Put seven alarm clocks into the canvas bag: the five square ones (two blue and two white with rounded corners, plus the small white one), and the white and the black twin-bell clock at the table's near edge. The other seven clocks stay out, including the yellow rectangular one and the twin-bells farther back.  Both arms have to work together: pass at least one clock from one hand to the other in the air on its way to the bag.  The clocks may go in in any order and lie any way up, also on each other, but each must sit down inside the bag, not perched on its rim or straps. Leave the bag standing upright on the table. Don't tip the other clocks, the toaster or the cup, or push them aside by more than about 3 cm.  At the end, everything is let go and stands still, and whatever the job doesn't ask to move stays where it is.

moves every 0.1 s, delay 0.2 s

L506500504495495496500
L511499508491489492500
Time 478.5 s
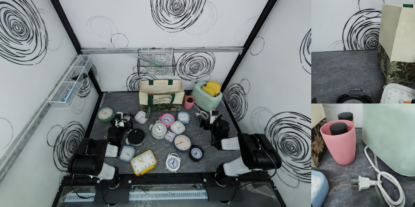C550 R588686376488530595599505511094 L447674371509508599600498491094

L515497512488484489500
L510494515487479487500
L504502513484476487500
L502509509481475487500
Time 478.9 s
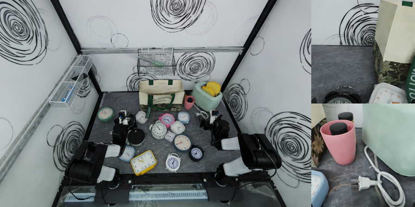C550 R588686376488530595599505511094 L455673374503515599599490498094

L503511506481475487500
L504511504481475487500
L505515503481475487500
L505519501480475488500
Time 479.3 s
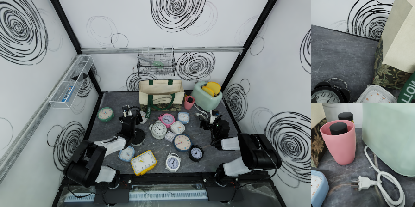C550 R588686376488530595599505511094 L460673378488531594595477519094

L505521498480476488500
L505520496480476489500
L505520493481476489500
L506520492481476489500
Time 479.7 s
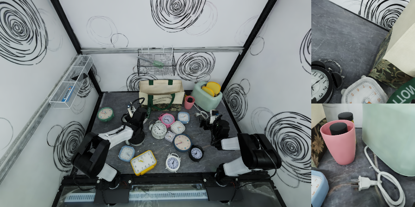C550 R588686376488530595599505511094 L465676381477547585587471539094

L506522490481477489500
L506522489481477490500
L505521488482479490500
L506520486483481491500
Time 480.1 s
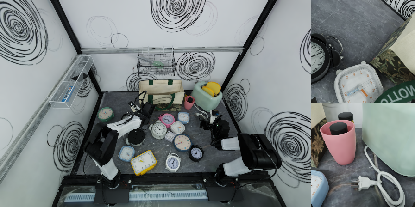C550 R588686376488530595599505511094 L470681382468565568570468563094

L504517486485484492500
L502512487488489495500
L501510488490491497500
L502508489491493497500
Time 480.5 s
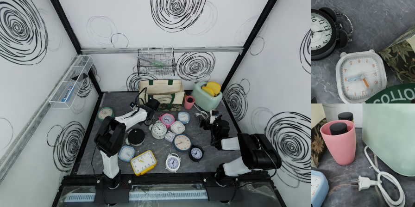C550 R588686376488530595599505511094 L473686381465576555556470577094

L504508492491493497500
L505508493491493497500
L505509493491492497500
L503507493491494498500
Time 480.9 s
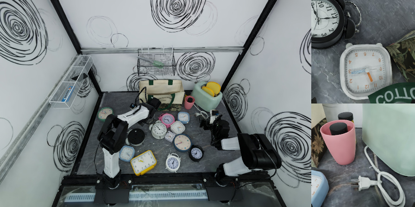C550 R588686376488530595599505511094 L475688381466581548549472582094

L500505492493496499500
L498502492494498500500
L497501493496498501500
L497500494496499502500
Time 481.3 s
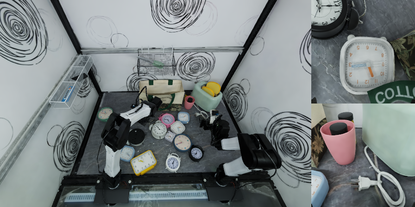C550 R588686376488530595599505511094 L476690380466584543545474586094

L498500495497499502500
L497500495497499502500
L497500496497499502500
L497499496497500502500
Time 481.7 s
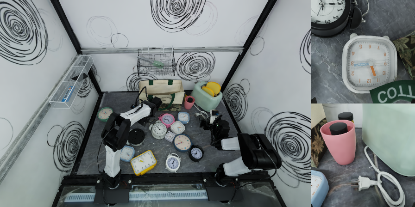C550 R588686376488530595599505511094 L476690380466584542544474586094

L497500496497500502500
L497500496497500502500
L498499496497500502500
L497499496497500502500
L497500496497499502500
L497499496497499502500
L498499496497500502500
L497500496497500502500
L497499496497500502500
L497500496497500502500
L498500496497500502500
L498499496497500502500
L498499496497500502500
L497499496497499502500
L497499496497499502500
L497499496497500502500
L497499496497500502500
L498499496497500502500
L498499496497500502500
L496508509496501500500
L495517521495503497500
L496517520495503498500
L492519519495504497500
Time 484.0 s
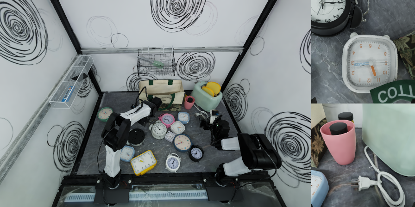C550 R588686376488530595599505511094 L476692381468585541544475586094

L492519516495505496500
L493518513496505497500
L491519508497504498500
L494518504497503500500
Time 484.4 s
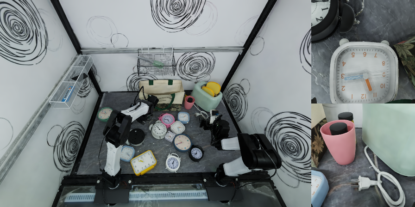C550 R588686376488530595599504511094 L473698387472588539544475586094

L495518501497503501500
L496514502497502501500
L496513502496501502500
L496513502494501503500
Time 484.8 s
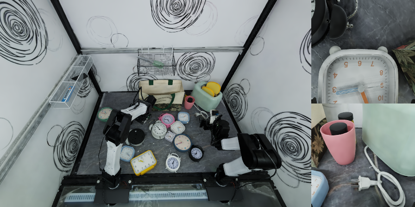C550 R588686376488530595599504511094 L473701389475588541546474585094

L497513503492501505500
L495512501488501507500
L492512496485500509500
L490514493482500510500
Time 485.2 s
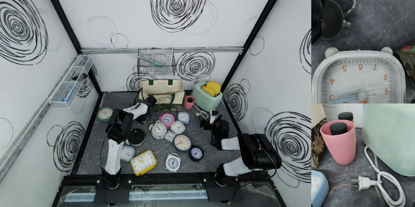C550 R588686376488530595599504511094 L473705391473589537547479586094

L488517490480500512500
L490513493484500510500
L491508495488500508500
L491501494491500506495
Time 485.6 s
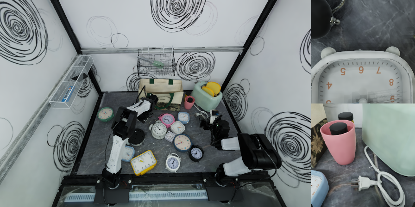C550 R588686376488530595599505511094 L474709393468591526547491588094

L491498494494500505495
L490499493494500505493
L491500493495500504493
L491500494495500504495
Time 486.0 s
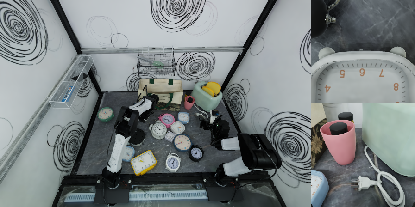C550 R588686376488530595599504511094 L474710393467591523548495588091

L491500495496500504495
L491500495496500504507
L491500495496500504500
L491500495496500504500
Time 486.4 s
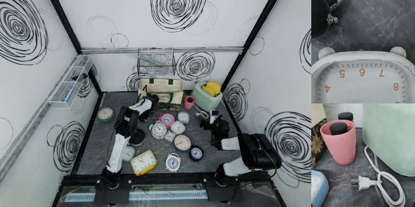C550 R588686376488530595599504511094 L474710393466591523548496588091

L491500495496500504500
L491490492496500504500
L492482490497500503500
L494469486498500503500
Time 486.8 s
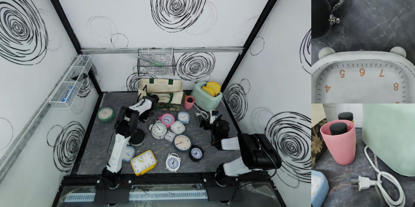C550 R588686376488530595599504511094 L473710392465591521548498588091

L496456483
L497455485
L501446486504501500500
L502443484505501500500
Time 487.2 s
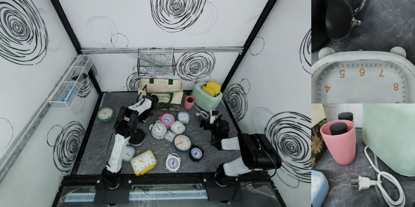C550 R588686376488530595599504511094 L471707388463591516548504588091

L503446483505501501500
L508450484508507505500
L512456487511512510500
L515463491513516513500
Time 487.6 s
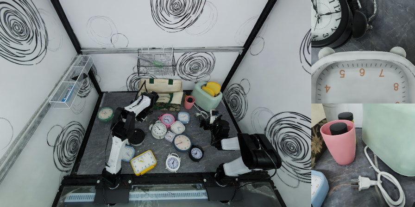C550 R588686376488530595599504511094 L472693384463591519550502587091

L515469495514518515500
L514471500515519515500
L512471503517519515500
L513468505518519515500
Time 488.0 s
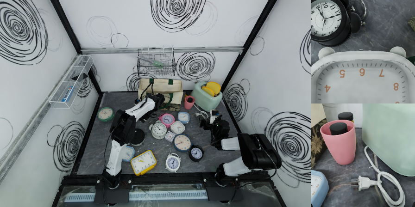C550 R588686376488530595599504511094 L477687380456584532564504577091

L515466505519519514500
L517465506519520514500
L516465505519520514500
L517465504520520514500
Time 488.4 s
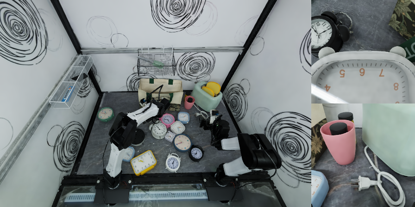C550 R588686376488530595599504511094 L481684379453573550578508563091

L517464504520520513500
L519463504520520513500
L520461504521519512500
R488491502498493499495 L520461504521519511500
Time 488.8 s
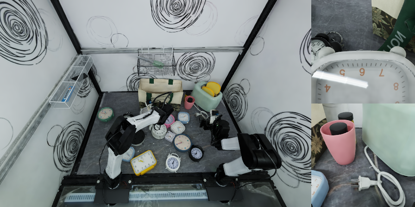C550 R588686376488530595599504511094 L485680377455560567588516545091

R475483503496486498495 L520461503521519511500
R475481504496486498493 L516464504518513506500
R469477505496482497493 L517463504518513506500
R466484502492480496493 L519462502519515506500
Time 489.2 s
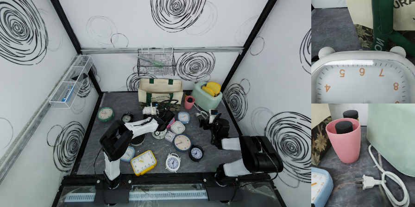C550 R584682377481530593598503518087 L489677376463546581593525528091

R471491499491483497493 L514466500516512504500
R468485498492481497493 L517463499517513504500
R465484496491479497493 L519459500519514503500
R470487497493482497495 L515463498517512501500
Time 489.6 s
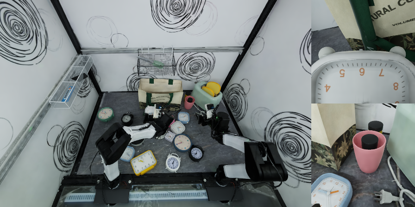C550 R577677379468536588594502533077 L493674377471536588593534517091

R467482495493481497500 L517462496517513502500
R465482493492479497500 L519459497518515502500
R470483493493482498500 L516462496516513500500
R468479493493481498500 L518462494516516500500
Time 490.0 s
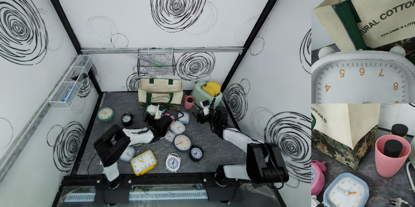C550 R568672379455543578587501549072 L495672376479526594590544508091

R466484490491479497500 L521459494517518500500
R471489491492482497500 L519461493515516498500
R469487490491480497500 L520460492516518499500
R466489487489479496500 L521458491517520500500
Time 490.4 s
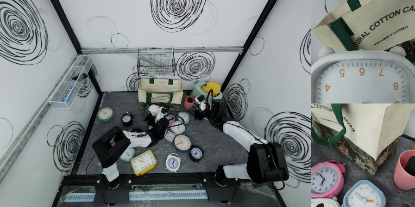C550 R559663380443546568577500564072 L498670374489519598585553499091

R471491489490482497500 L517461491515517498500
R469487486491481498500 L518460490516518499500
R468488483489479497500 L519458488517520500500
R473490486491482498500 L516461488516517498500
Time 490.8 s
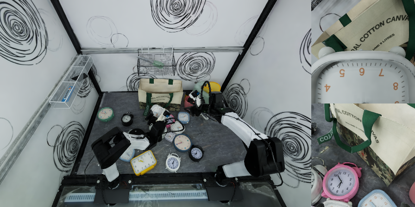C550 R551658379435552556566501575072 L501668373501513599579561491091

R470486483491480498500 L517459487516519499500
R470486479489479497500 L518457486517521500500
R474489483490482498500 L514460487516518498500
R472487480490480498500 L513459486517519500500
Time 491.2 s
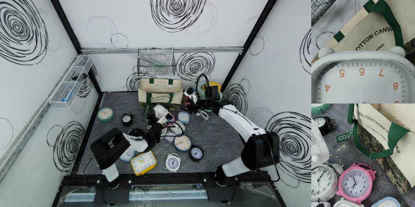C550 R542653377429557541552504585072 L505666371516508598571568483091

R471488476488479497500 L514459485517520501500
R476490480489483498500 L512461486516517499500
R476489477489482498500 L510461488514513495500
R480492475488483498500 L508464490512509492500
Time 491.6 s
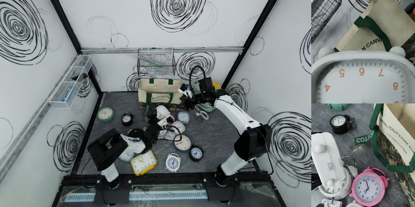C550 R533646376425561525536505593072 L507664369529504595561576478091

R479489478489483498500 L505467491510507491500
R484495479490486499500 L503468492509506490500
R488497477490488499500 L502469492509505490500
R490497480490489499500 L501468493509504490500
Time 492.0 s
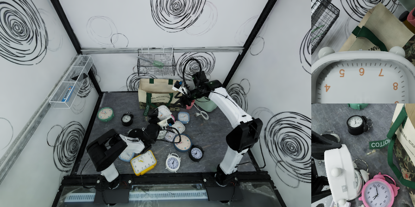C550 R527642373424564512523509597072 L509663368534503594559578477091

R489495483491490500500 L500468493509504490500
R489495483491490500500 L500469493508504490500
R491497482491491500500 L501469493508504490500
R491497483491492500500 L501469492508504489500
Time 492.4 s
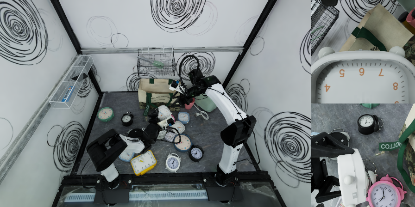C550 R524641372425566504516511598072 L509663368534503594558578477091

R491497484491492500500 L501469492508504490500
R491497484491493501500 L501469493508504490500
R493499485492494501500 L501469493508504490500
R496501485492496501500 L501469493508504490500
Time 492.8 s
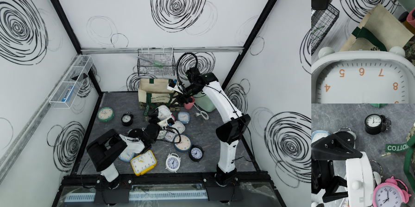C550 R522639371426567499510513599072 L509663368534503594559578477091

R497500488493497501500 L501469493508504490500
R497500490494497502500 L501469493508504490500
R497500491494497502500 L501472493508504490500
R497500492494498502500 L501479495506503492500
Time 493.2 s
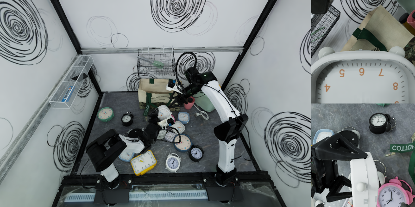C550 R521639369426568497509515599072 L509660368535500594560577477091

R497500492494498502500 L501488497504502494500
R497500492495498502500 L500492498503501496500
R497500492495498502500 L500493498502501496500
R497500492494498502500 L500494498502501497500
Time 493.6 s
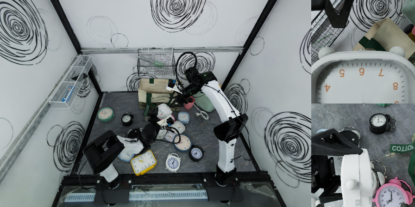C550 R521639369426568496508514599072 L509656367537496593563575479091

R497500491494498502500 L500494499502501497500
R497500492494498502500 L500494499502501497500
R497500492494498502500 L500494499502500497500
R497500492494498502500 L499494499502500497500
R497500492494498502500 L499494499502500497500
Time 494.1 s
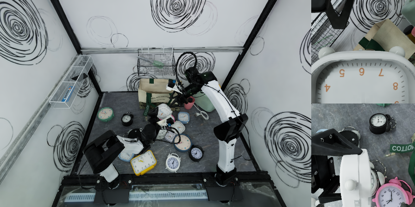C550 R521639369426568496508514599072 L510656367537495593562575479091

R497500492495498502500 L499494499502500497500
R497500493495498502500 L499494499502500497500
R497500492495498502500 L499494499502500497500
R497500492494498502500 L499494499502500497500
R497501492494498502500 L500496499
R497500492494498502500 L500497500
R497500492494498502500
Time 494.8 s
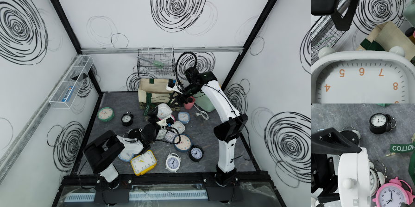C550 R521639369426568496508514599072 L509655367537493593564574480091

R497500492494498502500
R497500492495498502500
R497501493495498502500
R488508491494498502500 L500500500500500499505
R479516489494498502500
R471523487494498502500
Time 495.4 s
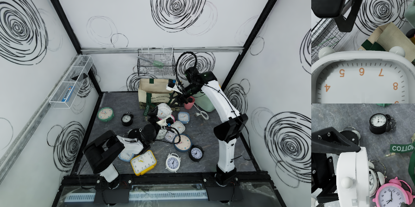C550 R521639369426568496508514599072 L509655367537492593564574480091

R468518488496499503500
R470509491500500504500
R471504493502501504500 L500502500
R482497495502502503500 L500502500
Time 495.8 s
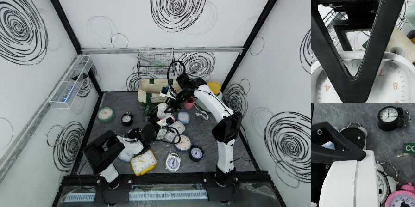C550 R511651366428568489505521598072 L509654367537492593565574481091

R491492497501502503500 L500502500
R499488498500502502495 L500502500
R502489496500502502495 L501502500
R503489495499502501490 L501502500
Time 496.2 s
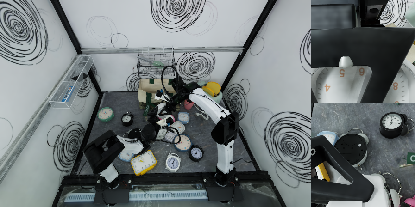C550 R506653365426567490504519598070 L509654367537492593565573481091

R503490494499501501490 L501502500
R503489494499501501490 L500502500
R503490494499501501490 L501502500
R503489494499501501490 L500502500
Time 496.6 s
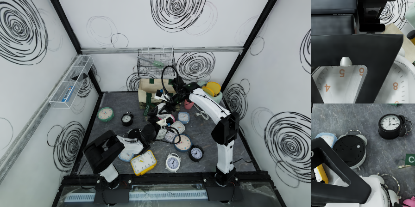C550 R505653365426567491504519598056 L509654367537492593565573481091

R504490494499501500490 L500502500
R504490493498501500490 L500502500
R504490494499501500490 L501502500
R504490496499501501490 L501502500
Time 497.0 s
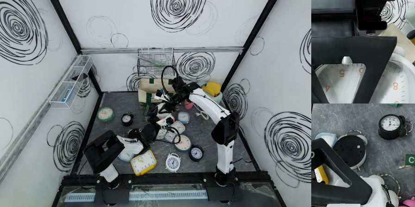C550 R505653365426567490504519598041 L509654367537492593565573481091

R504490497499502501490
R505490497499502501495
R504490497499502501495 L501502500
R504490497499502501495
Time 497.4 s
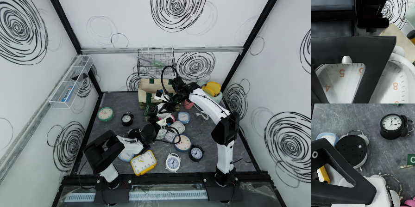C550 R505653365426567490504519598039 L509654367537492593565573481091

R504490497499502501505
R504490497
R504490497
R504490497 L500502500499500501514
R504491497 L500502501
R503492498 L500503501
R502495498 L500504501
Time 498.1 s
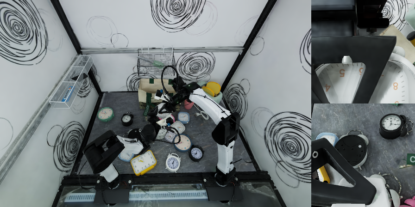C550 R506652365426567491506519598039 L509654366537491592566573481092

R500498498 L500505501
R499499498 L500505501
R499499498 L500505501
R499499498 L500505501
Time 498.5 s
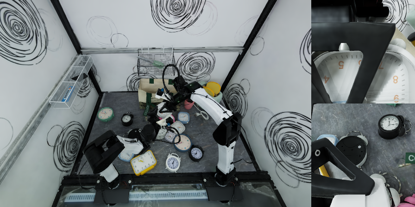C550 R506651365426567492507520598039 L509653366537490592566573481092

R499499498 L496506489
R499499498 L491508477
R499499498 L486509468
R499499499 L485506463
R498498500 L483505465496497501500
R498498500 L479505466493495500500
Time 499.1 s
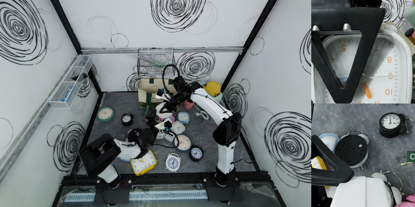C550 R507651364426567491507521598039 L506656358538492592565573479093

R500491513508499502500 L477507475487491500500
R503483527515499502500 L476513483482489500500
R504481531517499502500 L480520491482489503500
R506482538520500501500 L480526492480488504500
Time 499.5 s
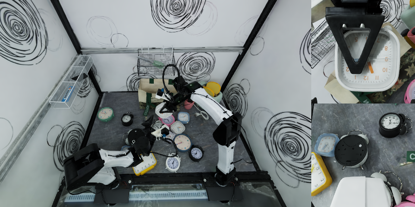C550 R507649366425566494507517598039 L501653348534496594570568478093

R507493540519501498500 L481524491479488504500
R505502538516501497500 L482518491481490502500
R506500542518501496500 L479516489481489502500
R508497544519502496500 L476520487480488502500
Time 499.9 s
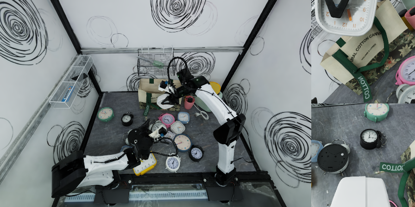C550 R510638375423563508508497600039 L497657345526512596572563472093

R507497540518502496500 L478520487482490503500
R511495540518503496500 L475520486482489503500
R512493542520503495500 L472522484481488503500
R510495540518503495500 L475518485483490502500
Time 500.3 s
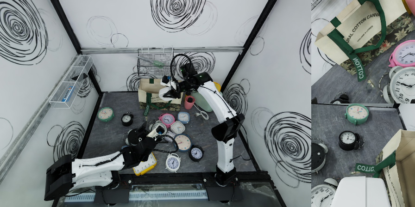C550 R513633384423561521511480597039 L492661341518528594576557469093

R510496544520503495500 L471518483482489502500
R509498548521503495500 L467520481480488501500
R505502542518502496500 L473516483483490502500
R494512545516500498500 L474516481483490501500
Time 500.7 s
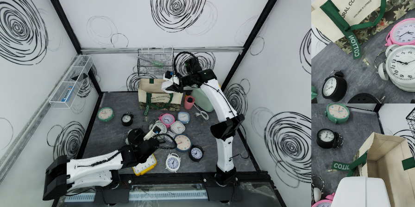C550 R517626394425557534513462592039 L486666337510543590579551467093

R483521545515497500500 L473518480483491501500
R477524547514496501500 L474518480483491501500
R473530547513495502500 L472519479482491502500
R470529543514493504500 L471518478481491501500
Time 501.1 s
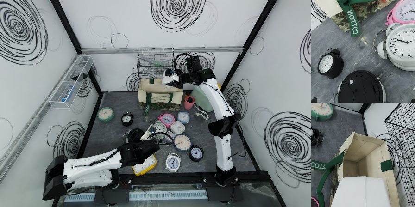C550 R516628404425552541513450586039 L480671333503556583583544467093

R470526536513493505500 L472516479482491501500
R471527535513492507500 L470518478481490501500
R472533536511492507500 L468519477481490501500
R474537533509492506500 L470517479482491501500
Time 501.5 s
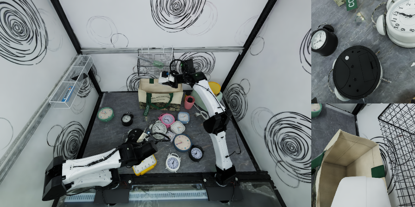C550 R511634414421544543512443581039 L475677327498569573587537467093

R479544533505494506500 L468520476481490501500
R485543531504496506500 L465525472478490502500
R489528524505497506500 L469523475481492503500
R497527524501500506500 L466527471479492503500
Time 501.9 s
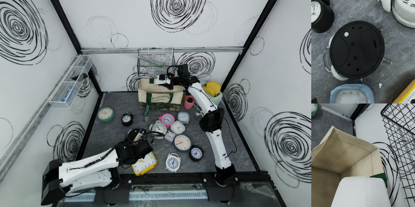C550 R505646422417539539510441580039 L469681323495579561591528471093

R504534525497502505500 L464530469478491503500
R504536523495503504500 L468525472481493504500
R507543522491505502500 L477517478486496505500
R508542520489507501500 L486509484490500505500
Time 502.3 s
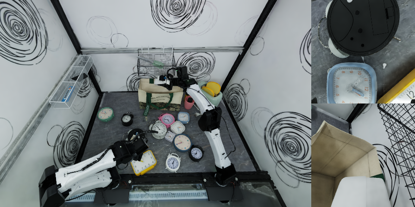C550 R505649426415535540513440579039 L462687318492587548594522475093

R509540518489508500500 L487506488493500505500
R510539517488510500500 L487505489494500505500
R512537516488511498500 L487505490495500506500
R512538515487511498500 L486504490495500506500
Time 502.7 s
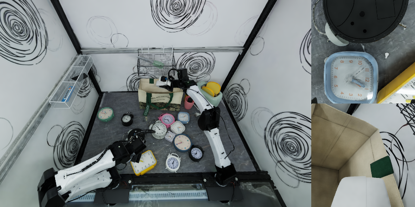C550 R509657430417538541519449584039 L461689316492590543595519476093

R511540514487511496500 L486504490495500506500
R510541513488512496500 L486504490495500506500
R510541511488512495500 L486504491496500506500
R510541509488512494500 L486504491496500506500
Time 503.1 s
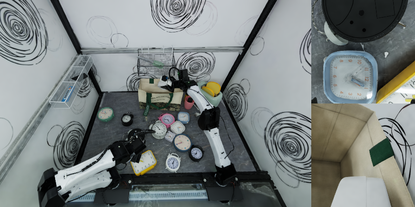C550 R512661432421543544525457587039 L461689316493590542595519476093

R509534507489512494500 L486504491496500506500
R508533506490512493500 L486504491496500506500
R507535504490512492500 L486504491496500506500
R505536502490512491500 L486504491496500506500
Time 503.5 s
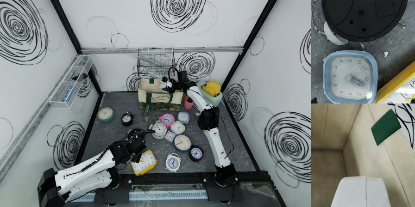C550 R515668433428552546532465588039 L461689316493590542595519476093

R504536500491511490500 L488503492496500506500
R502535497491509490500 L491503494497500505500
R499533496492507490500 L494502496498500503500
R498529496494505492500 L496501498
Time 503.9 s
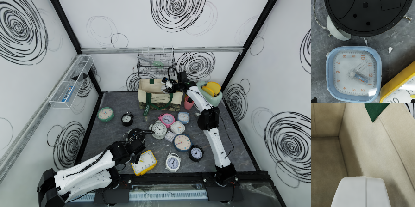C550 R519673433437560549538469587039 L459690314490591540594521475093

R498527498495505493500 L497501498
R499529498495505493500 L498501499
R499529497495505492500 L498501499
R498530495495504492500 L498500499
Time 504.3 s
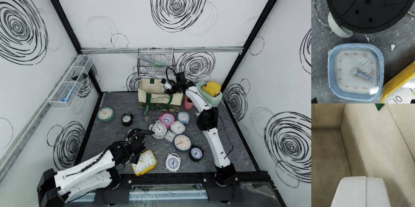C550 R519675432442565550540470586039 L458690314489591540594522475093

R497528495495503493500 L498500499
R497524496496503495500 L498500499
R497517498498502496500 L498501499
R497515500498502497500 L498501499
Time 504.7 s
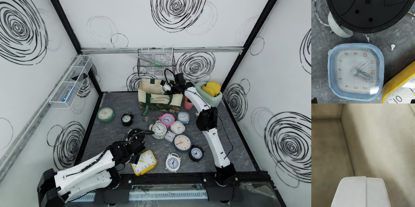C550 R519679430447569549541471586039 L458690314489591540594522475093

R496508501
R495506501
R494508502
R495509502
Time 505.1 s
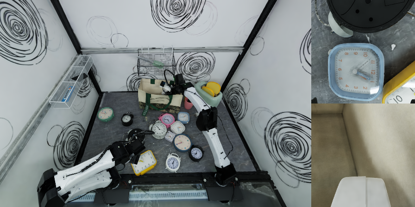C550 R520681430448571548541472587039 L458690314489591539594522475093

R495509502
R494510502
R494510502
R494510502
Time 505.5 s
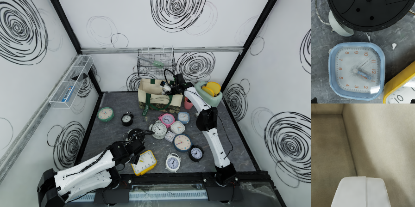C550 R520680430448571548541472587039 L458690314488591539594523475093

R494510502
R494510502
R494510502
R494510502
R494510502
R494510502
R494510502
R494510502
R495510502
R496511502
R497512502
R497512502
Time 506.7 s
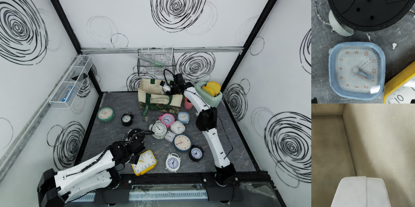C550 R520680430448571548541471586039 L458690314488591539594523475093

R497512502
R497512502
R497514502503496496507 L503511506500499500500
R497516501506492493500 L506522512499497500500
R497517501509488490500 L504528518
R497512500511486489500 L504528521501498498500
R496503502514485489500 L504521520503500496500
R496500502515484489500 L506514518504502495500
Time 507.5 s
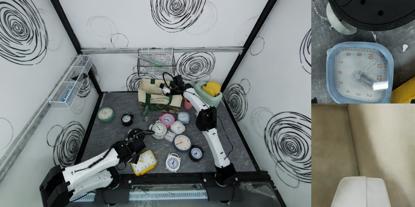C550 R520686429449573546533467589039 L455699316481592534594527479093

R496495501513488492515 L505509516503503495500
R497493501510492495515 L502508513503503496500
R498493502507496497510 L499507511502503495500
R498495501504497498500 L497506509501504493500
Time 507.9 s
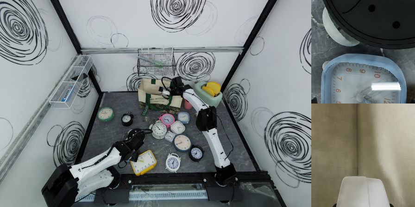C550 R519687429449572547520457588053 L453703319482592535595525481093

R496484506506495502500 L503508507499504488500
R494471511509493507500 L510510506499504484500
R491459515512490513500 L514513505498505481500
R489464514511487517500 L514513506498505478500
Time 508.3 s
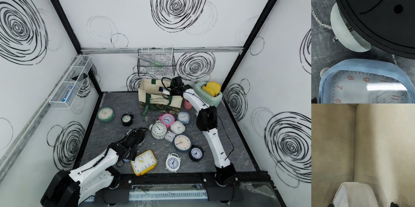C550 R518682430446569549518453586053 L450707320489594534597518482093

R490472510507488519500 L511508506499506482500
R487478507504489521500 L510503506501507488500
R479485499501488519500 L511498506502508493495
R472485493501487518500 L510497506503506495495
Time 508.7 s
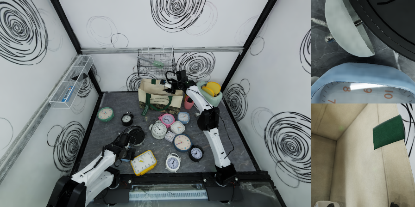C550 R516665434431551551520446582053 L450711321502595530599504484093

R470483488504486513500 L509497505503504495493
R471480486508486508500 L508497505503504496493
R473470481512486505500 L508497505503503496495
R472459474514486503500 L508497505502503496495
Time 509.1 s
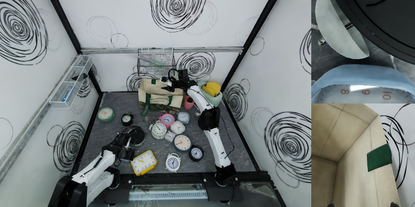C550 R512661432421543545520449584053 L450711321503595530598503480090

R483459464507487502500 L508497505502502496507
R496456457501489502500 L508497505502502496500
R507462456495491502500 L508497505502502496500
R513474456490492501500 L508483505502502496500
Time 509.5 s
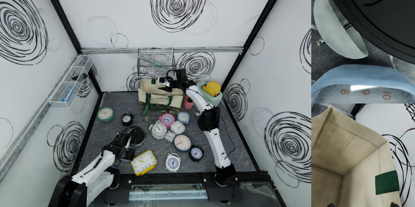C550 R505652423415538537511445583053 L450711321504595530598503480090

R516486457485492500500 L508470504502502496500
R518495458482492500500 L507458504502502496500
R517497458480494499518 L506449506504502497500
R516496455478495498518 L505449503503502498500
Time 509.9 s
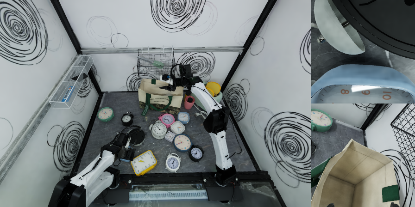C550 R508641412413539529507451587053 L451707321505595530598501479090

R513493457480496499510 L503455500
R510492458479498498500 L510460507505504501500
R509490460478501498500 L517462515510507503500
R507494467479502497500 L518468518512507503500
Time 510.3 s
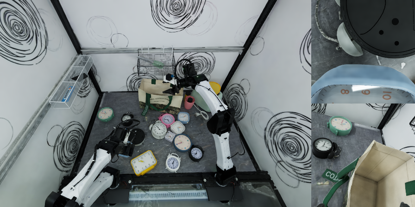C550 R513638400412545518503469595071 L452692323507594534598500478090

R506493465478503497500 L519468526517506504500
R505493462477504497500 L521467533520505504500
R504496467480504497500 L519470532519504503500
R504497465479504496500 L522464537523504501500
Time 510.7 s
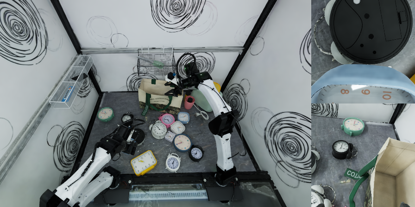C550 R516636392414550512506487599071 L459686326507591541594508466090

R503501463477504495500 L525461541525505501500
R503506469479504495500 L522463536523505500500
R504507466478504495500 L526460539525506501500
R505508463477505494500 L528458540527507501500
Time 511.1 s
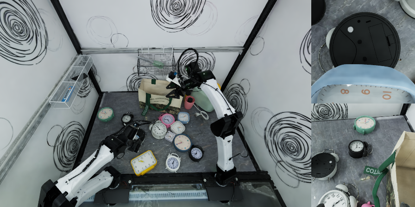C550 R517633383416554506510505599071 L464682333507585552590517460090

R505508469481504495500 L526461535523506501500
R503506479487503496500 L528457538525507500500
R501506489492502497500 L530454540527508500500
R500507494494501497500 L527458534524507499500
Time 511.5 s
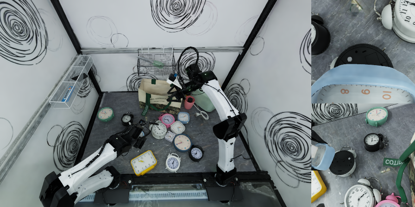C550 R518633374418557500514520597071 L470678339508577563586527456090

R500508495496500497500 L530455536526508499500
R500507496497500498500 L533452537528509499500
R500507497497500498500 L529457532524507499500
R500507497497500498500 L531455532526508499500
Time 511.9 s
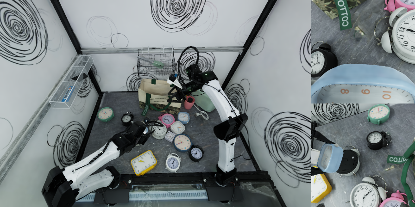C550 R518633374418557499515522596071 L476674346511568572580536453090

R500507497498500498500 L533453534527509499500
R500507497498500498500 L538450537530511499500
R500507497498500498500 L540450537532512500500
R499505497 L541448535533513500500
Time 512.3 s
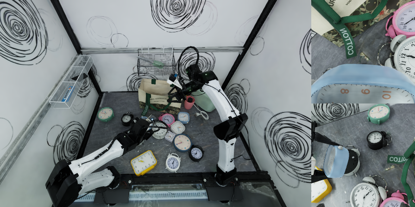C550 R518634374418557499515523596071 L484668355518554582572550452090

R499504497 L541448533533513499500
R499503498 L531455524526510498500
R500502498 L529457520525510497500
R500502498 L527457517524510496500
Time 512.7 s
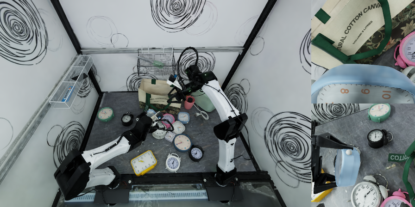C550 R518634373418558499515524596071 L494662364525537589562564456090

R500502498 L528460517523510496500
R500502498 L522465512518508496500
R500502498 L519465511517506495500
R500502498 L516463510517506494500
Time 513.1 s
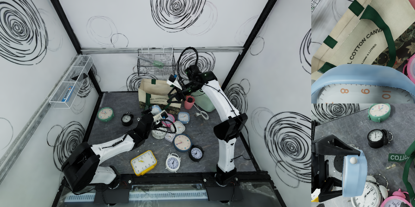C550 R518634373418558499515524596071 L500659368532527591557571459090

R499502498 L516465511516505494500
R499501498 L515465510515505494500
R500501499 L514465509515505494500
L514463509515505493500
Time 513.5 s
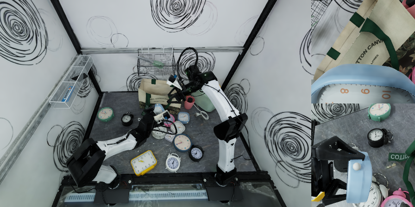C550 R518635373419558498515524596071 L503658370536521591553576462090

L514462509514505493500
L513463508513504493500
L511463507512503492500
L509463506511502491500
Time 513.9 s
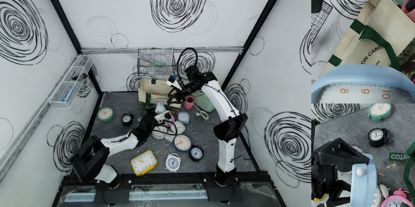C550 R518635373419558498515524596071 L505657372539517590550579463090

L508464505510502491500
L507465505510502492500
L506466505509502492500
L506467505509501492500
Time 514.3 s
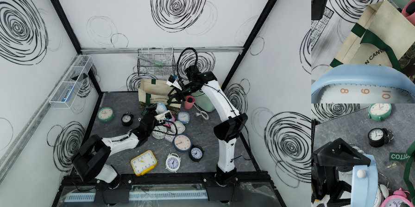C550 R518635373419559498515524596071 L506656372540515590549579464090

L506467504509501491500
L507467504509501491500
L507467504509501491500
L507468504508501492500
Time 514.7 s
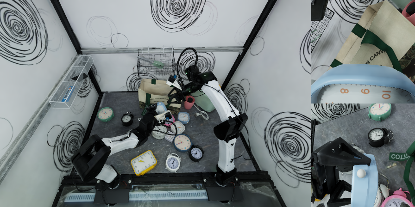C550 R518635373419559498515524596071 L506656372541515590549579465090

L506469504508501492500
L506469504508501492500
L506469504508501492500
L506469504508501492500
L506469504508501492500
L506471503508501493500
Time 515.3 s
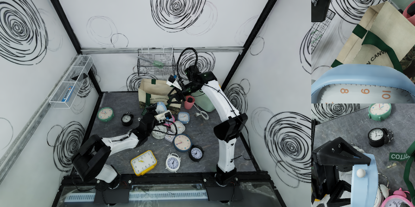C550 R518635373419559498515524596071 L506655372541514590550579465090

L504479502506501494500
L503489500503501497500
L502496499
L502497500
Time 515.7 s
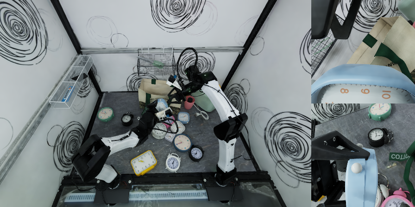C550 R518635373419559498515524596071 L507649373542506591554578470090

L501497500
L501497500
L501497500
L501497500
L501497500
L501497500
L501498500
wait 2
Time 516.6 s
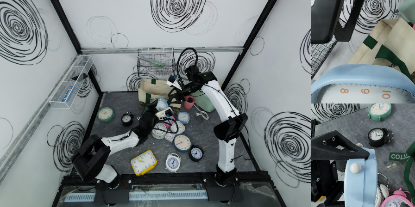C550 R518635373419559498515524596071 L508648373542506591554578470090

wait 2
R490506499 L500500500500500499505
R481512499
R473516499501501500500
R469516502503502501500
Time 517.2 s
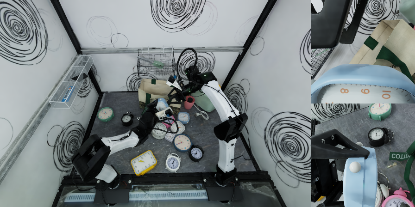C550 R517636372419559498515525596071 L508648373542505591555578470090

R469514505504503501500
R470511508505504502500
R478504510505504502500
R487500509504503502500
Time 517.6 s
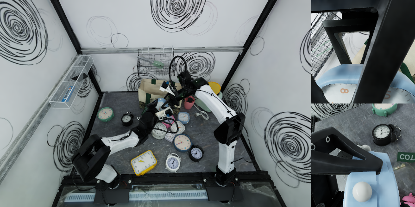C550 R508644369420560497515526595071 L508648373542505591555578470090

R494495509504503502495
R497495507503502502495
R498496505502502501490
R498496504502501501490
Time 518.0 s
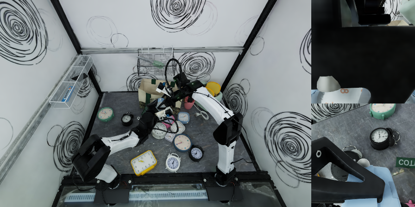C550 R505645370420560499517524596067 L508648373542505591555578470090

R498496504502501501490
R499496504502501501490
R499496504502501501490
R498496504502501501490
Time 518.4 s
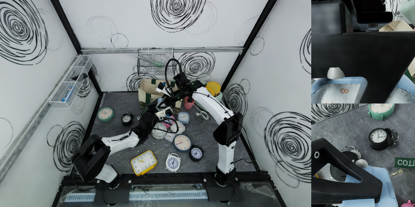C550 R505645371420560499517524596052 L508648373542505591555578470090

R498496504502501502490
R498496503501500502490
R498496501501500502490
R498495500500500502490
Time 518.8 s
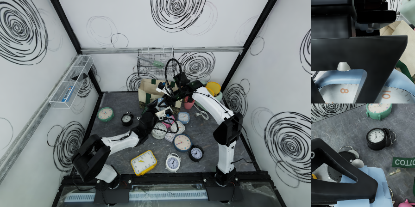C550 R505645372421561501519523596039 L508648373542505591555578470090

R498496500500499502495 L500502499
R498496500500500502495
R498495500500499502495
R498495500500499502505
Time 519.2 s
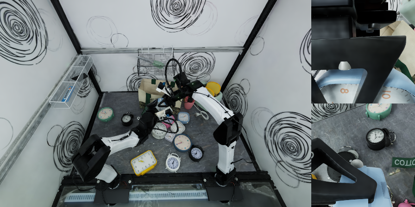C550 R505645372421561501519523596039 L508648373542505591555578470090

R498495500
R498495500
R497495499 L500502500500500501514
R498495500
R497495499
R497495500 L500502500
R497495500 L500502500
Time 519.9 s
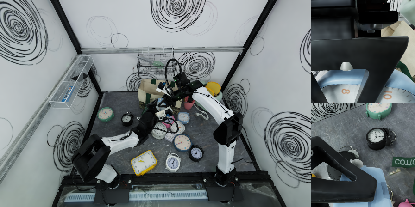C550 R505646371421561501519523596039 L508647373542504591555578470092

R498495501 L500502500
R498495500 L500502500
R497495500 L500502500
R497495500 L494502488
R497495500 L489502477
R497495500 L483501467
R497494502502499503500 L482496463
R497494502502500503500 L486500463496501503500
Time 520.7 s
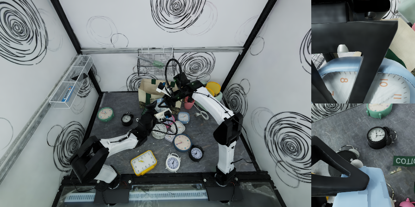C550 R505646371421561500519524595039 L506648370543505590555578470092

R497494502502500503500 L489506465491502506500
R506485509505500503500 L495514473487503509500
R516474516508500504500 L500522480483504511500
R524464521511500505500 L504528486481505512500
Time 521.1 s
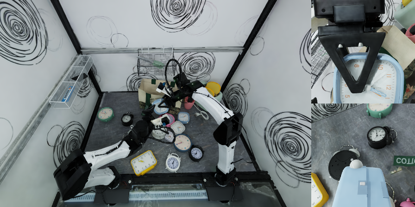C550 R505646371421561500519524595039 L504644357547505588554577467093

R520471518509499505500 L504519490485504509500
R521479517508498504500 L505512488487505507500
R520485515507497503500 L507509485487506507500
R524481520508497504500 L509508483485507507500
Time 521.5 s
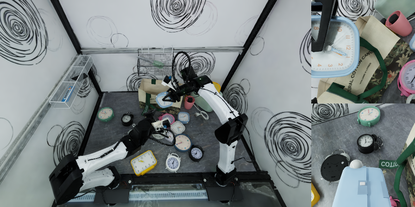C550 R513636377419558509521514597039 L504651354548523584544577454093

R518488518506497504500 L506504486488506505500
R521494520506497503500 L505508486487506505500
R523499519506497503500 L505512484486506506500
R527495524508497504500 L507512481485508507500
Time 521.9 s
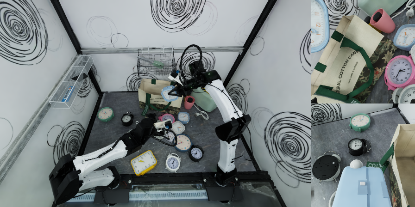C550 R521628382418555515522506597039 L507653351551534579537574443093

R521497520506497504500 L506508485488506505500
R522498521508497504500 L506512485487506506500
R523501520508496504500 L506516483485507508500
R529501524510496505500 L507516481484508509500
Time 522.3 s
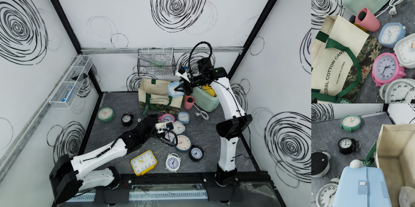C550 R531625388418553521523498597039 L509655347554544572530569434093

R523502522508497505500 L505511484487506506500
R521507526509497504500 L504514482486506507500
R517510531511497504500 L505517479484507508500
R515511534513497504500 L506516479484508508500
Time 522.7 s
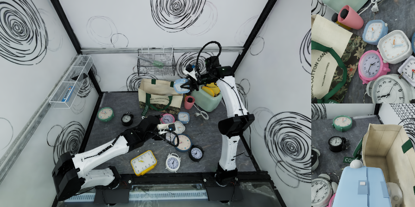C550 R539624393417550525524491597039 L511658344555554563523563426093

R506515542513498502500 L506517477483509508500
R496517546513499501500 L505518475482509509500
R488518544512499500500 L505517476483508509500
R486524544509501499500 L504518474482509509500
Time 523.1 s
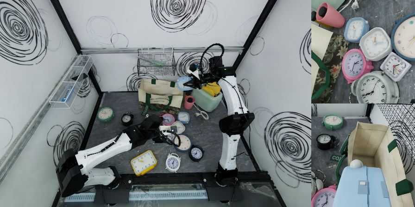C550 R544627403416545531524480595039 L514662339555567550512553416093

R483525543509503498500 L503520473481509510500
R485523540508503498500 L502518474482508509500
R485529539505505498500 L502519472481509510500
R486536539502506497500 L502520470480510510500
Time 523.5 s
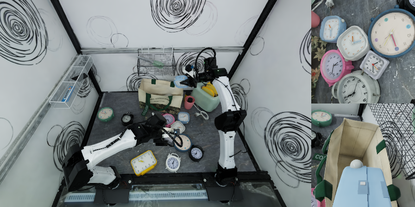C550 R540633412417545535524473593039 L517668334552578535501541409093

R488533534501506497500 L501517473483509509500
R487539532499507496500 L501519470481510510500
R486541531499508495500 L501521467480511511500
R489531525500506496500 L500516473483509509500
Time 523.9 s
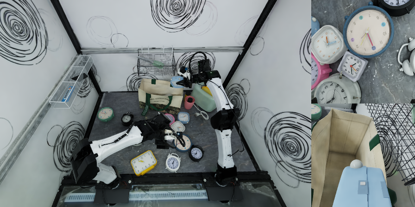C550 R536642420421548538527472592039 L518673329548585519492526404093

R489536523499506495500 L499519470482510510500
R490542523497507494500 L498520467480511511500
R490542522497508492500 L501523464477513512500
R489543520497508491500 L501526461475514513500
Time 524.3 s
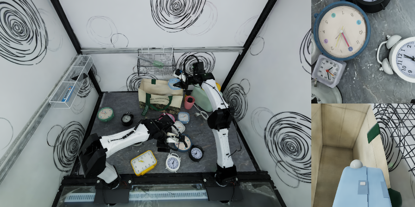C550 R533650423425553540530472591039 L520680323542591502483510402093

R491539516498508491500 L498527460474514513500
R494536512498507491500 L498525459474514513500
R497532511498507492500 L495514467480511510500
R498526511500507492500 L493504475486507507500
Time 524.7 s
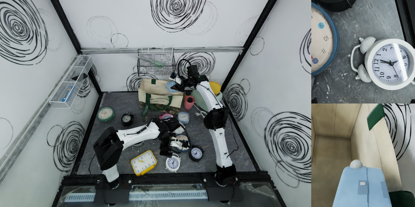C550 R530659426432560542532473591039 L523688316532593482473490404093

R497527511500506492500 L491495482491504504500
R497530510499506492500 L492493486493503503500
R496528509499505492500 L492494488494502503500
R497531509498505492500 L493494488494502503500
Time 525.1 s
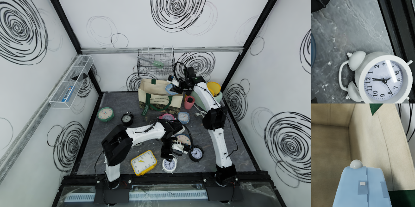C550 R529665426440566545534470589038 L524692312527592471468480407093

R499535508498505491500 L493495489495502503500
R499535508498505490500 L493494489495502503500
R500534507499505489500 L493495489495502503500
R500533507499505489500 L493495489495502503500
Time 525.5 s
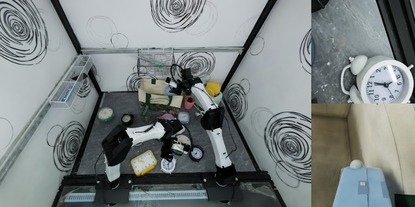C550 R528670426447571546534469589038 L524692312527592471468480407093

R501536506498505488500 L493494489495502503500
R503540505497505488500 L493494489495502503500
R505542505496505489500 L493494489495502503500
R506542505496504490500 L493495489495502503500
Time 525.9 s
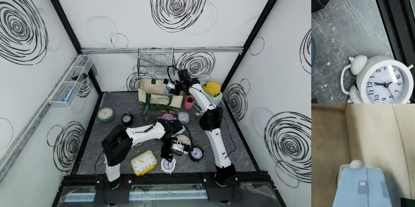C550 R527670427452573548534465587038 L524692312527592471468480408093

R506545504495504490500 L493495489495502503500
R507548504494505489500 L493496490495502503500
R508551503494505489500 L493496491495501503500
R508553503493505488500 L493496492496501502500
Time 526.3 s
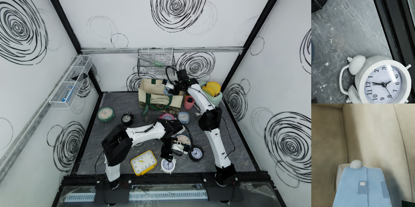C550 R526671427455574550534463586038 L524692311526592470467479408093

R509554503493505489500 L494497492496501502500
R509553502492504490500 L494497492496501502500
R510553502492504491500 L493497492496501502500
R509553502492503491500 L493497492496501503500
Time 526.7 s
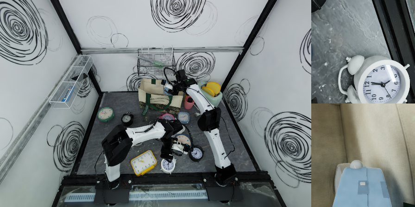C550 R526671427458575552534460585038 L523691311526592469467479408093

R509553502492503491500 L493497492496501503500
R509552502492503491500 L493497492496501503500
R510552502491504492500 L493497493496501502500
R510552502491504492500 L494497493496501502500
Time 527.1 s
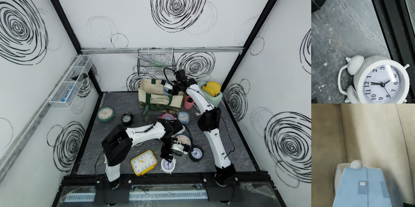C550 R526671427458575552534460585038 L523691311526592469467478408093

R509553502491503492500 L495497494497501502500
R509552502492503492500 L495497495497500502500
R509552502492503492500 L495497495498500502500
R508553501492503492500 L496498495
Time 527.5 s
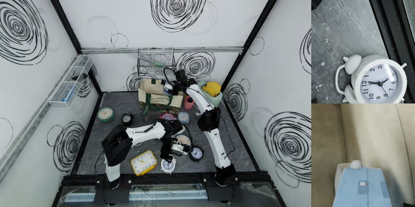C550 R526671427459575552534460585038 L523691310525591468467477409093

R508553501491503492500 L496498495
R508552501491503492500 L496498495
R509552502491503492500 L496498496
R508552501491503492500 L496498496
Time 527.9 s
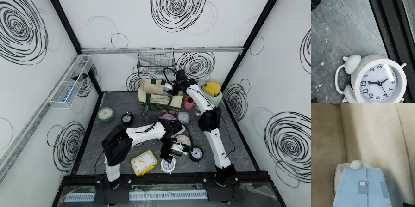C550 R526671427459575552534460585038 L523691310525591468467477409093

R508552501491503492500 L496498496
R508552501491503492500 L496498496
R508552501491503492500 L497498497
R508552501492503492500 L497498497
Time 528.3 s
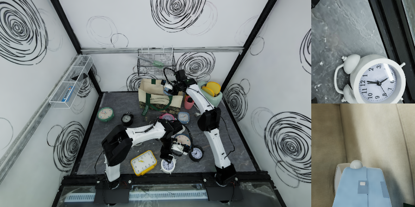C550 R526671427459575552534460585038 L523691310525591468467477409093

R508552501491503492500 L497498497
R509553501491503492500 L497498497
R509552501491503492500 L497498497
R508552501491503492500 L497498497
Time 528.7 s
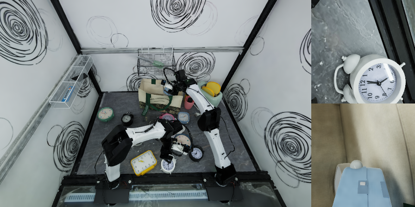C550 R525671427459575552534460585038 L522691310524591467467476409093

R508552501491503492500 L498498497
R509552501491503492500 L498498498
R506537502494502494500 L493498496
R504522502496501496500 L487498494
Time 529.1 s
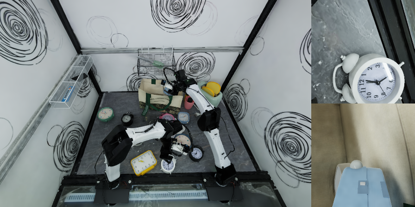C550 R525671427459575552534460585038 L522691310524591467467476409093

R503515502497501497500 L484498493
R500505501498499502500 L478499491
R496494501499496506500 L477499490
R492494499498492513500 L481500493
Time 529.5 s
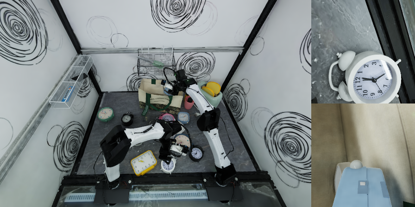C550 R526671426460576552534460585038 L520691308523591467467476409093

R490493499497489518500 L488499497
R489501498495486521500 L494499500
R488499498496485523500 L495500500
R486486498499485525500 L495500500
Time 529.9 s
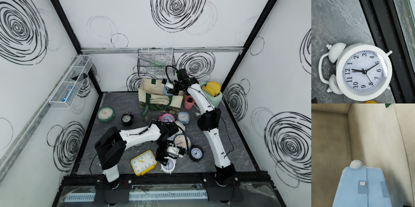C550 R525672425448573543532470590038 L516691306523591467466475409093

R484486495498484525500 L495500499
R483487494497486523500 L495500499
R484491494496488521500 L495500499
R486502497495494515500 L495500499
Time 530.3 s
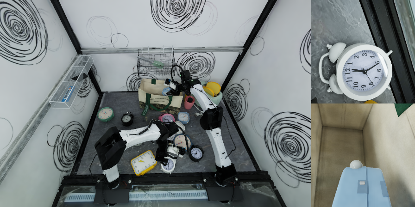C550 R522670423429562533526480594038 L516691307523591467466475409093

R489512499493498509500 L495500499
R492519500491501504500 L495500499
R492514501493503502500 L496500499
R492519501492504500500 L498499500
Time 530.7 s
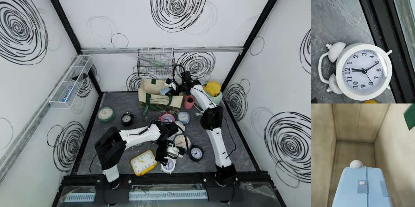C550 R520671421423557527525488596038 L516691306523591467466475409093

R493527501491504498500
R492531500491505496500
R493533500491505495500
R494532499491504495500
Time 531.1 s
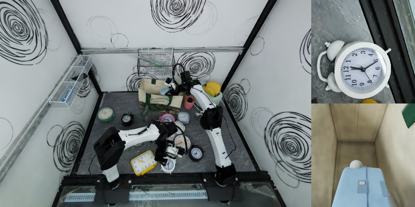C550 R519671421424559527528493596038 L515691306523591466467475409093

R495529499493503496500
R496529500493503496500
R496528498493503496500
R495530497492503495500
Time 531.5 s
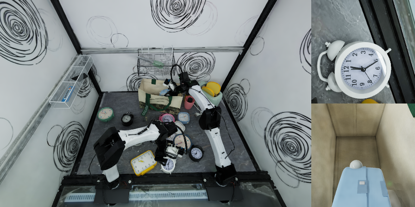C550 R519674421427563528531495595038 L515691306524591466467475409093

R495532496491503495500
R495530496492503496500
R495528497493502497500
R496526498494501498500
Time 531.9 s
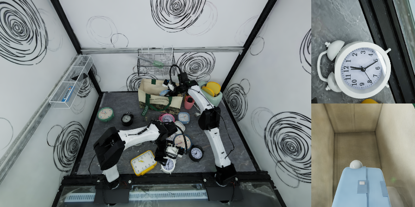C550 R518676420430566528534496594038 L515691306524591466466475409093

R498522498494501498500
R498522498495501498500
R498522498495501499500
R497521499495501499500
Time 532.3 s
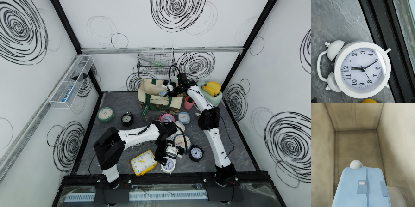C550 R518677420431567528534496594038 L515691306524591466467475409093

R498520497495500499500
R498515497495500499500
R497515497495500499500
R497515498496500499500
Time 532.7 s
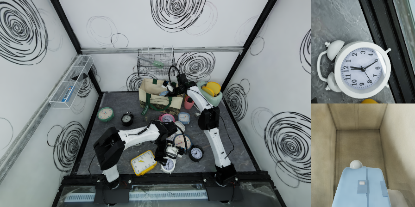C550 R518679420431567528534497594038 L515691306524591466467475409093

R497516499496500499500
R497517500496500500500
R497517500497500500500
R497517500497500500500
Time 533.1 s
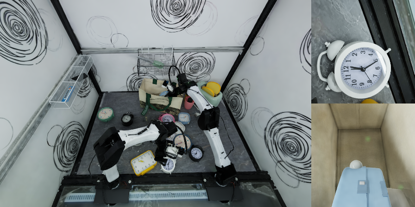C550 R518678420431568527534498594038 L515691306524591466467475409093

R497517500497500500500
R497513500
R497512499
R497512499
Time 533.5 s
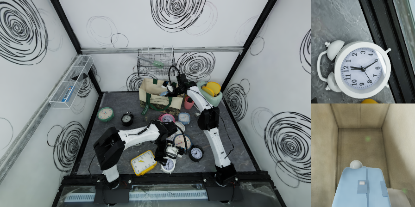C550 R518679420431568527534498594038 L515691306524591466467475409093

R497513499
R497513499
R497512499
R497511500
R497511500
R497510500
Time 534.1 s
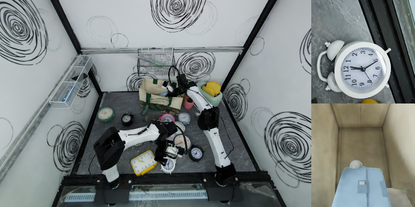C550 R518680420432568526534498594038 L515691306524591466467475409093

R497511500
R497515500 L509513499500501501500
R497518500 L518524499
R497519500 L517525499
R497516498497500500500 L512529494
R498514496496500500500 L507527491
R498514496496500500516 L504526489
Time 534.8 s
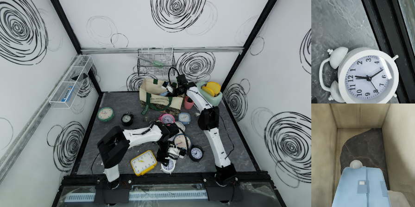C550 R518681421431567528534497594038 L518696307524591466465476409093

R498514496495500499516 L504525490
R499501498498498503510 L503521490501499501500
R500488500501495506500 L501519488502499500500
R502477503506492510500 L503517493508499499500
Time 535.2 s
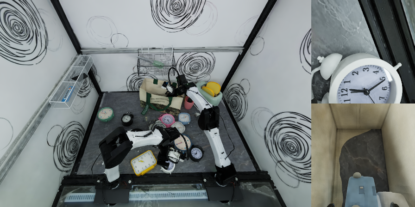C550 R518681421431567528534496594053 L519701303524591466465476410093

R502466504510489512500 L509513501514498496500
R505465505514488512500 L510510504518498494500
R506457507519488511500 L509510504520498493500
R504454507523487510500 L503507502515498495500
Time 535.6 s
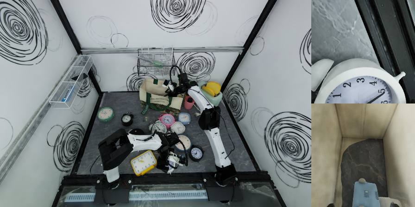C550 R518675421425561526529495595053 L519706301526592472464482408093

R502449506526486509500 L498504501510498497500
R500447504527487508500 L498502501505498499495
R499446503528488507500 L499502500503498500495
R501444498526491505500 L500502499502499501493
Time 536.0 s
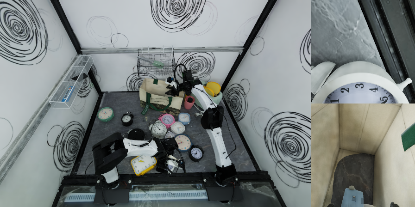C550 R520665423417549528519479596053 L518707301531594484464497407091

R502443493524492504500 L500502498501499502493
R508453481511494503500 L499502498501499502493
R512464471500495503500 L499502497501499502493
R513479472493496503500 L499502497501499502495
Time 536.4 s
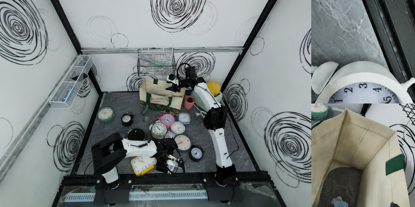C550 R520650421414540530514461591053 L518707301532594486464498407085

R515488467487496503500 L499502497501499502495
R515493463482496503500 L499502497501499502507
R513497468483496503500 L499502497
R513493466483496503500 L499487498
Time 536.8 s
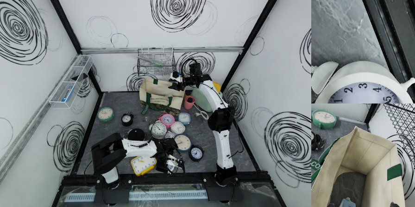C550 R524643412412541524512469594053 L518707301531594486464498407085

R513492464483496503500 L498472498
R513492463482497503500 L499463498
R513488460483499504519 L503454502
R512484457483502504519 L504452504
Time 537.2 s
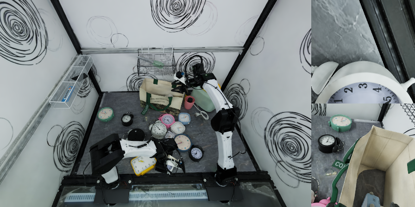C550 R528641403412544516510485598053 L517703300529595486464497407085

R510482457484503504510 L501455504501499499500
R508479458485506505500 L501461512505498497500
R508482458486509505500 L502465520509496495500
R507487460485510505500 L504468528512495493500
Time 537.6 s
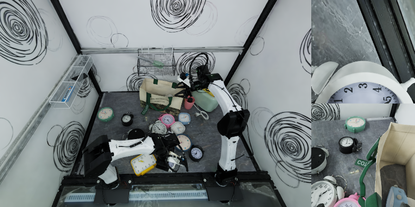C550 R531637389411545512513500599072 L518690301532594487464499407085

R507490463487511505500 L507469535516494492500
R506494465488512504500 L509470539518494490500
R506501466487512503500 L511470540519494489500
R503501482491510502500 L513467546521493487500
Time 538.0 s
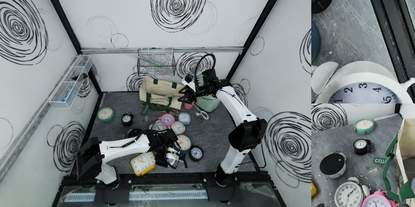C550 R535634373411544514523515596072 L517683307537593497469509405085

R501500497495506502500 L514464550523493485500
R498502507498504501500 L514469543520494487500
R498506508 L514468544521494486500
R498507507 L513468546523493486500
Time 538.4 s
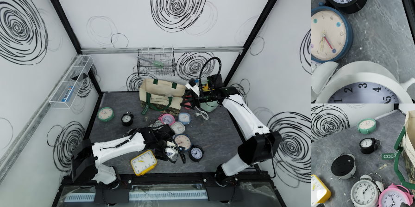C550 R536632367411543518529522593072 L518676317545588514477527407085

R498505506 L510472540520494488500
R498505505 L509470543521493487500
R498505505 L510467546523492486500
R498505505 L509471541520493487500
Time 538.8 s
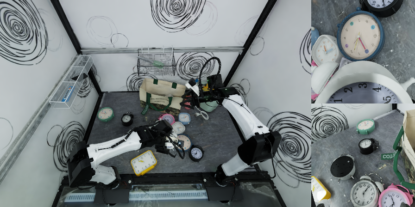C550 R536632367412543518530523593072 L520671326552581528484542411085

R498505505 L509466544522493486500
R498505505 L509462547524492484500
R498505505 L508465541521493486500
R499505504 L508462544523492485500
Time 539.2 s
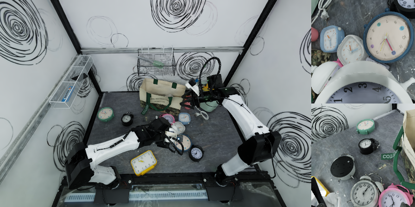C550 R536632367412543519531523592072 L520667336556571542492556417085

R499505504 L508457547525492484500
R499506503 L506462540521492486500
R499505503 L505460543523492484500
R499505503 L505459545525491483500
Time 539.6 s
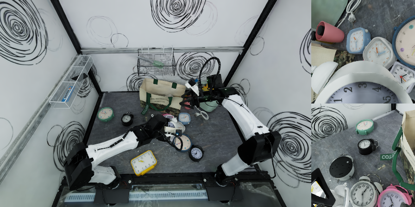C550 R536632368412543519531522593072 L521662346560558555502568427085

R500505502 L504465538521492486500
R500505502 L504464539521492486500
R500505502 L504464537521493486500
R500505502 L502467537520492486500
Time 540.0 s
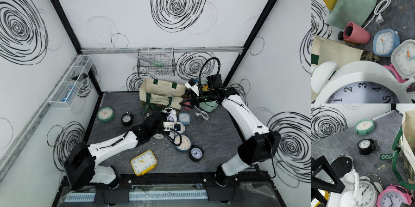C550 R536632368412543519531522593072 L521657354562543566512577438085

R500504503 L501472529517493488500
R500504502 L501471526516494489500
R500504502 L501471524515494489500
R500504502 L500472524514494490500
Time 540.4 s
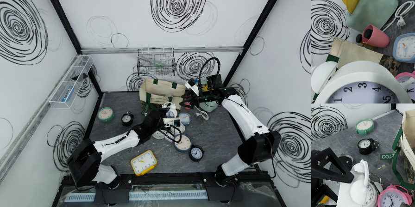C550 R536633368412543519531522592072 L521653361562531572520583447085

R500504502 L499476522513494491500
R500503502 L498477520512494491500
R500503502 L498478519511494491500
R500503502 L498479519511494492500
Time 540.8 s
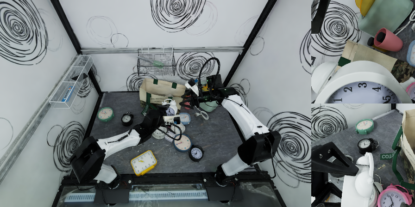C550 R536633368412543519531522592072 L522650365562522575525585454085

R500503502 L497480518511494492500
R500503502 L497482515509495493500
R500502502 L497483512508495494500
L497484510507496494500
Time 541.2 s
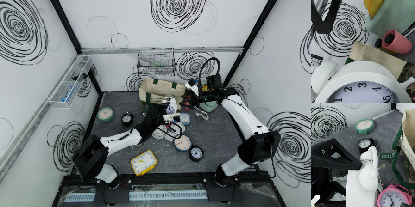C550 R536633368412543519531523592072 L522649367561517577528586458085

L498485510506496495500
L498486510506496495500
L498487510506496496500
L498487510506496496500
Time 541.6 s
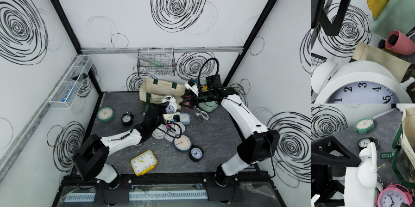C550 R536634368412544519531523592072 L522648368561515577529587459085

L497487509505496496500
L497487509505496495500
L497487509505496495500
L497487510505496495500
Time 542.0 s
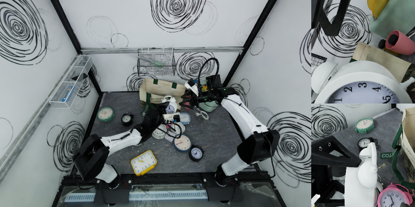C550 R536634368412544519531523592072 L521648368561515578529587460085

L497487510505496495500
L497487509505496495500
L498487509505496495500
L498487509505496495500
L498487509505496495500
L498487509505496495500
L498487509505496495500
L498487508505496496500
L498488506504497496500
L499489504503498497500
L500490503503499497500
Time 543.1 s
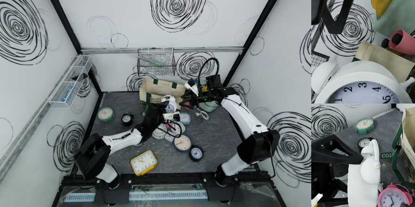C550 R536634368412544519531523592072 L521647369560513579532587462085

L500492502502499498500
L500492502
L500493502
L500493502
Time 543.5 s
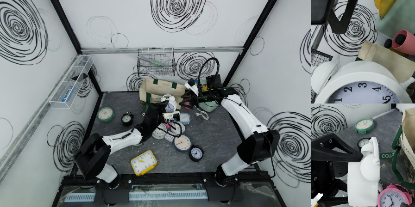C550 R536633368412543519531523592072 L521647369559511580532587463085

L500493502
R489506502 L500493502502500498505
R478512504 L501493502
R468518506499500501500 L501493502
R466524508 L501494501
R467526511498502500500 L501494501
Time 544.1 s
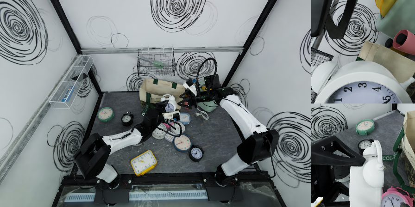C550 R530634368411543517529522593072 L521646370559511580533587464085

R468523513 L501494501
R478515511 L501494501
R489509508 L501494501
R498506506500503501495 L501495501
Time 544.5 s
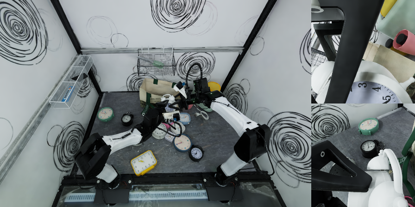C550 R520641369411543516528524593072 L521646370559511580533587464085

R500506504500502501495 L501495501
R501507502499502500490 L501495501
R501506501499501500490 L501496501
R501506501499501500490 L501495501
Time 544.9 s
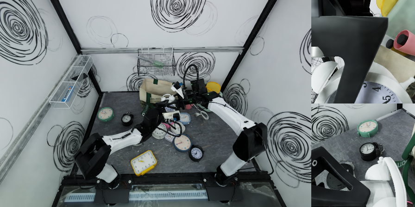C550 R518641370411543517529524593064 L521646370559510580533587464085

R501506501500501500490 L501496501
R501506501500501500490 L501495501
R501506501500501500490 L501496501
R501506499499500500490 L501496501
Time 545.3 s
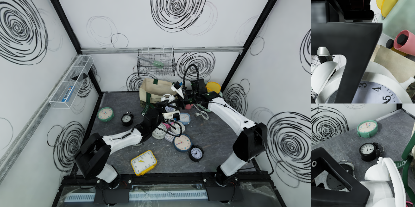C550 R518641371411543518530523592048 L521646370559510580533587464085

R500506497498500500490 L501496501
R500506496497499500490 L501497501
R500506496497499500490 L500497501
R500506496497499500495 L500497501
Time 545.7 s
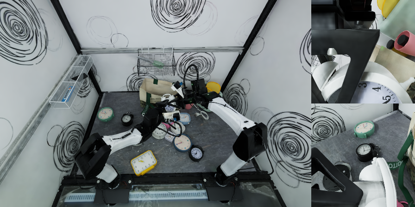C550 R519641372412543519531522592040 L521646370559510580534587465085

R500506496497499500495 L500497501
R500506496497499500495 L500497501
R500506496497499500505 L500497501
R500506496 L500497501
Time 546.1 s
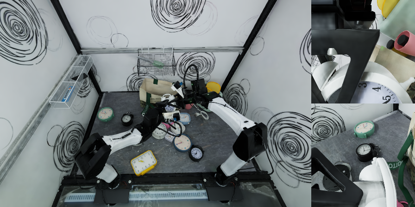C550 R519641372412543519531522592040 L521646370559510580534587465085

R500506496 L500497501
R500506496 L500497501500500500514
R500506496 L500497501500500500508
R500506496 L500497501500500500506
R500505497
R499505496
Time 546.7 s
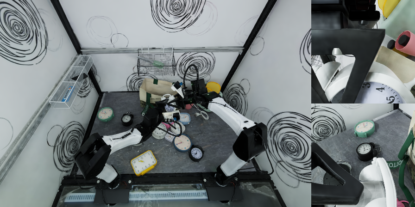C550 R519641372412543519531523592040 L521645370559509580534587465092

R499504497
R499504497
R500504497 L500498500
R500503497 L493497490
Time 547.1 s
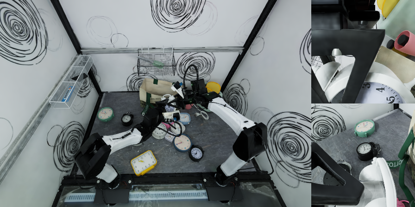C550 R519641372412543519531523592040 L521645370559510580533587464092

R500504497 L485496480
R500503497 L478496470
R501505499 L474496464
R503506502 L472496470497499498500
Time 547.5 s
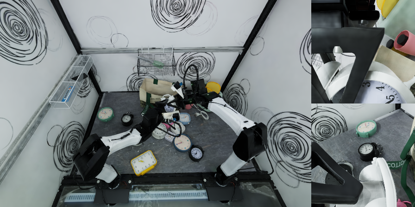C550 R518641370411542516529525592040 L518645367560510580533587464092

R503506503 L471498478492499496500
R498492512507500496500 L476510492485500496500
R494478520513498494500 L480523503478500497500
R490468526517497493500 L488530507476502498500
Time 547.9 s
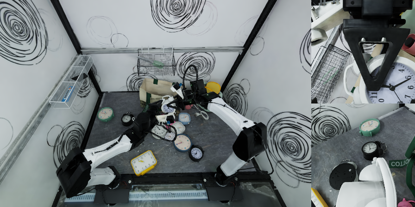C550 R518642370411543515529527592040 L510635361558503581541585467093

R489462528522496492500 L491522507475504496500
R487465525523495491500 L491515508474505494500
R490478519518495491500 L494517505478505495500
R489487520519495490500 L494520505475505494500
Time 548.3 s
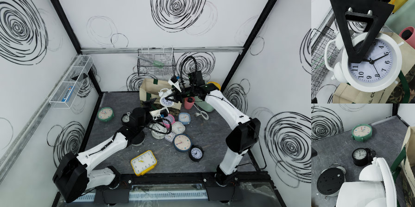C550 R514631380413545520526510596040 L503636366557514581547575454093

R489491523520495488500 L493524505472506494500
R486494528524494487500 L488520510469505492500
R485497529526493487500 L486516510469505490500
R490508532525495488500 L488517505469506490500
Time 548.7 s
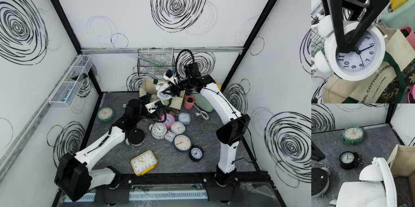C550 R509627388415548523521490597040 L498635372558524578553562442093

R494514537524497490500 L490520502469507490500
R498513533519499492500 L495521497473507492500
R499509538518501496500 L496520496474507493500
R500504542518503499500 L495519496474506492500
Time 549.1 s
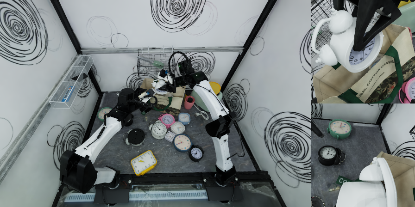C550 R506633397419552527513471595040 L491633379562532572559542431093

R501501541518503501500 L494516498475506493500
R498504544518503504500 L492515498475505492500
R494506545518502506500 L493515497474505492500
R491507542516501506500 L494515496475505492500
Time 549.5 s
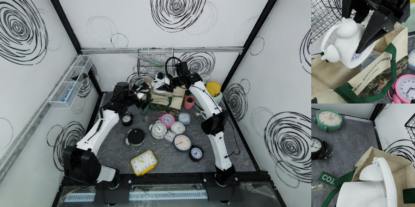C550 R504638406419550532513462592040 L487632382565539565560526425093

R485513540514500507500 L492514496474505491500
R483517538513500508500 L491514496473505490500
R486508530512499508500 L493514494475505491500
R486506527510500509500 L492512495473505490500
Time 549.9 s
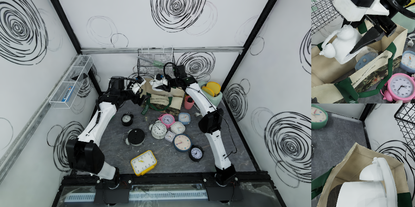C550 R500648417418545536515456588040 L481631386568544559562509422093

R485510526507501510500 L491511495471506489500
R488504521506502509500 L494511493475505490500
R490507519503504508500 L500515487479505493500
R492510518500506506500 L508518480484505495500
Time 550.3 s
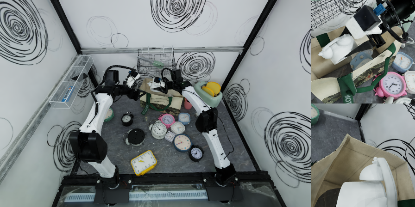C550 R497657424416540538518455587040 L475629391572547552562492422093

R494515518497508505500 L509514483488505496500
R497522518495510502500 L509513487490505497500
R498519515495510501500 L509512488491504497500
R499510513497510501500 L509511489492504497500
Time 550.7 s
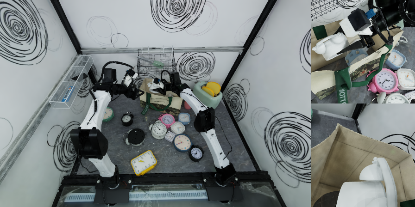C550 R496665427417540539524461589040 L475630389573549548561485422093

R498504511499509500500 L509511489492504497500
R498504510499509500500 L508511489492504497500
R498508509499508499500 L509512489492504497500
R499511509498508498500 L509511490493504497500
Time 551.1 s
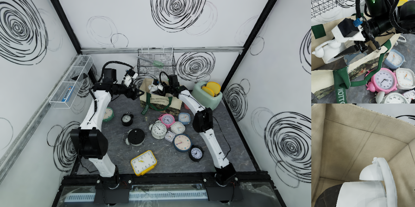C550 R496671429421544542530467590040 L475630389574549547561484422093

R500512508498508498500 L509512490493504497500
R500513507498507497500 L508512490493504497500
R500512506499507497500 L508512490493504498500
R499514505499506496500 L508512490493504498500
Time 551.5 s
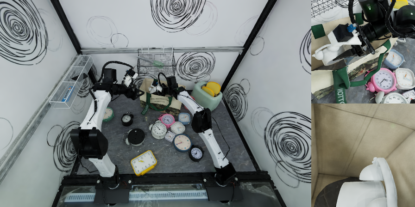C550 R496676429424548544533470589040 L475630389574549547560484422093

R500514504499505495500 L508512490493504498500
R500514503499504495500 L508512490492504497500
R501510503500504496500 L508512490492504497500
R500505501501503497500 L507511491493503498500
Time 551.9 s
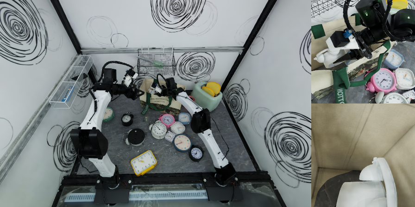C550 R496681429428553545535472589040 L475630389574549546560483422093

R500505500501502496500 L506511493494502498500
R501507498500502495500 L506511493494502498500
R503508496499501495500 L505511494494502499500
R503510495498501494500 L505511494494502499500
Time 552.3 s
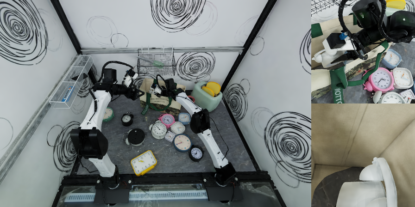C550 R497683430430554546536471589041 L476630388575549546560482422093

R503511495497501494500 L505510493494502499500
R504510495497501494500 L505510494494502499500
R504509495497501495500 L505510494495502499500
R502509497498501496500 L505510494495502499500
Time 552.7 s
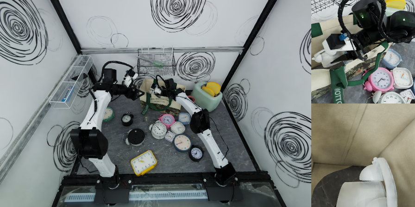C550 R497683429431556546536471589040 L476631388575549545560482422093

R501508497498501496500 L505510494495502499500
R501508497498501496500 L505510494495502499500
R501508497499501497500 L505510494495502499500
R500507498 L505510494495502499500
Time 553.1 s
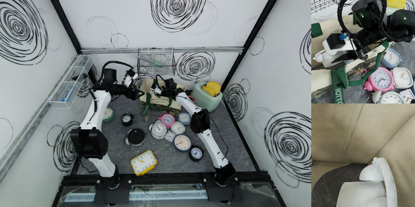C550 R497683429432557546536471589040 L476631388575549545560482422093

R500507498 L505510494495502499500
R502505497498501497500 L504509495495502499500
R502504497498501497500 L503508497496501499500
R503503497498501497500 L501505499
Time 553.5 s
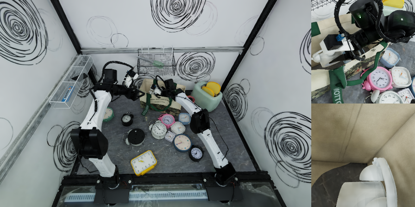C550 R497685429431556546535470589040 L477632387575550543559479422093

R502503497499501497500 L501503499
R502503497499501497500
R502503497499501497500
R502503497499501497500
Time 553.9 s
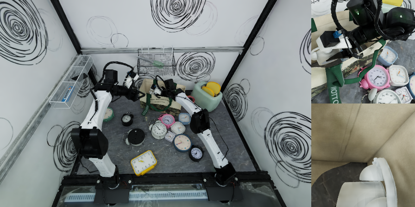C550 R497685429432557546535471589040 L477633387576550542558478422093

R502503497499501497500
R502503497499501497500
R502503497499501497500
R501501497
R499497497
R498494497
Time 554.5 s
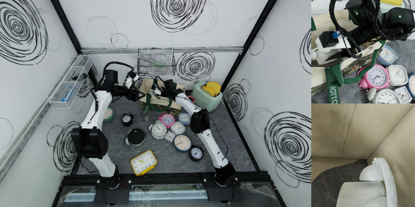C550 R498687429434559546536471589040 L477633386576550542558477422093

R498493497
R497493497
R497493497
R497490498
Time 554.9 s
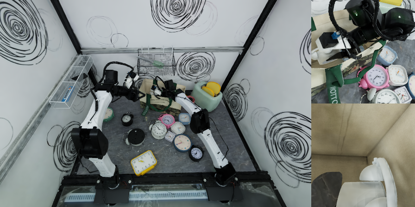C550 R498688429435560546536471589040 L477633386576550542558477422093

R497489498
R496489498
R496489498505495499507
R497489498509492496500
R496489498512489494500
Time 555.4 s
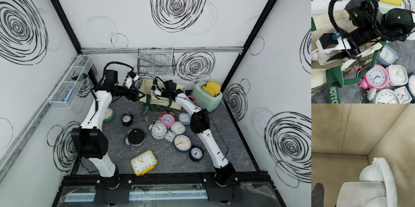C550 R498688429435560546536471589040 L477633386576550542558477422093

R496488499514487493500
R496487499516487493500
R495487500517486493500
R495487501514489495516
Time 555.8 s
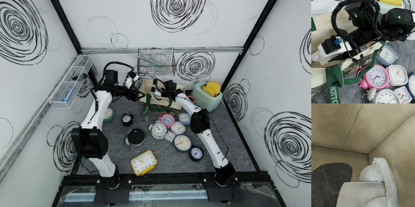C550 R499689428435561545526462589040 L477633386576550542558477422093

R495482502511492498516
R494481502508495500510
R494482502506496501500
R494484502505497502500
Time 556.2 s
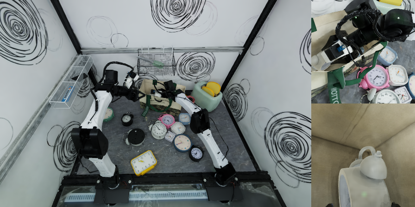C550 R499690428436562545516454587055 L477633386576550542558477422093

R494488502504497503500
R494494501503498502500
R494494501503498502500
R491480505506497507500
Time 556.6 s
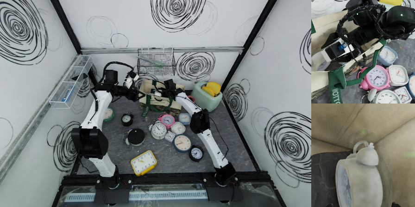C550 R499687428435561545515452586055 L477633386576550542558477422093

R488467508509497511500
R488454508510496516500
R490443508509496519500
R492429506506498522500
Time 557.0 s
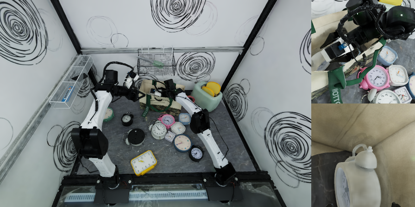C550 R498686429433558545515451586055 L477633386576550542558477422093

R493429505507498520500
R496420505505500521500
R499429506506500518500
R501427502506498517500
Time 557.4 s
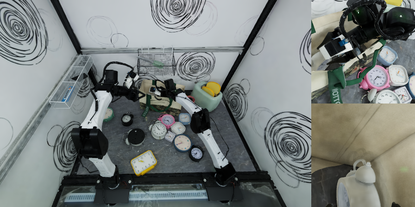C550 R494680428425551543520456587055 L477633386576550542558477422093

R502424498507495517500
R505419492510493514500
R505427494511494512500
R507426490513493508500
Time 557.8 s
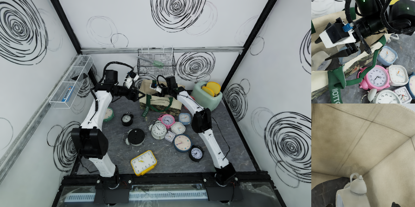C550 R494673427421546541522459589055 L477633386576550542558477422093

R510436480507492506500
R514446470501491505500
R517451464496492504500
R518452461494492504500
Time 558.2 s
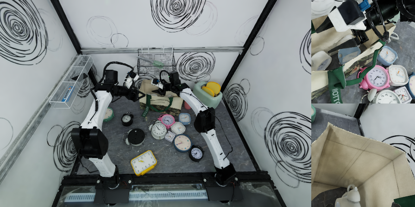C550 R496659421416541536518459589055 L477633386576550542558477422093

R518454460492492504500
R518461458490491504500
R520469456490492502495
R523476455490493500495
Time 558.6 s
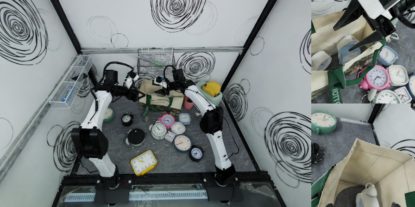C550 R500651411415544528514468594055 L477633386576550542558477422093

R524478454492494499493
R518477468497496500493
R520486472503498497493
R523495475508500494494
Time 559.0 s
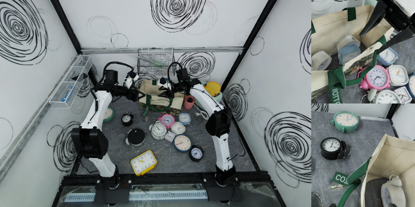C550 R506648397415551517508482598048 L477633386576550542558477422093

R527503475510502491500
R528502482515504489500
R528501487520505488500
R524500492520505489500
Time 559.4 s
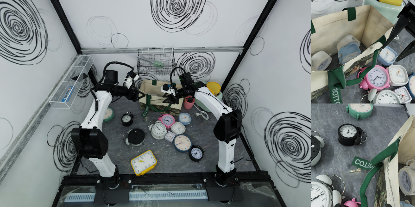C550 R514653385422560515506483598041 L477633386576550542558477422093

R523504495520505488500
R523506497521505488500
R520507498519504489500
R520510502519504489500
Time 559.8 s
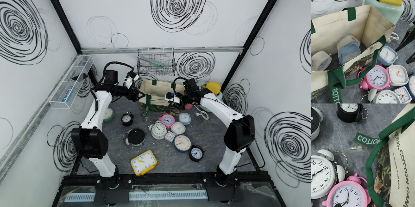C550 R524660378432569525507472596041 L477633386576550542558477422093

R519512508520504489500
R519515509520505488500
R518518514519505489500
R516517520520504490500
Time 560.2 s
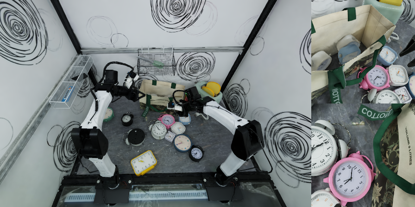C550 R531671373444576533505463593041 L477633386576550542558477422093

R516519523520504490500
R510508522518503493500
R508505524516503495500
R504502526516502497500
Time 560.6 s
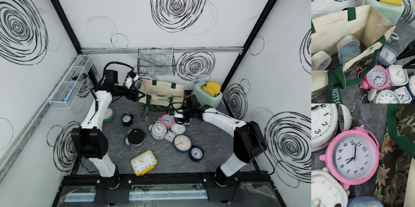C550 R538684373456580541502455589041 L477633386576550542558477422093

R505507525514502498500
R505510522511502498500
R502506520509501499500
R500504520508501500500
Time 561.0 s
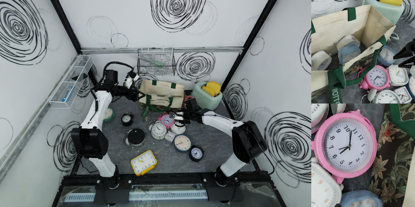C550 R540688376460578548500448585041 L477633386576550542558477422093

R500502520507501501500
R500504519506501501500
R501505518505501501500
R502505518505501501500
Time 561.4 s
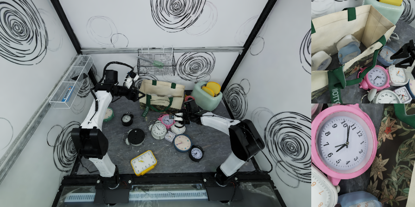C550 R540690378461577550500446584041 L477633386576550542558477422093

R503504518505501501500
R503504517505501501500
R502502515505501501500
R501499514505501502500
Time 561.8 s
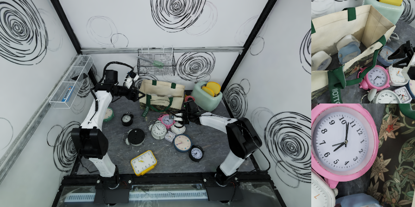C550 R540693380462577550499445584041 L477633386576550542558477422093

R501497513504501502500
R501496513504501502500
R501497513504501501500
R500497512504501501500
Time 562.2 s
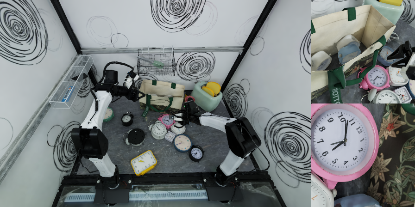C550 R540694380462577551499445583041 L477633386576550542558477422093

R500497512504501501500
R500496512504501502500
R500496512504500502500
R500497512504500502500
R500497512504500502500
R500497512504501502500
R500497512503501502500
R500497511503501502500
R500497511503501502500
R500497511503501501500
R500497511503500502500
R500497511503501502500
R500497511503501502500
R500497511503501502500
R500497511503500502500
R500497511503500502500
R499496510503500501500
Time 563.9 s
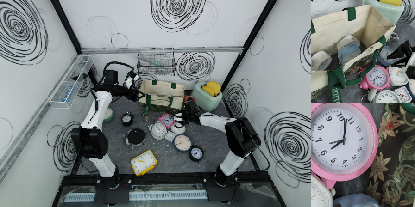C550 R541694380462577551499444583041 L477633386576550542558477422093

R497495509504500502500
R497494509504500502500
R497495509504500502500
R498495508503500501500
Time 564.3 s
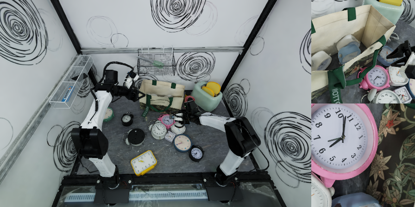C550 R541694381462577552500444583041 L477633386576550542558477422093

R498496508503500501500
R498496508
R501498517
R505500526
R507501534503500502500
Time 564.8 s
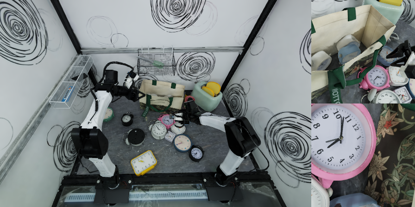C550 R541694381462577552500444583041 L477633386576550542558477422093

R507498537504499502500
R503493533504498503500
R500491529504497503500
R498490525504497503500
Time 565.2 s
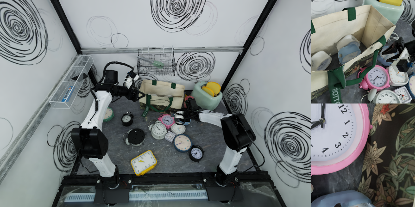C550 R545698389464578552501445583041 L477633386576550542558477422093

R499492523503498503500
R500492524503499502500
R501492526503499502500
R502492526503499502500
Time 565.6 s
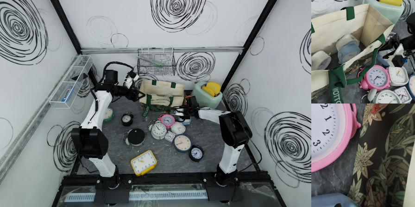C550 R545697394462577551500444583040 L477633386576550542558477422093

R503492525504499502500
R503492525504499502500
R503493525503499502500
R501493521503500502500
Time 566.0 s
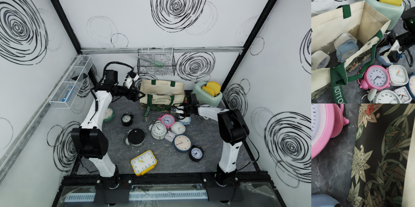C550 R546697399462577551500444583040 L477633386576550542558477422093

R500493516503500502500
R497487498503500502500
R495481485
R505480473496500502540
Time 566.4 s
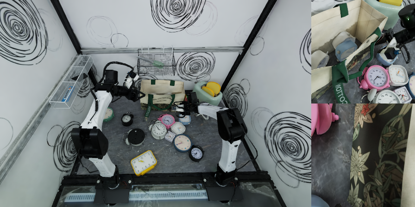C550 R546697401462577552500444583040 L477633386576550542558477422093

R515474470491502503540
R513474480492502503534
R518482478488503504514
R521488478486503504507
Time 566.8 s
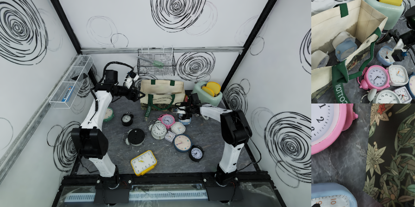C550 R550694393463581546500450587086 L477633386576550542558477422093

R521487479486503504500
R512482487492501504500
R507479490495500505500
R505479491496500505500
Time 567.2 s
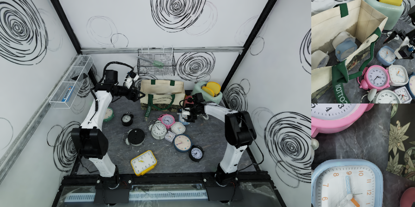C550 R557696386465588534504466594093 L477633386576550542558477422093

R507480493496500504500
R507480496497500504500
R505480497498499504500
R504481497499499504500
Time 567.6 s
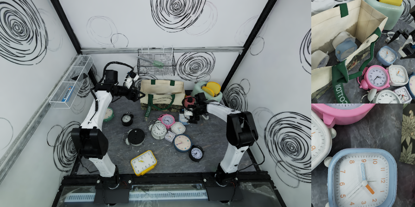C550 R560696382465590527506473596093 L477633386576550542558477422093

R504482497499499504500
R504482497499499504500
R502481499500499504500
R500481502502499504500
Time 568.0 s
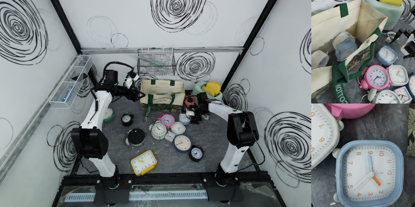C550 R563696380465591522506478597093 L477633386576550542558477422093

R498482504503499503500
R497482505504499503500
R497481506504499503500
R497481506504499503500
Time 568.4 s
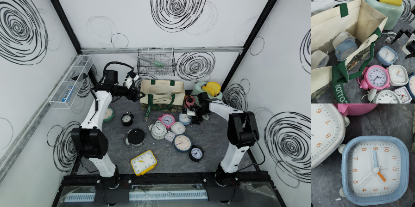C550 R563695379464591521506480598093 L477633386576550542558477422093

R497482506504499503500
R497482506504499504500
R497483506504499503500
R497482506504499503500
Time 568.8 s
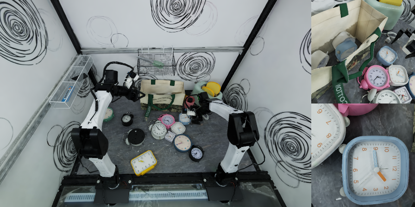C550 R563695378464591520506481598093 L477633386576550542558477422093

R497483507505499503500
R497482507505499503500
R497483507505499503500
R497483507505499503500
R497483507505499503500
R497483507505499503500
R497483507505499503500
R498484507504499503500
R498487505503500503500
R499494502
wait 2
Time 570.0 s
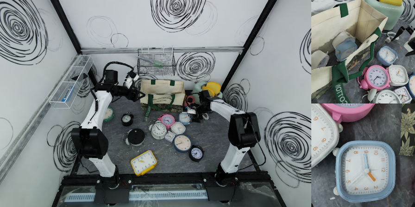C550 R562691380462589524506477597093 L477633386576550542558477422093

hold
R494511506499500499500 L504503493506506501495
R488522514499500497500 L509507486512511502495
R485529514499500497500 L513509479518516503493
R485536510498501496500 L516504477523518503493
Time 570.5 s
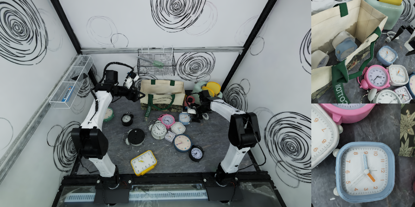C550 R562690381461589524506476597093 L477636385576550540556479420088

R489535504498502496500 L516499478527520503493
R493531502498503497500 L516499479528520503493
R497530502497503497500 L516501479528521503493
R499529502496503497500 L516504478527521503493
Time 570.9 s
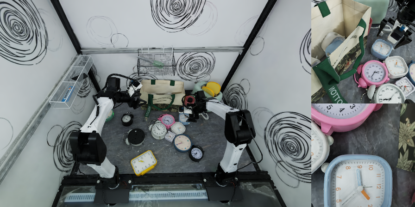C550 R557695384461589525505474597093 L482640378581546535542495409078

R500528503494502496500 L516505477527521503500
R500527504492502497500 L515505476527521503500
R499528500487502497500 L515506476526521502500
R498528494483501498500 L515507475526521502500
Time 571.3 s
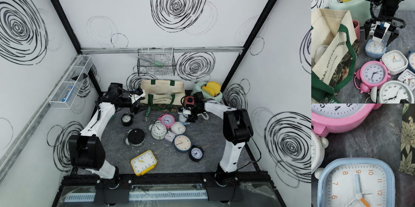C550 R557699386462589524505476597093 L486644371586543529524517404072

R498530490479501498500 L515509475526520502500
R499532488476501499500 L515510474526520502500
R499531490480501499500 L514510474526520502500
R500529492484501499500 L514510475526520502500
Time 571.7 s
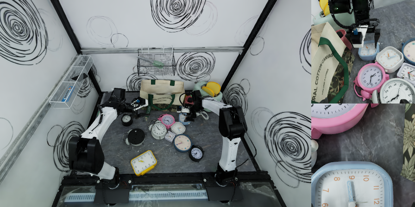C550 R555702388462591514505487599093 L491649363589540521505537407072

R501527490488501498495 L513512474525520502500
R501526491490501498495 L513514474525520503500
R502526491492501498493 L513515473524520503500
R502525492493501498493 L512516473524520502500
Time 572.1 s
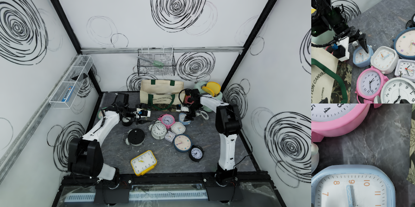C550 R555703388461592507505494600088 L495654356591540512486557419072

R502525493493501498493 L512517472523520502500
R502524494494501497493 L511518472523520502500
R503509494494501497493 L508511480517515501500
R503494495494501497493 L504504488511509500500
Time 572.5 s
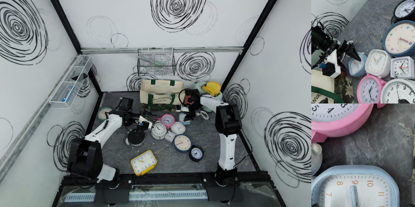C550 R555703388461592506505496600079 L499660348591542503469572437072

R504485495495501497493 L500499494506505499500
R503476493495500498493 L500499495502503499500
R504471489494500498493 L500500495
R504468488494500498493 L500499495
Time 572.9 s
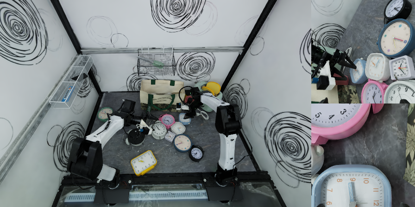C550 R555698389461592506505496600069 L500661346591542501465577447072

R494468481492499501493 L500499495
R485472472489498503494 L500499495
R476475464486497506500 L500499495
R479483470488498505500 L500500495
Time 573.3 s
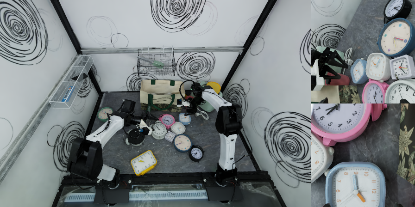C550 R554688388461592504505498600059 L500661346591542501465578448072

R474484467487498506500 L500500495
R471484466487498508500 L499500496
R467481463485497509500 L499500496
R472483469488498508500 L499500496
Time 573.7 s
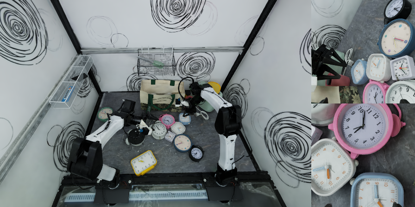C550 R549683381456590494502508600057 L500661346591542501465578448072

R472484468487498508500 L499500497
R471485465486498509500 L499500497
R467484461485497510500 L499500497
R472487467487498508500 L500500498
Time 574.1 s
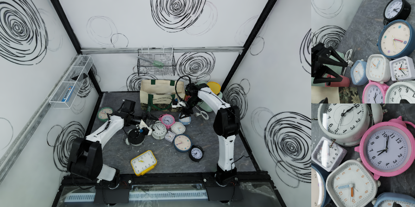C550 R539679372448584483497519598057 L500661346591541500465578448072

R472489465486498508500 L500500498
R472492462484498508500
R470493459482497508500
R474494465484497507500
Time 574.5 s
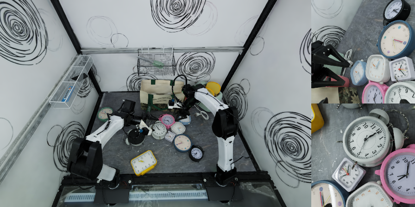C550 R531675365442577474491526596057 L500661345591541500465578448072

R477494468486498506500
R482497472486499505500
R484499473487499505500
R485498476489499504500
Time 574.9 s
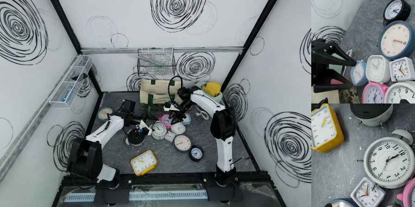C550 R523673357438570464486535593057 L500661345591541500465578448072

R487498478490499503500
R488497482492500503500
R490497484492500503500
R491498485493500502500
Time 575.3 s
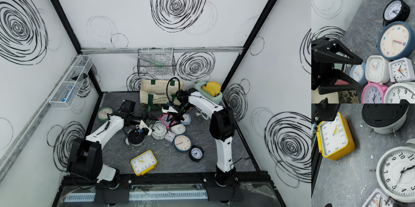C550 R519673352436565459483540590057 L500661345591541499465577447072

R491499485493499502500
R491500485493499502500
R493500487494499501500
R496501489495500500500
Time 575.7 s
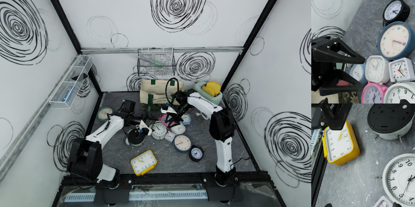C550 R517672350434561457481542589057 L500661345591541499465577447072

R497501491495500500500
R498502492496500500500
R498501492496500500500
R498501492496500499500
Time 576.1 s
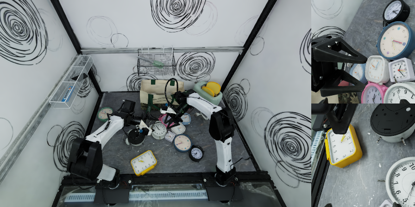C550 R516672349434560456481543588057 L500661345591541499465577447072

R498501492496500499500
R498501492496500499500
R498501492496500499500
R498501492496500499500
R498501492496500499500
R498501492496500499500
R499501493497500500500
R500500495
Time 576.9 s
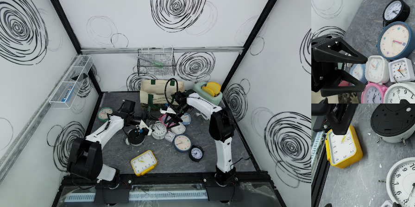C550 R516672349434560455481544588057 L500661345591541499465577447072

R500500497
R500499498
R500500498
R500500498
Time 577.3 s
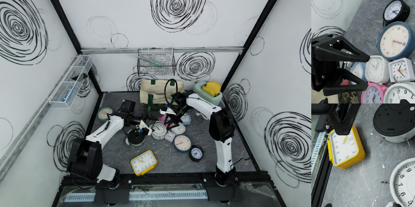C550 R516672348434559454481545587057 L500661345591541499465577447072

R500500498
R500500498
R500500498
R500500498
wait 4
R512503509505501496536
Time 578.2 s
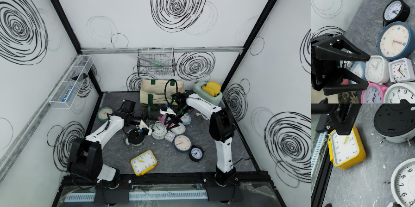C550 R516672347434559454481546587057 L500661345591541499465577447072

R524506518511503493536
R524507517511503493520
R532511523515504490500
R535515528518504488500
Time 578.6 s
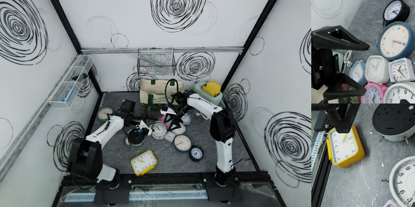C550 R519672349434562458484542589093 L500661345591541499465577447072

R530516524515503489500
R533517527517503488500
R536518530518503488500
R532516526516502489500
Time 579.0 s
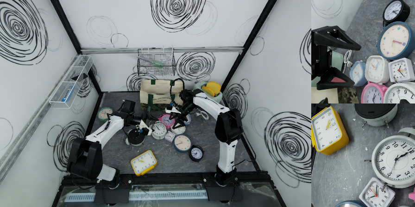C550 R527674355437571470491532594093 L500661345591541499465577447072

R535516529518502488500
R537518530519502487500
R532516526517502489500
R536517529518503488500
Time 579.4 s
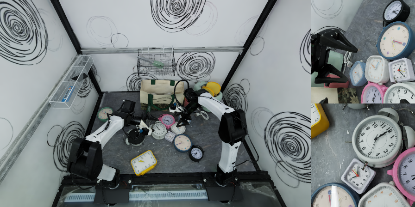C550 R534677360441578480496521598093 L500661345591541499465577447072

R538518532519503487500
R533516529517503488500
R535516531518503488500
R534516530518503488500
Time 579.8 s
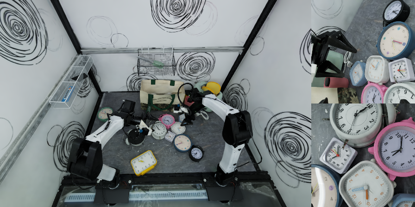C550 R544681366448585495501507600093 L500661345591541499465577447072

R535515529517503488500
R527511525514502490500
R524509524513501491500
R522508521512501492500
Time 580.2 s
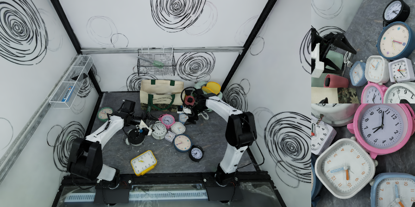C550 R552685372454589507505494600093 L500661345591541499465577447072

R523508520511501492500
R522507519510502492500
R519506518509502493500
R518506516508501493500
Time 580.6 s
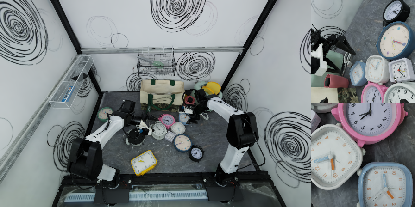C550 R555687375458589514505487599093 L500661345591541499465577447072

R518506515508501493500
R518506515508502493500
R517505514507502493500
R515503513506501494500
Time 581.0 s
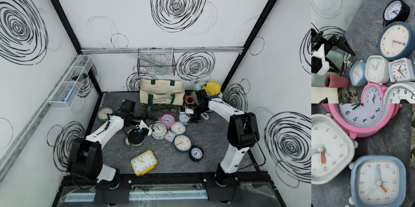C550 R558689376460590518506483598093 L500661345591541499465577447072

R513502511505501495500
R512502510504501495500
R511502509504501495500
R511502508504501495500
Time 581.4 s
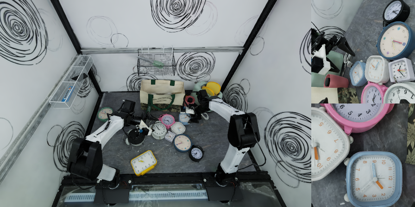C550 R559689378461590520506481598093 L500661345591541499465577447072

R511502508504501495500
R510502507503501496500
R510502508503501496500
R510502508503501496500
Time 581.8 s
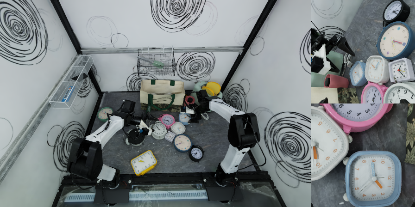C550 R559689378461590520506480598093 L500661345591541499465577447072

R510502508503501496500
R510502508503501496500
R510502508503501496500
R509502507503501496500
R506502505502500497500
R503502503
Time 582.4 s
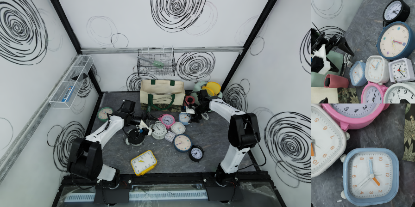C550 R561689379463590522506479597093 L500661345591541499465577447072

R502502501
R501502501
R501502501
R501502501
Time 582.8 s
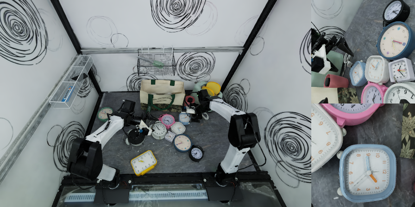C550 R561689380464590523505477597093 L500661345591541499465577447072

R501502501
R501502501
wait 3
R495512509
R491523519
R490524519
R488526516499501500500
R487522510
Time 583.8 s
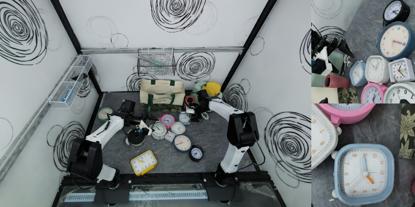C550 R561694383465591523505478597093 L500661345591541499465577447072

R485519508
R486522504
R489521502
R492519501
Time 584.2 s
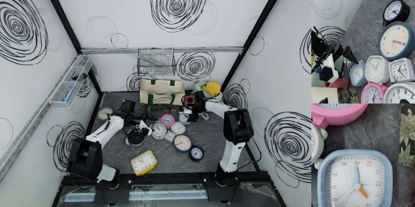C550 R558698386465590525505475597093 L500661345591541499465577447072

R493516504496501500500
R494515506495501500500
R493519501489501501500
R493523496485501501500
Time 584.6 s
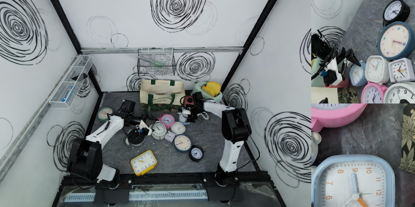C550 R558700387465590524506477597093 L500661345591541499465577447072

R494524492485501501500
R494526489483501501500
R494528489482501502500
R494530488481501502500
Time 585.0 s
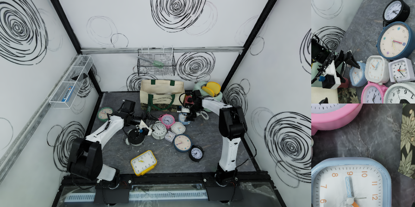C550 R557701389465592518506483598093 L500661345591541499465577447072

R494530487483500502500
R494528490487500501500
R496527493489500500500
R496527496491500500500
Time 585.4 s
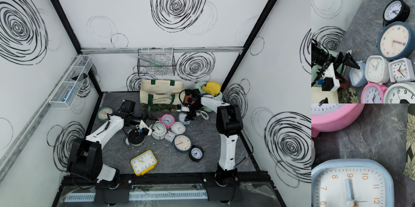C550 R557702389463592510507492599093 L500661345591541499465577447072

R496526496492500500500
R496526495493500500500
R496525495494500500500
R496525496494500500500
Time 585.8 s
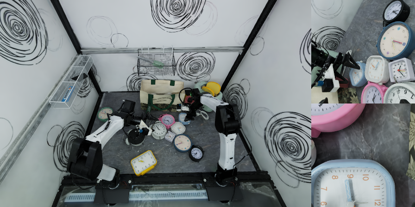C550 R556703389463593507507496600093 L500661345591541499465577447072

R496525495494500500500
R496525495494500500500
R496525495495500500500
R496525495495500500500
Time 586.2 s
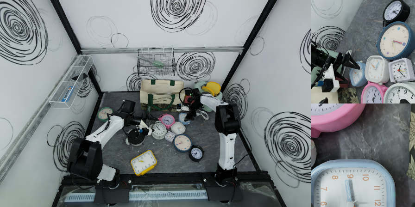C550 R556703389463593506507496600093 L500661345591541499465577447072

R499504495495500500500
R502484494494500500500
R502484494503500499500
R502488493511500499500
R503499486515500498500
R500498491520500498500
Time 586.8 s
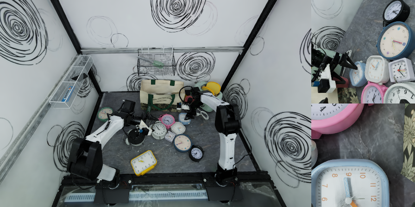C550 R557701388464593508507495600093 L500661345591541499465577447072

R494498500518499499500
R490500504514499500500
R488502508509499501500
R490504507505500501500
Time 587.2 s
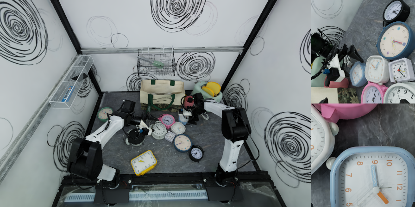C550 R559703383466592519506482598093 L500661345591541499465577447072

R492501508503501501500
R494501508
R494505507498501501500
R494507509495501501500
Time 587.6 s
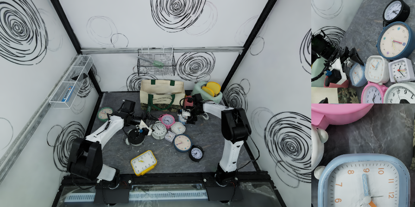C550 R558703385465591523506477597093 L500661345591541499465577447072

R493513504489501501500
R493517495484501502500
R493516490485500502500
R493514488484500503500
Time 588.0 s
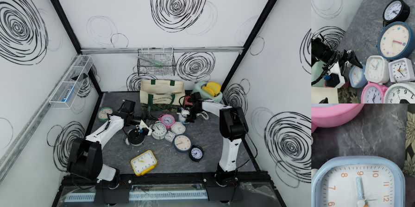C550 R557705388466592520506481598093 L500661345591541499465577447072

R493513489484500503500
R493515489482500503500
R494514491485501503500
R496510494489501503500
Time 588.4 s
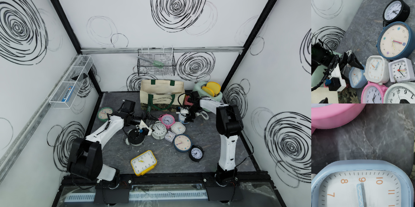C550 R556707389466593511505490599093 L500661345591541499465577447072

R497506496492501503500
R496504496494501503500
R496505495494501503500
R495505494494500503500
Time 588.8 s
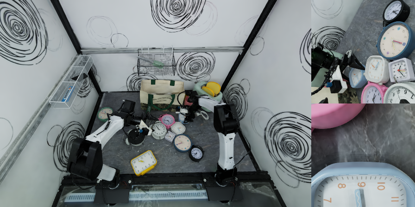C550 R556708389466594507506495600093 L500661345591541499465577447072

R495505494495500503500
R495506495495500503500
R495506494495501503500
R495506494495501503500
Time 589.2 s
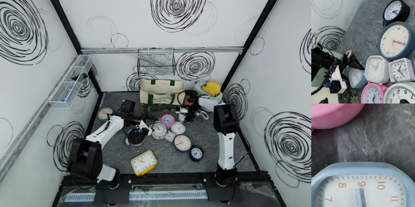C550 R556708389466594506506496600093 L500661345591541499465577447072

R496506494495501503500
R496506494495500503500
R496506494495500503500
R495506494495501503500
R495506494495501503500
R495506494495500503500
R495506494495500503500
R495506494495500503500
R495506494495501502500
R495506494495501502500
R495506494495500502500
R496506494495500502500
R495506494495500502500
R495506495495501502500
R495506495495501502500
R495506495495500502500
R495506495495500502500
R495506495495500502500
R495506494495501502500
R495507494495501502500
R496506494496500502500
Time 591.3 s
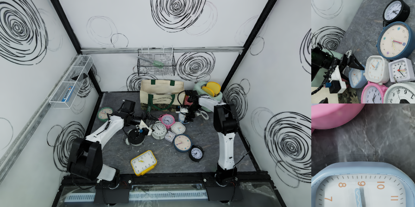C550 R556708389465594505506496600093 L500661345591541499465577447072

R496504495496500502500
R496504495496500502500
R496506495497500502500
R496507496497500502500 L500500501
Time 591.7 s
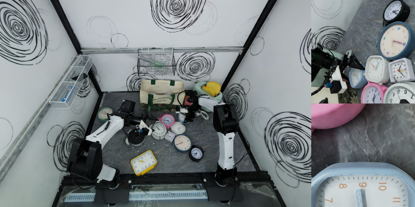C550 R556709389465594505506497600093 L500661345591541499465577447072

R496507496497501502500
R496507496497501502500
R496507496497500502495
R496507495497500502495
R496507495497500502493
R496507495497500502495
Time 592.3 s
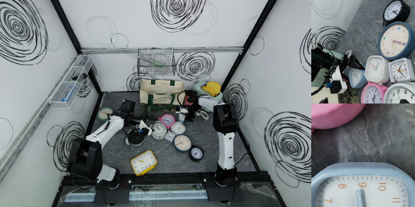C550 R556709389465594505506497600091 L500661345591541499465577447072

R496507495497500502495
R496507495497501502507
R496507495497500502500
R496507495497500502500
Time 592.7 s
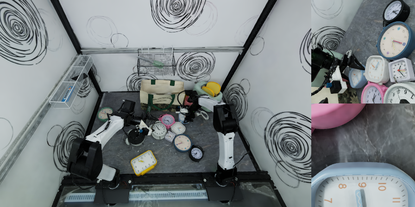C550 R556709389465594505506497600091 L500661345591541499465577447072

R496507495497500502500
R497492494497500502500
R497477493497500502500
R497468493497500502500
R498454494
R498444496500500502500
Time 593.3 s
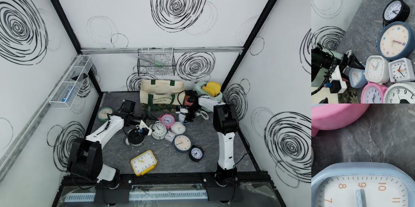C550 R556708387465594502506500600091 L500661345591541499465577447072

R498441495
R489441486498499504500
R481444477496498507500
R473446470493498509500
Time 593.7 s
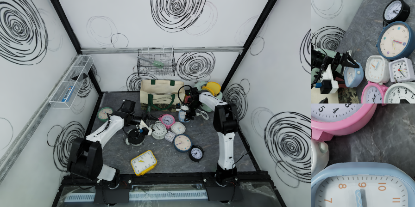C550 R555698387464593499506504600091 L500661345591541499465577447072

R477456475495498507500
R473458473494498508500
R472459471493498509500
R468456467492497511500
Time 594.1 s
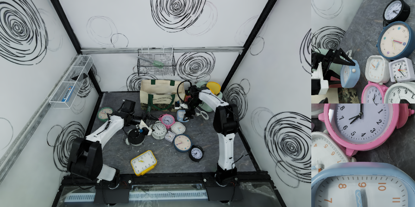C550 R549691380458590490503513599091 L500661345591541499465577447072

R473459473495498510500
R471459472494498511500
R470459469493498511500
R467459465491497512500
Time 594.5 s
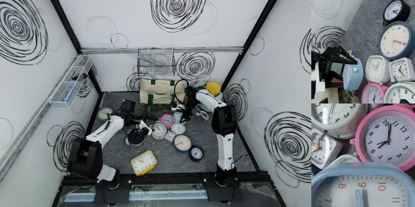C550 R541687373452585480499522597091 L500661345591541499465577447072

R472462471494498510500
R471462469493498511500
R471462468492498512500
R469463464491498513500
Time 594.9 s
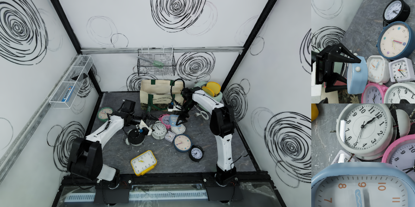C550 R532683365446579470493531595091 L500661345591541499465577447072

R474467467492498511500
R477470469492498510500
R481472474493499509500
R483474476494499508500
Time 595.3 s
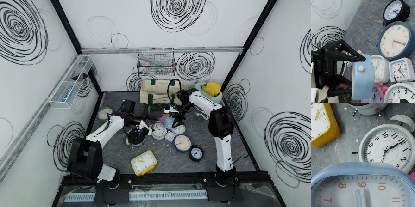C550 R524680357441571462488539591091 L500661345591541499465577447072

R485475477495499507500
R487475479496499507500
R489475482497500506500
R491475484498500506500
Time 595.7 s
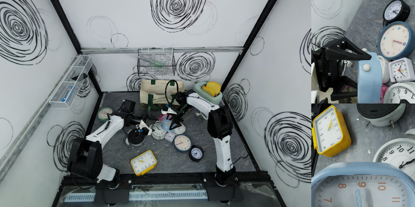C550 R519679353438565456484544588091 L500661345591541499465577447072

R491475486499500506500
R491475486499499506500
R491476487499499506500
R493477489500500505500
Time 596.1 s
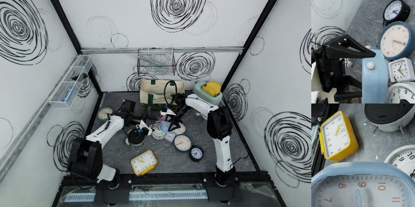C550 R518678350437562454483547587091 L500661345591541499465577447072

R495478490500500504500
R497479492501500503500
R498479493501500503500
R498479493501500503500
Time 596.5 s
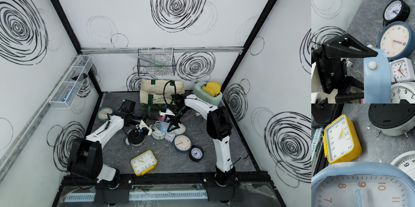C550 R516678349436561453482548586091 L500661345591541499465577447072

R498479493501500503500
R498479493501500503500
R498479493501500503500
R498480493501500503500
R499485494
R500493497
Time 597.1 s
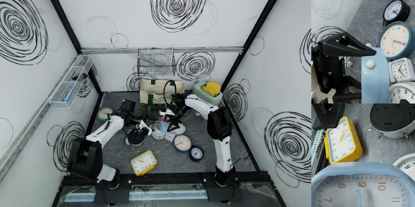C550 R516675348435560453482547586091 L500661345591541499465577447072

R500499499
hold
hold
R500501499500500500505 L510505499
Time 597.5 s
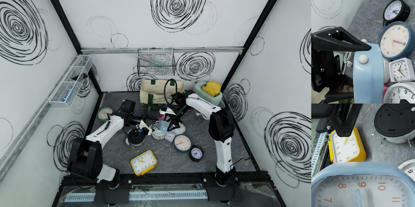C550 R516672347434559454481546587091 L500661345591541499465577447072

L520511499
L529516499500499499500
L531523500
L530525504500495500500
L530522507502494500500
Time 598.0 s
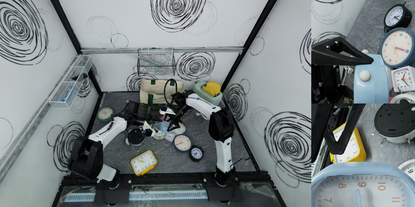C550 R516672347434559454481546586091 L507663343592540496464578448072

L520515509503494500500
L510508510503494500500
L502504510502494500495
L499505508501495501495
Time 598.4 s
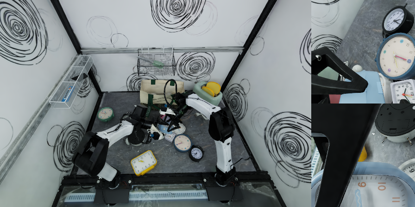C550 R516672347434559453481547586091 L516668342592539496465578448072

L498506505501496501490
L498507504501496502490
L498507504501496502490
L497508504500496502490
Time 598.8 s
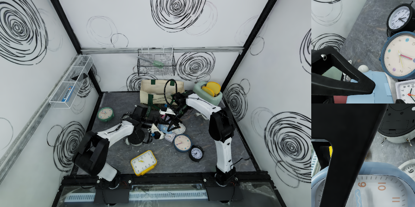C550 R516672347434559454481546587091 L517667343592538497466579449059

L497507503500496501490
L497507503500497501490
L498506504501497501490
L498505504501497501490
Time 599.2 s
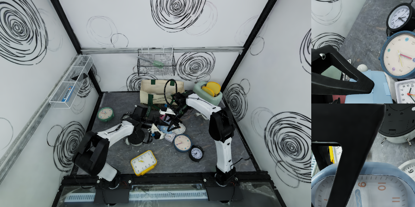C550 R516672347434559454481546587091 L516668343592539497466578448045

L499503505502497501490
L499503506503497500490
L499503506503497500495
L499503505503497500495
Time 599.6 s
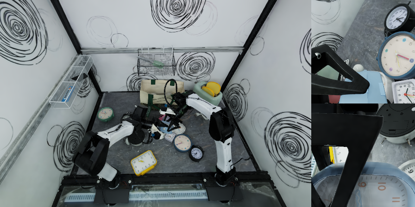C550 R516672347434559454481546587091 L516669343592539497465577447038

L499503505503497500495
L499503506503497500505
L499503506503497500500
L499503506503497500500
R500501500499500499514 L499503506503497500500
L499503505503497500500
L499502505503497500500
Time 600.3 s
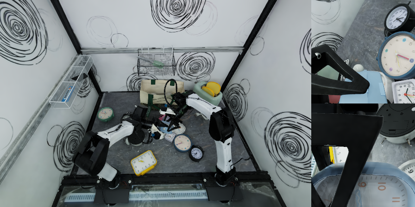C550 R516672347434559454481546587091 L516669343592539497465577447038

L499502505502497501500
L499501504501497501500
L499501504501497501500
L499501504501497501500
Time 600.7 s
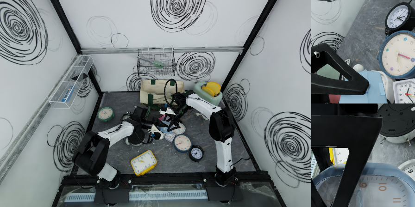C550 R516672347434559454481546587093 L516669343592539498466578447038

L499501504502498501500
R508494508502500501500 L499501504502498501500
R515488516504500502500 L499502504502498501500
R521483522506500503500 L498502503501498502500
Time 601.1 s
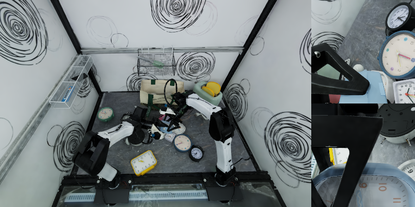C550 R516672348434559454481546587093 L516669343592538498466578448038

R525482525507499504500 L497504502499497502500
R533487517506502500500 L497504501499498502500
R538493508505505497500 L498503500
R542500490502509492500 L498503500
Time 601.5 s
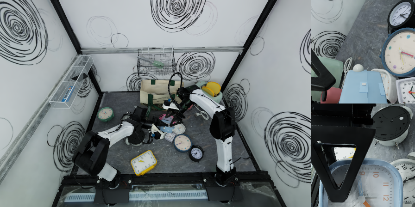C550 R520664354431560459480538590093 L516669344592539500467579449038

R544499479504511489500 L498503500
R539498479506511488500 L498503500
R535503484508512488500 L501491509497496501500
R535512488506513487500 L504480518495494501500
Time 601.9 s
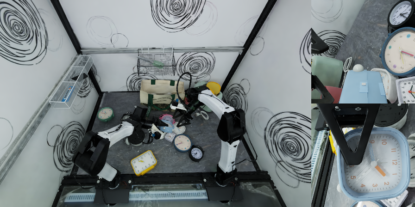C550 R533662348431563465491541591093 L516669344592539500467579449038

R537519487505514485500 L507468527493491501500
R529515495505512488500 L506469524495493500500
R528516494506512488500 L505470524494492500500
R530519492506512488500 L504473525491491501500
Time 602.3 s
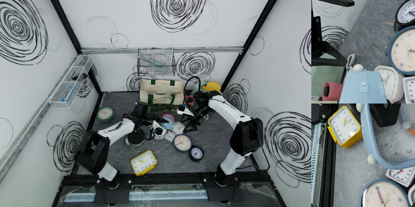C550 R540663341433569472503540591093 L518663349592539503469577445038

R536524486505514486500 L506469530490489501500
R529518494505511488500 L504473524493491501500
R529520494506512488500 L504473524492491501500
R530525493505512488500 L504474526491490501500
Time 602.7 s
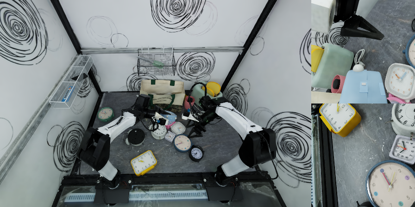C550 R549667333438576480518538591093 L521653358592539509474574438038

R536531486504514486500 L506469532490489501500
R529523493505511488500 L503475524492490500500
R528525494506511488500 L503475525492490500500
R529529493505512488500 L504476527490489501500
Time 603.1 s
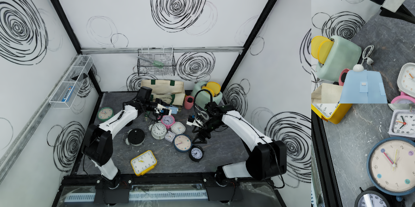C550 R556672327443581486530536588093 L523645367591540513480569431038

R533535488504513487500 L506470535490487501500
R527526495505511489500 L503475526492489501500
R527528496505510489500 L502477525491489501500
R528531494505511488500 L503480528489488501500
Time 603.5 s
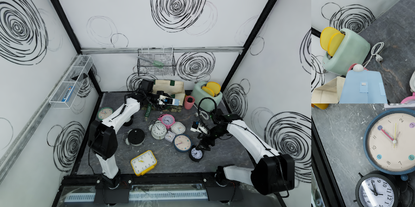C550 R563679321448585492541533585093 L526638376589541519487564424038

R533538488504513486500 L506476536488486500500
R526528494505510488500 L502483526491488500500
R519518503505506491500 L501485526490487501500
R512510510505503493500 L502486530488486501500
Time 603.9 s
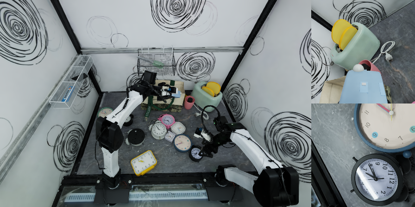C550 R569687315454589497551529581093 L528632385587543525495557418038

R510509509504503494500 L504483536489485500500
R510509508503503495500 L501494538492486499500
R509508507503502495500 L496506537494488499500
R509508507503502495500 L495510537496490499500
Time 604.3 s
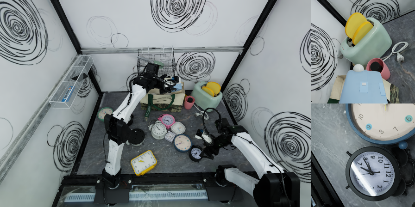C550 R570687316455589499553527581093 L531627396584544532506551414038

R509508506503502495500 L496513540500492497500
R509508506503502495500 L498515539503494495500
R509508506503502495500 L499513533504496495500
R509508506503502496500 L504513536507499493500
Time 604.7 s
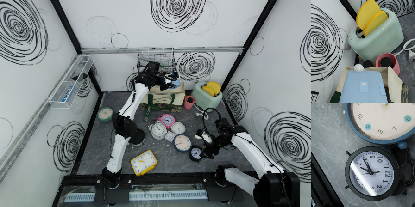C550 R570687316455590499553527580093 L530634407582544536513547413038

R508508506503502496500 L507516537509501491500
R507507506502502496500 L508511532509502491500
R506506505502501496500 L506511528508502490500
R506505504502501497500 L506512526507503489500
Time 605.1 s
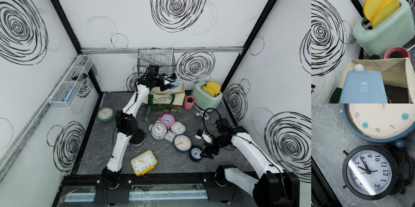C550 R571688316456590500554526580093 L531644418583541539517548414038

R505505504502501497500 L505506520506503491500
R505505504502501497500 L502514519501501492500
R505505504502501497500 L500520517497500493500
R505505504502501497500 L499519515494497494500
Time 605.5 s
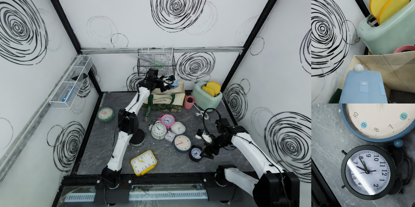C550 R571688316457590501554526580093 L531653425585535539519547414038

R505505504502501497500 L498517513492495495500
R505505504502501497500 L499510509494496497500
R505505504502501497500 L499508509494494498500
R505505504502501497500 L498506509495492499500
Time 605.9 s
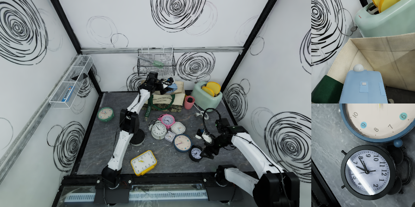C550 R571688316457590501554525580093 L531661427585537538523539411038

R504504503 L497503507496492500500
R503502502 L497505506495492501500
R502501502 L498504505495492501500
L498503504496492501500
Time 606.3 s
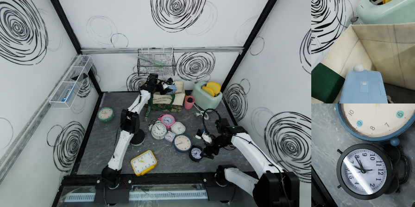C550 R572689317459591502555523580093 L530666429582540540529531410038

L499501503497494501500
L498502503497494502500
L496502502496493503500
L495505502495492505500
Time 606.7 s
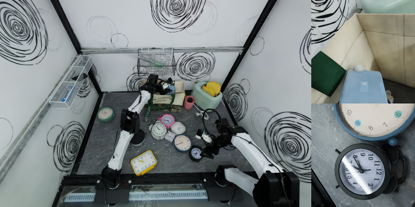C550 R572689317459591502555523580093 L529668430580542542533527410038

L494507502495492505500
L494507502496493505500
L496507501497495504500
L496506501497495503500
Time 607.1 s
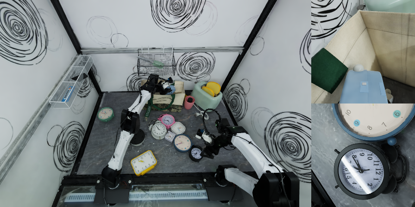C550 R572690318459591503555522580093 L529668430578544544536526410038

L496506501497495503500
L496506501497496503500
L496507501498496504500
L496506501498496504500
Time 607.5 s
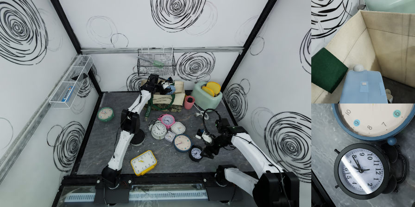C550 R572690317459591502555523580093 L529668430578544544537525410038

L497506501498496504500
L496506501498496504500
L496506501498496504500
L497506500498497503500
L497506500498497503500
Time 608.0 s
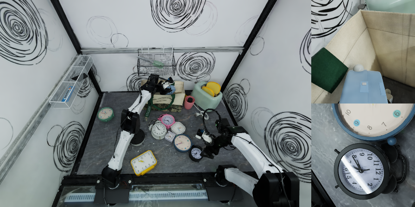C550 R572690317459591503555522580093 L529668430577545545537525411038

L497506500498497503500
L497507500498497503500
L497506500498497503500
L497507501498497503500
L496506501498497503500
L496506501498497503500
L497506500498497503500
L497506500498497503500
L497506500498497503500
L496506501498497503500
L496506501498497503500
L496506501498497503500
L496506501498497503500
R495511508 L496506501502499506507
R490523516 L496506501507502508500
R487529515499501500500 L496506501511505510500
R485529512 L498506500514507512500
R487521507503502500500 L497506500515508513500
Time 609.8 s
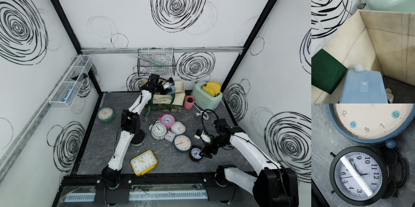C550 R570695319459591500556525579093 L529668430577546545535530411038

R489517504504501501500 L496506501516509513500
R492513502503501501500 L495506502512506510516
R492509501503501500500 L495505503510504508516
R491507500505500499500 L497504502506503505510
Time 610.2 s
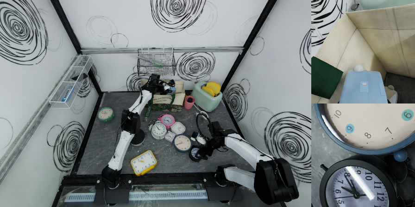C550 R567702318459591501556525579093 L529668430575547546525543413044

R491506498507500497500 L499501501504503502500
R494508501511501494500 L506488499509507497500
R498509507513501492500 L514477498515512494500
R499511510515502490500 L518465496520516492500
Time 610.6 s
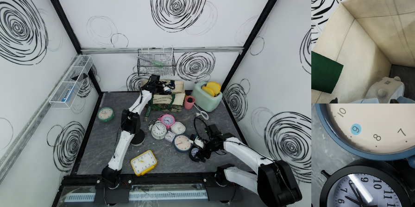C550 R565705316461592505556519581093 L528670431573549548523548415053

R500512510515503490500 L521447493525520490500
R500507507512503493500 L518438487522518488500
R500502505508504496500 L514432482517516487500
R500498506505503498495 L505433478505511487500
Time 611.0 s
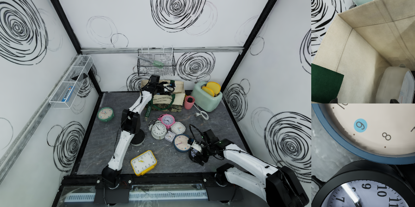C550 R565709315470594515555504583093 L531667431579541545517557419053

R499498505503502499495 L499431476496507486500
R499499504503501499493 L492436467490507488500
R499499504502500500493 L487444458485508491500
R498499504502500500493 L487456459486509493500
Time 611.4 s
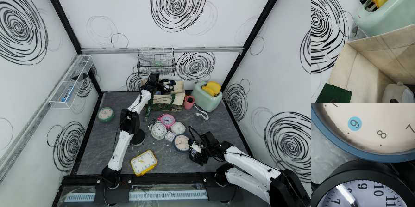C550 R565709316472594519558501581087 L532657426584536540517553417053

R498499504502500500493 L487462457486510494500
R497499503502499500495 L487469453485511495500
R498499504502499500495 L488474453485511496500
R498499504502499500507 L486471451488512496518
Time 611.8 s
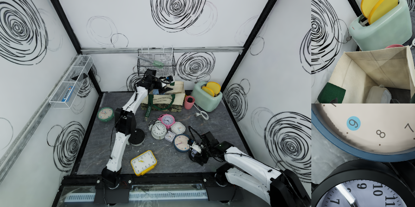C550 R565709316472594519558501581086 L528650416587539531515538409053

R498499504 L485469449491513495518
R498499504 L484470445492514495510
R498499504 L489472457496512495500
R501491501 L489478458506513495500
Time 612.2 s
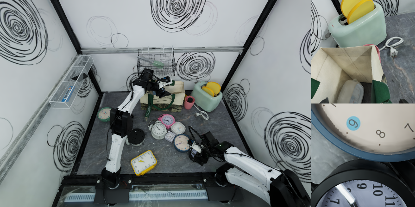C550 R565709316472594519558501581086 L523647403588544518509523403071

R504483499 L488486456514515495500
R506481498 L488489459516515495500
R504468499 L489482464522515493500
R502459499 L490479466526515492500
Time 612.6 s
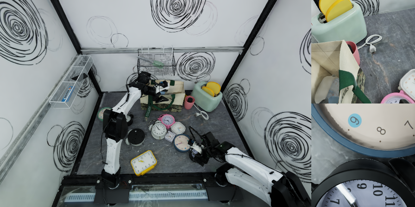C550 R566707315472594520558500581086 L518650390588546510500521402071

R501456499 L490483465524515493500
R496455501498497502500 L490484464525515493500
R492458501496495503500 L490486464526516493500
R489461502495493504500 L489490464525515493500
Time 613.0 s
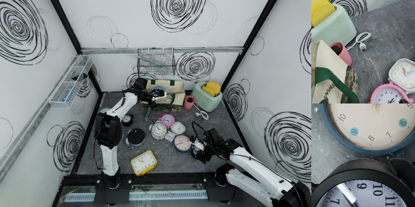C550 R566694317472593522558498581086 L514652381589545508490536407071

R479466506493490507500 L489491464525516493500
R471472510491487510500 L489493463526516493500
R468475512491486511500 L490494464524515493500
R464475515493485513500 L490496463524515493500
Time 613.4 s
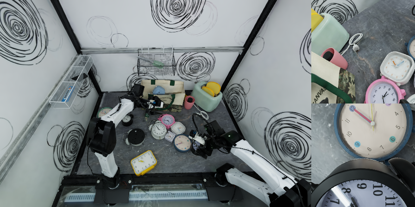C550 R562685320468593515553504585086 L510656369590544505480550416071

R463474515494484515500 L490497462524515493500
R463474515494484515500 L489498463523515493500
R462477515493484515500 L489500463523515493500
R462478515493484516500 L489502463523515493500
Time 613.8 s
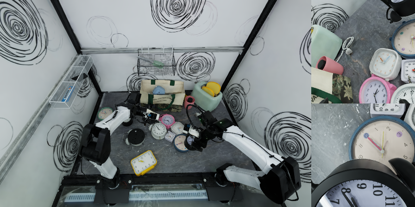C550 R552680327459591503541516590086 L505662358590544503471563428071

R463479514492484516500 L490504462522515493500
R461480515491483516500 L495497473517512492500
R459480516491482517500 L499489485513509492500
R463482512491484516500 L502484495509507492500
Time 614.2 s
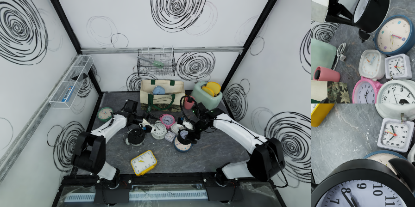C550 R543677333451587492528524593086 L502667348589545501465572440071

R463484511491484516500 L502484496506506492500
R464484508490484516500 L502484495504505493500
R465485508490485515500 L502485495503505493500
R474487501491488512500 L502485495503504493500
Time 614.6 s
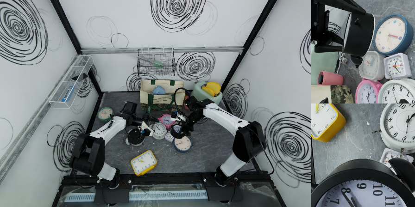C550 R532675343443579478511533594086 L501667347590544500463576447071

R479488497492490511500 L502485495502504493500
R482488496492491510500 L502485495502504493500
R481489498492492510500 L502485495502504493500
R482490498492492509500 L502485495502504493500
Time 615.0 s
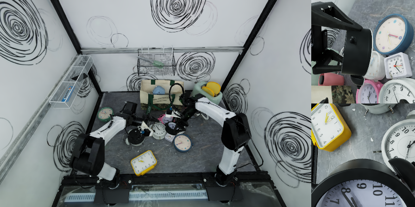C550 R526674347440574470499537593086 L501667347590544500463577447071

R484490495492493508500 L502485495502504493500
R486489495492494508500 L502485495502504493500
R487490494492495508500 L502486496502503494500
R487490495492495508500 L502488497502503495500
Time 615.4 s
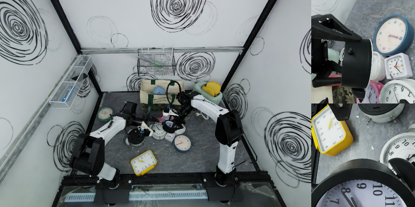C550 R522675349439571464492539592086 L501666347591542500464577448071

R487491495492495507500 L502492498501502497500
R489490494493496506500 L502495499
R492490491493497505500 L501496500
R494490490493498505500 L501496500
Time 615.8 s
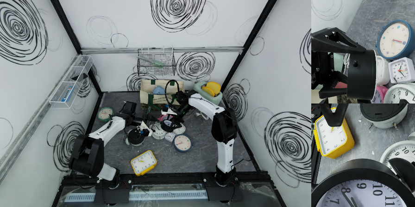C550 R519675351439569461488540591086 L502664346592539498465579449071

R495490491493499505500 L501497500
R494491492494499505500 L501497500
R494491492494499505500 L501497500
R495491493494499504500 L501497500
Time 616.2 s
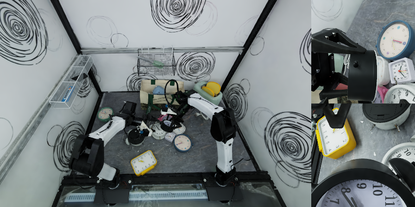C550 R519674350439568460487541590086 L502664346592539498465579449071

R495491493494499504500 L501497500
R495491493494500504500 L501497500
R495492493494500504500 L501497501
R495492493494500504500 L501497501
R495492493494500504500 L501498501
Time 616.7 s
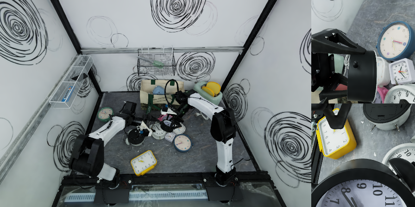C550 R519674350439568460486541590086 L502664345592539498466579449071

R495492493494500504500 L501497501
R495493493494500504500 L501497501
R496495495496499503500 L501497501
R497497497498499502500 L501497501
R498498498 L501497501
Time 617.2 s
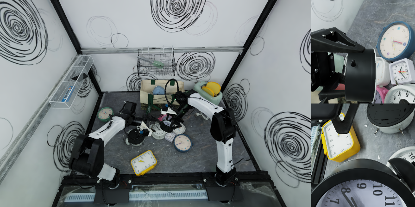C550 R519673349437565457486544588086 L502664345592539498466579449071

R499498499 L501498501
R499498499 L501498501
R499499499 L500498501
R499499499 L500498501
L501498501
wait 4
R499499499499500500505 L512504500
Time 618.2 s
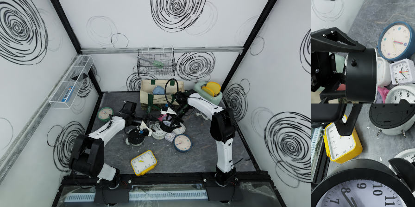C550 R518673348436564457485545588086 L502664346592539498466579450071

L523509500
L532514500
L534523501
L534528505497496503500
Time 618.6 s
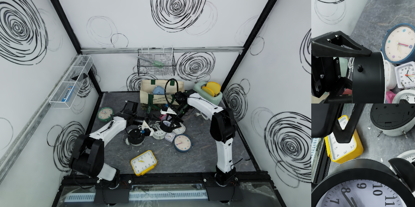C550 R518672348436564456484545588086 L507662345593536496466582453071

L533530508498495503500
L522524508499495503500
L510518508499494503500
L502514507499494503495
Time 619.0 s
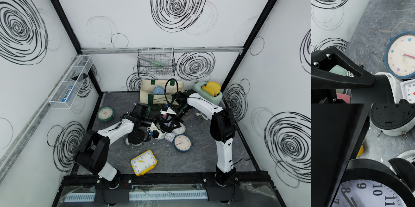C550 R518672348436564456484545588086 L518667344593536494465581453071

L499515506498495503495
L499516503498496503490
L498517502497497503490
L499516503498497503490
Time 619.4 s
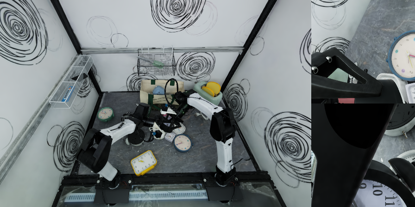C550 R518672348436564456484545588086 L519666345593536496467582453064

L499514504499497503490
L499512504499497503490
L500511505500497502490
L500509505501497502490
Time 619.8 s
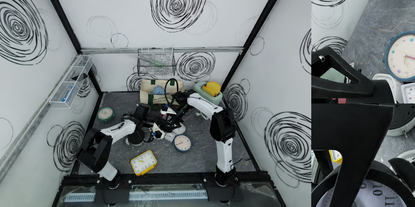C550 R518672348436564456484545588086 L519668344593537495466580451049

L501508506502497501490
L501507507502497501490
L501506507502497501490
L501506507503497501495
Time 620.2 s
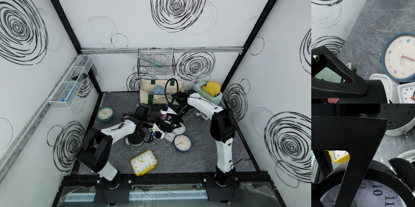C550 R518672348436563456485545588086 L519669344592538495465579450041

L501506507503497501495
L501506507502497501495
L501506507502497501505
L501506507502497501500
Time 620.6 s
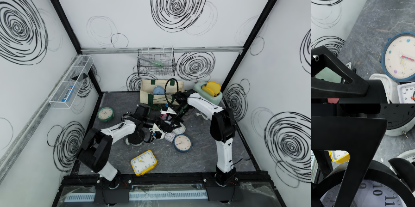C550 R518672348436563456485545588086 L519669344592538495465579450041

L501506507502497501500
R500501500501500500514 L501506507502497501500
R500501500501500500508 L501506507502497501500
R500501500500499500506 L501506506502497501500
R502500499 L500506501
R503500497 L499506500
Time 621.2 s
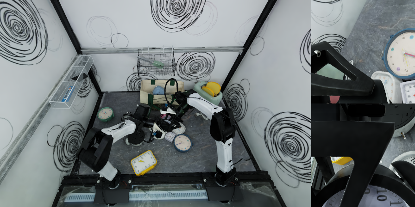C550 R517672349436564457485544589093 L519669346593537497466580451041

R503499497 L499505499
R503499497 L499504499
R503499497 L499504499
R510491505502500500500 L499504499
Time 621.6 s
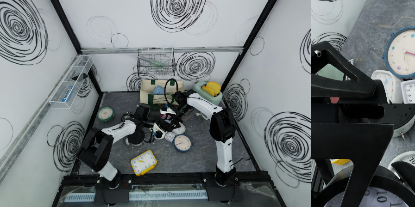C550 R517673349436564457485544588093 L519669346593537498467580451041

R517484513504500501500 L499504499
R524478520506499503500 L499504499
R529474524507499503500 L498505498
R535479525509499503500 L498505496
R538484524510498502500 L498505495
R533490517508498501500 L499504495498502501500
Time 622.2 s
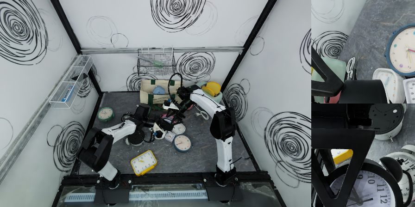C550 R522665357432564463484535592093 L519669347593538500467581452041

R535495518510498500500 L499493505495499500500
R539500517510497499500 L500482514492496499500
R545502521512497499500 L500470523489493499500
R538502516510498498500 L500471521491494498500
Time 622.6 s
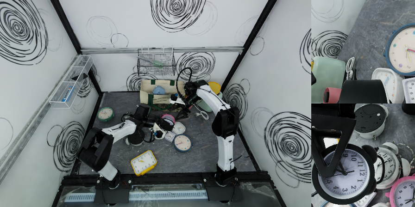C550 R529662364429564470482525595093 L519669347592538500467580450041

R535505508508501495500 L499471522489493498500
R531507500506504492500 L498474522486492499500
R532508500507507491500 L498470527485490499500
R526499502509506492500 L498474520488493499500
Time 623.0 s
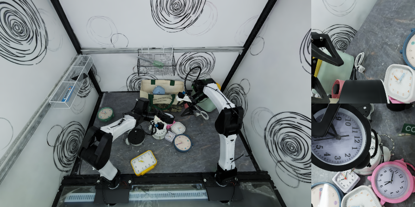C550 R539665370428565477484517597093 L520660356593536505474577442041

R525494504511509491500 L498475520488492499500
R521497500509512490500 L498476522486491499500
R522503496507515488500 L498471529484490499500
R519500501507512490500 L497476522488492499500
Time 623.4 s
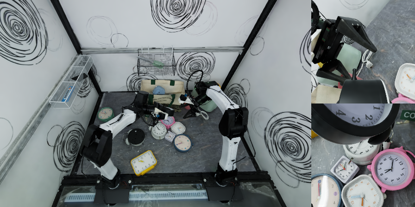C550 R544667369430570484491514599093 L520652364593534510481572433041

R518501504508513490500 L496476522487491499500
R517504504507515489500 L496477523485490499500
R518507499506517488500 L497473529484489499500
R516505501508519487500 L495470533484488498500
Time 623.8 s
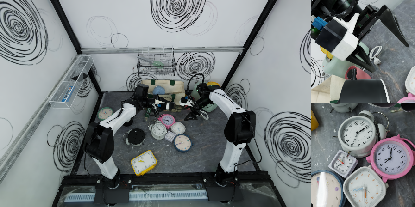C550 R546669367434575493503513599093 L520644372593534515489565425041

R515504502509520487500 L494471533483487498500
R512504503509518487500 L494476529483488498500
R511506505509520487500 L494479530482487498500
R511508506509522486500 L494479532481486498500
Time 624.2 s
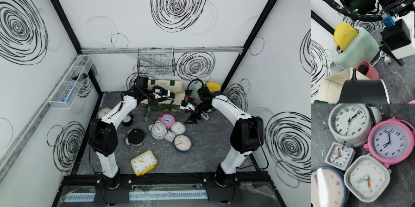C550 R548672364440580502518510598093 L520635383592533522499557418041

R511507506508520488500 L494482528483488498500
R509507506509522487500 L492483530483487498500
R507508508510523486500 L491484531481485498500
R508505507509520488500 L492488525484488499500
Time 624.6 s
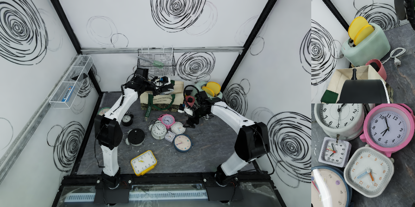C550 R548678361452587513535506593093 L520627395590534529513544411041

R506504509510521488500 L497495528488489499500
R506505510511523488500 L501502530490491499500
R507505509511522489500 L503503529493492499500
R502505507511522489500 L509513527501496501500
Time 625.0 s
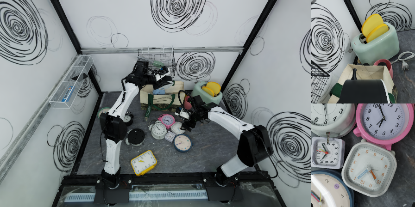C550 R546683358464591521549499587093 L520623405587534536524535409041

R501505510512524488500 L514521522507500503500
R502502511512522490500 L516517518511503503500
R500505510511523489500 L518517519516505504500
R500510510511525489500 L520518516519507505500
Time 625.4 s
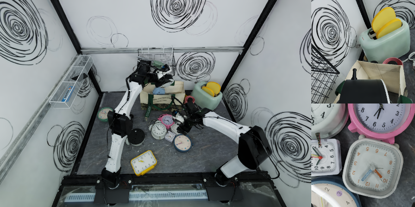C550 R541688355477593528560491580093 L522631415585536539527535410041

R501512510510523489500 L518514513520507504500
R504507511509518491500 L517517514521508505500
R511499515509514494500 L516522516522509505500
R513494517509510496500 L513521514519508505500
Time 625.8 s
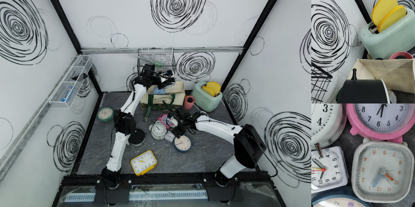C550 R537692352489594533569484570093 L528639419585535539520547414041

R512492516508507497500 L512526512518508505500
R510493515507505497500 L511523510518508505500
R510493514507505497500 L509510506516507503500
R510493514507505497500 L508516505512506503500
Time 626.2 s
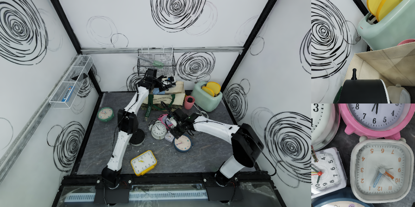C550 R538693353492593535572482567093 L530650425585535539512559420041

R510493514507504497500 L506520504508505504500
R510493514507504497500 L505520503506504504500
R509493514507504497500 L504521501503503505500
R510493514507504497500 L502517499501502505500
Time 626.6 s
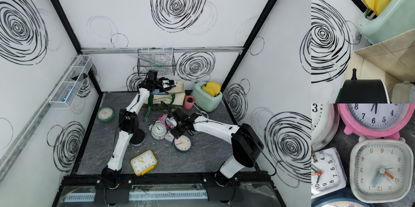C550 R538693353492593535573482566093 L531656427585535539507565424041

R510493514507504497500 L501512498501501505500
R509493514507504497500 L501509497500501504500
R509493514507504497500 L499511496498500505500
R510493514507504497500 L498513496497500505500
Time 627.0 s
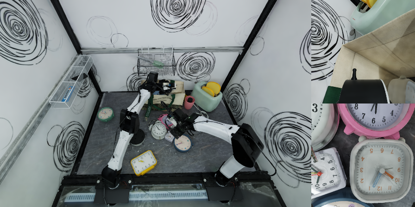C550 R538693353492593535573482566093 L531660427585537538505566425041

R510493514507504497500 L497516495496500506500
R509493514507504497500 L496518494495499507500
R509493514507504497500 L496517494494499507500
R509493514507504497500 L496516495494499506500
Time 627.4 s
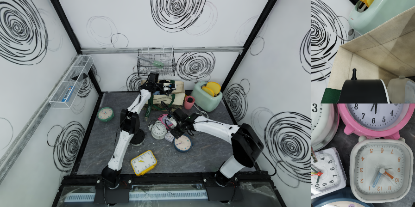C550 R538693353492593535573482566093 L532661426584539538503567426041

R510493514507504497500 L494514496494499505500
R509493514507504497500 L495514497495500504500
R508494512506503497500 L495514498496500504500
R508494511505503498500 L496514498496500504500
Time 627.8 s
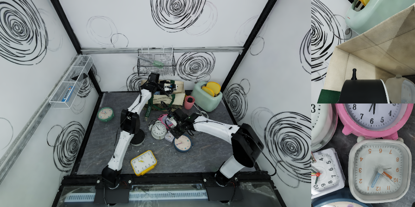C550 R538692354493593536573481565093 L532661426583541538502566425041

R508494511505503498500 L496515498496500503500
R507494511505503498500 L496514498496499503500
R507494511505503498500 L496515498496499503500
R507494511505503498500 L495514497495499503500
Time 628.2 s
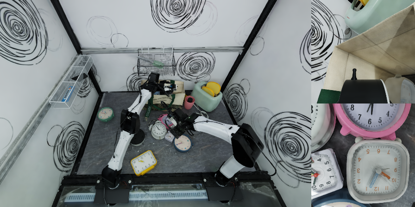C550 R538692354493593536573480565093 L532662426583540538502567425041

R507494511505503498500 L494514496494499504500
R507494511505503498500 L494514495493499504500
R506494509505503499500 L494513494493500504500
R504495507504502499500 L494513494493500504500
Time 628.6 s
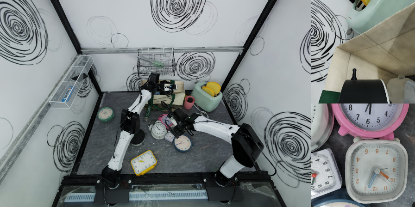C550 R539692355494593537574479564093 L533662426583539539502568427040

R501496504 L494513494493500504500
R501496502 L494513494493500504500
R500497502 L494513495493500504500
R500497501 L494513495493500504500
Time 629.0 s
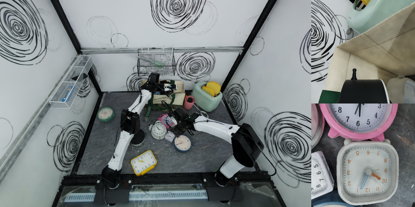C550 R540692356496592540574476563093 L533662426583540539502568426040

R500497501 L495513495494500504500
R500497501 L495514496495500503500
R500497501 L495514497495500503500
R500497501 L495514497495500503500
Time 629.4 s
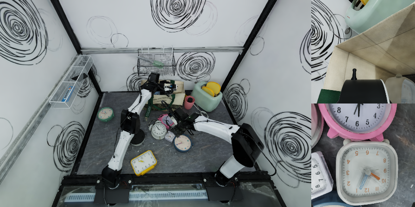C550 R540692356496592540574476563093 L532662426583541538502566425040

R499497501 L495513496494500503500
R500497501 L495513496495500503500
R500497501 L495513496495500503500
R499497501 L495514496494500503500
R499497501 L495513496494500504500
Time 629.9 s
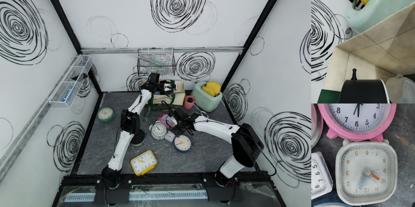C550 R540692356496592540574476562093 L533662426583540538502567426040

R499497501 L495513496494500504500
R499497500 L495513496494500503500
R499497500 L495513496495500503500
R499498500 L496514497495500503500
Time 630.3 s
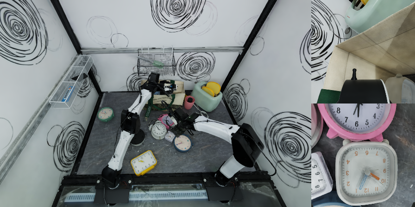C550 R540692356496592540574476562093 L532662426583541538502566425040

R499497500 L495514496495500503500
R499497501 L495513496495500503500
R499497500 L495513496495500503500
R499497500 L494513495494500504500
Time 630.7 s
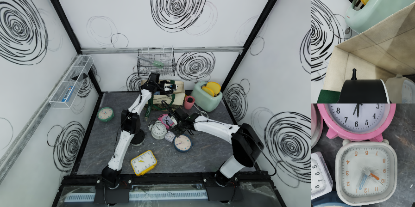C550 R540692356496591540574476562093 L533662426583540538502567426040

R499498500 L494513495494500504500
R497505510 L494513495494500504519
R495513520 L494512495494500503519
R494520527 L494513495494500503512
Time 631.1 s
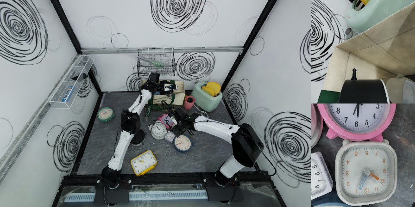C550 R540692357496591540574476562093 L533662426583540538502567426043

R492525528500500500500 L495513495494500503500
R492522519 L489508491492500504500
R491517513 L483502487490500504500
R493514508501497501500 L476495483488500504500
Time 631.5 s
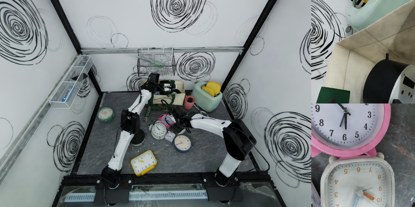C550 R540699364498591540577475559093 L532662427583540539502567425058

R494515506500497500500 L471486480487500504500
R498516503 L470474478489501502500
R501517500499497499500 L472464476492502500500
R505514498 L476451474496503498500
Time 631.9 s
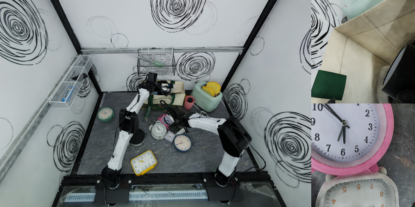C550 R538701367497591542577475559093 L525664426580547537503559419058

R509513495498497499500 L479442473499503497500
R508511494497498499500 L485452477500503497500
R508510494496498501500 L488463467495505497500
R506510494495497503500 L488473458490507498500
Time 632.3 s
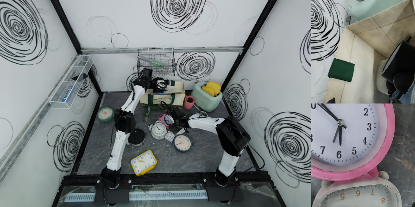C550 R540703367497590543577475559093 L519651422580546538505558419058

R506511494494497504500 L488478452487507498500
R503510493493496505500 L488475453488507497500
R500509493493496506500 L489475456489507497500
R498509492493496506500 L491477461490506497500
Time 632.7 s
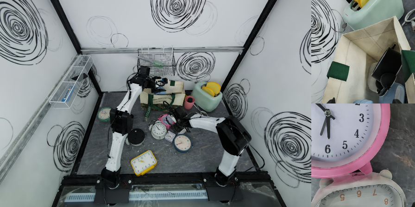C550 R542705368495591540578479559093 L516647413582549530502550413058

R498510492494496506500 L492482466491506498500
R498510491494496505500 L493486469491505498500
R498510491495496504500 L493486472492505498500
R498509492495496503500 L493485473494504498500
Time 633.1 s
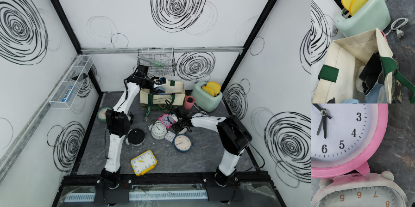C550 R542706368490592537579485559093 L514644406583550524500544410058

R498509492495496502500 L494484476495504498500
R499511492493496505500 L495484479497504498500
R499514492491497508500 L496484483498503498500
R499515492490497509500 L496485485499503498500
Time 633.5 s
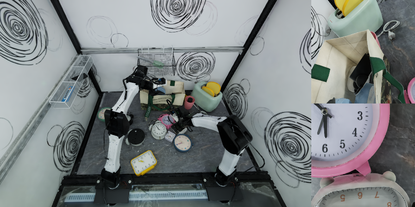C550 R542706368487593536579488560093 L514644403584551521499539408058

R498515492492496506500 L496484486499503498500
R498513491494495504500 L496484486499503498500
R497511491495495502500 L496484486499503498500
R497510491496496502500 L496484486500503498500
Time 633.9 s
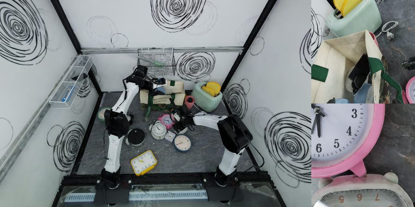C550 R543707368482593531580496560093 L514644402584551520499538408058

R498510491496496501500 L496483487500503498500
R498510491496496501500 L497484488501502498500
R498511491496496501500 L497486490500502498500
R499511491496497501500 L498487491
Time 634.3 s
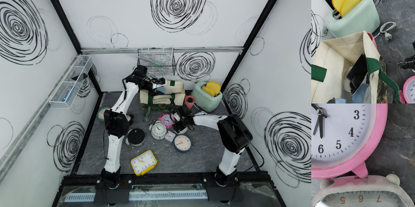C550 R542707368481593531580496560093 L513643401584551519499537407058

R499510491496497501500 L498489491
R499511491495497500500 L498489492
R499511490495497500500 L498489492
R499511491495497500500 L498489492
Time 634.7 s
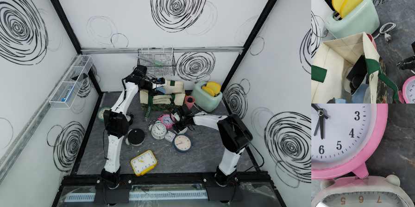C550 R542707368480593531580496560093 L513643401584551519499538407058

R499510491495497500500 L498489492
R499510491495497500500 L498489492
R499510491496497501500 L498489493
R499509491496497501500 L498490495
R499509491496497500500 L499492496
R499510491496497500500 L499493497
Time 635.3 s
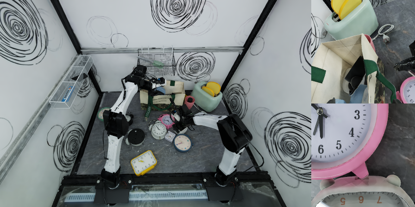C550 R542707368481593531580496560093 L513642400585550518498537407058

R499510491496497500500 L499493497
R499510491496497500500 L499493497
R499510491496497500500 L499493497
R499509491496497500500 L499493497
R499509491496497501500 L499494497
R499507492496497500500 L499494498
R499506494497498501500 L500494498
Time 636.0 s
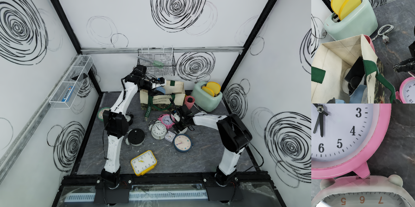C550 R542708368480593530579497561093 L513642400585550518498536407058

R499505494497498501500 L500495498
R499505494497498501500 L500495498
R499505495497498500500 L499495498
R499505495497498500495 L497498484506505499513
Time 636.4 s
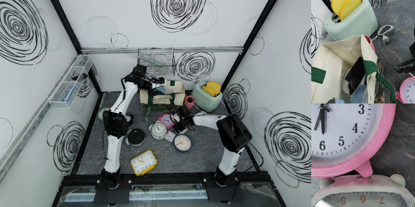C550 R542708367480593530579497562093 L513641400585550518498537407058

R500505495497499500495 L494502469510509498513
R499504495498499500493 L493502466512510498508
R499504495498499500493 L494498467517511497500
R500504495498499500495 L495500469519512496500
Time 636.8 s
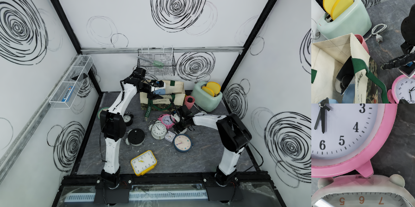C550 R542709367480594529579498562090 L511644391585550514493537407071

R500504495498499500507 L495508470516511497500
R500504495 L496510469516512497500
R500504495 L495511468517512496500
R500504495 L495512467516512497500
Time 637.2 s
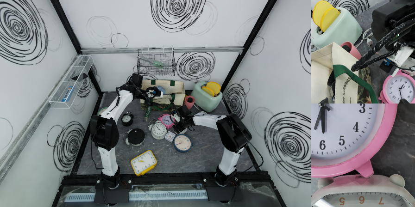C550 R542709367480594529579498562090 L509646380588547512485550415071

R502496495 L494513465516512497500
R504487495 L494513465516512497500
R506482495 L494516465515512497500
R506468495 L494518465514512497500
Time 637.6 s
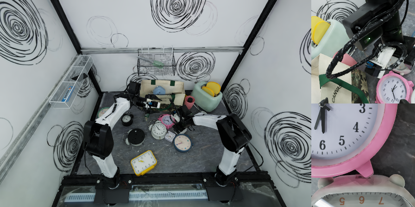C550 R542709367480594529578498562090 L506650368590544508477561424071

R504455497 L494519465514512497500
R500446501 L494520465513511497500
R494441503503497505500 L494521464513511497500
R492443500502494506500 L493522464513511497500
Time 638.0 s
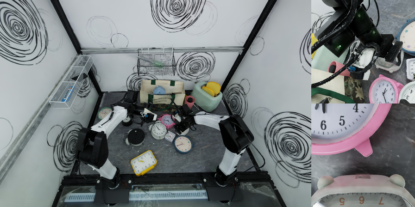C550 R544703365482595524578499562090 L504656356591541503471570435071

R492449496500493506500 L494522466512511497500
R488456492498488509500 L496515477509508498500
R483460489497484512500 L499508488506505498500
R479463486496480514500 L500504496503503499500
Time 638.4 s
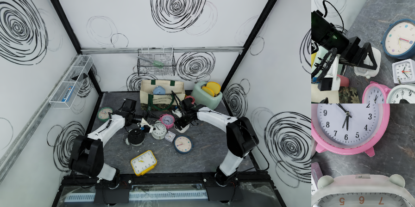C550 R542692364476595522575504567090 L502661346592539499466577446071

R475463485496478516500 L500504497
R473464485496477516500 L500505497
R473467484496477517500 L500506497
R473472484494477517500 L500506496
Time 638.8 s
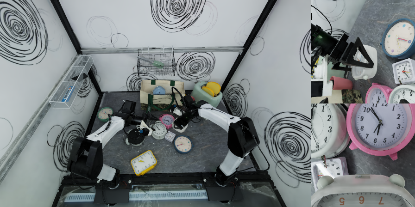C550 R537686361464592512562514577090 L502661346592539499466580450071

R474477482493477516500 L500506497
R474478482493476516500 L500506497497501500500
R475477481493476517500 L500505497497501500500
R474477480493476517500 L500506496497501500500
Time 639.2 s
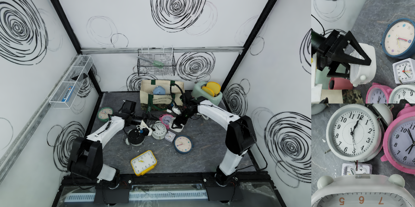C550 R530680357449586496539528588090 L502661346592539499466580451071

R475478480492477517500 L500506497497501500500
R481481482494483514500 L500506497497501500500
R483481483494484513500 L500506497497501500500
R484481482494485512500 L500506497497501500500
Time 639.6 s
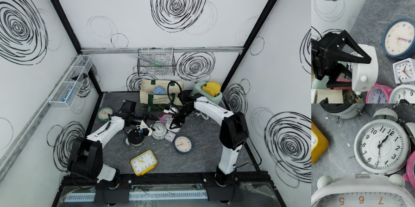C550 R524677355442579481520536591090 L502661346592539499466580451071

R482481484494485512500 L500506497496501500500
R485485485495488510500 L500506497496500500500
R487486485495490509500 L500506497496500500500
R488485486495490509500 L500506497496500500500
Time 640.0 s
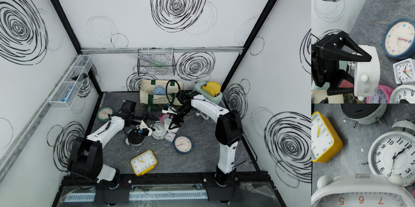C550 R521675352439573470503541591090 L502661345592538499466581452071

R487484487495490509500 L500506497496500500500
R487484487495490510500 L500506497496500500500
R487485485494490509500 L500506497496500500500
R490485486495492508500 L500506498497500500500
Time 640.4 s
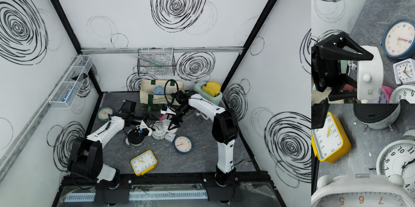C550 R518675351438569463493542590090 L502661345592538499466581451071

R492486489495495506500 L500504499
R494487490496497505500 L500503500
R495487492496498504500 L500502500
R495487493496499504500 L500502500
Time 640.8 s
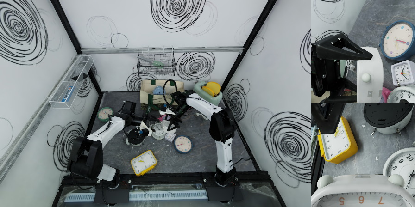C550 R517674349438566458487544589090 L502662345592538498466580450071

R495488493496499503500 L500503500
R495488493496499503500 L500503500
R495488493497499503500 L500502500
R495488493497499503500 L500502501
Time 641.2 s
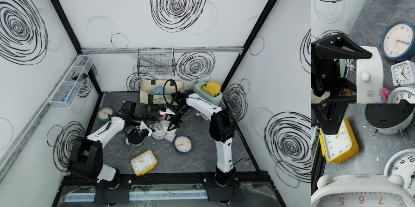C550 R517674349438566458486544589090 L502662345592538498466580450071

R495489493497499503500
R495489493497499503500 L500502500
R495489493497499503500
R495489494497499503500
R495489494497499503500 L500502501
R495489494497500503500
R496491495497500503500 L500502501
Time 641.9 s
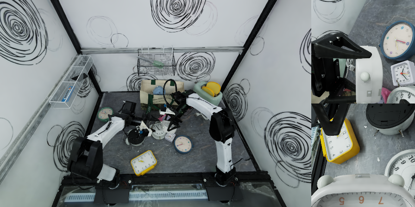C550 R517673349438566458486544589090 L502662345592538498466580450071

R497492495497500502500
R497492495497500502500
R497492495497500502500
R497492495497500502500
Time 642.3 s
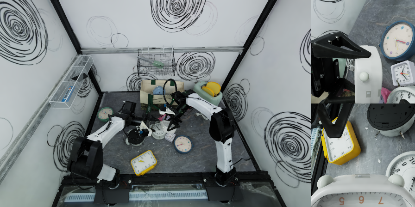C550 R516673349437565457486544589090 L502662345592538498466580450071

R497492495497500502500
R497492495497500502500
R497492495497500502500
R497493496
R498494498
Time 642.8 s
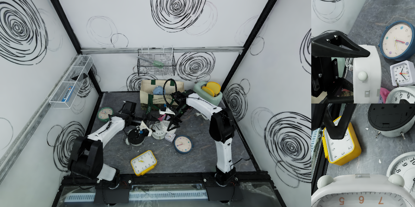C550 R516673348437564457485545588090 L502662345592538498466579449071

R499496499
R500498500
hold
hold
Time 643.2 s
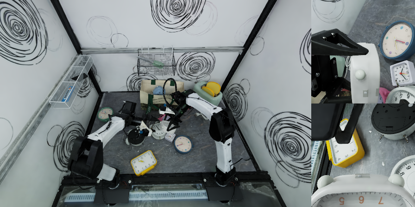C550 R516671348436563456485546587090 L502662345592538498466579449071

L511505499
L523510499
L532515499
L537517500
L536516505502497502500
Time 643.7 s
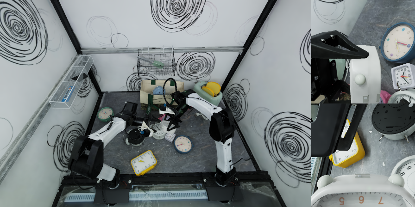C550 R516671348436563456485546587090 L507664343593537495466579449071

L535515508503496501500
L524510509503496501500
L513506509503496501500
L505501508504496501495
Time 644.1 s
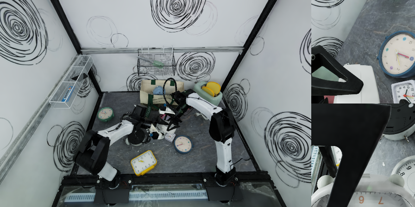C550 R516671348436563456485546587090 L517670342592537493464578448071

L502500507504496501495
L501501505503497502490
L501502504502497502490
L501502503502498502490
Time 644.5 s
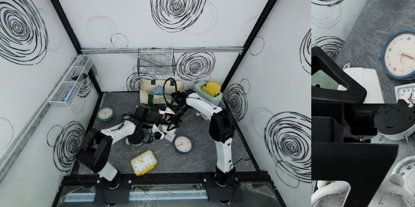C550 R516671348436563456485546587090 L518669343593537495466578448064

L501502503502498502490
L501502503502498502490
L501502503502498502490
L501502503502498502490
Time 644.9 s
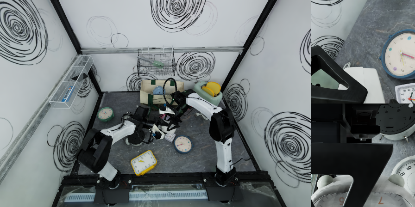C550 R516671348436563456485546587090 L518670343593537495466578448048

L501502503503498502490
L501502502502498502490
L500503503502498502490
L500503503502498502495
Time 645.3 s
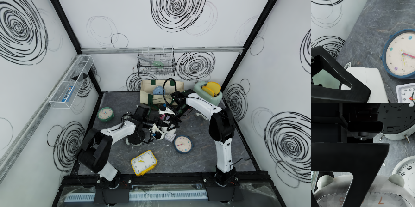C550 R515671347436563455485546587090 L518669343593537495466579449039

L500503503502498502495
L500503503502498502495
L500503503502498502505
L500503503502498502500
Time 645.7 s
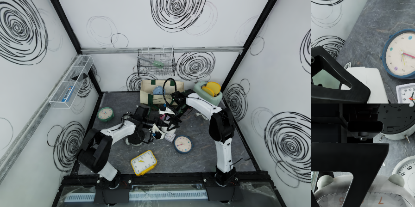C550 R515671347436563455484546587090 L518669343593537495466579449038

L500503503502498502500
R500499500501500500514 L500502503502498502500
L500502503
L500502502
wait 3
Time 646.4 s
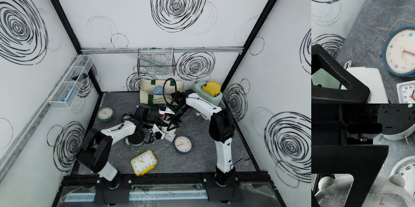C550 R515671348436563456484545588093 L519670344592538497465579450038

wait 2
R507492506502500501500
R514486513504500502500
R519480519506499503500
R523478522507499503500
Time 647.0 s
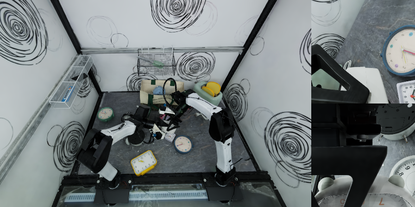C550 R516670349436563457484544588093 L519670344592539497465580451038

R529486518506500501495 L500498498
R533496514505500499495 L500496497
R538510501503503496490 L500496498
R542516491504504493491 L500496498
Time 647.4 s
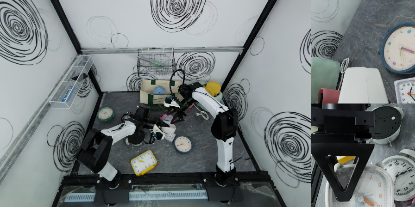C550 R522661356432563464484536592090 L518671344591541498464578449038

R543519482505505491495 L501495498
R540516486510506491500 L501485508498499497500
R538518490512507490500 L502474519496496497500
R538523492511509489500 L503462529495494497500
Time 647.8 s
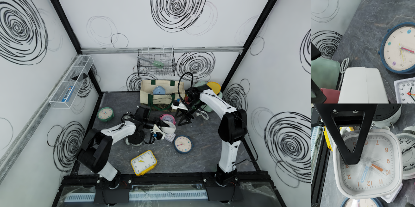C550 R535665350432566467493538592080 L518671344591541498464578448038

R529521498509507490500 L504463527498495497500
R526522500508508489500 L504465526497494497500
R523523500508509488500 L502470526494493498500
R526527495507511487500 L502466533493491498500
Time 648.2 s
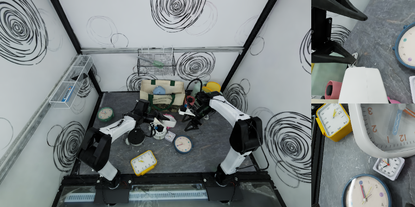C550 R544668346434572477501532595080 L519662352592539503469577444038

R522521499507510489500 L502469528496493498500
R517520503508510489500 L502468528496493498500
R513522505508511488500 L502469529494492499500
R512526503507513487500 L502466536494491499500
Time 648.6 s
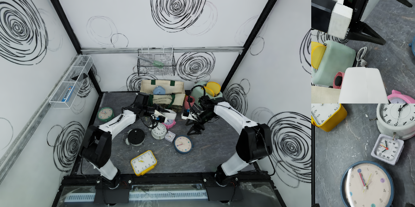C550 R549673342438577485512528595080 L519654361592539508475573437038

R510521505507511489500 L500471529496492499500
R503520508507511489500 L499472529495492499500
R498521510508512488500 L499473530493491499500
R494524508508513487500 L500468537493489498500
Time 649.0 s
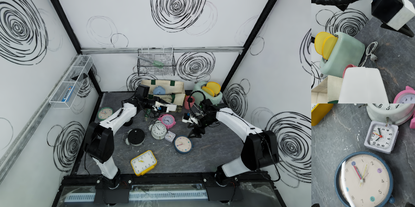C550 R551678341444582494523523594080 L520647370591539514481569431038

R497519510508512489500 L499473530495491498500
R492517515509513489500 L499474530495491498500
R486518519509514489500 L499475533494490499500
R479521518509515488500 L499471540493488498500
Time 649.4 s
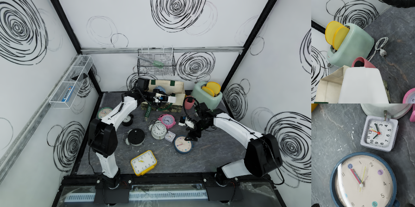C550 R548683339451587500532518593080 L520640380590540520488564424039

R485518517508514490500 L497476532495490498500
R483520521508516490500 L496479531494489499500
R478523523508516489500 L496480534492489499500
R471525524508517488500 L497477542492487499500
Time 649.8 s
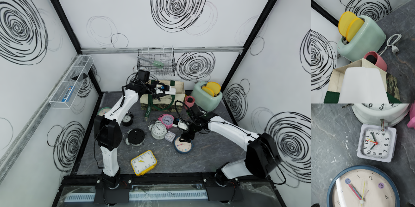C550 R540686340458591507540511591080 L520634391587541527497559419039

R477518522508514491500 L496483532494489499500
R488507526510512495500 L500494530495491498500
R497499524510510498500 L505501532496492497500
R500498522509507498500 L509501537499493496500
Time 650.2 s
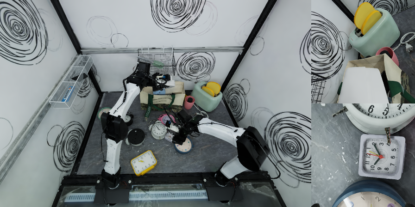C550 R532693339468594510548507587080 L519629402584542534507554416039

R499499519508505499500 L513511536501495496500
R499499518507504499500 L514518531502497496500
R499499517507503499500 L515517525504499496500
R499499516507503499500 L517514526508501494500
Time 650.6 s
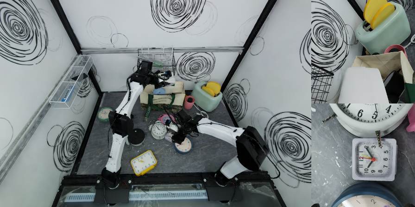C550 R532693341469594513551505586080 L522635413583542537513550414039

R499499516507503499500 L518511528511502493500
R499499516507503499500 L517506525513503492500
R499499516507503499500 L519511523512505492500
R499499516507503499500 L520514521511506491500
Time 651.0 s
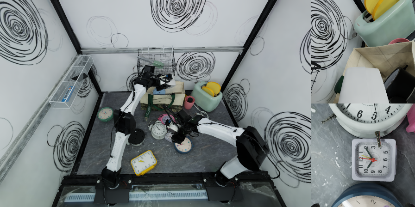C550 R532693341469594513551505586080 L525646421583541538515549414039

R499499514506502499500 L518507515510506491500
R499500510504501499500 L517508512507505492500
R499501506 L516503509506504492500
R500501504 L516501507505504492500
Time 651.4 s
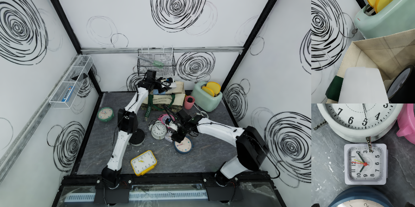C550 R532693344470593519553500585080 L528657426585537538516550415039

R500502502 L516502505503503493500
R500502502 L515500503502502494500
R500502501 L513498504502500495500
R500502501 L511498505503499496500
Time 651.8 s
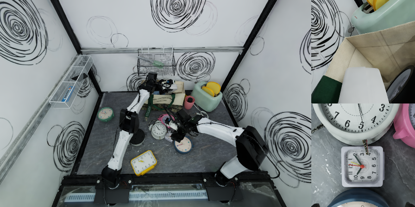C550 R532693345470593520553499585080 L531662427587536535516546413039

R500502501 L510499506503498497500
R500502501 L510503506502498498500
R500502501 L511505506501497498500
L510506506501497499500
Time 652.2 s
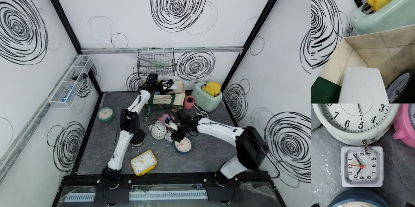C550 R532693345470593520553499585080 L532663427587535535519543411039

L510506505500497499500
L509507504
L508507504
L508507503
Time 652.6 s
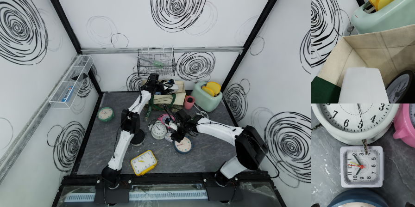C550 R532693345470593519553499585080 L533663428586535537521541411039

L508507503
L508507503
L508507502
L507507502
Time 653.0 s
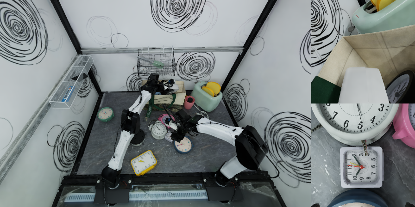C550 R532693345470593520553499585080 L533663428586535537522541411039

L507507502
L507507502
L507507502
L507507502
L507507502
L507507502
L506507502
L506506502
L506506501
L506506502
L506507501
L506506501
L506506501
L506507501
L506506501
L506506501
L506506501
L506506501
R496512504 L506506501502500500516
R492523509 L506506501502500500516
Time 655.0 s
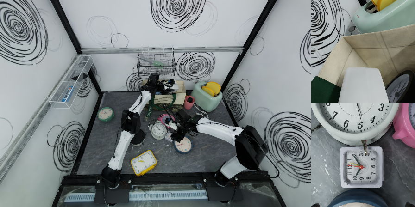C550 R532693345470593520553499585080 L534663428586535538522541412038

R489531509 L505506501502500500510
R488531508 L504502501
R490525504 L501485501509503498500
R493521502 L499470500515506497500
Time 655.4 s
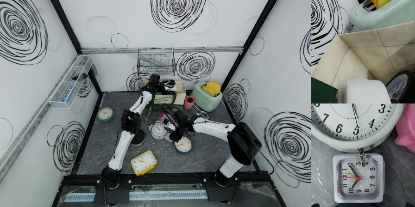C550 R530700347471594519553500585080 L535665428585536538522541411053

R494520499 L495458497519507498500
R495519498 L492447493521508499500
R496520497 L485441483514508500500
R497520497 L478435473507508501500
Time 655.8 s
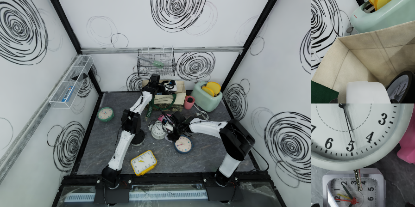C550 R527705350470593520553498585080 L535665428586534537519547414053

R499517496 L478440472504506500500
R500512494 L479448464498507499500
R501508493 L482461458492509499500
R502507492 L485471458489510499500
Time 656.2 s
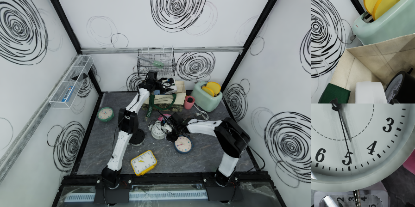C550 R525709351470593521553498585080 L529652422587534535515549414053

R503507492498500499495 L483472455487510498500
R503507492498501499495 L480472452485510498500
R503507491498500499493 L480470451486509498500
R503507492498500499493 L472467458490504496500
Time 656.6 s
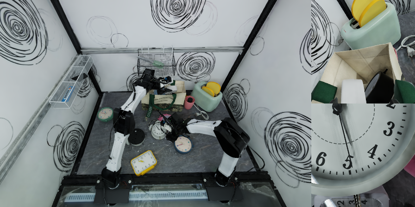C550 R525709351469593521553498585076 L525649412589540523509535407053

R504507491498501499493 L464471463492499496500
R504507492498501499493 L458473469494496495500
R504507492498501499493 L455470481499491494500
R503507492498501499493 L455470488503489494500
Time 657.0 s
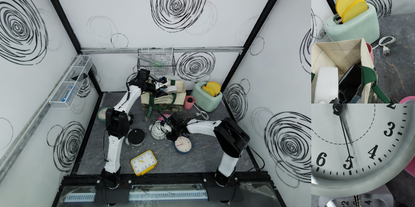C550 R525709351469593521553498585066 L515647401588543518511520403053

R503506492498501499493 L456472491504487494500
R504507492498501499493 L471473495506491495500
R504506492498501499493 L470475497506489496500
R504506492497501499495 L466478497506487497500
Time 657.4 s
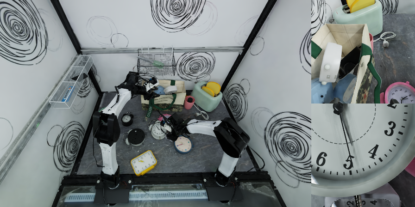C550 R525709351469593521552498585059 L501644397586542528524515404053

R504507492497501499495 L456482494505485498500
R502506488498501499507 L450478494506483498500
R500506485 L451476495507483498500
R498505481 L453479493506483498500
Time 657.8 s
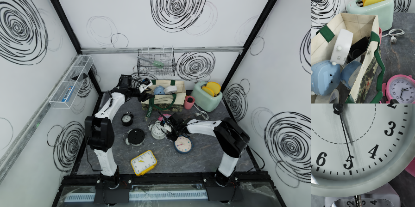C550 R525709351469593521553498585059 L490644396582541540538514408053

R497505478497500499500 L454481493505483498500
R498505475496500499500 L454484492505482499500
R498504475496500499500 L454484492505483499500
R498503472496501499500 L469484494505488499500
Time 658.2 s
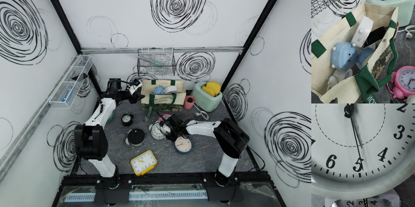C550 R523709349469592523553497585059 L475643393573541554554513417053

R497502470496501499500 L483483498506494499500
R500487474496501499500 L495485499506498500500
R503472479497501499500 L498487498505499500500
R506472486498502499500 L499488498505500500500
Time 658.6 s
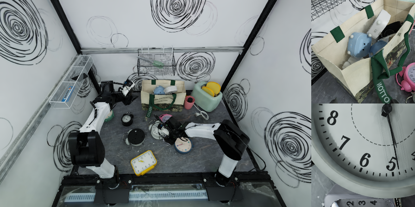C550 R520709343469593521551498586059 L467642392568540562562513423053

R503461493 L499488498505500500500
R502456495 L499488497505500501500
R503459494 L499488497505500501500
R502457501501500502500 L500488497505500501500
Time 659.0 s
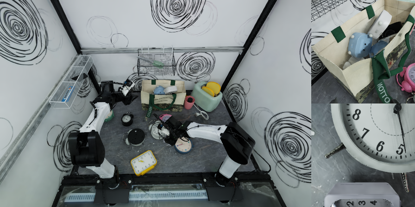C550 R520701341470593519552499586059 L467642393567540562563513423053

R503458507502498503500 L500488497505500500500
R502461511503496503500 L500488497505501500500
R502461518505494505500 L500488497505501500500
R501461521507492507500 L500487497506501500500
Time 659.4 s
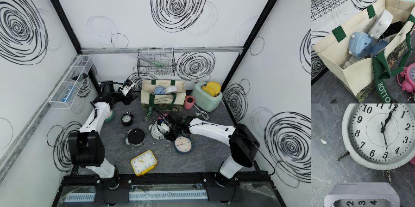C550 R519689345468592522551497586059 L467642393567541562563513424053

R499462521507491507500 L500487497506501500500
R498469513505492506500 L500487497506501500500
R496472510505492506500 L500487496505501500500
R497477507504493505500 L500487496505501500500
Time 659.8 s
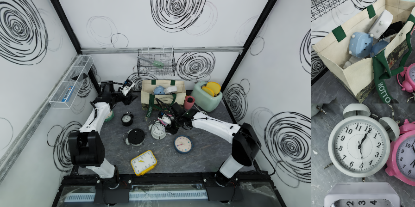C550 R520681352464589526548494588059 L467642393567540562563513424053

R498479507503494505500 L500487497505501500500
R497480508503494505500 L500488497504501500500
R497483506502495505500 L500489497504501500500
R497487504501495504500 L500489497504501500500
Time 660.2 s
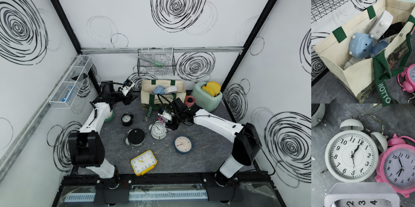C550 R519675357459586528543491590059 L467642393567540563563514424053

R497489503501496504500 L500489497504501500500
R497490503501496503500 L500489497504501500500
R497491503501496503500 L500489497504501500500
R497492503500497503500 L500490497504501500500
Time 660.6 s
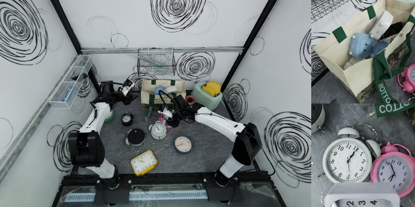C550 R519671359456585529541490591059 L467642393567540563563514424053

R497494502499497503500 L500492498503501500500
R498497500499498503500 L500496499
R498498498499498502500
R498498497
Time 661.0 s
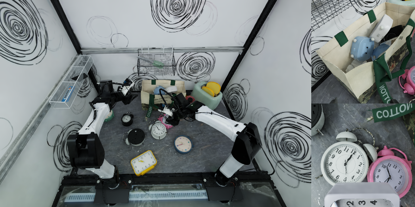C550 R519670360454584530540489591059 L467639392567538564563516424053

R498498497
R498498497
R498498497
R498499498
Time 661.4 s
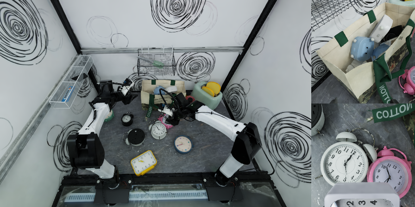C550 R518670361454584530539489591059 L467639392567538564563516424053

R499499498
hold
hold
hold
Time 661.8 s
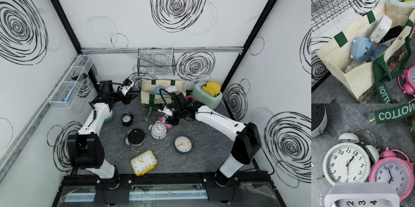C550 R518670360453584528538490592059 L467639392568538563563516424053

R496482516506497500500
R492465532513494499500
R487451547519491499500
R488449552522490497500
R491456551522489494500
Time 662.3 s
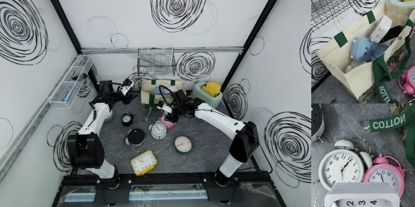C550 R515660368450579534534482592059 L467639392568538563563516424053

R492463551522489492500
R493467551522489492500
R494469551523490492500
R496477548522491492500
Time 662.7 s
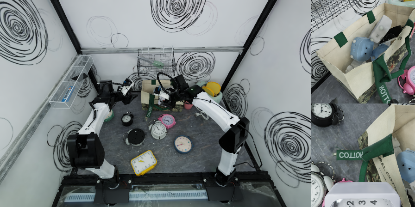C550 R510644385445570546523460589059 L467639392568538563563516424053

R497484546520492492500
R499492538516493492500
R501507537513496491500
R502520537511497491500
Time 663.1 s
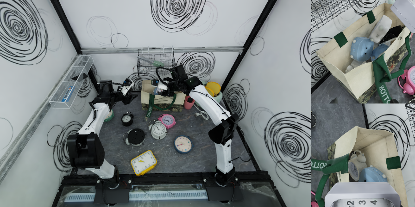C550 R507635400443561555513441579059 L467639392568538563563516424053

R502520528508499492500
R500519531509500495500
R498514533510501498500
R496511535510502500500
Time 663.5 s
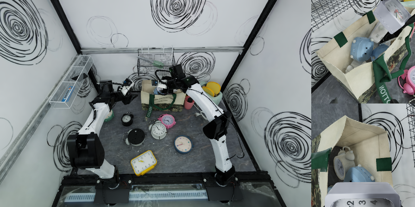C550 R508643408446563556505436577059 L467639392568538563563516424053

R495514536509502501500
R495515533507503502500
R495513529507503503500
R495508526507502504500
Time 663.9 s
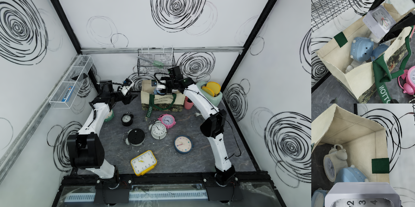C550 R506649416446560559505432573059 L467639392568538563563516424053

R494505524507502505500
R494509523505502505500
R493513522504501505500
R492513521503501505500
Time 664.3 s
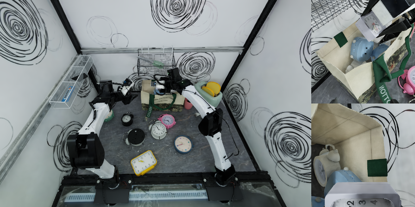C550 R505651421445556562507429570059 L467639392568538563563516424053

R492510520503501506500
R492507519503501507500
R492506518502501508500
R492506518502502509500
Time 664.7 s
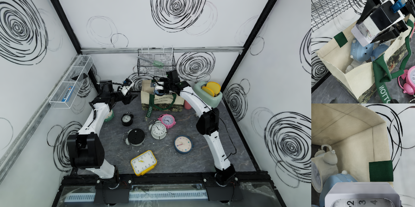C550 R504657425444555562508429570059 L467639392568538563563516424053

R491508517501502509500
R491510516500501510500
R490510516500501511500
R490510515500501511500
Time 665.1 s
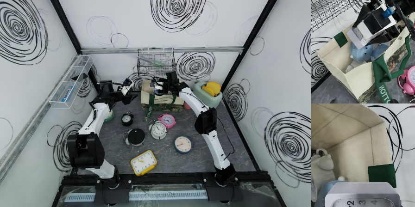C550 R502661429441551562512429570059 L467639392568538563563516424053

R490509515500502511500
R489507514500502511500
R489506513500503510500
R492508511499503508500
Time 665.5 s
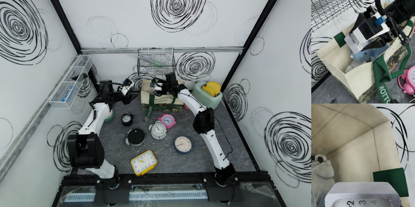C550 R499664432437547561517431571059 L467639392568538563563516424053

R493511510498503506500
R493514509498504505500
R493516508497504505500
R493518507496504505500
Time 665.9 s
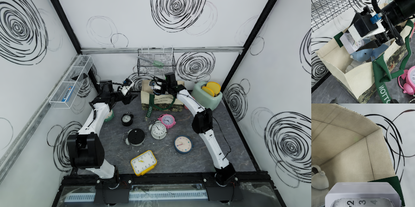C550 R497664434434543562521432570059 L467639392568538563563516424053

R493519507496504505500
R493519506496504504500
R495517505497504503500
R497515505497504502500
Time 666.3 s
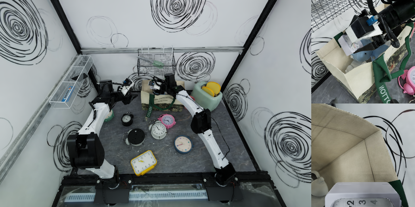C550 R495665435433541562525434571059 L467639392568538563563516424053

R498514504497504501500
R498513504498503501500
R498513504498503501500
R498513504498503500500
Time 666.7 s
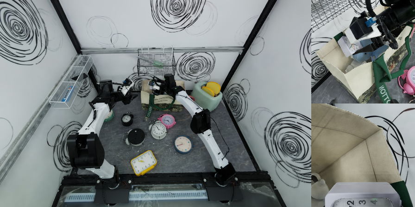C550 R495666435433541562527435571059 L467639392568538563563516424053

R498513503498503500500
R498513503498503500500
R499512503498503500500
R498512503498503500500
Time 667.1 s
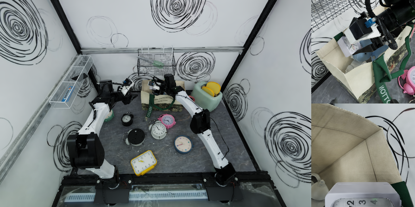C550 R495666436433541562527435571059 L467639392568538563563516424053

R498512503498503500500
R499512503498503500500
R499512502498503500500
R499512502498503500500
R499512502498503500500
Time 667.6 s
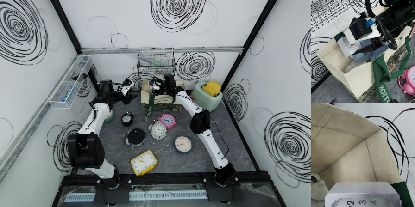C550 R495666436433541562527435571059 L467639392568538563563516424053

R499511502498503500500
R499511502497503500500
R500510501497503500500
R500509501498503500500
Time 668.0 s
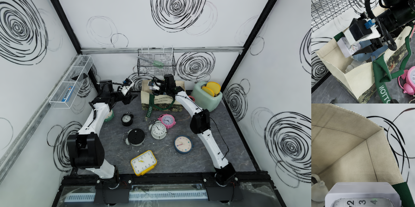C550 R495667436433540562527435571059 L467639392568538563563516424053

R499509501498503500500
R500509501498502500500
R501504502
R501503502
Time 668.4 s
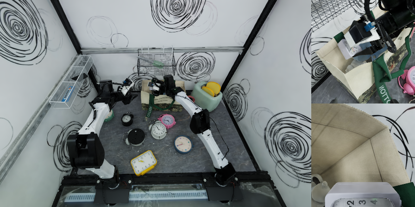C550 R494668436433541562527436572059 L467639392568538563563516424053

R501503502
R501503502499503500500
R500506501499502499500
R499508500
R498511499498501499500
R497514498497500499500
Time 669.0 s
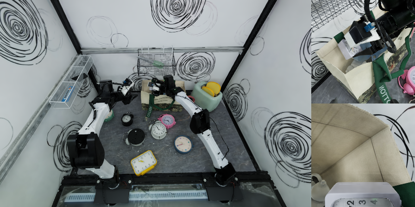C550 R494669436433541562527436572059 L467639392568538563563516424053

R497513497
R496514497497499499500
R496513497
R497510498
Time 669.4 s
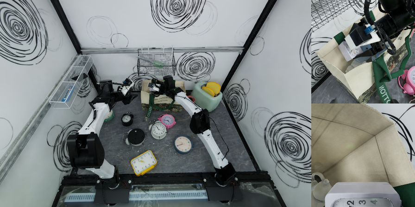C550 R494671435433542561526437573059 L467639392568538563563516424053

R497511498
R497510498
R497510498499500499514
R497510498499500499513
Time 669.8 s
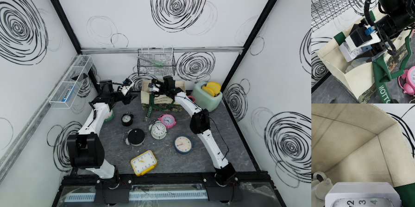C550 R494671435433543561526437573059 L467639392568538563563516424053

R497510499498500499508
R498511498
R499511498
R498510499
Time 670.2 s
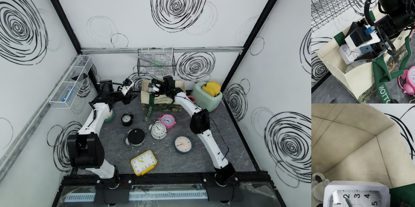C550 R494671435433543561526437573071 L467639392568538563563516424053

R498510499
R497510499
R497510499
R498510499
R501504500500501498500
R504498501501501498500
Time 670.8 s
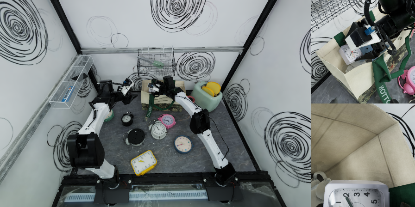C550 R494671435433543561526437573071 L467639392568538563563516424053

R507492501502501497500
R508486501503502496500
R512481499504501495495
R515475497505501494495
R516469495506501493493
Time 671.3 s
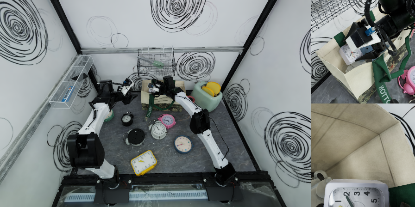C550 R494671434433544560524437574070 L467639392568538563563516424053

R518463494506501493493
R518458493507502492493
R519456492508502492493
R519454489507503492493
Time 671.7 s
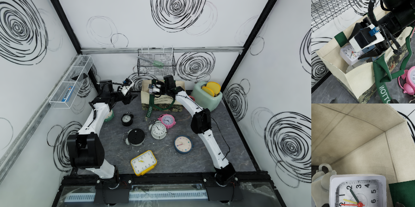C550 R497670432435548559518435574060 L467639392568538563563516424053

R517456486506502492493
R515461484504502492493
R514466481503502491493
R513469477501501491495
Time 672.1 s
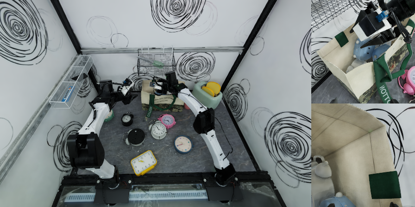C550 R501659430440549562514430570050 L467639392568538563563516424053

R513467474501501492500
R512464470500501493500
R511462466499501494500
R509458458498500496500
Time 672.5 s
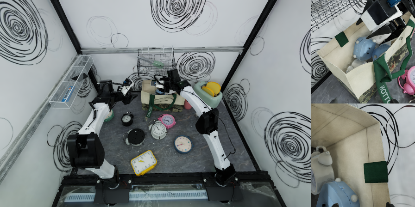C550 R506653425444555562510429570045 L467639392568538563563516424053

R508458452495500497500
R516464452493502501500
R523468455492504505500
R522478466492504506500
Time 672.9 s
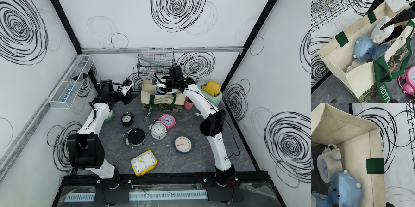C550 R508643413445558560507432573045 L467639392568538563563516424053

R526482478494505511500
R534489488494506515500
R541496491493507516500
R541486493496507519500
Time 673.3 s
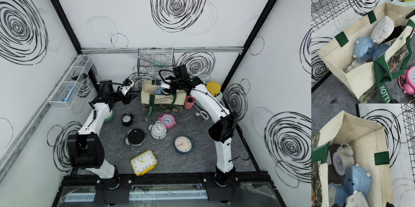C550 R516642404445562556513440579045 L467639392568538563563516424053

R537477492498507521500
R532474489499505521500
R533474489499505521500
R534478488499505521500
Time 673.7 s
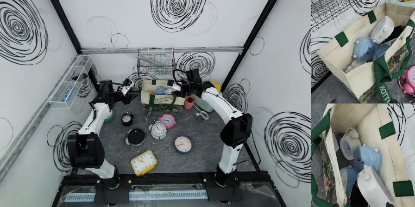C550 R532644402442559557529450582045 L467639392568538563563516424053

R533483487498505520500
R533484486497505520500
R532483486498504520500
R530483486498504519500
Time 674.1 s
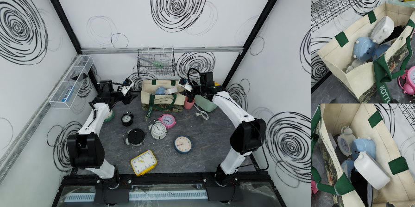C550 R545643399438552559544460581045 L467639392568538563563516424053

R519483489499502515500
R513484489500501513500
R510486489500500511500
R513489488499501510500
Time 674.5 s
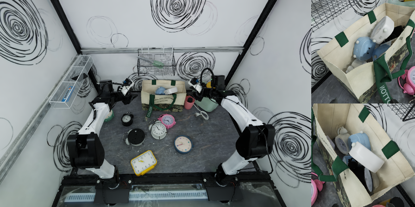C550 R554642397435545561553470579045 L467639392568538563563516424053

R513488490500501509500
R510488491500501508500
R507488491501500507500
R506489492501500506500
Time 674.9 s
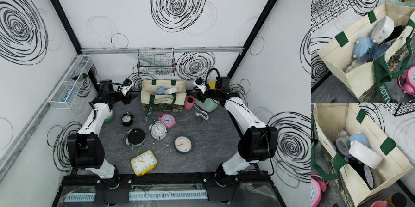C550 R559642396433542561557476578045 L467639392568538563563516424053

R506490492501500506500
R506490492501500506500
R505490492501500505500
R503490493501500504500
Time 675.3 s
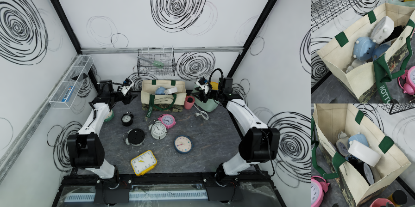C550 R561642395433540562559479578045 L467639392568538563563516424053

R500489494501499503500
R499490494502499503500
R499490494
R499491495
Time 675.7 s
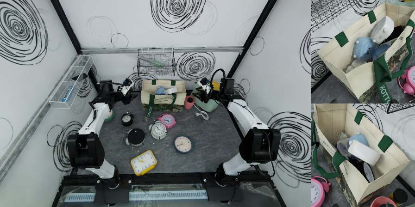C550 R563642394432539562560481578045 L467639392568538563563516424053

R500491495
R500491495
R500491495
R500491495
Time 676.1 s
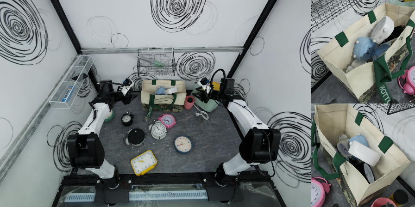C550 R563641394431538562560482578045 L467639392568538563563516424053

R500491495
R500491495
R500491495
R499492495
R499495497
R499499499
hold
R500502500
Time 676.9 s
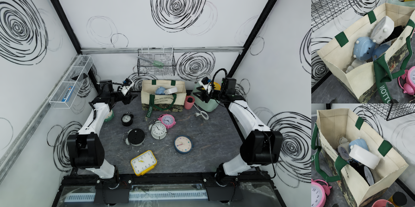C550 R562639393431536562560481578045 L467639392568538563563516424053

R500502500
hold
hold
hold
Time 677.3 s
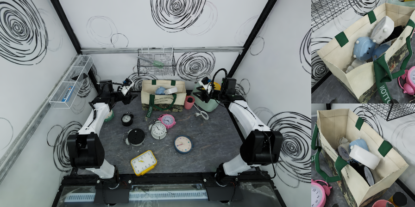C550 R562639393431536562560481578045 L467639392568538563563516424053

hold
hold
hold
hold
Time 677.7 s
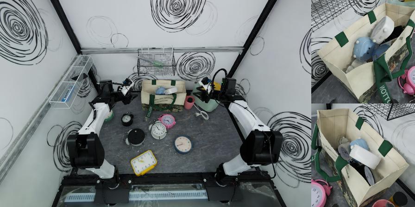C550 R562639393431536562560481578045 L467639392568538563563516424053

hold
hold
hold
hold
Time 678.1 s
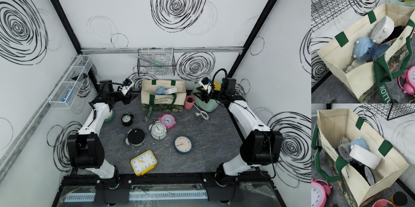C550 R562639393431536562560481578045 L467639392568538563563516424053

done
